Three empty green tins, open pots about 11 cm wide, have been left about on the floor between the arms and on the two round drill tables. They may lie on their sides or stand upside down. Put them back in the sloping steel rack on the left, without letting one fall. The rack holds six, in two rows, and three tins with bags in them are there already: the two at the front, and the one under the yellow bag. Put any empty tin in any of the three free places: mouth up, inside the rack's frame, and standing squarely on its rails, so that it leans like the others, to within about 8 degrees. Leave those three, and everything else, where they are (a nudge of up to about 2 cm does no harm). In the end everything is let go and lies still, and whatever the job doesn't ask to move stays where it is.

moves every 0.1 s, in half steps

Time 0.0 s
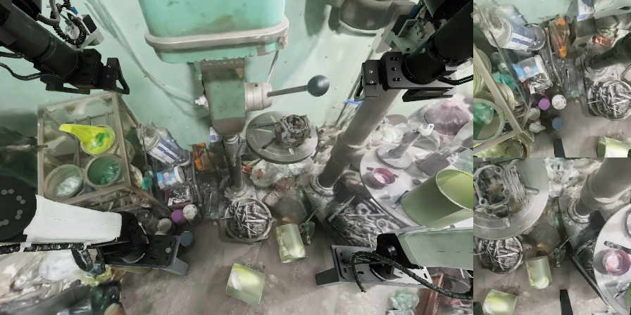C553 R575563334505589545600499491094 L424561347505588547600499492094

L505516518498510500462
L513532535494518500462
L524574560484530501481
L534608576476540498500
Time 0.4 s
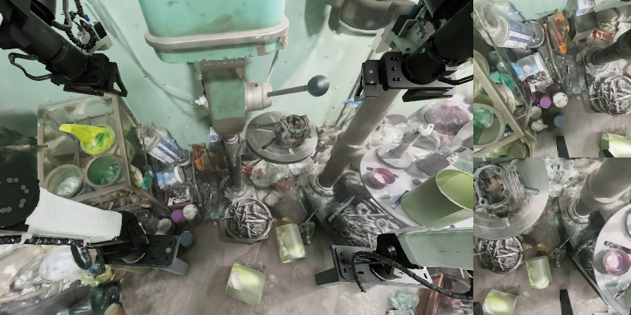C553 R575563334505589545600499491094 L425567352506591541599499486057

L548638577470548496500
L553646570467550492500
L562650554469552490500
L565654541469552486500
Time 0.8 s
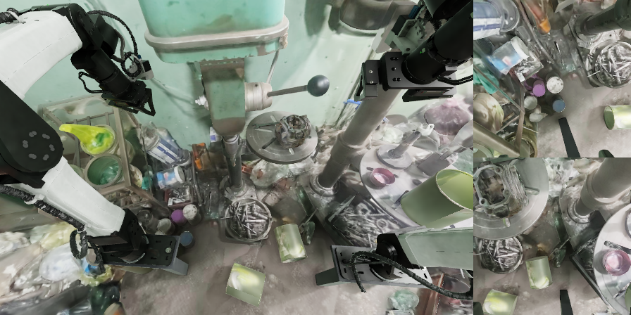C553 R575563334505589545600499491094 L431592362514597518594493466057

L568658521469552484500
L569660509469550482500
L569660489466550480500
L568660477466548478500
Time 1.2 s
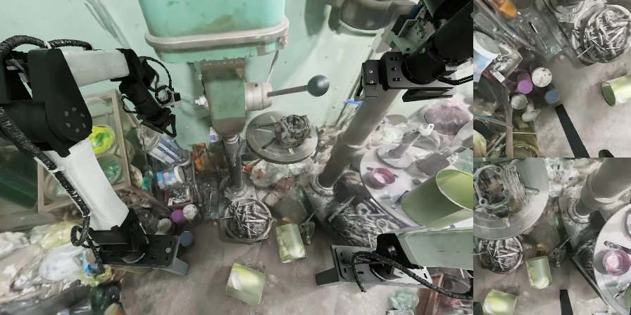C553 R575563334505589545600499491094 L439618364521598496583480449057

L569658457466548476500
L568656443464546475500
L567650427464544473500
L566646417464544473500
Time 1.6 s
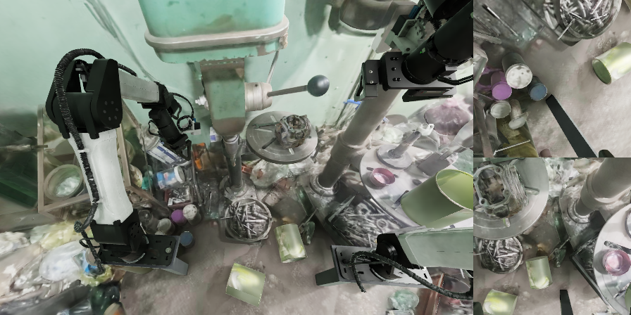C553 R575563334505589545600499491094 L447644356524593473569464437057

L565640403466542468500
L567634395467540466500
L570630389471540460500
L574626388475540458500
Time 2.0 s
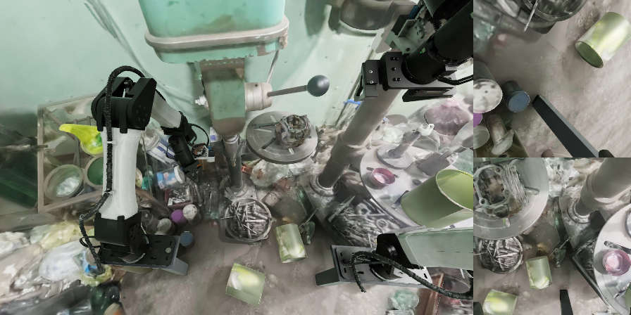C553 R575563334505589545600499491094 L455668342527585454550447432057

L578622386480540451500
L580618384484540449500
L577612378488538445500
L575608374490538443500
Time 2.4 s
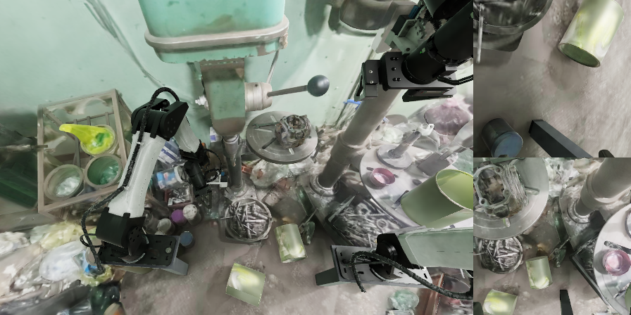C553 R575563334505589545600499491094 L466689326531576443523436427057

L570600365492538440500
L566594361491540438500
L551580354490538443500
L537570351488536447500
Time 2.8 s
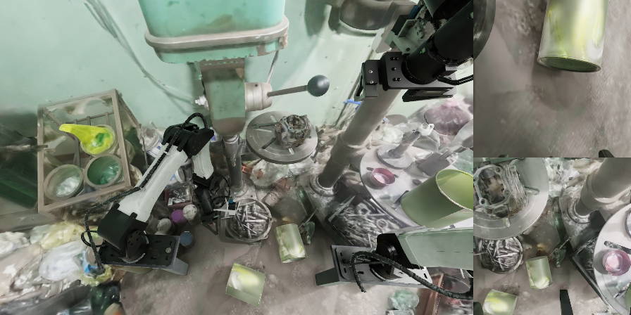C553 R575563334505589545600499491094 L473707305532567433490433427057

L519546374485528459500
L508526395484520471500
L505504435485508481500
L505492462485502487500
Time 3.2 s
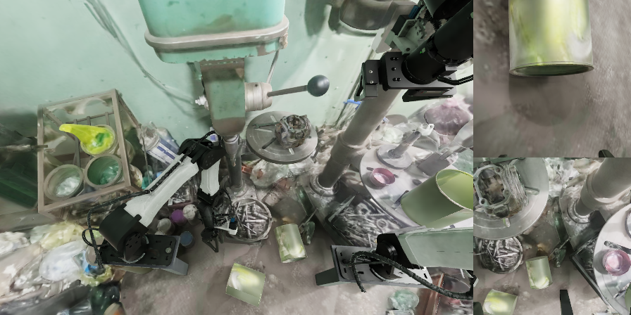C553 R575563334505589545600499491094 L474714292531563428473434430057

L504486472485498491500
L500484472483498493500
L496482466484498495500
L493482464482498497500
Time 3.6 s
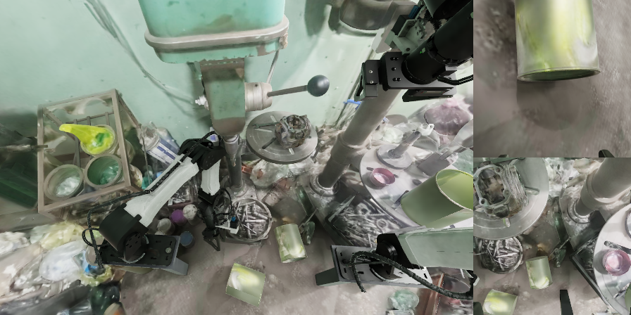C553 R575563334505589545600499491094 L476714294533562429470436429057

L492482467482498499500
L492484471484498501500
L492486478488498503500
L495490488492500503500
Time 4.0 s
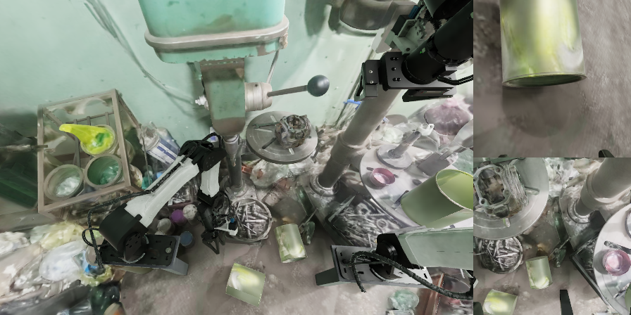C553 R575563334505589545600499491094 L475713290535558426470432433057

L495494492
L496496494
hold
hold
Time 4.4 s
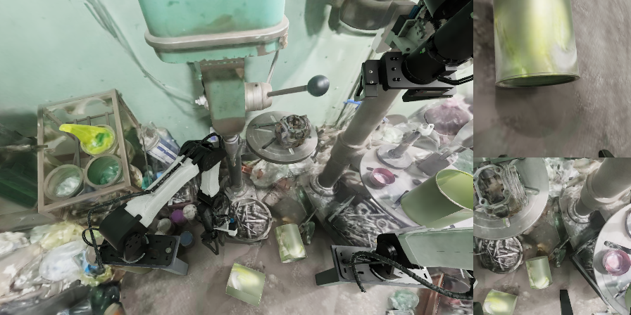C553 R575563334505589545600499491094 L475712289534556425470431434057

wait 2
L510530503508494501500
L518558505516490503500
L525586486518488503500
L530602476518488501500
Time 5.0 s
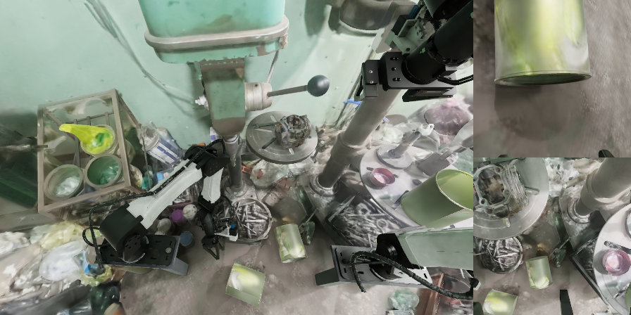C553 R575563334505589545600499491094 L475719284532559426473431433057

L535590459514490495500
L543572453509492491500
L545538451501490488500
L544514449495488486500
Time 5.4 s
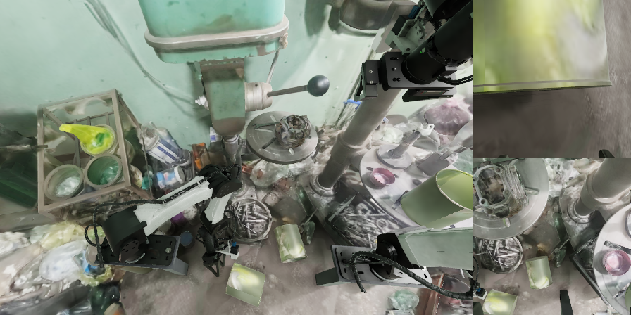C553 R575563334505589545600499491094 L475729271529559425473430434057

L539494453487484489500
L533484451481482491500
L536486465485482493500
L538490475489482493500
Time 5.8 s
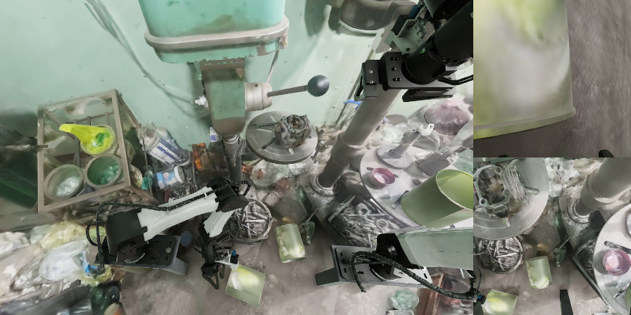C553 R575563334505589545600499491094 L474727260531553421477424440057

L549498484495484490500
L555502490497488488500
L556504492499492488500
L556502494501492488500
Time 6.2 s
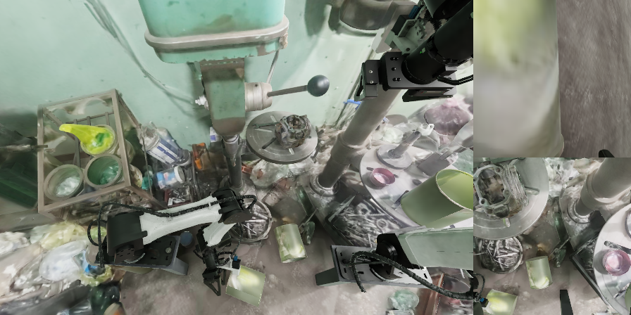C553 R575563334505589545600499491094 L476728256531551420479422441057

L550502494501494486500
L546502497503496486500
L542500503503496486500
L545498509503496484500
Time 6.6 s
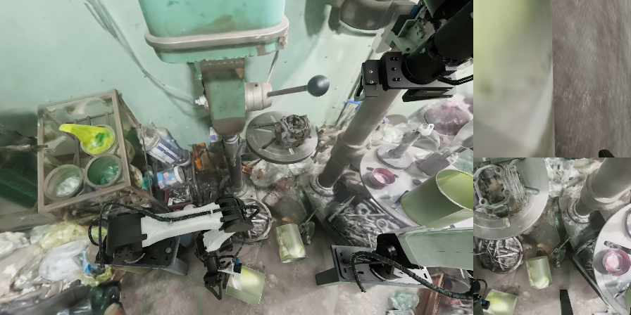C553 R575563334505589545600499491094 L477729253530551420480421442057

L543498513503496484500
L541498513503496484500
L541498513503496484500
L539498513503496484500
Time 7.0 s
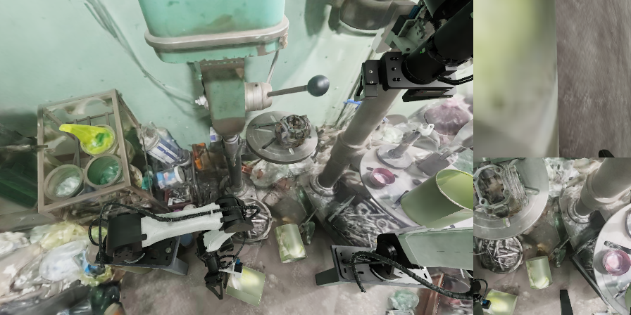C553 R575563334505589545600499491094 L479729253531551420480421442057

L535496511503498484500
L525496508503498488500
L517496507501498490500
L510498505502498494500
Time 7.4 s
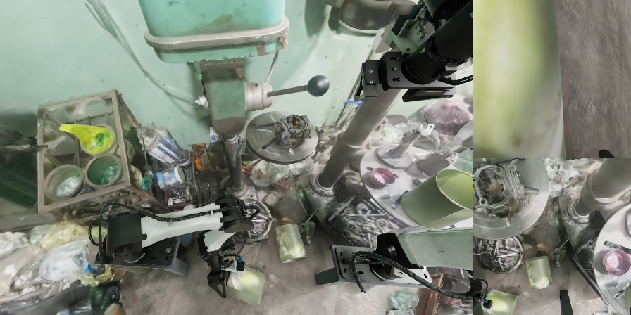C553 R575563334505589545600499491094 L482729254534550421476423441057

L506500504
hold
hold
hold
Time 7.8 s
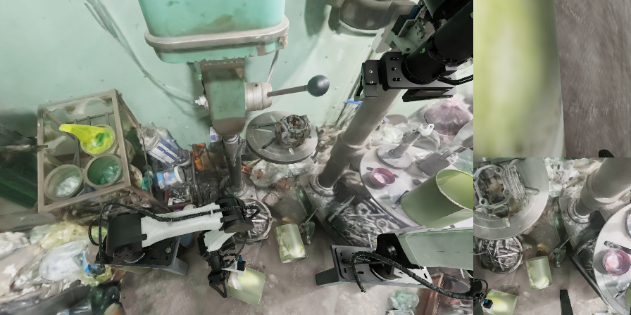C553 R575563334505589545600499491094 L482729254535550421475423441057

hold
L502500498500500500460
L506500496500500500460
L504500498500500500464
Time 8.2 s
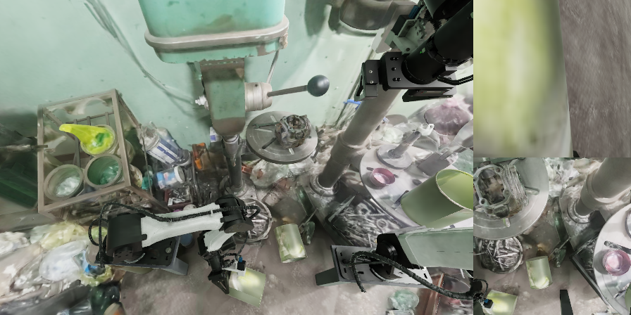C553 R575563334505589545600499491094 L483729254536550421476423441015

L504500498500502500482
L502502498502502500490
L502502498502502500490
L500502498502502500490
hold
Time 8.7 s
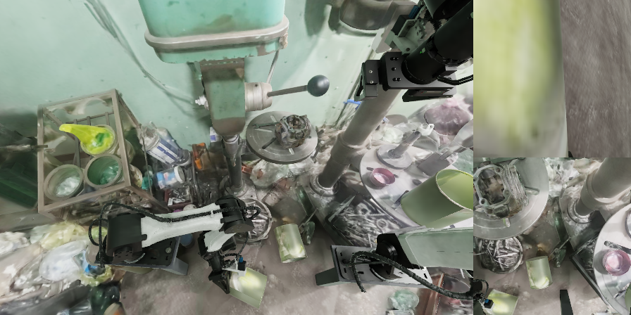C553 R575563334505589545600499491094 L483729254536550421476423441011

hold
hold
hold
L508482505500492506491
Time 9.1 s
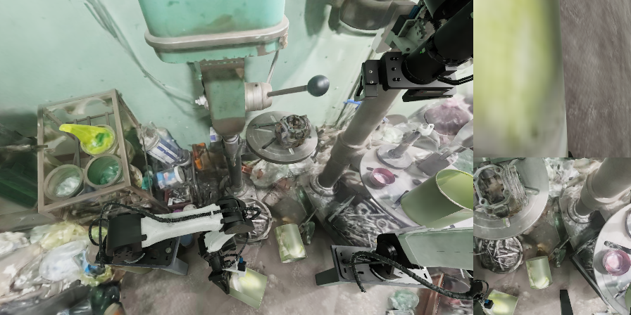C553 R575563334505589545600499491094 L483729254535550421476423441011

L517464509499486512490
L522442502494478529490
L536428499493472541491
L554428498491470545491
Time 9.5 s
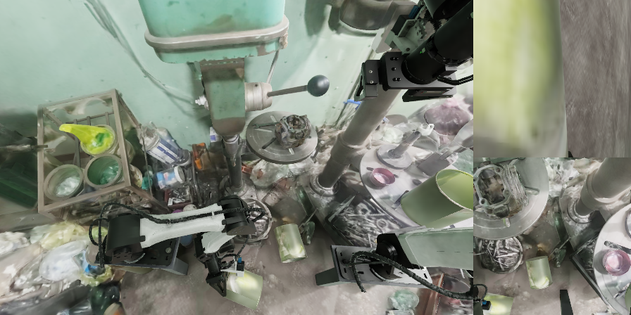C553 R575563334505589545600499491094 L480721252532553421496418444011

L564434499492466549491
L566442501492460555491
L558446498491458563491
L554448496489456569491
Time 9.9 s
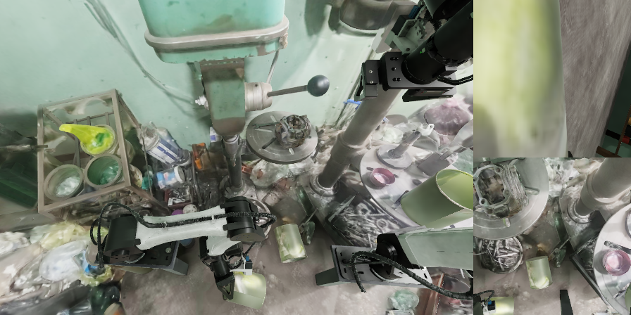C553 R575563334505589545600499491094 L488713249528557423528418450011

L552452496487454575491
L552456496488452579491
L548462495488452583491
L546470497488452585491
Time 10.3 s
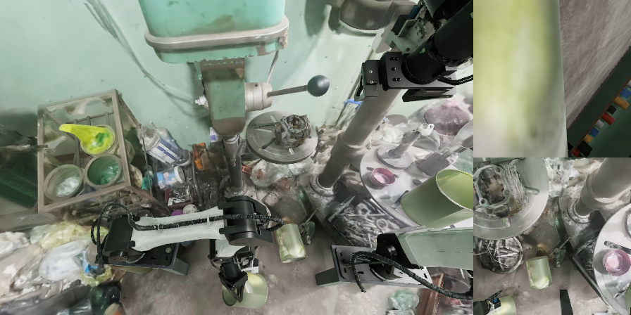C553 R575563334505589545600499491094 L495707247522560423564431465011

L548478498488452585491
L548488500488452585491
L550492502490452583491
L548500502490454583491
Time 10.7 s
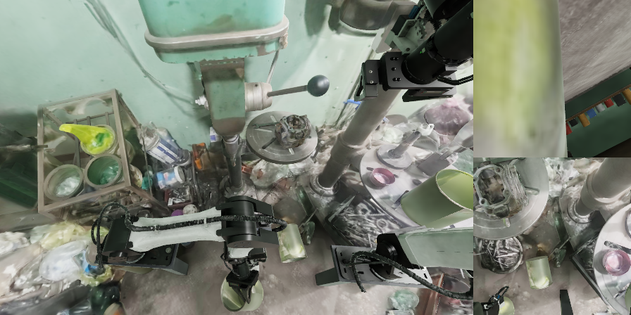C553 R575563334505589545600499491094 L503707247516562423590459485010

L544506503490454583491
L547516507491460571491
L537528507491464563491
L510540505492474551491
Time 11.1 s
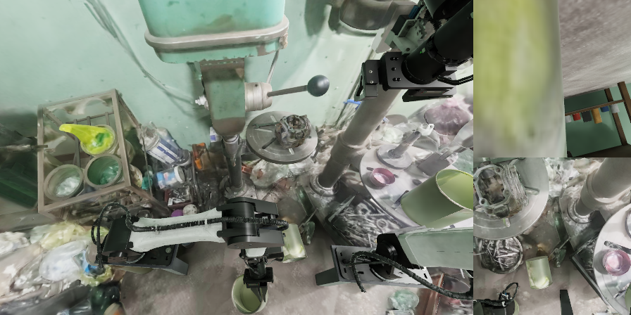C553 R575563334505589545600499491094 L517709248515562423598481503010

L484546503493480545491
L470544502495488536491
L476540502496490526491
L482524503495494518491
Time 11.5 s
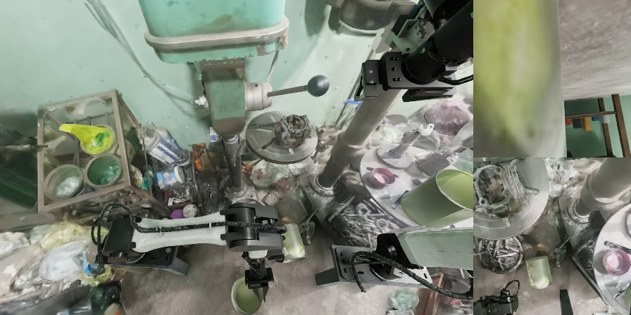C553 R575563334505589545600499491094 L516716248511562423599492508010

L484512503497494514491
L484506501497496512491
L484504501497496512491
L484504501497496512491
L484504503497496512491
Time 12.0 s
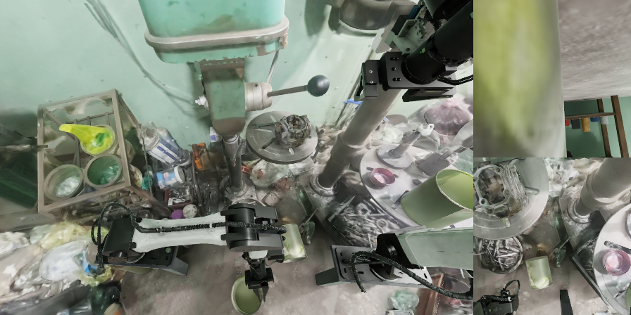C553 R575563334505589545600499491094 L516717248511562423599494509010

L486504501497496510491
L490502501497498508491
L496498500
hold
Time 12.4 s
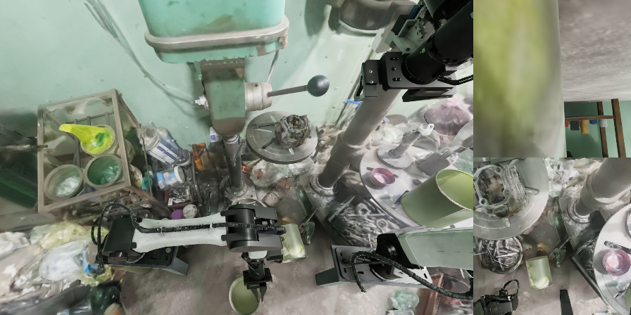C553 R575563334505589545600499491094 L514717247509562422600498510010

L502496502
L502496502
hold
hold
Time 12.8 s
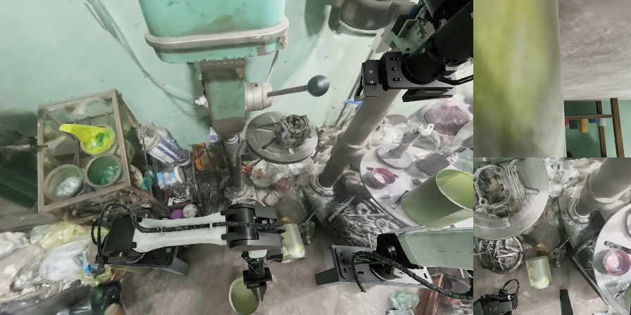C553 R575563334505589545600499491094 L514717248509562422599499510010

hold
hold
L502500500502500498540
L502500500502500498540
L502500500502500498534
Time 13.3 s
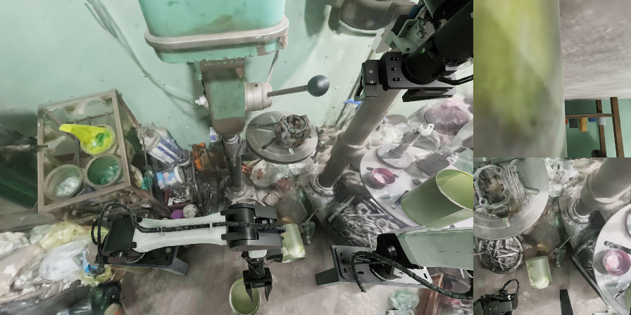C553 R575563334505589545600499491094 L514717247509561421599499510050

L502500500502500498508
hold
hold
hold
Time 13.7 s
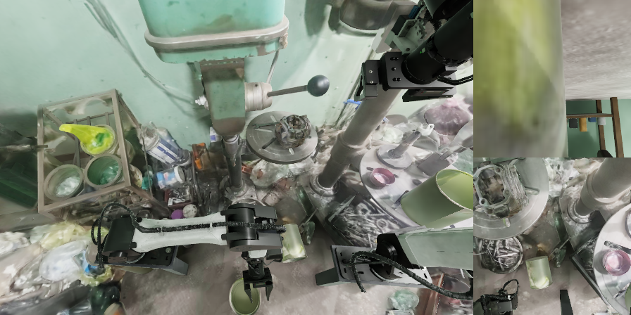C553 R575563334505589545600499491094 L513717247509561421599499510055

hold
L504500502
L504500502
L499510512520504503500
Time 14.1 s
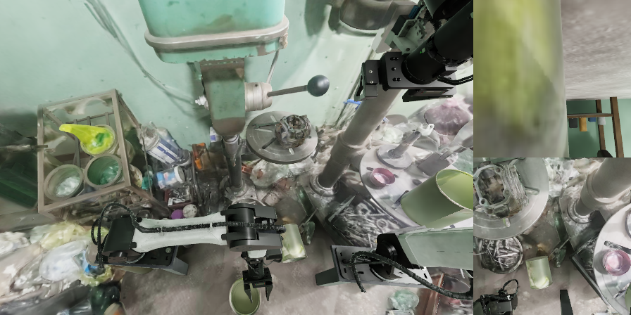C553 R575563334505589545600499491094 L513717248509562422599499510055

L493518521540508505500
L496518530563512505500
L504510532579518504500
L516502529588524500500
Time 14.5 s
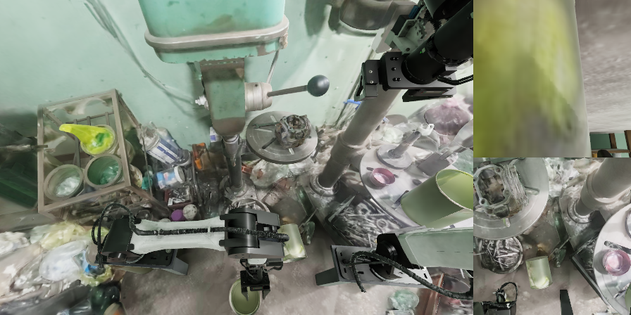C553 R575563334505589545600499491094 L510720249502579439600500503055

L518502529594526497500
L508504533596526495500
L501504538600524495500
L499500546600522491500
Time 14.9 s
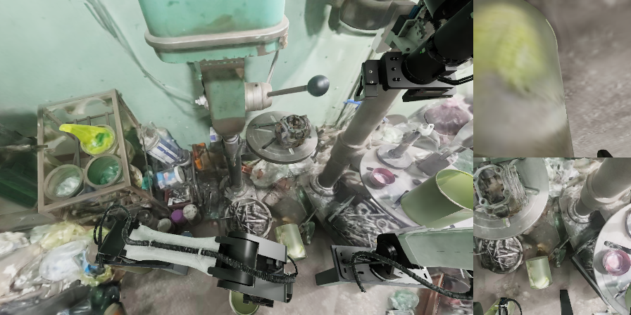C553 R575563334505589545600499491094 L511721247499597476599497485055

L506490550601522485500
L520476549601522479500
L531464546600524471500
L539458539596524465500
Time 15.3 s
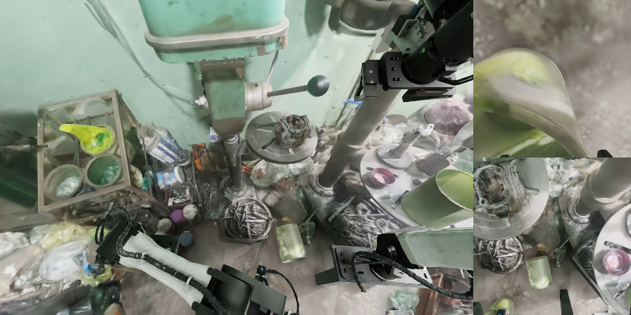C553 R575563334505589545600499491094 L510721248508598517595498469055

L533460538596524463500
L518472533584522468500
L504488530576520472500
L487502535563514483500
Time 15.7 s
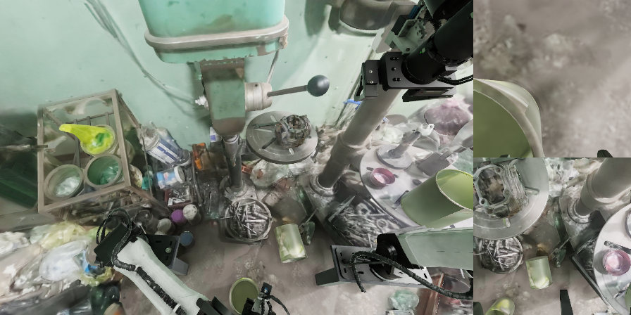C553 R575563334505589545600499491094 L515719244528586543589493456055

L483506535551512488500
L489498537539506491500
L495492536530504494500
L498490532526502494500
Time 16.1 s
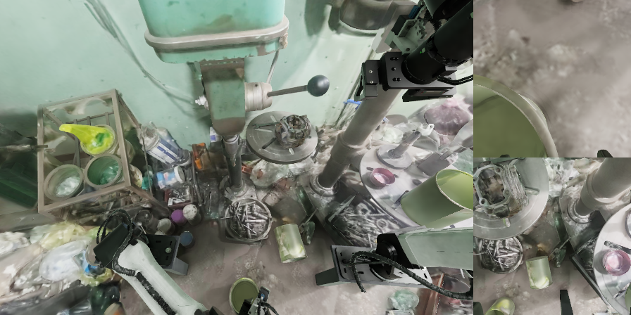C553 R575563334505589545600499491094 L514720245532580550588494453055

L496492530524502496500
L496492528522502496500
L494494529522502498500
L492494527518502499500
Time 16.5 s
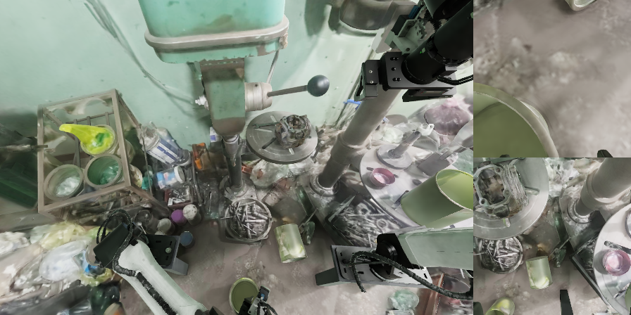C553 R575563334505589545600499491094 L513720247533578554588496452055

L495494520514502499500
L499494512510502499500
L500496506
hold
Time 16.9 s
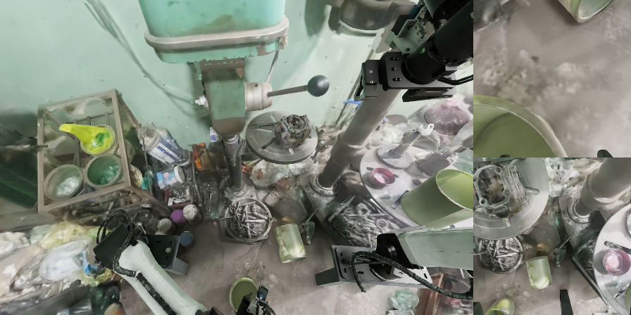C553 R575563334505589545600499491094 L513719249533574558587498451055

hold
hold
hold
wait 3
L500502498498500500460
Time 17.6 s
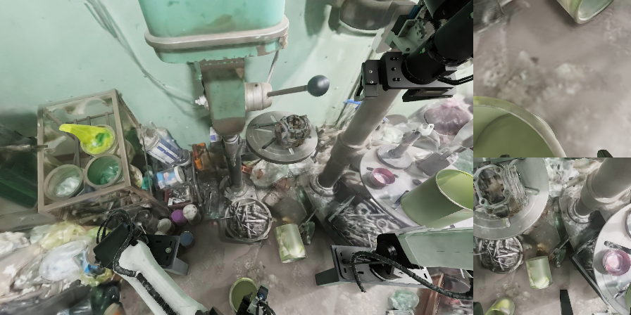C553 R575563334505589545600499491094 L513719249534574558587498451046

L500502498498500500460
L500502498498500500465
L500502500498500500484
L498502500498500500492
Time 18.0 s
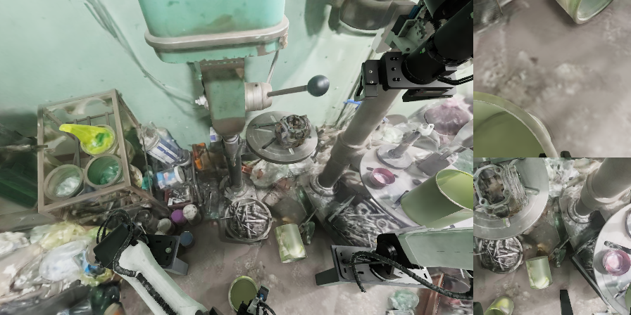C553 R575563334505589545600499491094 L513719249534574558587498451009

L498502500498498500492
L498502500498498500492
L498502500
L500502500
L498502500
L500500500
R509516485492506501462 L496480500
R518534471484510503462 L492460503500498504492
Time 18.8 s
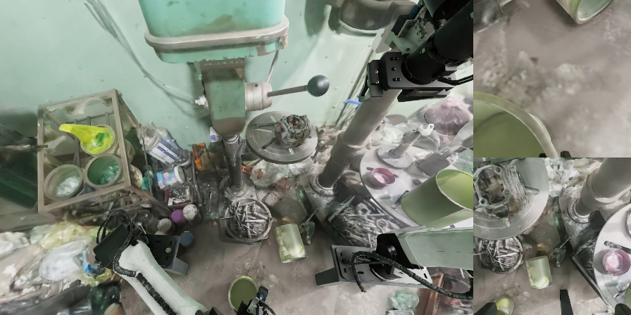C553 R576564333505590544600499490066 L512719250533574558587499452009

R534560447474520504482 L498418502496494506492
R543574427466526504500 L512376499495490508492
R544576411464528507500 L547332487488482501492
R541572403465530509500 L573310485482474495492
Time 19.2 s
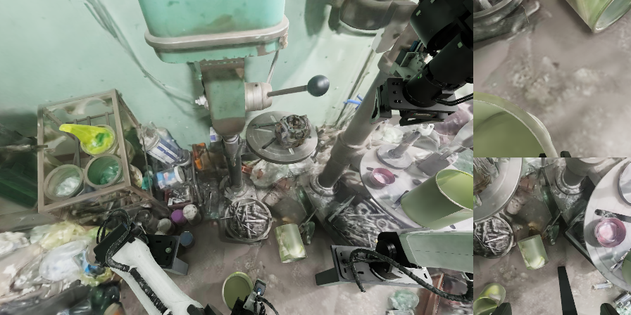C553 R583576325509595528597497478057 L510705251526577558590502456009

R537572397465532509500 L570304503480468495492
R530572394463534511500 L548312525482466501492
R526570390463538511500 L523320540484464505492
R524566386465540511500 L509322547482464507492
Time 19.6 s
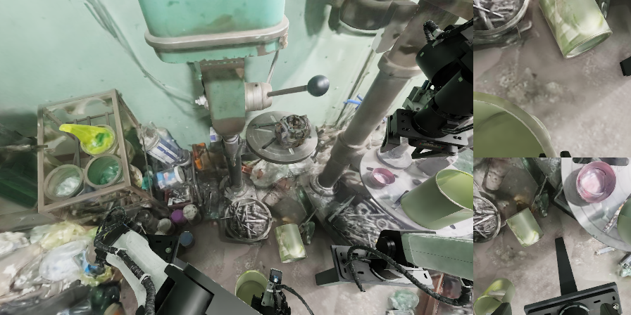C553 R590588312510599510592495460057 L521678254520583552596494474009

R522564384467548508500 L496320554482464505493
R521560382470554506500 L490316557480464503493
R526550396480562501500 L476318560480462503493
R531540407488566497500 L466320563478462504493
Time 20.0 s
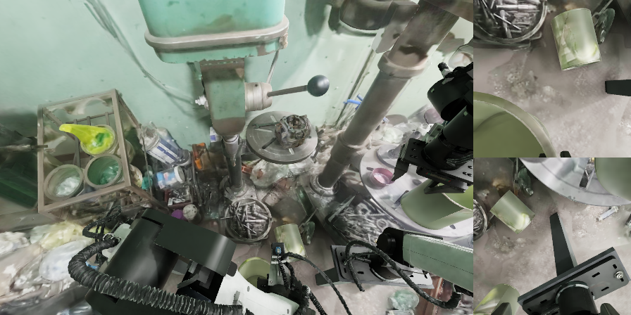C553 R595597298508600497577492437057 L523652263511588546599490494009

R539520433503566488500 L447326564478464504493
R549506454513562481500 L435328565478464502493
R565488477522556472500 L418334564478464502493
R576478492528554466500 L408340561478464502493
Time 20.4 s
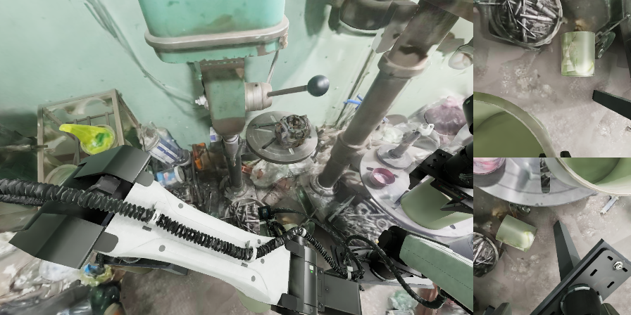C553 R602598292515599503552495415057 L517627274506592537598487515009

R580462500529548460500 L392348560478466502493
R585448504533544455500 L382354557480468499493
R582432496535542455500 L372362556482470497493
R582416492537540453500 L365368552482470495493
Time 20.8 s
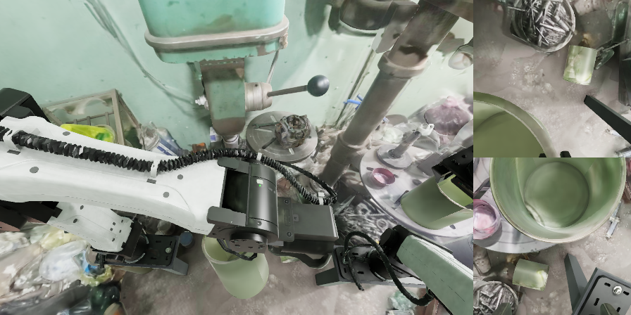C553 R613592292533593513531502405057 L503605284505595530593484534009

R563414487533534457500 L362378554487474493493
R547420487527526462500 L362384554491476491493
R531446488516518475500 L362388556499482486493
R521464490509512481500 L362390558505486484493
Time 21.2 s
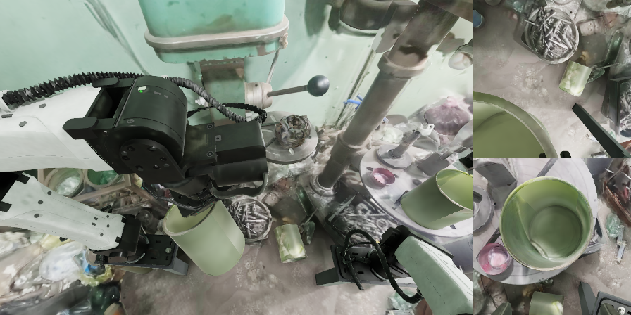C553 R618584291547586520521511403057 L484588295508596529584479549009

R518474493505508488500 L368388564517492481493
R514476495505506488500 L375384567526494478493
R514476497505506490500 L383378579541490481493
R512476497505506490500 L386374593551486488493
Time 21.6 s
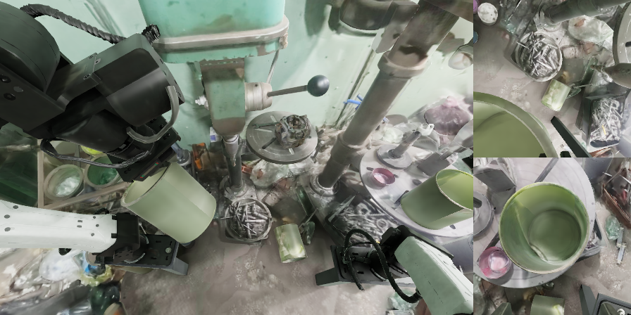C553 R619583291549585520520511403057 L465572307514591539574464556009

R512480497503504490500 L395374602556478498493
R508486497504504494500 L400374610557470506493
R504494498 L406374615553466512493
R502496498 L411372621551462514493
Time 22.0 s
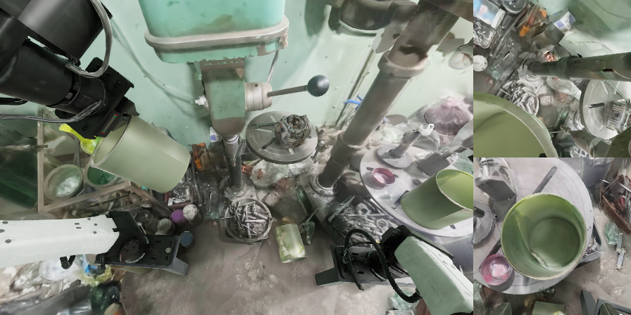C553 R620582290552583520519512402057 L448555323501580559562453563009

L422386638545460517493
L429396652543460517493
L425406658541460515493
L421408658543462513493
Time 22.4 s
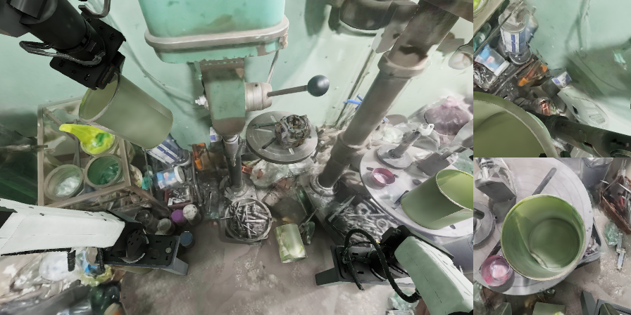C553 R620581290552583520518512402057 L436548346477575562549454574009

L407412651543464513493
L396410644543464513493
L382416635541464515493
L373424628539466517493
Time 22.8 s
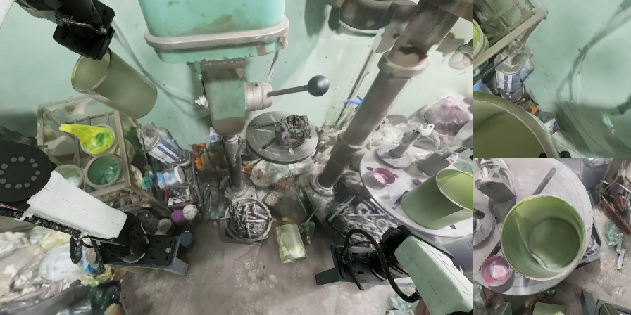C553 R620581290552583520518512402057 L420545368460569560535451580008

L362434612538468519493
L355436603536468519493
L348440589532470522493
L344444582530472524493
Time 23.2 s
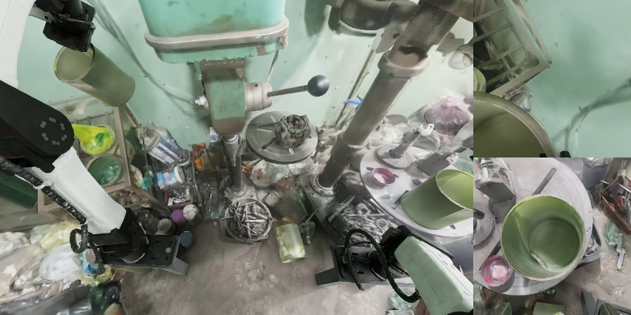C553 R620581290552583520518512402057 L397547383446565554522450584008

L338460566522474524493
L336470554516476527493
L339486542508478525493
L342498532502482526493
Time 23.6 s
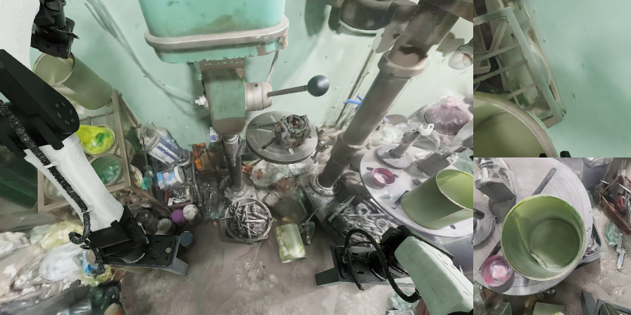C553 R620581290552583520518512402057 L371556390436564542513455588008

L351516519494486523493
L358528510487488521493
L372530509489492519493
L383528515493496517493
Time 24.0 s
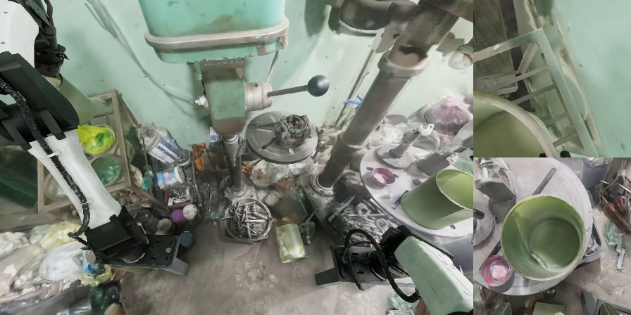C553 R620581290552583520518512402057 L351572390433569526506470595008

L403506517501496516493
L418484524509498517493
L446458524515500519493
L467444520517502517493
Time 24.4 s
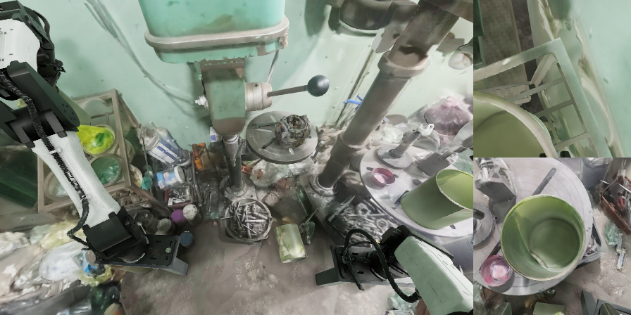C553 R620581290552583520518512402057 L341580390432571521504476597008

L479436520517502517493
L479436520519502517493
L481444517517502515493
L481448515515502515493
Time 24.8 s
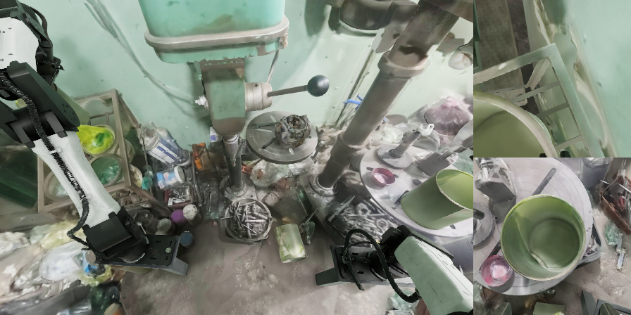C553 R620581290552583520518512402057 L340578391431569523505473596008

L483452513513502513493
L485456509513500511493
L488466505509500509493
L494484500504498506493
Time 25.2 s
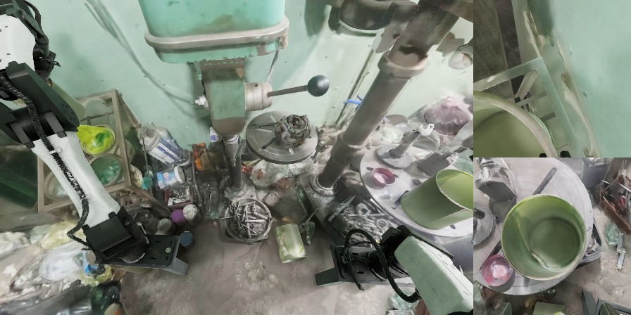C553 R620581290552583520518512402057 L338574393429565527507469595008

L498490498
L502492496
L502494494
L502496496
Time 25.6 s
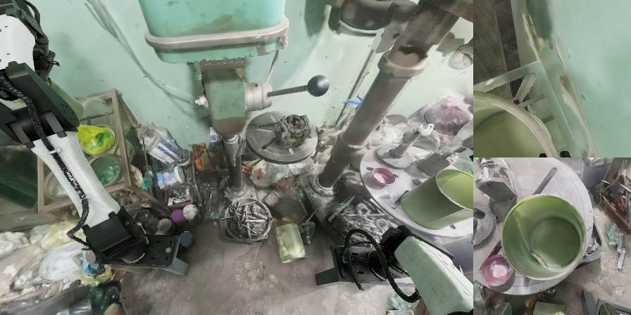C553 R620581290552583520518512402057 L338573393428564527507468595008

L504496496
L504496496
L504496498
L504498498
L504498498
L504498498
L504498498
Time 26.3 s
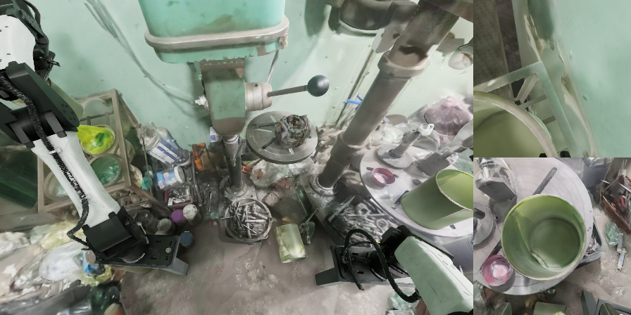C553 R620581290552583520518512402057 L338573393427564526507469595008

L502496498
L502496498
L502494498
L502494498
R530502502499514486500 L498502502504498500493
R560504504500530472500 L494510506508494499493
R582532500495540464500 L491522509506494500493
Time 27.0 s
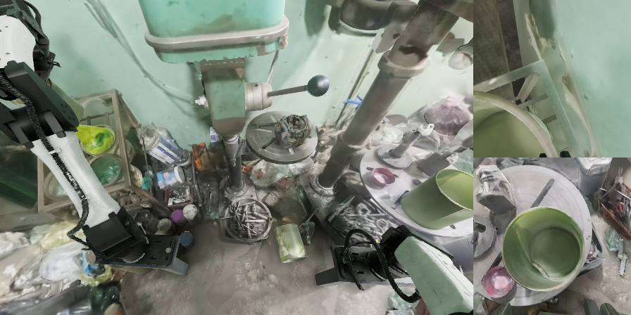C553 R624581291558580518513513402057 L338574392428564526506469595008

R588562494489546461500 L489528511506494500493
R578590494484536467500 L487528513508492501493
R568598499484526471500 L483528515510492501493
R552594492486518479500 L477540520510490501493
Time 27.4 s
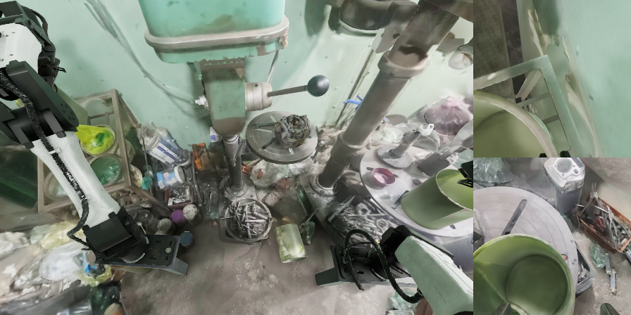C553 R632596290567574503500504400057 L337579393427564525503467594008

R541586483487514487500 L474554524510488501493
R530564478489512491500 L465578519506486500493
R524552474488510495500 L457602513502486496493
R515534483488506495500 L450624506500484494493
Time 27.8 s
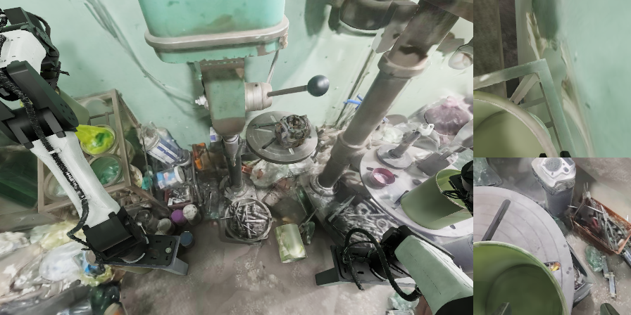C553 R636606288569573498494503400057 L334582394426562524498462592008

R509524485488504497500 L444638502497482492493
R505518488488502497500 L451648492495480490493
R505518486486502497500 L461648485495478488493
R503520484486502499500 L476636474495476486493
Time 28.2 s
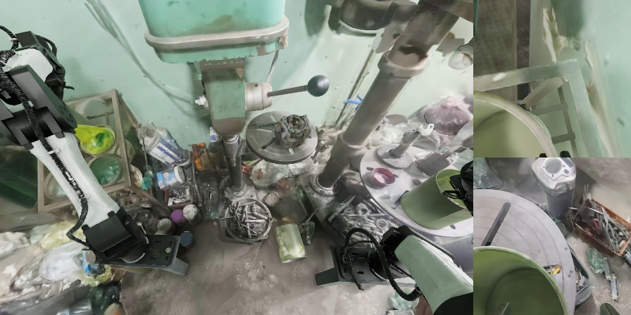C553 R637606288569572498493503400057 L329597391426565517488462592008

R503520484486502499500 L486620467493476486493
R501516486488502499500 L490604467493474486493
R501508490492500499500 L490592467493474486493
R502502496 L490584467493472486493
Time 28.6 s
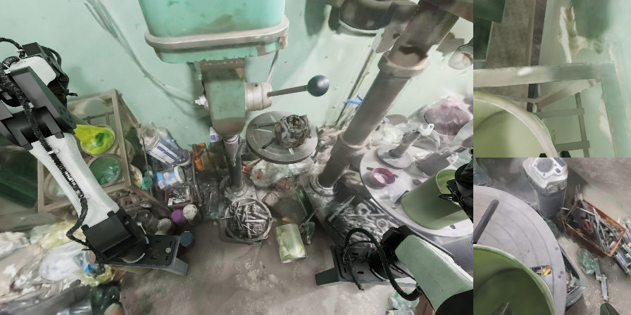C553 R637608286569572493493498400057 L328603388427567511477461589008

L491584463491472485493
L489578463491472485493
L489574463493474486493
L491572461491478487493
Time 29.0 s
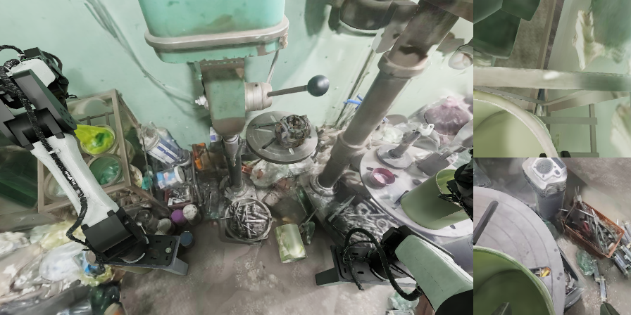C553 R637608286570571493493497400057 L327606384429570504465459585008

L495576458489480487493
L497574464485486487493
L500572472485490489493
L502570478483494489493
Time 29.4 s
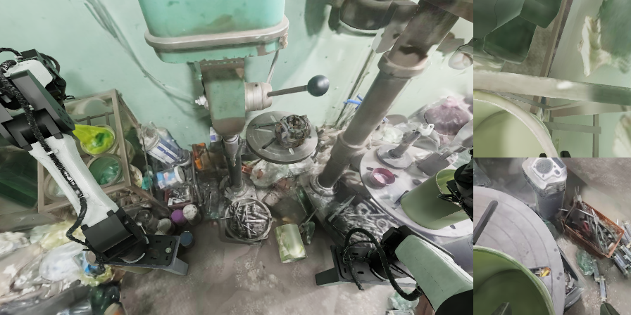C553 R637608286570571493493497400057 L326606381429571502460458581008

L503570480483496489493
L503570480483496489493
L503570480481498489493
L503566482483498489493
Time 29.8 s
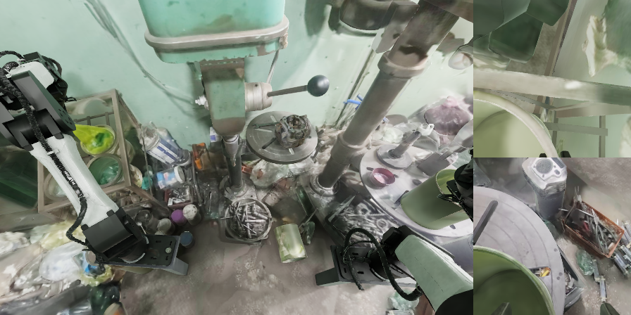C553 R637608286570571493493497400057 L326610381430572499458461582008

L503552486485498491493
L501528490492498495493
L500504498
L498494502
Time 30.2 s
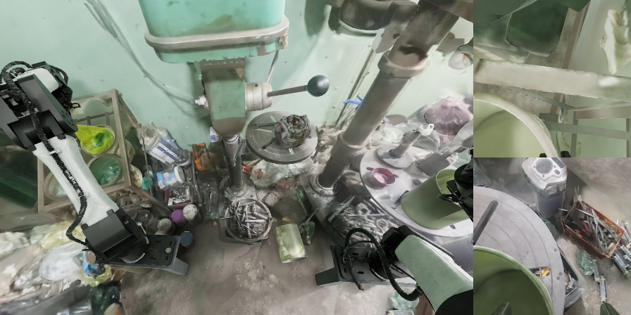C553 R637608286570571493493497400057 L326616379433574494456467584008

L498494502
L496494504
L496494504
L498494504
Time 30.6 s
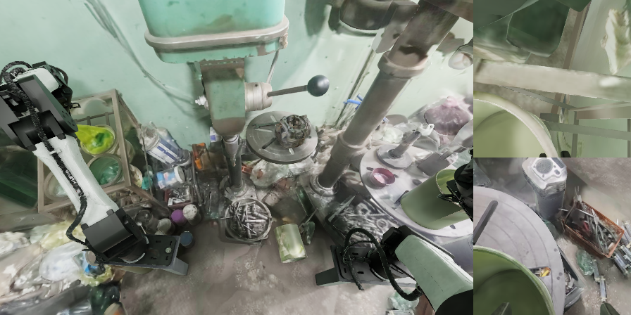C553 R637608286570571493493497400057 L326616378433574494456468584008

L498494504
L498494504
L498494504
L498496502
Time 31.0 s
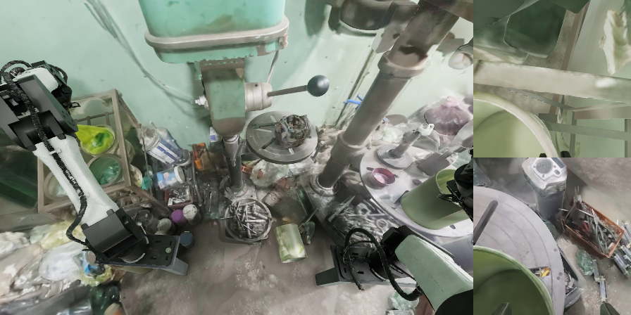C553 R637608286570571493493497400057 L326615379433574494456467584008

hold
hold
hold
R498500500500500500460 L500500500500500500525
R498500500500500500460 L500500500500500500525
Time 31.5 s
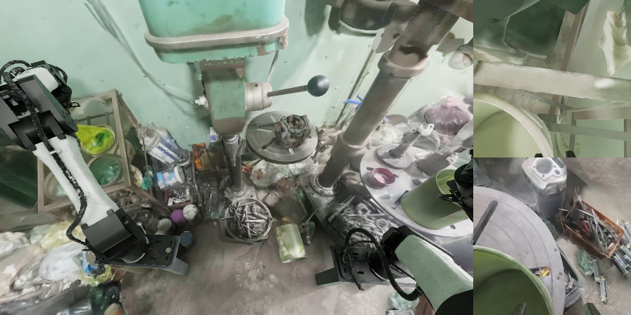C553 R637608286570571493493497400027 L326615379433574494456467584023

R498502500500500500465 L500500500500502500518
R500502498500502500483
R500502498500502500493 L502504500
R500502498500502500493 L502504500
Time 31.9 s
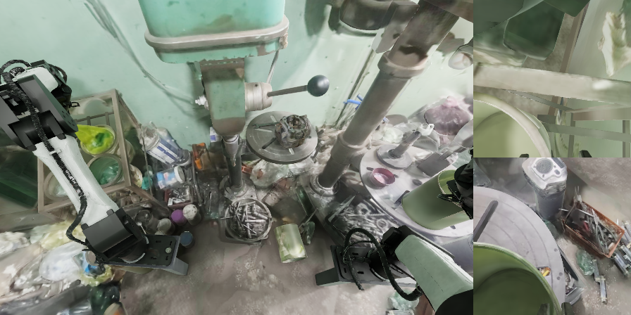C553 R637608286570571493493497400008 L326615379432573494456466583032

R500500498500502500493
L502504500
hold
hold
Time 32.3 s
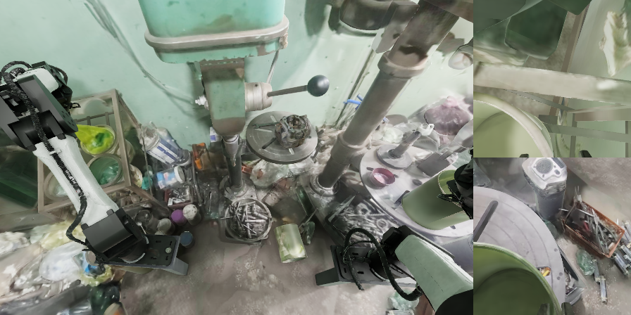C553 R637608286570571493493498400008 L326616379433574494456467584032

L502496502
L502496502
L502494502
L502494502
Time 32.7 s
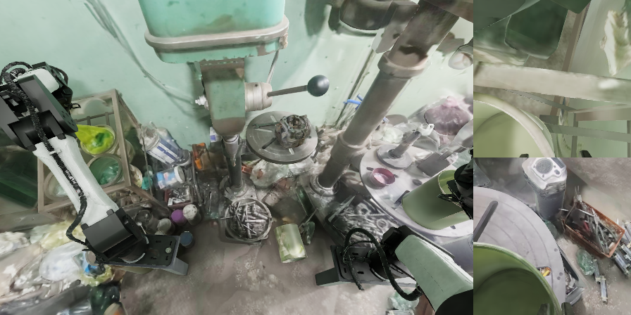C553 R637608286570571493492498400008 L326616379433574494457467584032

L502494502
L502494502
L502494504
L500492504
L500492502
L500492502
L500492502
L500492502
L500492502
L500492502
L500492502
L500492502
L500492500
L500492500
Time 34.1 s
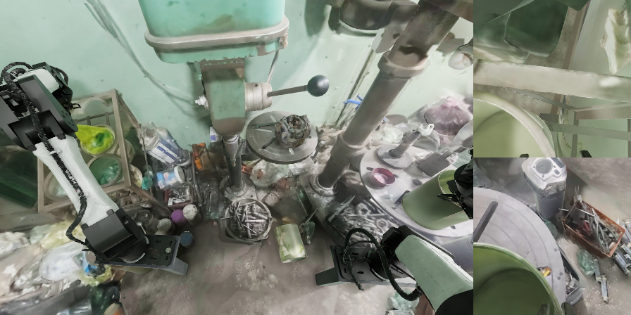C553 R637608286570571493492498400008 L326616379433574494457467584032

L500492502
L500494500
hold
R491488489492498507493 L506482494498500498500
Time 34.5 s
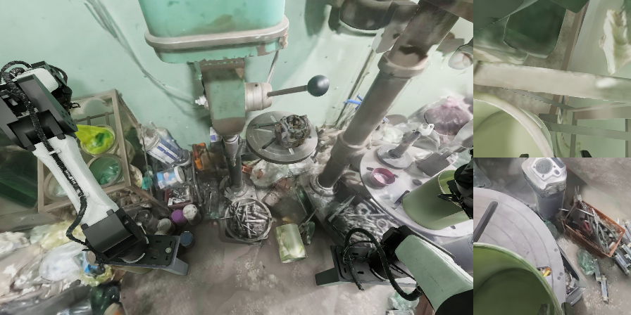C553 R637608286570571493492498400008 L326615379433574495457467584032

R480476479485496511493 L511466485494500494500
R462460471478488522493 L518446493496502494500
R445446466470478528493 L522432500498504496500
R425434489484462533493 L549422512502510494500
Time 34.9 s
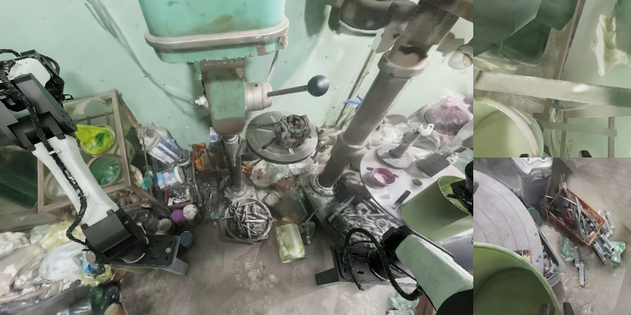C553 R632604281562577486496485401008 L326606379432574496457465583032

R411426521501450538493 L572414521504516494500
R394446556521442547493 L611412534503526492500
R383466575532440554493 L633410542503532492500
R374502581532440560493 L647420539501536490500
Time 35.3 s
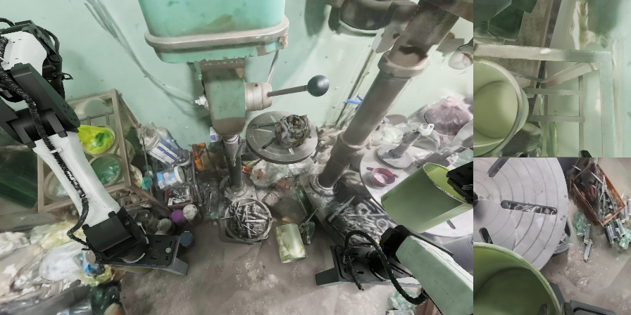C553 R619597288546589503523491403008 L342588385433574509468460586032

R370518586533438562493 L651434529499538488500
R370528594532428558493 L653448515495538486500
R371534602532420554493 L655460505493538484500
R369540606534406548493 L658472492489540485500
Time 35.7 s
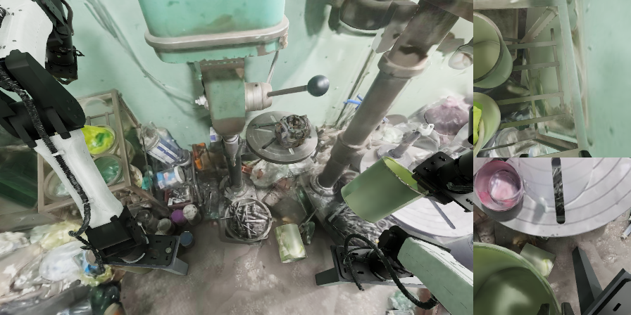C553 R602603298517596520554508416008 L366572389439575526484456588032

R372534614539398539493 L661480484487542485500
R374520617549394533494 L660484472485544485500
R374508617554392528494 L660482464487544485500
R372496610562392526494 L657484450487544485500
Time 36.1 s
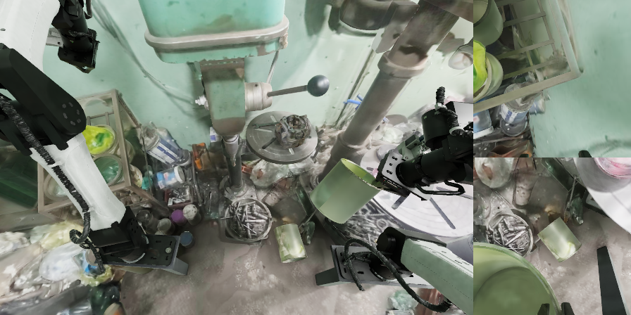C553 R585612309490595531584524452008 L392563386451577540503456590032

R367488600566390523494 L654488443487546485500
R362480584568390523494 L649494429485548485500
R359472574570390525494 L647498421485548487500
R356462559574392527494 L640504410483550487500
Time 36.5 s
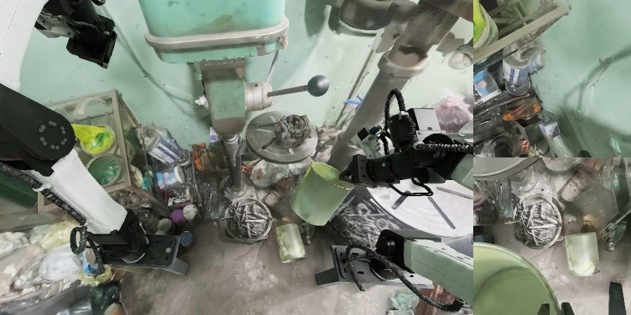C553 R569616317466587536593535504008 L416555374467580550523455586032

R353458545576392529494 L635506402483550487500
R351450525578394530494 L624512389481552487500
R351446513579394532494 L620516381481554489500
R355438495581394536494 L609522370479556489500
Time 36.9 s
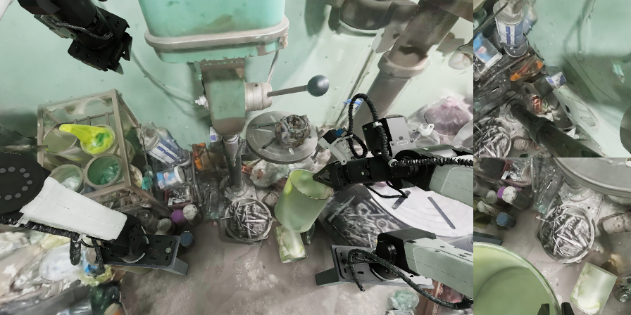C553 R551618318442574534576535555008 L436551355487581556543453577032

R358432480581396540494 L602526364479558489500
R365424460582396546494 L590534357477560488500
R370418445580396550494 L586540353477562488500
R385420432572404551494 L585548351475568484500
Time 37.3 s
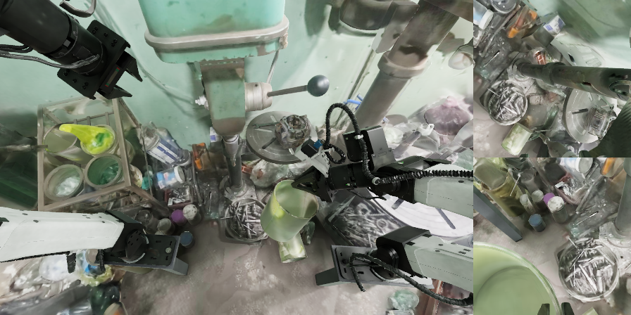C553 R534616312421558520539522589008 L450551331512583555562451561032

R398424423564410551494 L589552351473574482500
R423434429549428545494 L592560353462578481500
R441442438537442539494 L598566354457582483500
R461446459526460532494 L594568353449586488500
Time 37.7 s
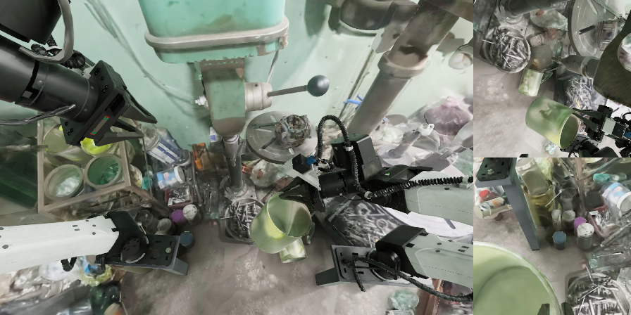C553 R525614303412547505510510599008 L463556307541585534577448537032

R472450474520470529494 L589566347445588492500
R479452482518476525494 L575564350448592502500
R479454484516478523494 L565562353453598509500
R481456481514478523494 L561556375467602512500
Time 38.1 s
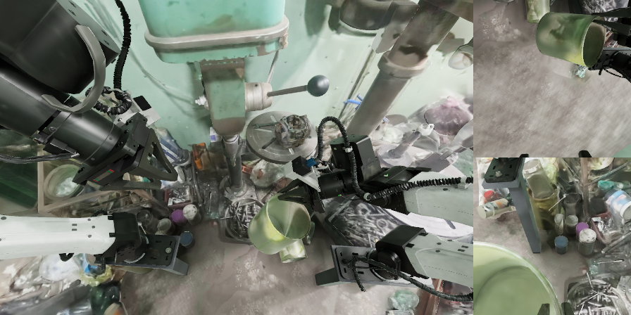C553 R524613303411545503507507600008 L473564284549587494587451505032

R481456483514480523494 L561556397481606517500
R483460483512482521494 L575552428499606514500
R487468485507484518494 L589548449511608507500
R491476487505488512494 L608540474522604496500
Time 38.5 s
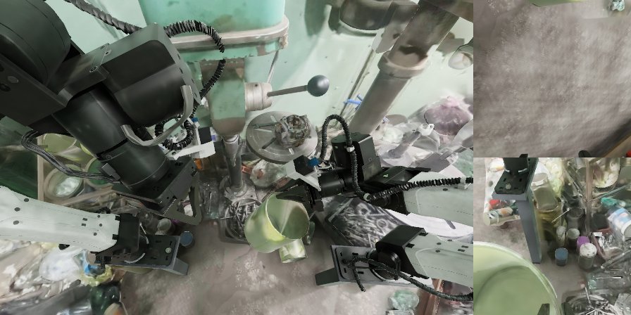C553 R522609302408539500501503600008 L482571273530591472582460459032

R495484488503492508494 L623532487529604486500
R498492494 L634534496535604479500
R500496496 L637542506539604479500
L643560512543602481500
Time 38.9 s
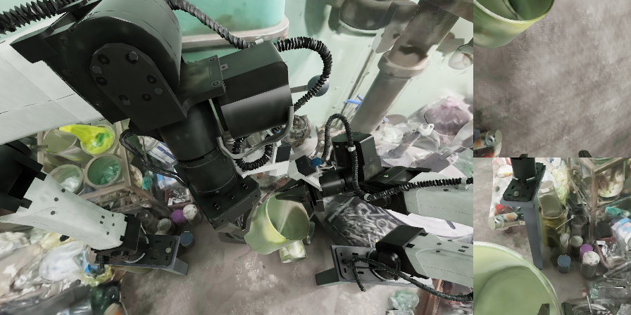C553 R521607301407536497497501600008 L501574272524593473547464419032

L647572513547602483500
L641584512545592489500
L635590512542584493500
L607586510530562498500
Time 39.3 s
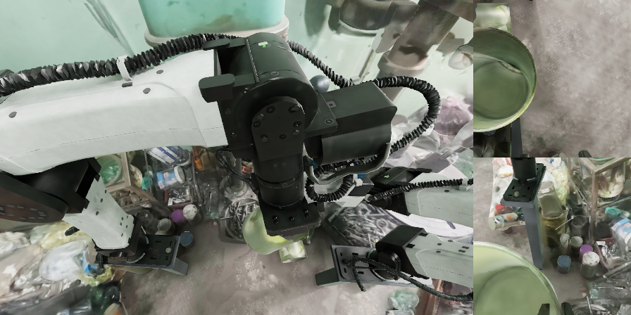C553 R521607300407536497497501600008 L521583273521596482505480402032

L581580508522544502500
L548558504512526505500
L530542500508516505500
L520534499504508506500
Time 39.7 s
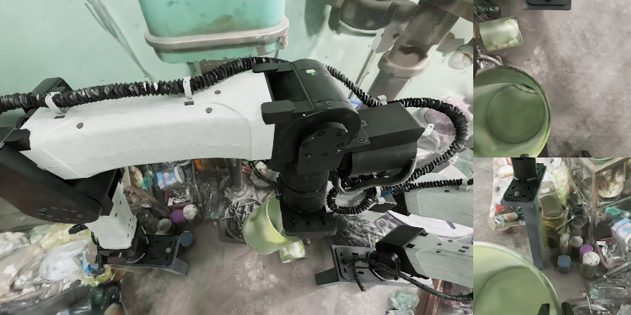C553 R521607300407536497497501600008 L527588275520597485492487401032

L516534497502506506500
L516536495503504508500
L516536495501504508500
L514532495500502506500
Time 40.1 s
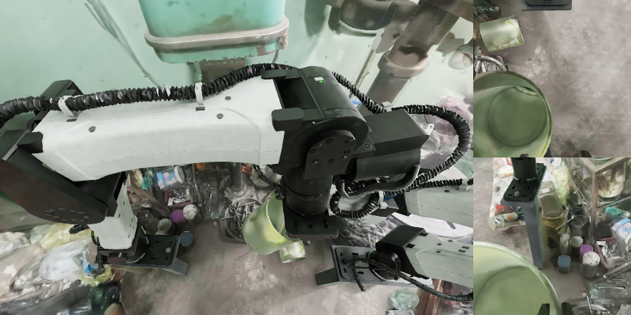C553 R521607300407536497497501600007 L528590274518597486490487401032

L508522497
L502508500
L498506500
L496506500
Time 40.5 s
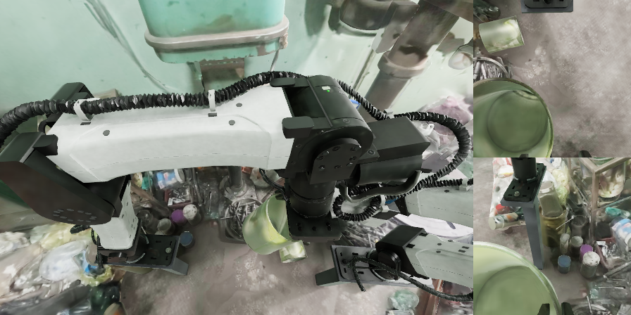C553 R521607300407536497497501600007 L530591274518597486490487401032

L496506498
L494506498
L494506498
L496504500
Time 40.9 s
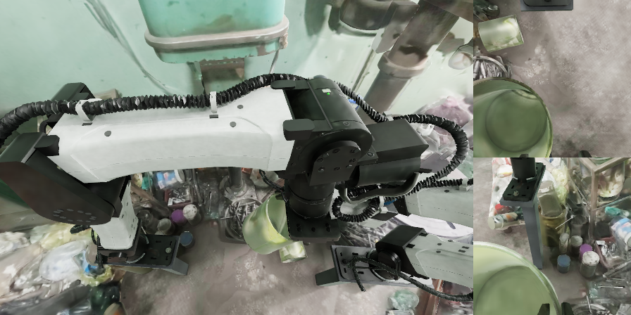C553 R521608301407536497498501600007 L529592274517597486490487401032

hold
hold
hold
L506512500500500496524
L514524499499500492524
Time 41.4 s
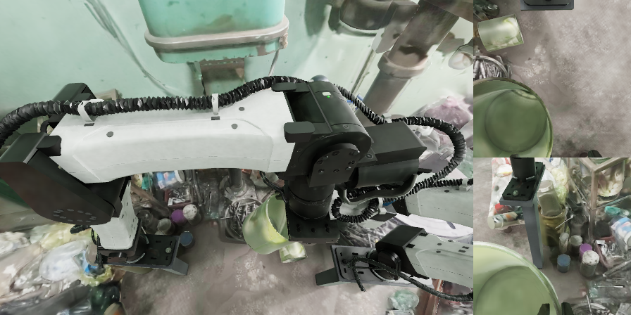C553 R521608301407536497498501600007 L529594274516598486490487401049

L512542499499500490512
L512544497499498488500
L502546496499498490500
L494538494499498490500
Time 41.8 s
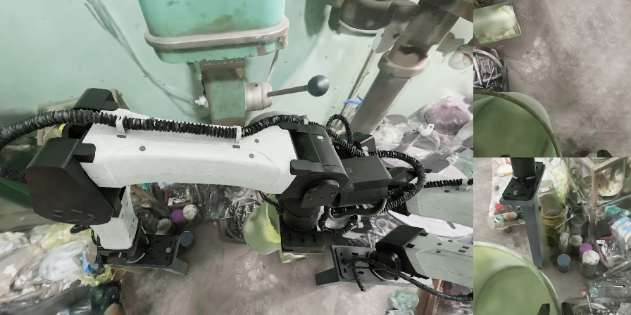C553 R521608300407537497498501600007 L527608274512598486491487401055

L491522493499498490500
L489510493499498490500
L502490496499498488500
L506476498499498488500
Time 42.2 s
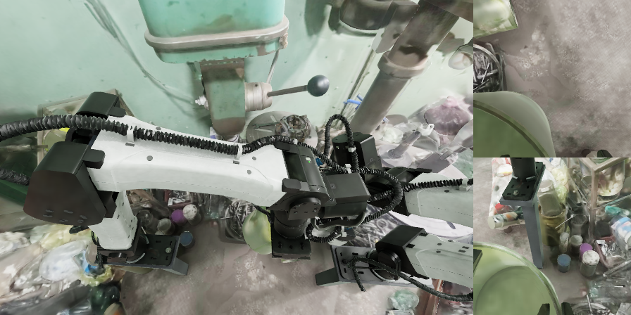C553 R521608300407537497498501600007 L524615273510598485490486401055

L510468499499498488500
L508468499499498488500
L506468500499498490500
L506468500499498490500
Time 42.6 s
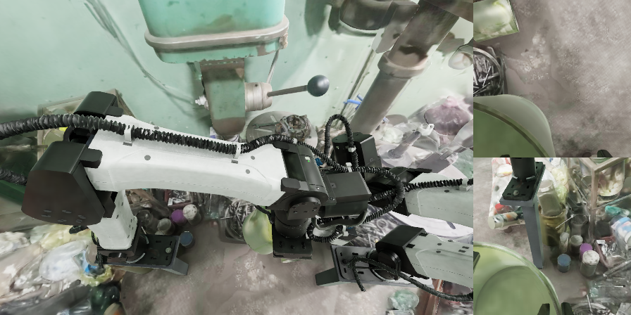C553 R521608300407537497498501600007 L525614273512598485490487401055

L504472500499498492500
L502482500500498494500
L502492500
hold
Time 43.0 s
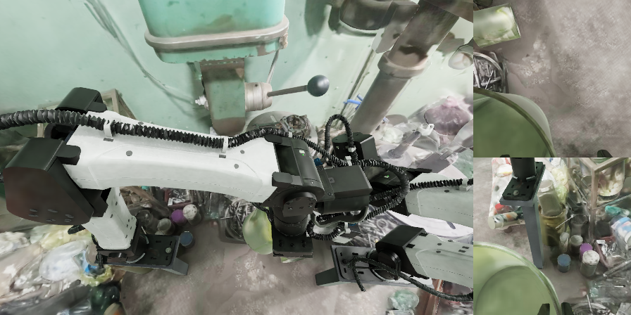C553 R521608300407537497498501600007 L525611273515598486490487401055

hold
hold
L502502500500500500460
L502502500500500500460
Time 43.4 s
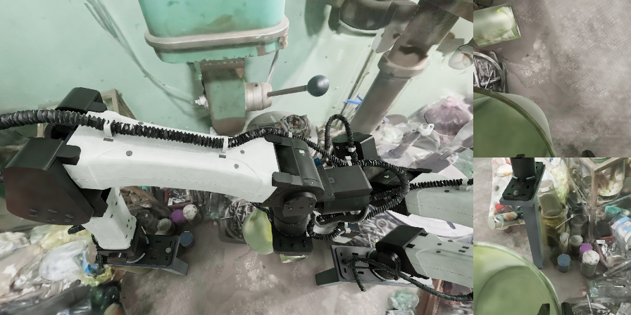C553 R521608300407537497498501600007 L525611273515598486490487401026

L502502500500500500465
L500502498500500500484
R500498504 L498502498498498502493
R502500506 L498502504500496502494
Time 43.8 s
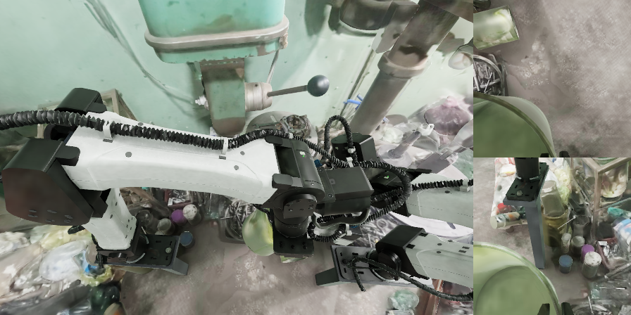C553 R521608299407536496496501600007 L526611272516598485488487402007

R502500506 L498502504500496502494
R502500506
R502500506
R502500506
R502500506
R502500506
R502500506
R500500504
R500500504
R500500506498502500540
R500500504498502500540
R498500500500500500536
R493500492502494500511 L500502500502506500494
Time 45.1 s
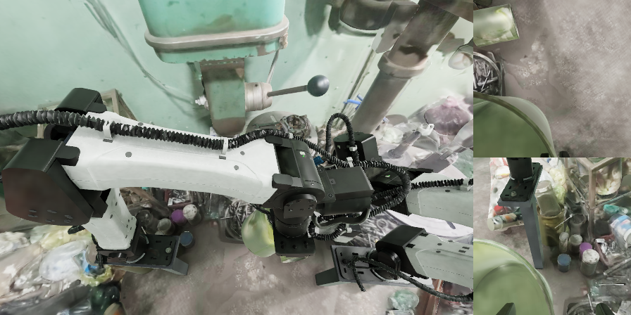C553 R522608301407536498500503600054 L526611273516598485493486401007

R496500494504496500505 L500502500502508500494
R496498494504496500500 L500502500502508500494
R496498494504496500500 L500502500502508500494
R496498496 L500502500502506500494
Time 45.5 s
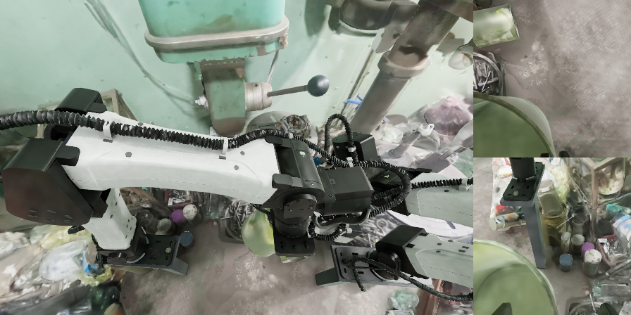C553 R522608300407537497498504600056 L526611273516598485492486401007

R498498500
hold
R511496491500496498500
R522496478494492496500
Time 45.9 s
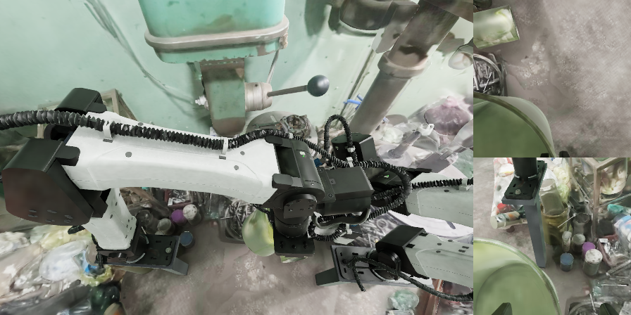C553 R522608300407538496497503600056 L526611273516598485490487401007

R536486473492490497500
R544472469490488499500
R545454481494492502500
R543444487498494506500
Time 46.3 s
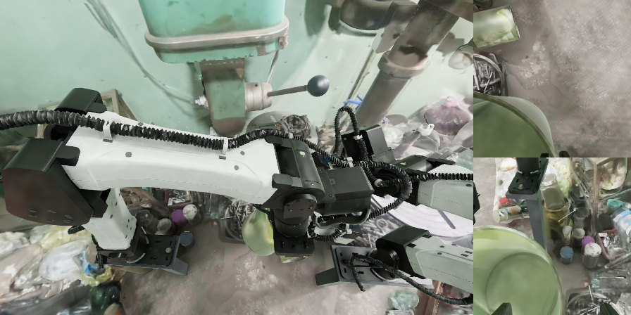C553 R528604300408540496497502600056 L526611273516598486490487401007

R536448495499498508500 L468488494496508506494
R526456498499500508500 L435474489493514513494
R513472491495498508500 L395446492491514515494
R507482485494496506500 L363418496491512513494
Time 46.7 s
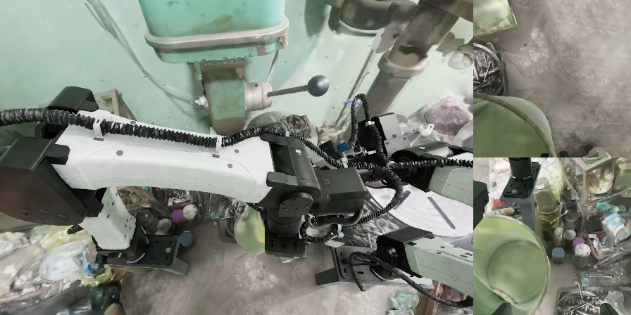C553 R532599303408539499499499600056 L518609273509598485486487402007

R497498488482500501500 L344392509490504507494
R492510497473504494500 L337388518492498503494
R486522499465506489500 L331402524496490500494
R482532501463506485500 L327418527500488502494
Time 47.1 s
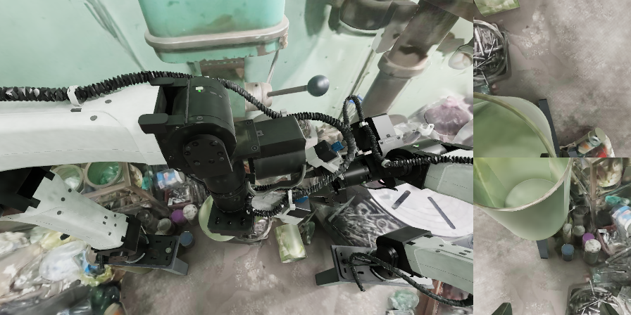C553 R531601302410542495499509600056 L497591278514598486488488401007

R482538505462510481500 L330432538510484497494
R481540509464514479500 L333442552522482492494
R477550514460520471500 L339460576537472491494
R471562514453526465500 L347472595548462493494
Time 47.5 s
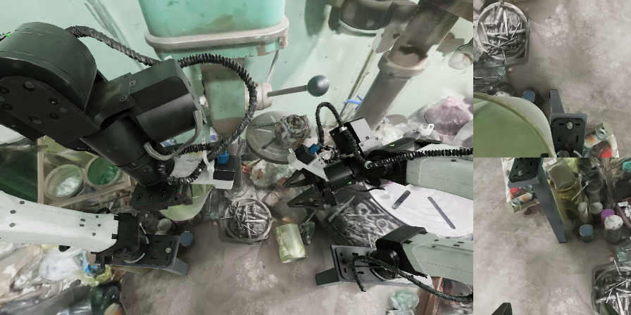C553 R527609300415552488504528596056 L473580287524597500502500400007

R465582509449530456500 L357504601543440509494
R460598501446532450500 L365530600532424524494
R459610491450536444500 L386534593518410525494
R461614487454538441500 L404524589513402517494
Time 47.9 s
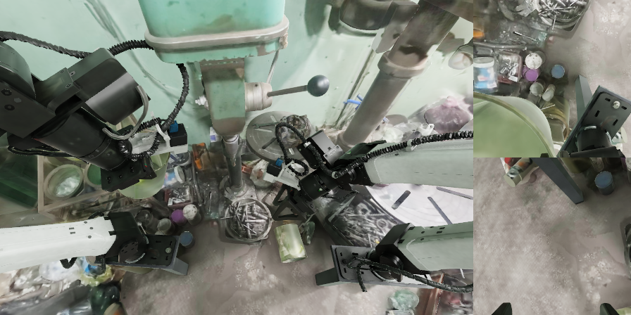C553 R521626295432569477522550584056 L452582303511597523542516411007

R464614481463542439500 L433496599518400499494
R468616478471544438500 L454480614521398488494
R478618474482546439500 L470458643531402480494
R484620471487550439500 L480436668542404473494
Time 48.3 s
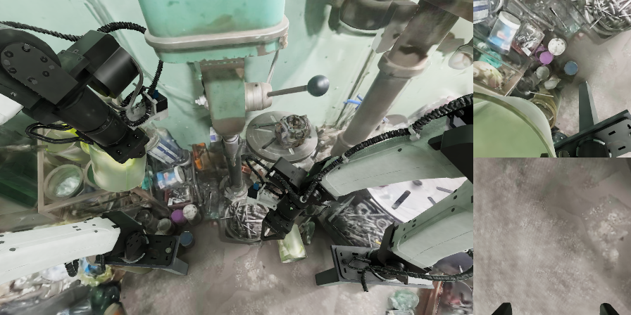C553 R517645287455585471549550571056 L443580319497596529581519445007

R494620468498552440500 L473422680552410470494
R498618468506554441500 L463418681554414470494
R510618469516556447500 L445416675556420472494
R518618471522558450500 L432414671558422474494
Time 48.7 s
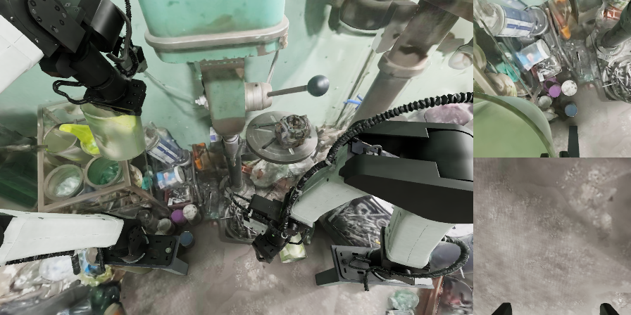C553 R517664276479595477573531561056 L437571344492590544598515488007

R532618474533558455500 L416416665558426476494
R538616475539558461500 L405414659559428478494
R549610482548558470500 L389414651561432480494
R555606488554558476500 L380412643563434481494
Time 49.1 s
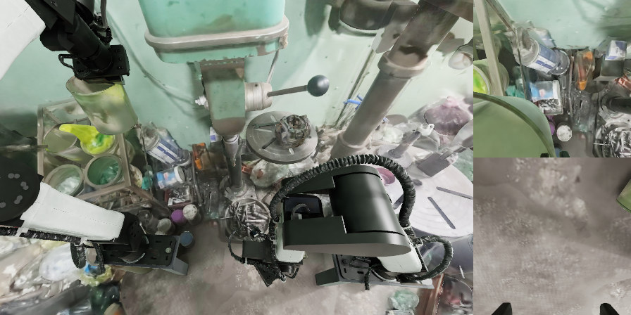C553 R523683267498600495586504550056 L421564366481581555597505526007

R564598499559556488500 L365416632563436485494
R569590507564554497500 L359416625563436487494
R580578520565548507500 L348424613561438489494
R584570530567544513500 L339432606560440492494
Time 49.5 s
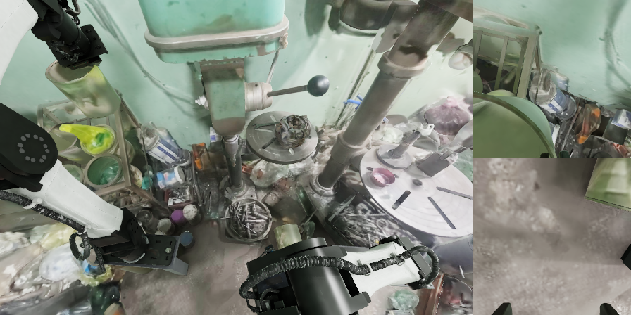C553 R534699262504598522593488535056 L399560382467572561583492554007

R587554542561532516500 L336458592552446496494
R588542550555522516500 L336480584546450499494
R580522552545514511500 L361514572534462502494
R576510555538508501500 L381532567526470502494
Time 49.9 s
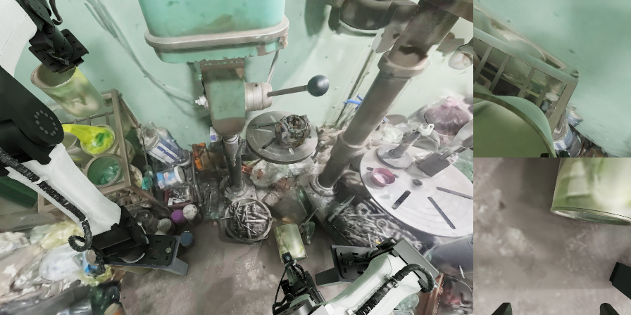C553 R545708264501591541595486528056 L375566391455568558568484571007

R552498546528506500500 L418532558520480503494
R535492540522506500500 L443532548516488503494
R527488536518506499500 L467506537518492505494
R529488536518504497500 L476484528521492507494
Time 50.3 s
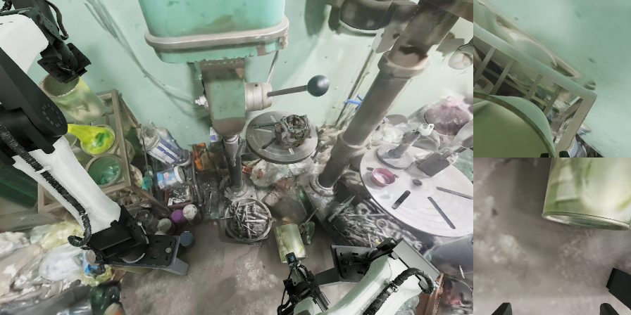C553 R547709265500590544596487527056 L369575396454570555565484574007

R531488536518504495500 L480474522521494507494
R531488536518504495500 L481474519519494507494
R530488532516502495500 L481478517518494505494
R528488526512502493500 L481478515516494505494
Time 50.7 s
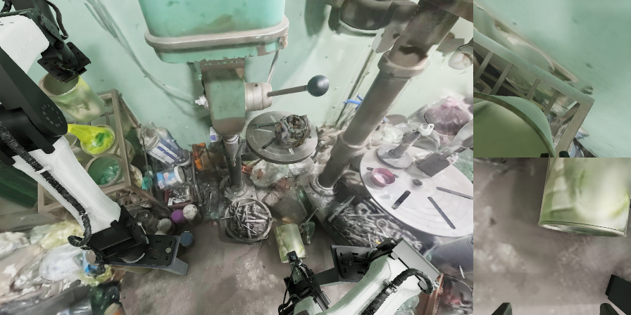C553 R548708267499588548596488525056 L368575397453568556565483574007

R526490520509500491500 L483478513514494505494
R523490514505500492500 L487478511512496505494
R521492511503500492500 L491484509510496503494
R515496507 L494490506506498504494
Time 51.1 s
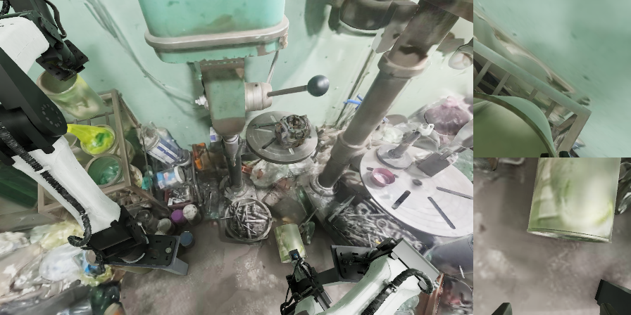C553 R550707269502586551596484524056 L367573398451564559563480575007

R506498502 L498492502
L500494500
L502496498
hold
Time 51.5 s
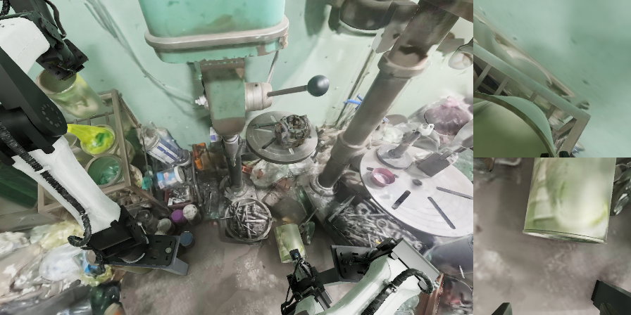C553 R551707269502586551596483524056 L366573399450563559563480575007

L502498498
L502498498
L502496498
L502498498
L502496498
L502496498
L502496498
L502496498
L502496498
L502496498
hold
R486518503503502508500 L500504504502500500494
R474536506507504514500 L497510510506500500494
R461570509511506519500 L497520512
R443596512514508527500 L495524514506502502494
R439606518514510533500 L491520521510502503494
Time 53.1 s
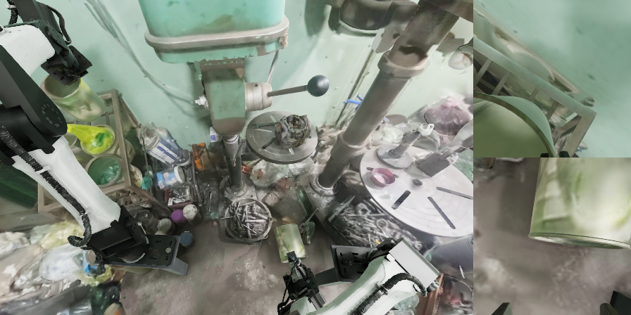C553 R548719270500584554596486522056 L366578399450564558563480575007

R444606524515510535500 L488514529514502505494
R440606532512502533500 L485530535512502503494
R434606535508496533500 L483552541510502503494
R447578548506498526500 L473578542506504502494
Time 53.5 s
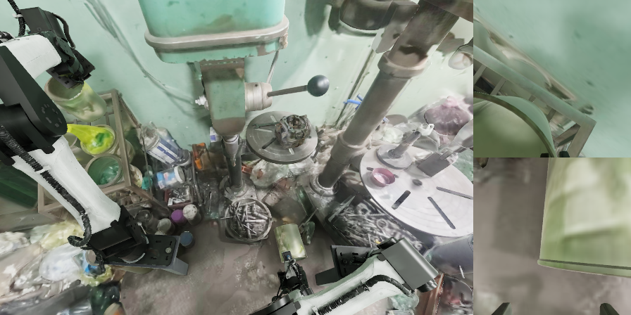C553 R545737276495582557598493518056 L365581401449560561563478574007

R462550555507502520500 L465602541
R469524548507504516500 L456618535496506496494
R467516537507502516500 L458618533494510496494
R463510521505498516500 L450594524496510496494
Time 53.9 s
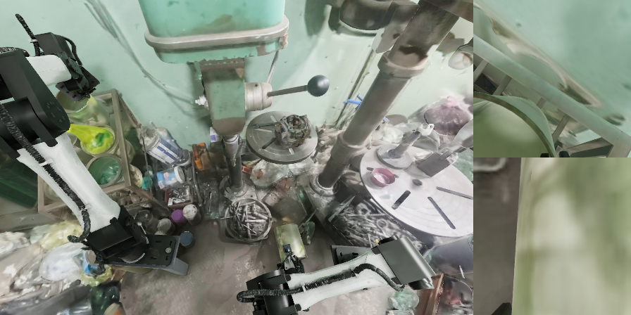C553 R547741283498581558599494513056 L357595403448562559561479576007

R461506511505496516500 L443576514498508498494
R462504507505496514500 L444556508500508498494
R464504505505498514500 L449546510500510498494
R466502506505498514500 L455540509500512498494
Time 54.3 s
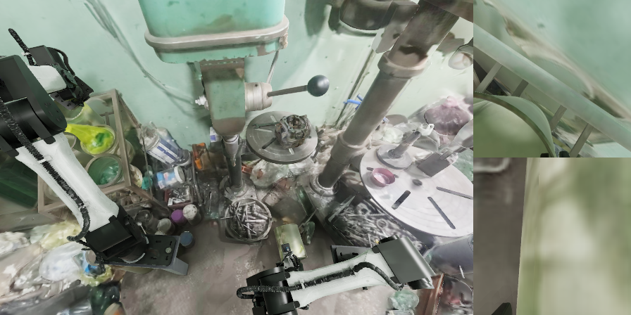C553 R546742283496581558599494514056 L348601402449563558561479577007

R466502506505498516500 L457536511500512500494
R472502506505500512500 L455530509500510500494
R482500503505500508500 L452524507500510500494
R490500503 L452522507502510502494
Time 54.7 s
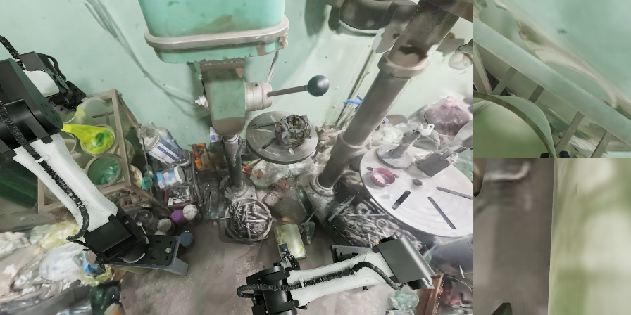C553 R542742284492580560599499514056 L341604399449563558560479577007

L452522507504508504494
L467542508502508502494
L479560512498508498494
L491556515498510496494
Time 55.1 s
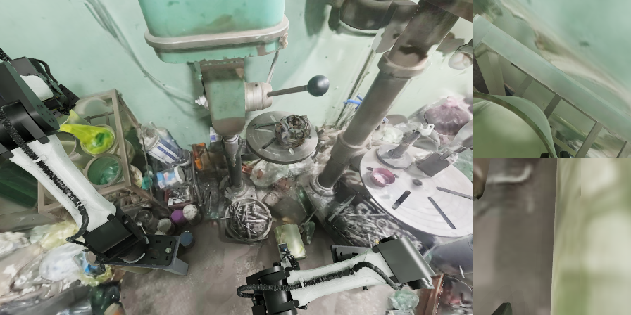C553 R542742284491579560599500514056 L335606397447562557560479578007

L499550516498510496494
L503538518500510496494
L503532516500510498494
L503534516500510498494
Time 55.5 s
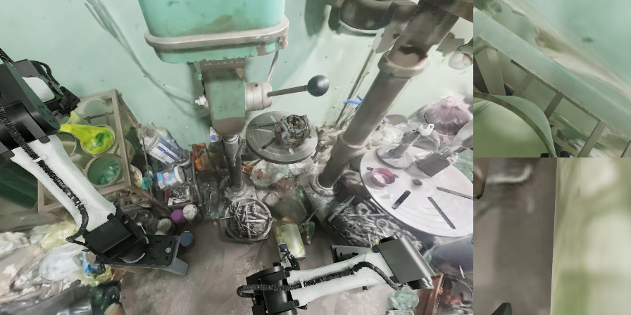C553 R542742284491579560599500514056 L335607398447563557560479577007

L503534516500510498494
L503532512498508496494
L503524508498506496494
L500508504
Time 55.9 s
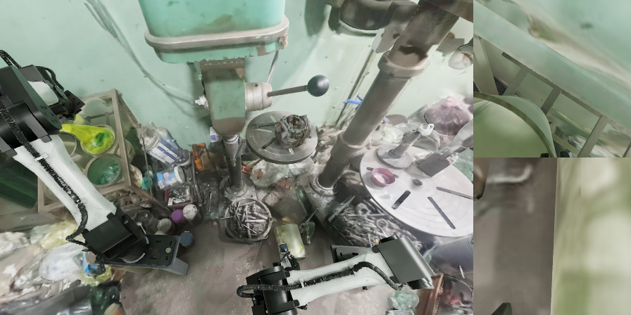C553 R542742284491579560599500514056 L336612399451564559562479575007

L498494502
L498492502
L498492500
L498492502
L498492502
L498492502
L498492502
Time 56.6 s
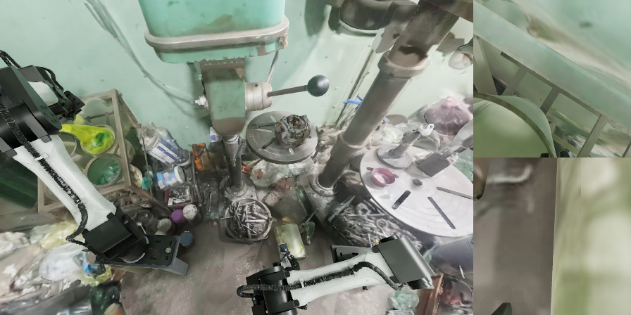C553 R542742284491579560599500514056 L335612399451564559563479575007

L498494500
L500496500
hold
hold
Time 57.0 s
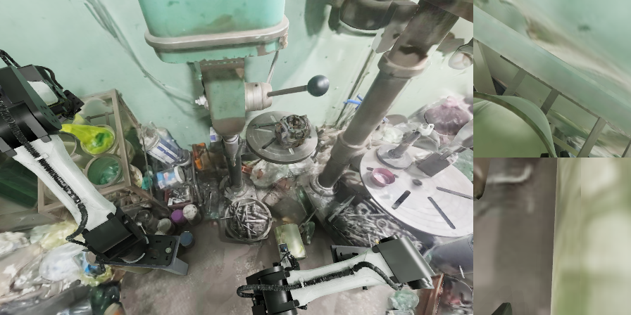C553 R542742284491579560599500514056 L335612399451564559563479575007

R502500502500500500460 L500498498500498500526
R502500504500500500460 L500498498500498500526
R500500504500500500465 L500498498500500500518
R500500504500500500483
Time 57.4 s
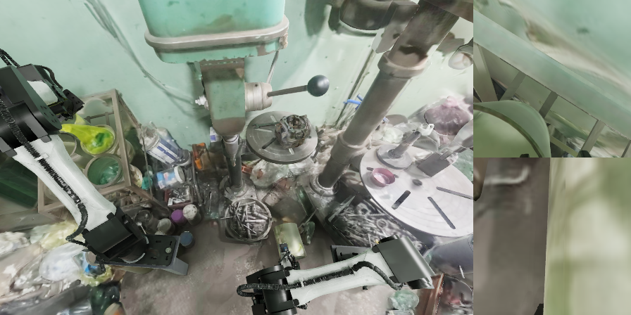C553 R542742285492579560599500514011 L335611400451563560563479575032

R498500502500498500490 L502502498
R498500500498498500490 L502504498
R498500500500498500490 L502504498
L502502498
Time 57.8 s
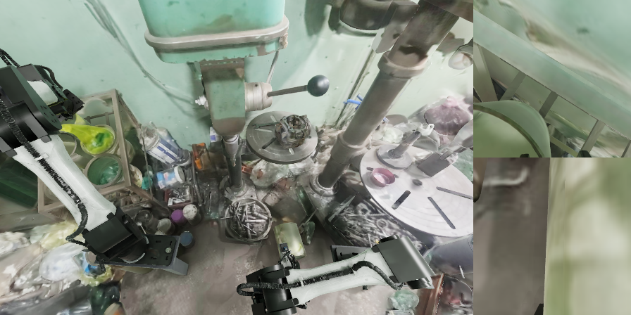C553 R542742285492579561599499514011 L335611400451563560563479575032

hold
L502502498
L502504498
L502502498
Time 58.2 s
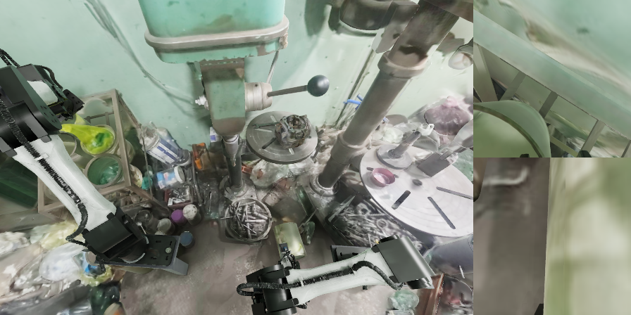C553 R542742285492579561599499514011 L335611400451563560563479575032

L502502498
L502504498
L502502498
hold
L502504498
L502502498
L502504498
L502502498
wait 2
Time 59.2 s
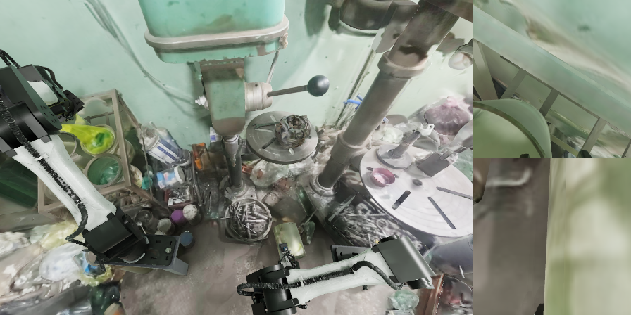C553 R542742285491579561599500514011 L335612399451564559563479575032

hold
R502480502 L507486487498500498500
R502460504502498498491 L514472477496500496500
R525432514511494483491 L521452462494500496500
R534410526520490468491 L525430456492502497500
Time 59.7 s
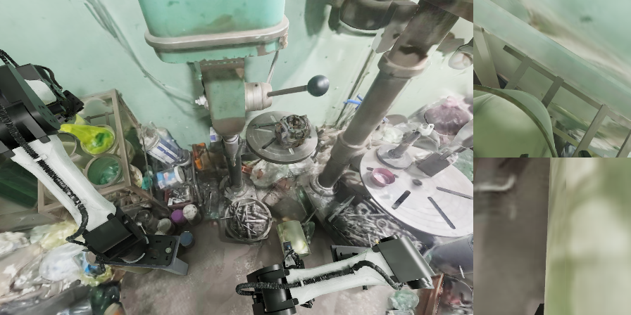C553 R547737286495579561599494516010 L337610397452566558563480575032

R534392532527478452491 L555412454486512501500
R543380539533466435491 L583410456478522504500
R531378536534456423492 L629436460468536504500
R516382531532448417492 L664464468462546503500
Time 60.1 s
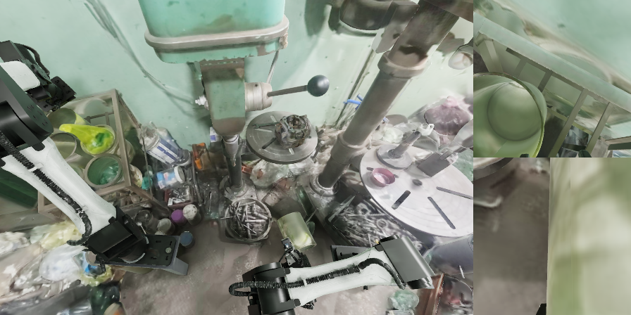C553 R551723289504573568591469528009 L348594391455568558570486570032

R488384523528438412492 L686502466452554502500
R469384516525430408493 L685524458448558502500
R450380508523424404493 L674534441446558502500
R440378502521422402493 L669536427444560504500
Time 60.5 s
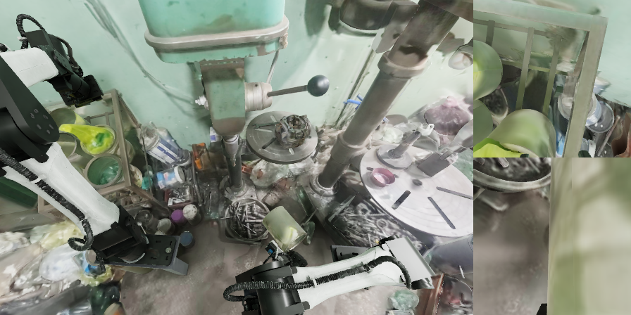C553 R543710289506567574561439550008 L377595387471579554588500547032

R434372499521422400493 L662534414444562506500
R432366497523422400493 L659532404444564508500
R433360493523422398493 L650532387445566510500
R431356491523422398493 L641534375445568512500
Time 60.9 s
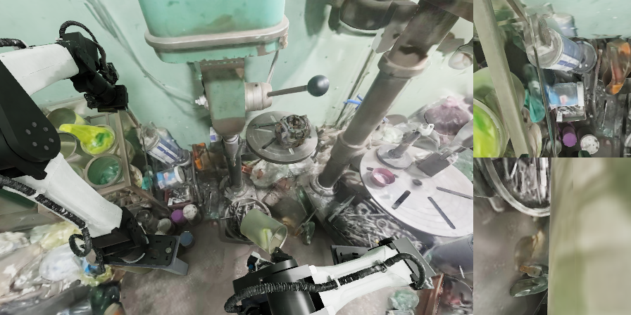C553 R531694287504562579509421561008 L404599376486589542599509513032

R429350489523424400493 L628532360443572514500
R429344491523426400493 L620530353443574514500
R431336491523428402493 L605526340441578516500
R435328493525428400493 L596524329439580516500
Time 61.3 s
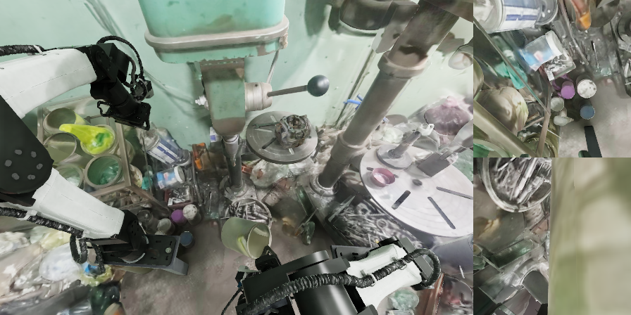C553 R519674284501557582455427551008 L424603357494596526595514472032

R446320496525430400493 L579518316439584518500
R454314497527432400493 L566514309439588518500
R464308501527432400494 L550508304439592518500
R470302502529434398494 L538504305441596518500
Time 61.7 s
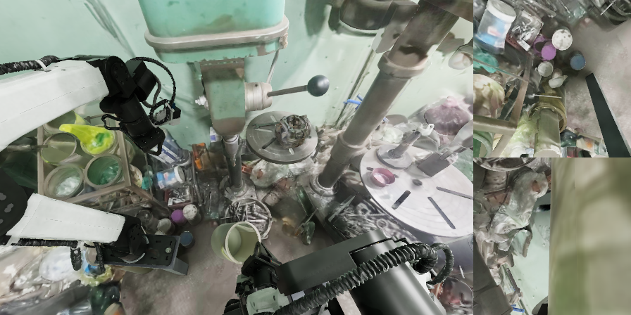C553 R511651283497552585415454525008 L438604333494600507571509430032

R480298505529436400494 L526498314445598514500
R486294507529438402494 L517494322449600512500
R495300510528446418494 L516488340456602503500
R497308512525454434494 L521486354460602499500
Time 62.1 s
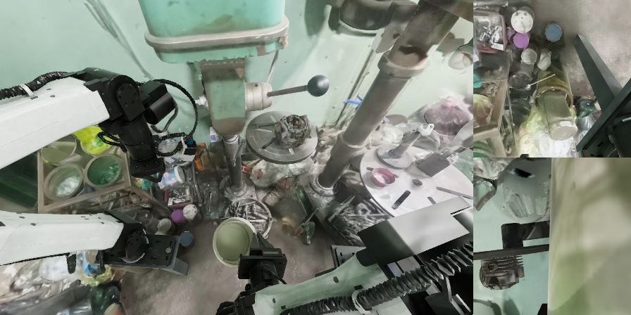C553 R508626284493548588401490497007 L445604312491600497525500403032

R497342510521466458494 L528484366463602491500
R497372508516476477494 L533486371463602487500
R501412508513486487494 L533484377463602485500
R500436506511492491494 L534482383465602483500
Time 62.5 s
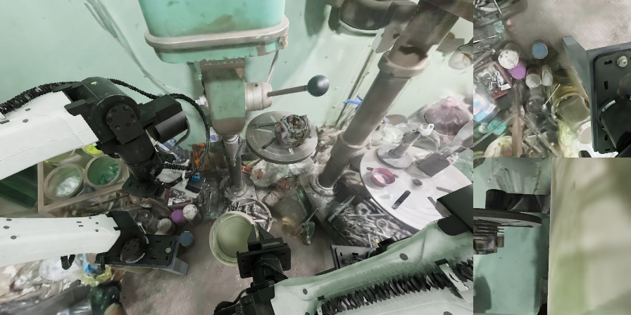C553 R507613284489546588401503486007 L454602298498600493470493405032

R500450504510494495494 L540478391465600483500
R498452504508496499494 L545472396466600480500
R496454504508496503494 L563460403468600476500
R496454504508496503494 L582452410470600472500
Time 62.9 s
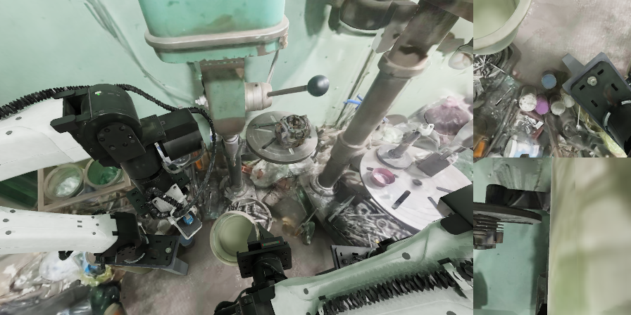C553 R507611285489545589401505485007 L464599286505599484425494435032

R498458502506498504494 L590454413470594474500
R500468502504498504494 L594462417472586478500
R502484502 L573474428477566486500
R502496500 L554478440481550491500
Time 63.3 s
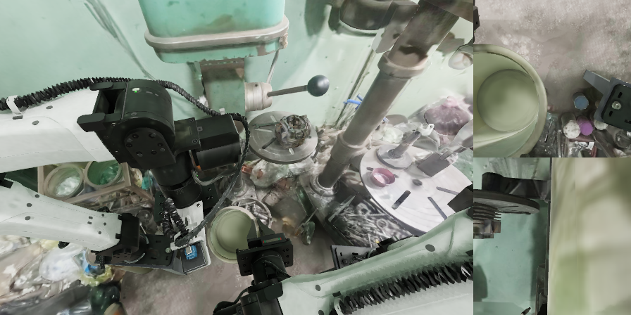C553 R507606285487542590401504484007 L479595277507596474404500472032

L523484458484528499500
R502506498 L508488469486516503500
R500506498 L496492478488508507500
R500506498 L492492478488506507500
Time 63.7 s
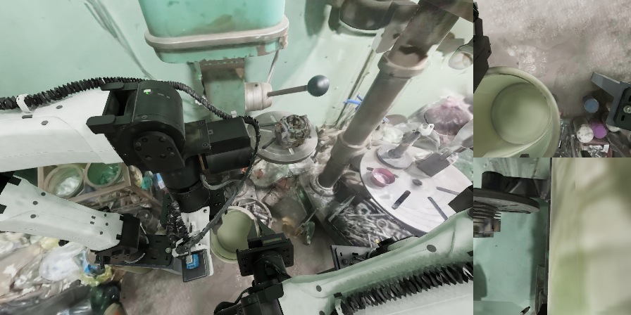C553 R507606285487542590401504484007 L482594275508596472402502479032

R500506500 L493492480490506507500
R500506500 L493492480491506509500
R500506500 L491494483491504509500
R500506500 L487496487493502509500
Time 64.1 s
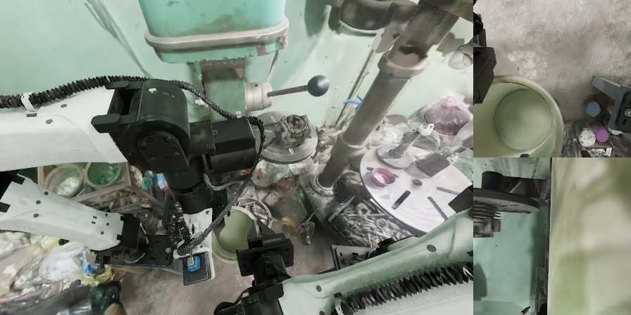C553 R507606285487542590401504484007 L483593273507595469402501481032

R500504500 L483498491495500508500
R500504500 L488498495498500506500
R500504500 L494498498
R500504500
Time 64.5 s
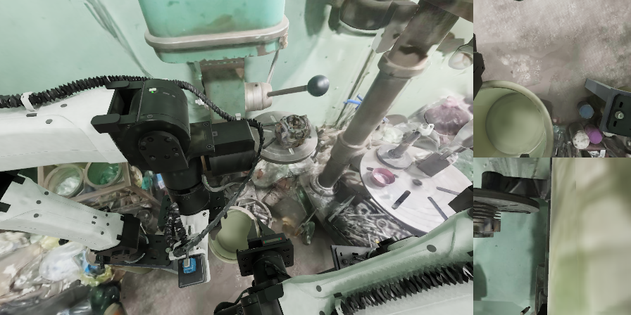C553 R507606285487542590401504484007 L481593272504594467402498482032

R500504500
R500504500
R502504500
R502504500
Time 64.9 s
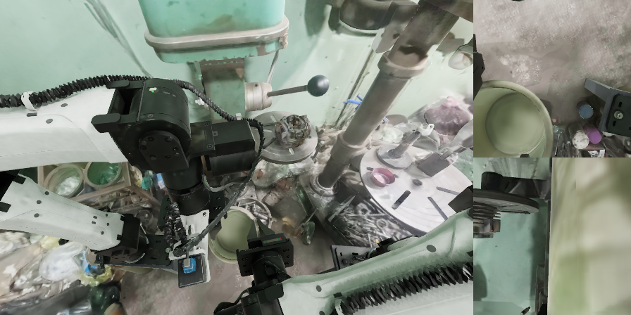C553 R507606285487542590401504484007 L481593272504594467402498482032

hold
hold
hold
L511518509504500494525
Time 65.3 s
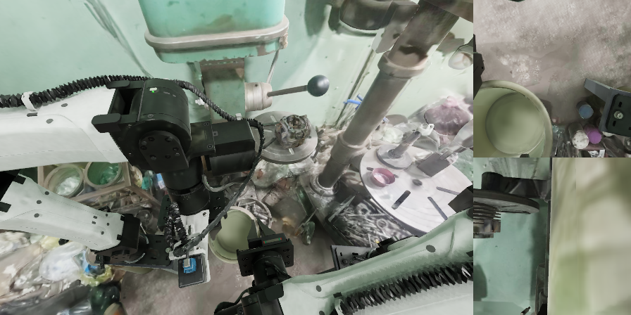C553 R507606285487542590401504484007 L481593272504594467402498482038

L521534514507502487525
L525558518509500483512
L524574520511500483500
L515576517509500485500
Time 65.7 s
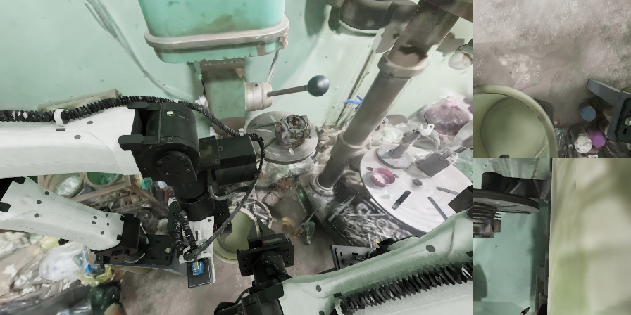C553 R507606285487542590401504484007 L482602272504594467402498482056

L507572516509502489500
L501560512507502491500
L497550512508502493500
L501532512508502493500
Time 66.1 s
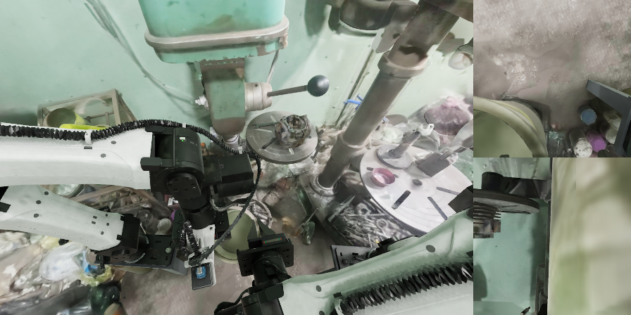C553 R507606285487542590401504484007 L480610272503594467402496482056

L505518512507502491500
L507510514507502491500
L503510512508500493500
L501510512508502493500
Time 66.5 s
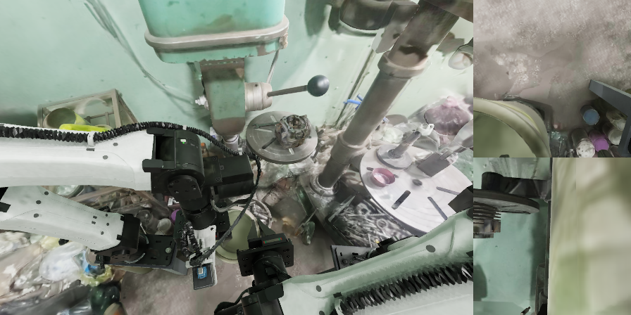C553 R507606285487542590401504484007 L481611272504595468402498482056

L501510512506500496500
L501506510506500496500
L503500508504500496500
L500500506
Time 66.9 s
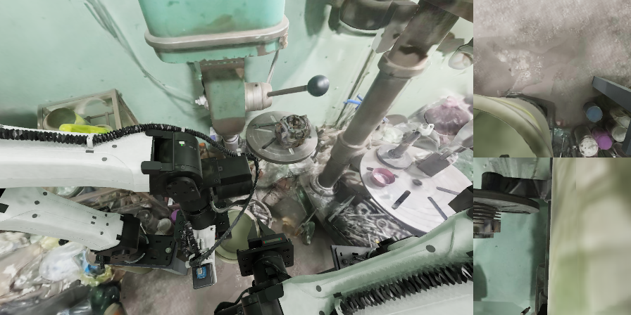C553 R507606285487542590401504484007 L481612273505595470402500483056

hold
hold
hold
hold
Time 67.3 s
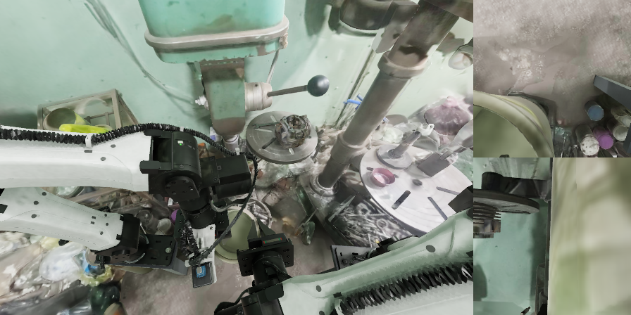C553 R507606285487542590401504484007 L481612274506595470402501483056

L500500500500500500460
L500500500500500500460
L500500498500500500464
L500500500500500500483
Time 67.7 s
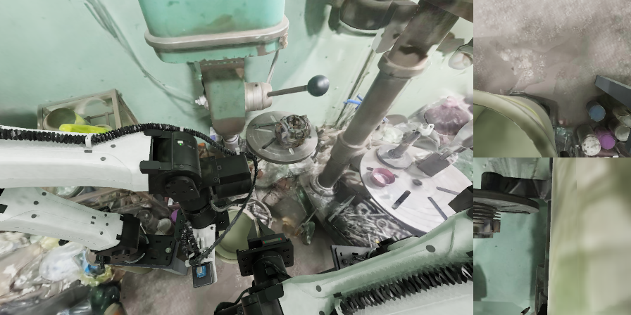C553 R507606285487542590401504483007 L481612274506595470401501483007

L496500498500500502494
L496498500500498502494
L498498500500498502494
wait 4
R500502500500502500540
R500502500500502500540
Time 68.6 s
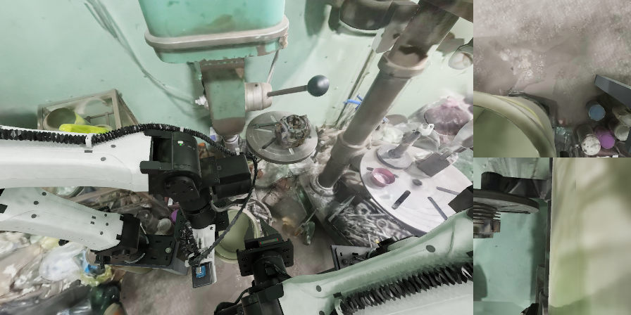C553 R507606285486542590401503484033 L481612274506595470401501483007

R500502500500500498536
R500502500502500496511
R500502500502498494505 L502498498
L504498498
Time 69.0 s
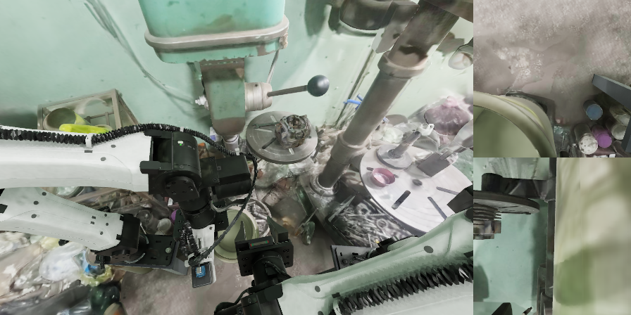C553 R507607285487542590401502484056 L481612274505595471402500483007

L504498498
L504498498
L504498498
L504498498
R514482493502502494500
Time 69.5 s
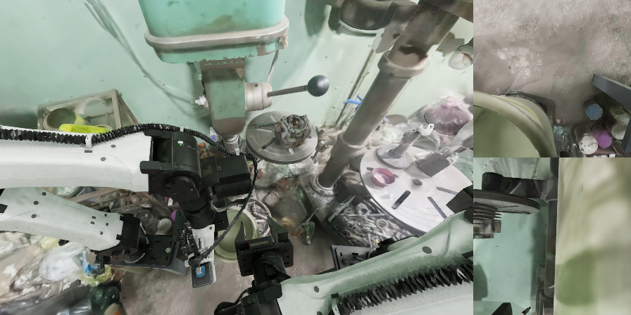C553 R507607285487542590401505484056 L481612274505595471402500483007

R527466486503506492500
R528446470502508496500
R525434458498510502500
R514414449484508531500
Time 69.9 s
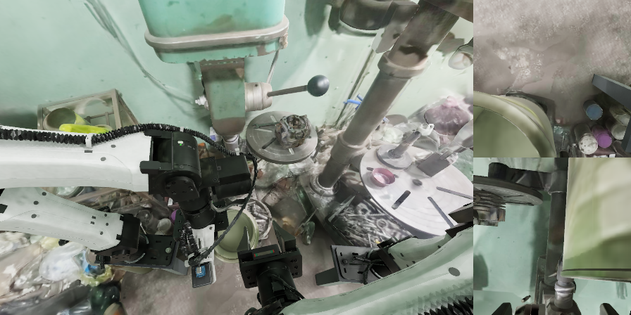C553 R509599279487541590402506483056 L481612274505595471402500483007

R506398445470504558500
R515388463461504575500 L486504523508482505494
R525374480456504585500 L469510548517466513494
R528396498461506571500 L441516576528442522494
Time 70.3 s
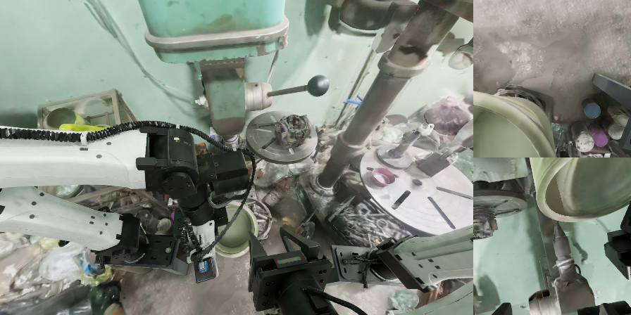C553 R511583273472548583405473483056 L480612277508596474404500473007

R522424500468504556500 L411526595534424530494
R510460497479504536500 L384536593531412540494
R500480494484504525500 L374538585527408542494
R496488494487504521500 L377540567519404543494
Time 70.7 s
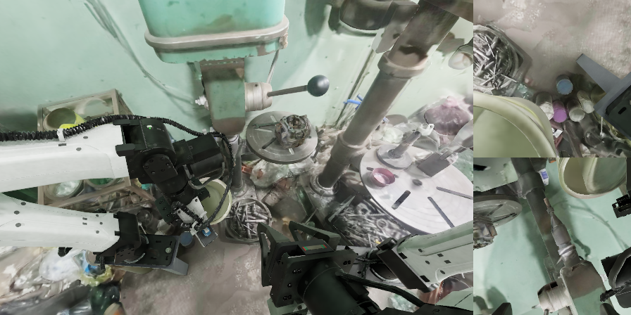C553 R514577273466550580409461486056 L467615291504599489426495433007

R496488496487504519500 L379542551513404543494
R496488496489504519500 L397540540507402540494
R496488496489504519500 L410538535503400538494
R496488496489504517500 L431534537500398532494
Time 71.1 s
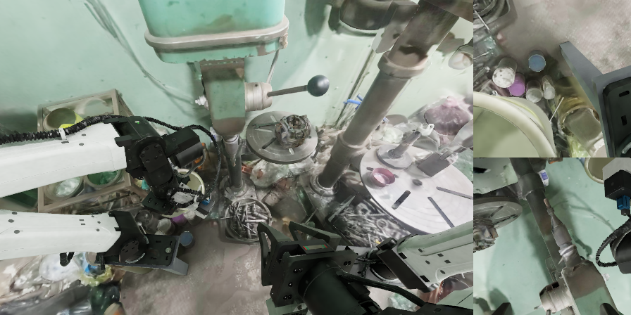C553 R514577273466550579410459487056 L455619298496599490471489405007

R496490496491502515500 L443532540498396528494
R496492496493502511500 L457528547496394522494
R496496498496500506500 L472522556497394516494
R496498498 L487510571499394510494
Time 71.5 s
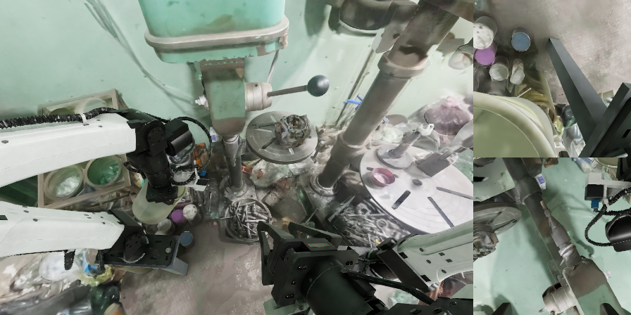C553 R513576273464551578412453490056 L449622305494598483528485405007

L500496584504394506494
L505480602510394499494
L506472612512394495494
L496458631518400495494
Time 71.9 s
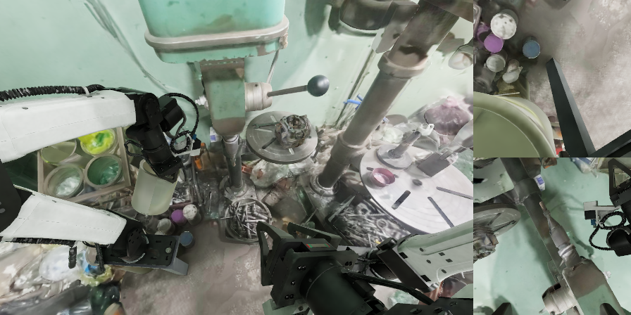C553 R513576273463551578413453490056 L449618322504599489573490432007

L486448643524406496494
L473440648530412498494
L461436649532418500494
L442434645532420504494
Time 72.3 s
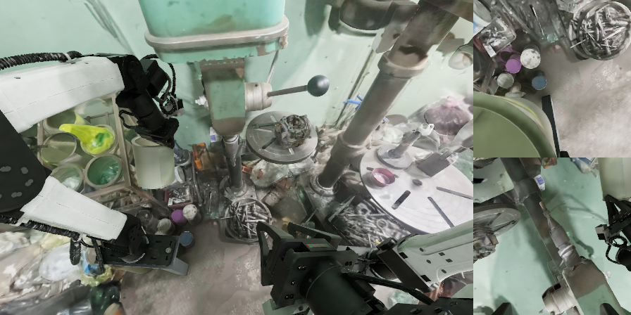C553 R513576273463551578413453490056 L447605345510599509595493470007

L430432643534422505494
L414428635535422507494
L403424631537424509494
L391420626539422511494
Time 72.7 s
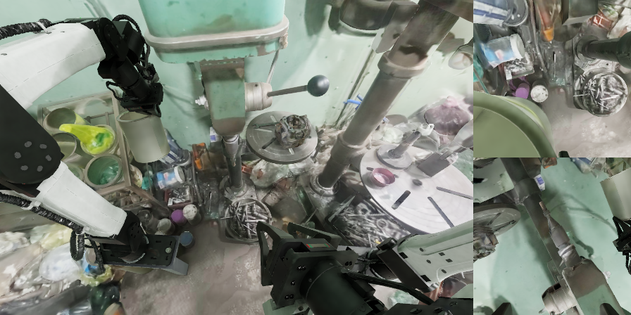C553 R513576273463551578412453490056 L436591365504596529600494506007

L383420621539422511494
L370418610541420511494
L359416605541420511494
L348416593543418513494
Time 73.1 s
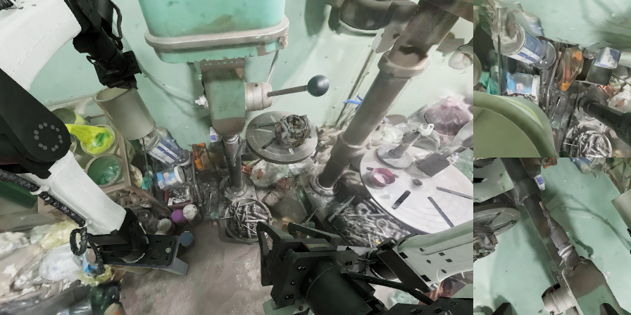C553 R513576273463551578412453489056 L419576380489588545590490542007

L340416588543418513494
L331422575545416513494
L322424567547416513494
L314440560545418515494
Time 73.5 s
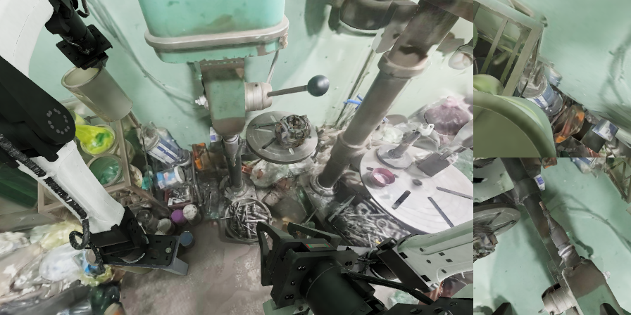C553 R513576273463551578412453489056 L396564389468578553568480571007

L310452558543422517494
L328496559533436516494
L348532559521450514494
L392556552511468513494
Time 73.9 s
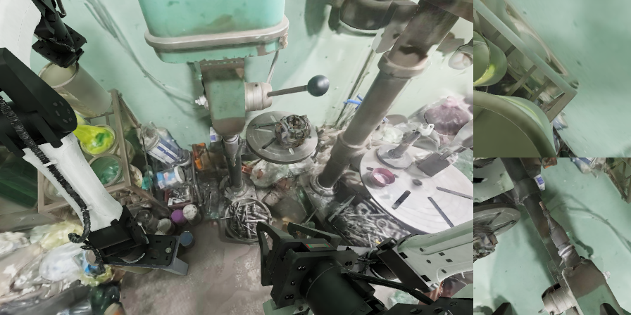C553 R513576273463551578412453489056 L373566395452573549546474585007

L423558548505480512494
L450530536507486514494
L460514525507488514494
L463508521507490514494
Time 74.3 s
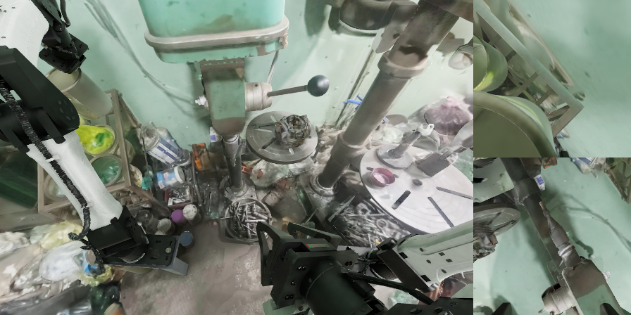C553 R513576273463551578412453489056 L370570398451573548543473586007

L465510517505490514494
L465512517503490512494
L465508515503490512494
L469504514505490512494
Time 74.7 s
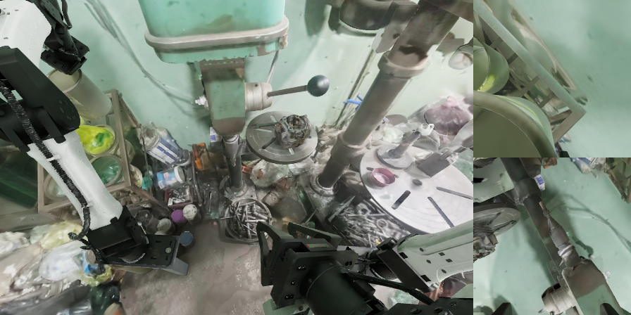C553 R513576273463551578412453489056 L368572399448572547542474587007

L475500512505492510494
L485496509505496508494
L492496507
L496500504
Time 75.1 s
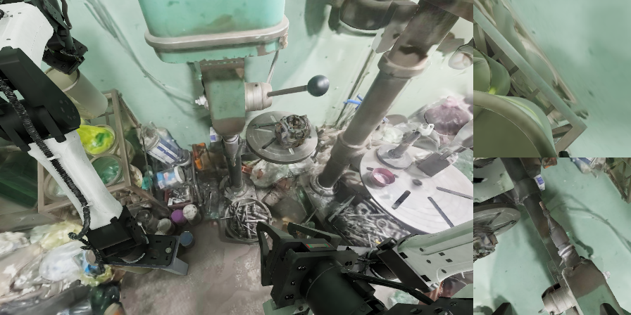C553 R513576273463551578412453489056 L365571400444568547541473587007

L500504500
L502506500
L502504498
hold
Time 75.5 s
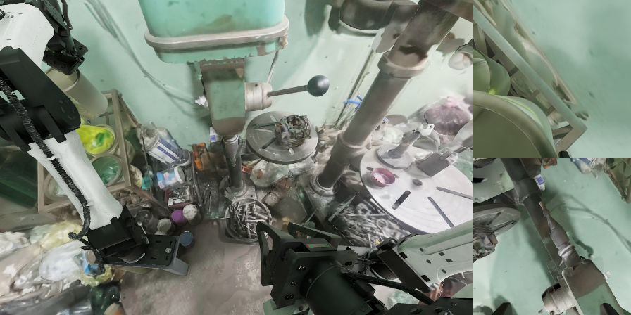C553 R513576273463551578412453489056 L365571400444568547541473587007

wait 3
L498508506502500500494
L495514512502500502494
L493522517
L493524519
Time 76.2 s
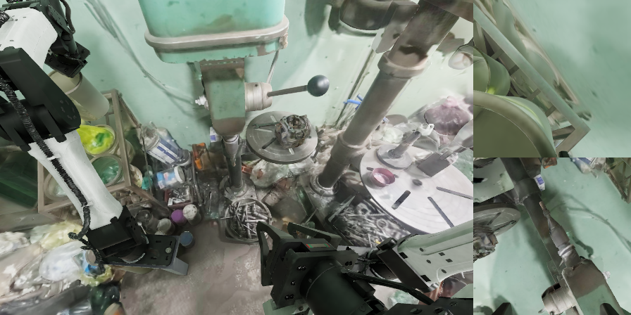C553 R513576273463551578412453489056 L365575401444569546541474588007

L492526523506500504494
L490526529510500505494
L489542535510500505494
L489558537508500505494
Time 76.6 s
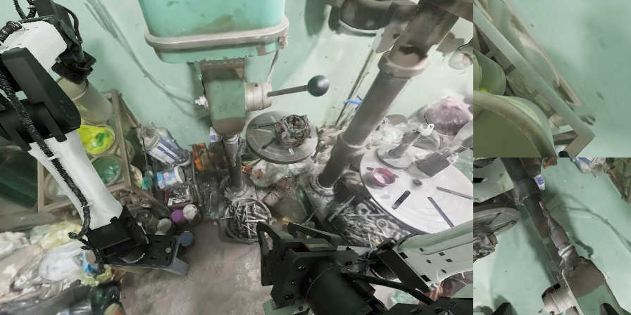C553 R513576273463551578412453489056 L364582404444568547541473587007

L489572539506500504494
L491578541506500504494
L491578539504500504494
L493576537504500504494
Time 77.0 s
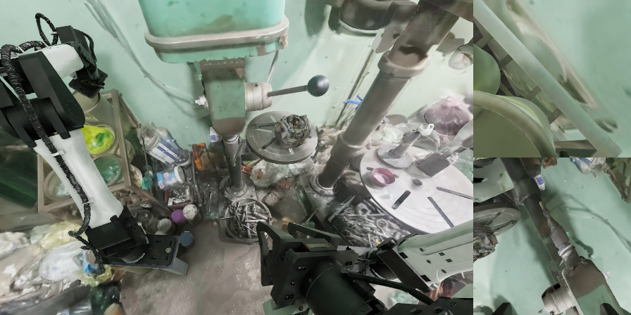C553 R513576273463551578412453489056 L362598408444569546540474588007

L496560530
L498546524504500502494
L499532520
L501522518502500502494
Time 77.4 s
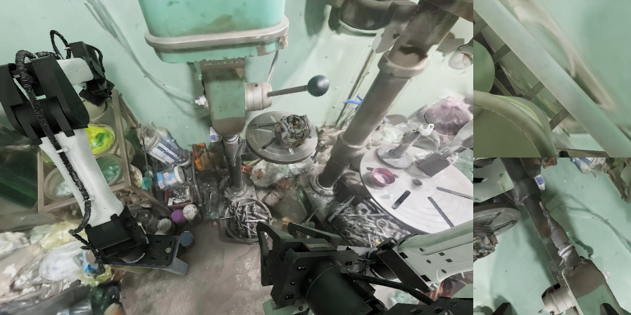C553 R513576273463551578412453489056 L361607410444569546540475588007

L503514514
L505506510
L503498508
L505498508
L505498508
L505498508
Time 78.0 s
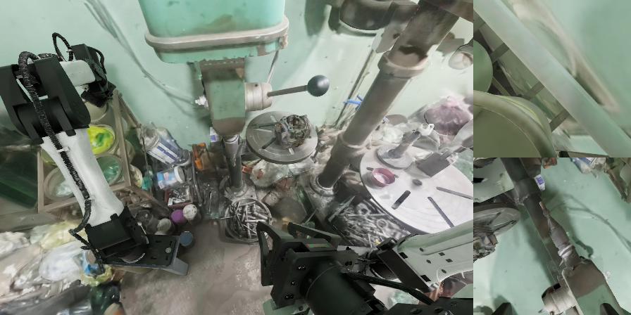C553 R513576273463551578412453489056 L361609410444569545540475588007

L502498506
L502498506
L502498504
L502498504
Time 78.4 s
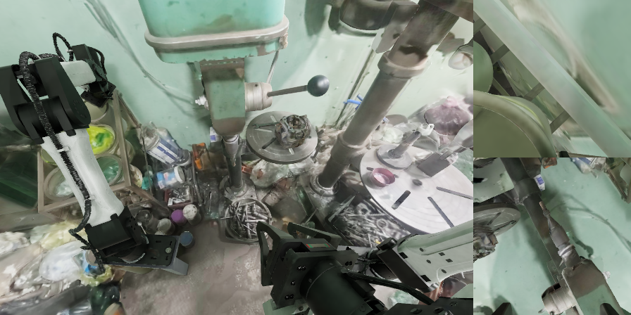C553 R513576273463551578412453489056 L361609410443569545540475588007

L502498504
L502498504
L502498504
L502498504
L500498504
L500498504
hold
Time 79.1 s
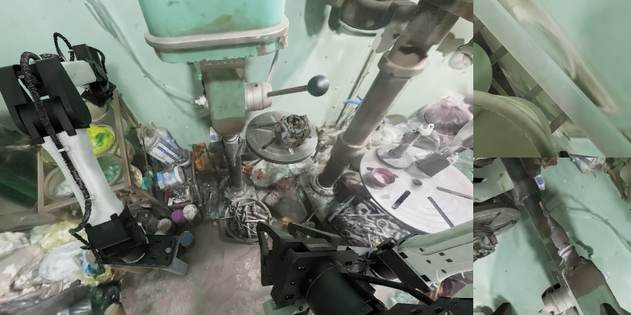C553 R513576273463551578412453489056 L361609411443569545540475588007

hold
hold
L502498500502502500520
L502498500502502500520
L502500500500502500515
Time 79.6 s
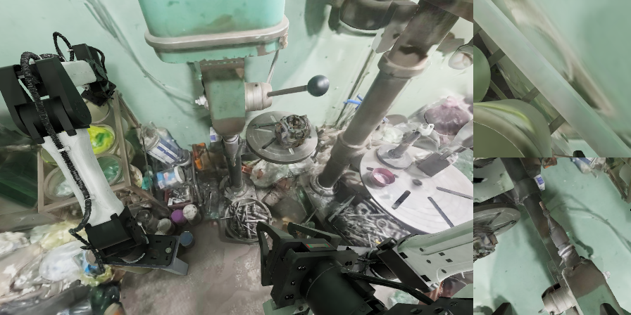C553 R513576273463551578412453489056 L361608411443568546540474588025

L504502498
L504502496
L504502496
L504502496
L504502496
L509492485496500496500
L514480475494500496500
L519464464492500495500
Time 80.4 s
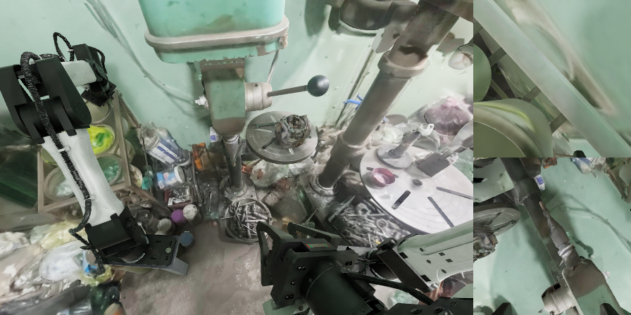C553 R513576273463551578412453489056 L361609411443569545540475588026

L525444456492500495500
L532412444494498496500
L540386437498496498500
L558374422500494500500
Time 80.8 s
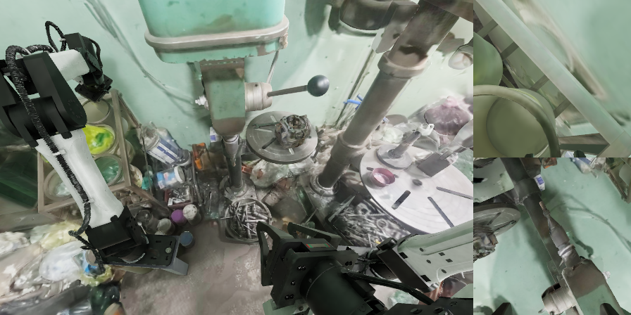C553 R513576273463551578412453489056 L365598406444570545540476588026

L572376409500494500500
L579396398498494502500
L574414394498494502500
L557442408496494502500
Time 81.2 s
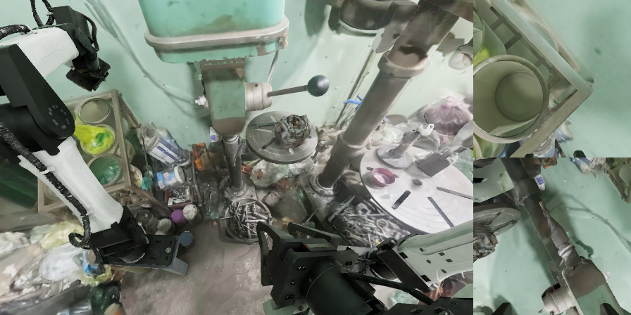C553 R513576273463551578412453489056 L379582395445568549543472586026

L540460423496494502500
L518478447494494502500
L505492460494492502500
L496494468494492502500
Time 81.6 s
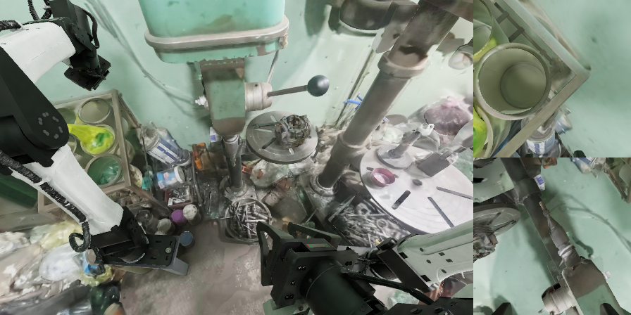C553 R513576273463551578412453489056 L383579390446568549543472586026

L496492470494492502500
L496490470496494504500
L496490472496494504500
L496488476496494504500
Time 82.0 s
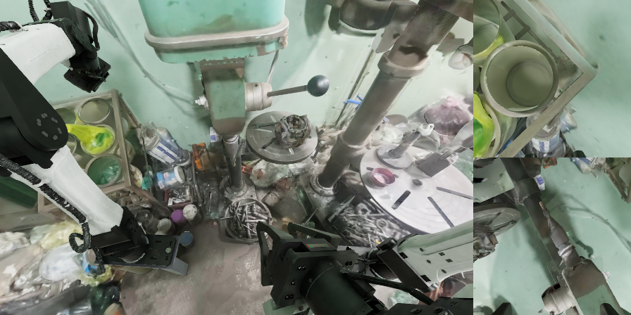C553 R513576273463551578412453489056 L383579388445569547542474587026

L497486484
L499492492
L500494498
L500494502
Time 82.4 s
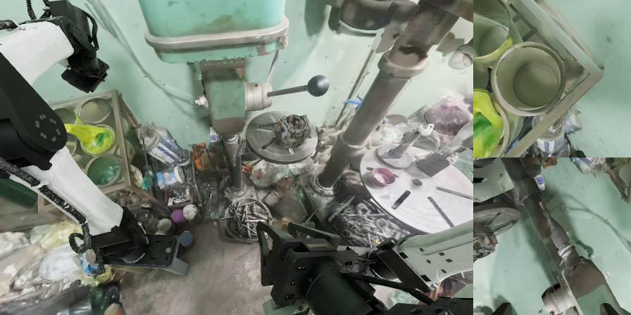C553 R513576273463551578412453489056 L382579386443569545540476588026

L500492502
L500492502
L500492504
L500494504
L500494504
L500494504
L500496504
hold
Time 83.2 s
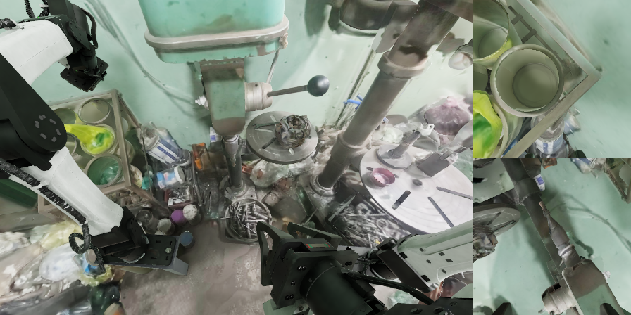C553 R513576273463551578412453489056 L382578387443568546540475588026

hold
hold
hold
hold
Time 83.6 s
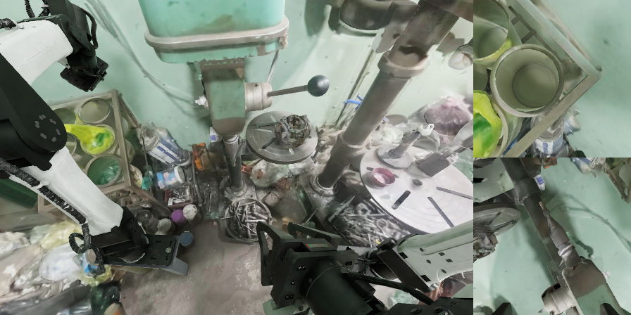C553 R513576273463551578412453489056 L382578387443568546540475588026

hold
hold
hold
hold
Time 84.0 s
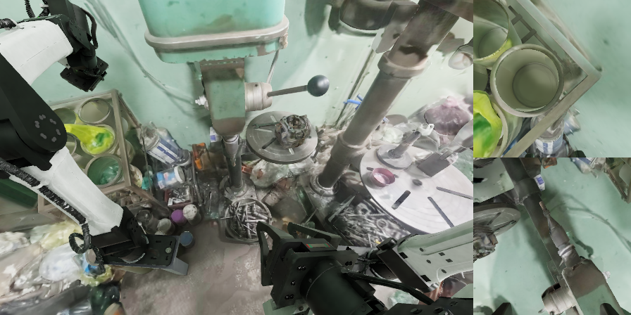C553 R513576273463551578412453489056 L382578387443568546540475588026

hold
hold
hold
hold
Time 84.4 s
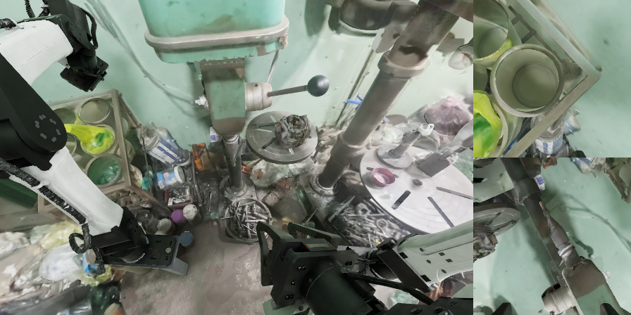C553 R513576273463551578412453489056 L382578387443568546540475588026

done
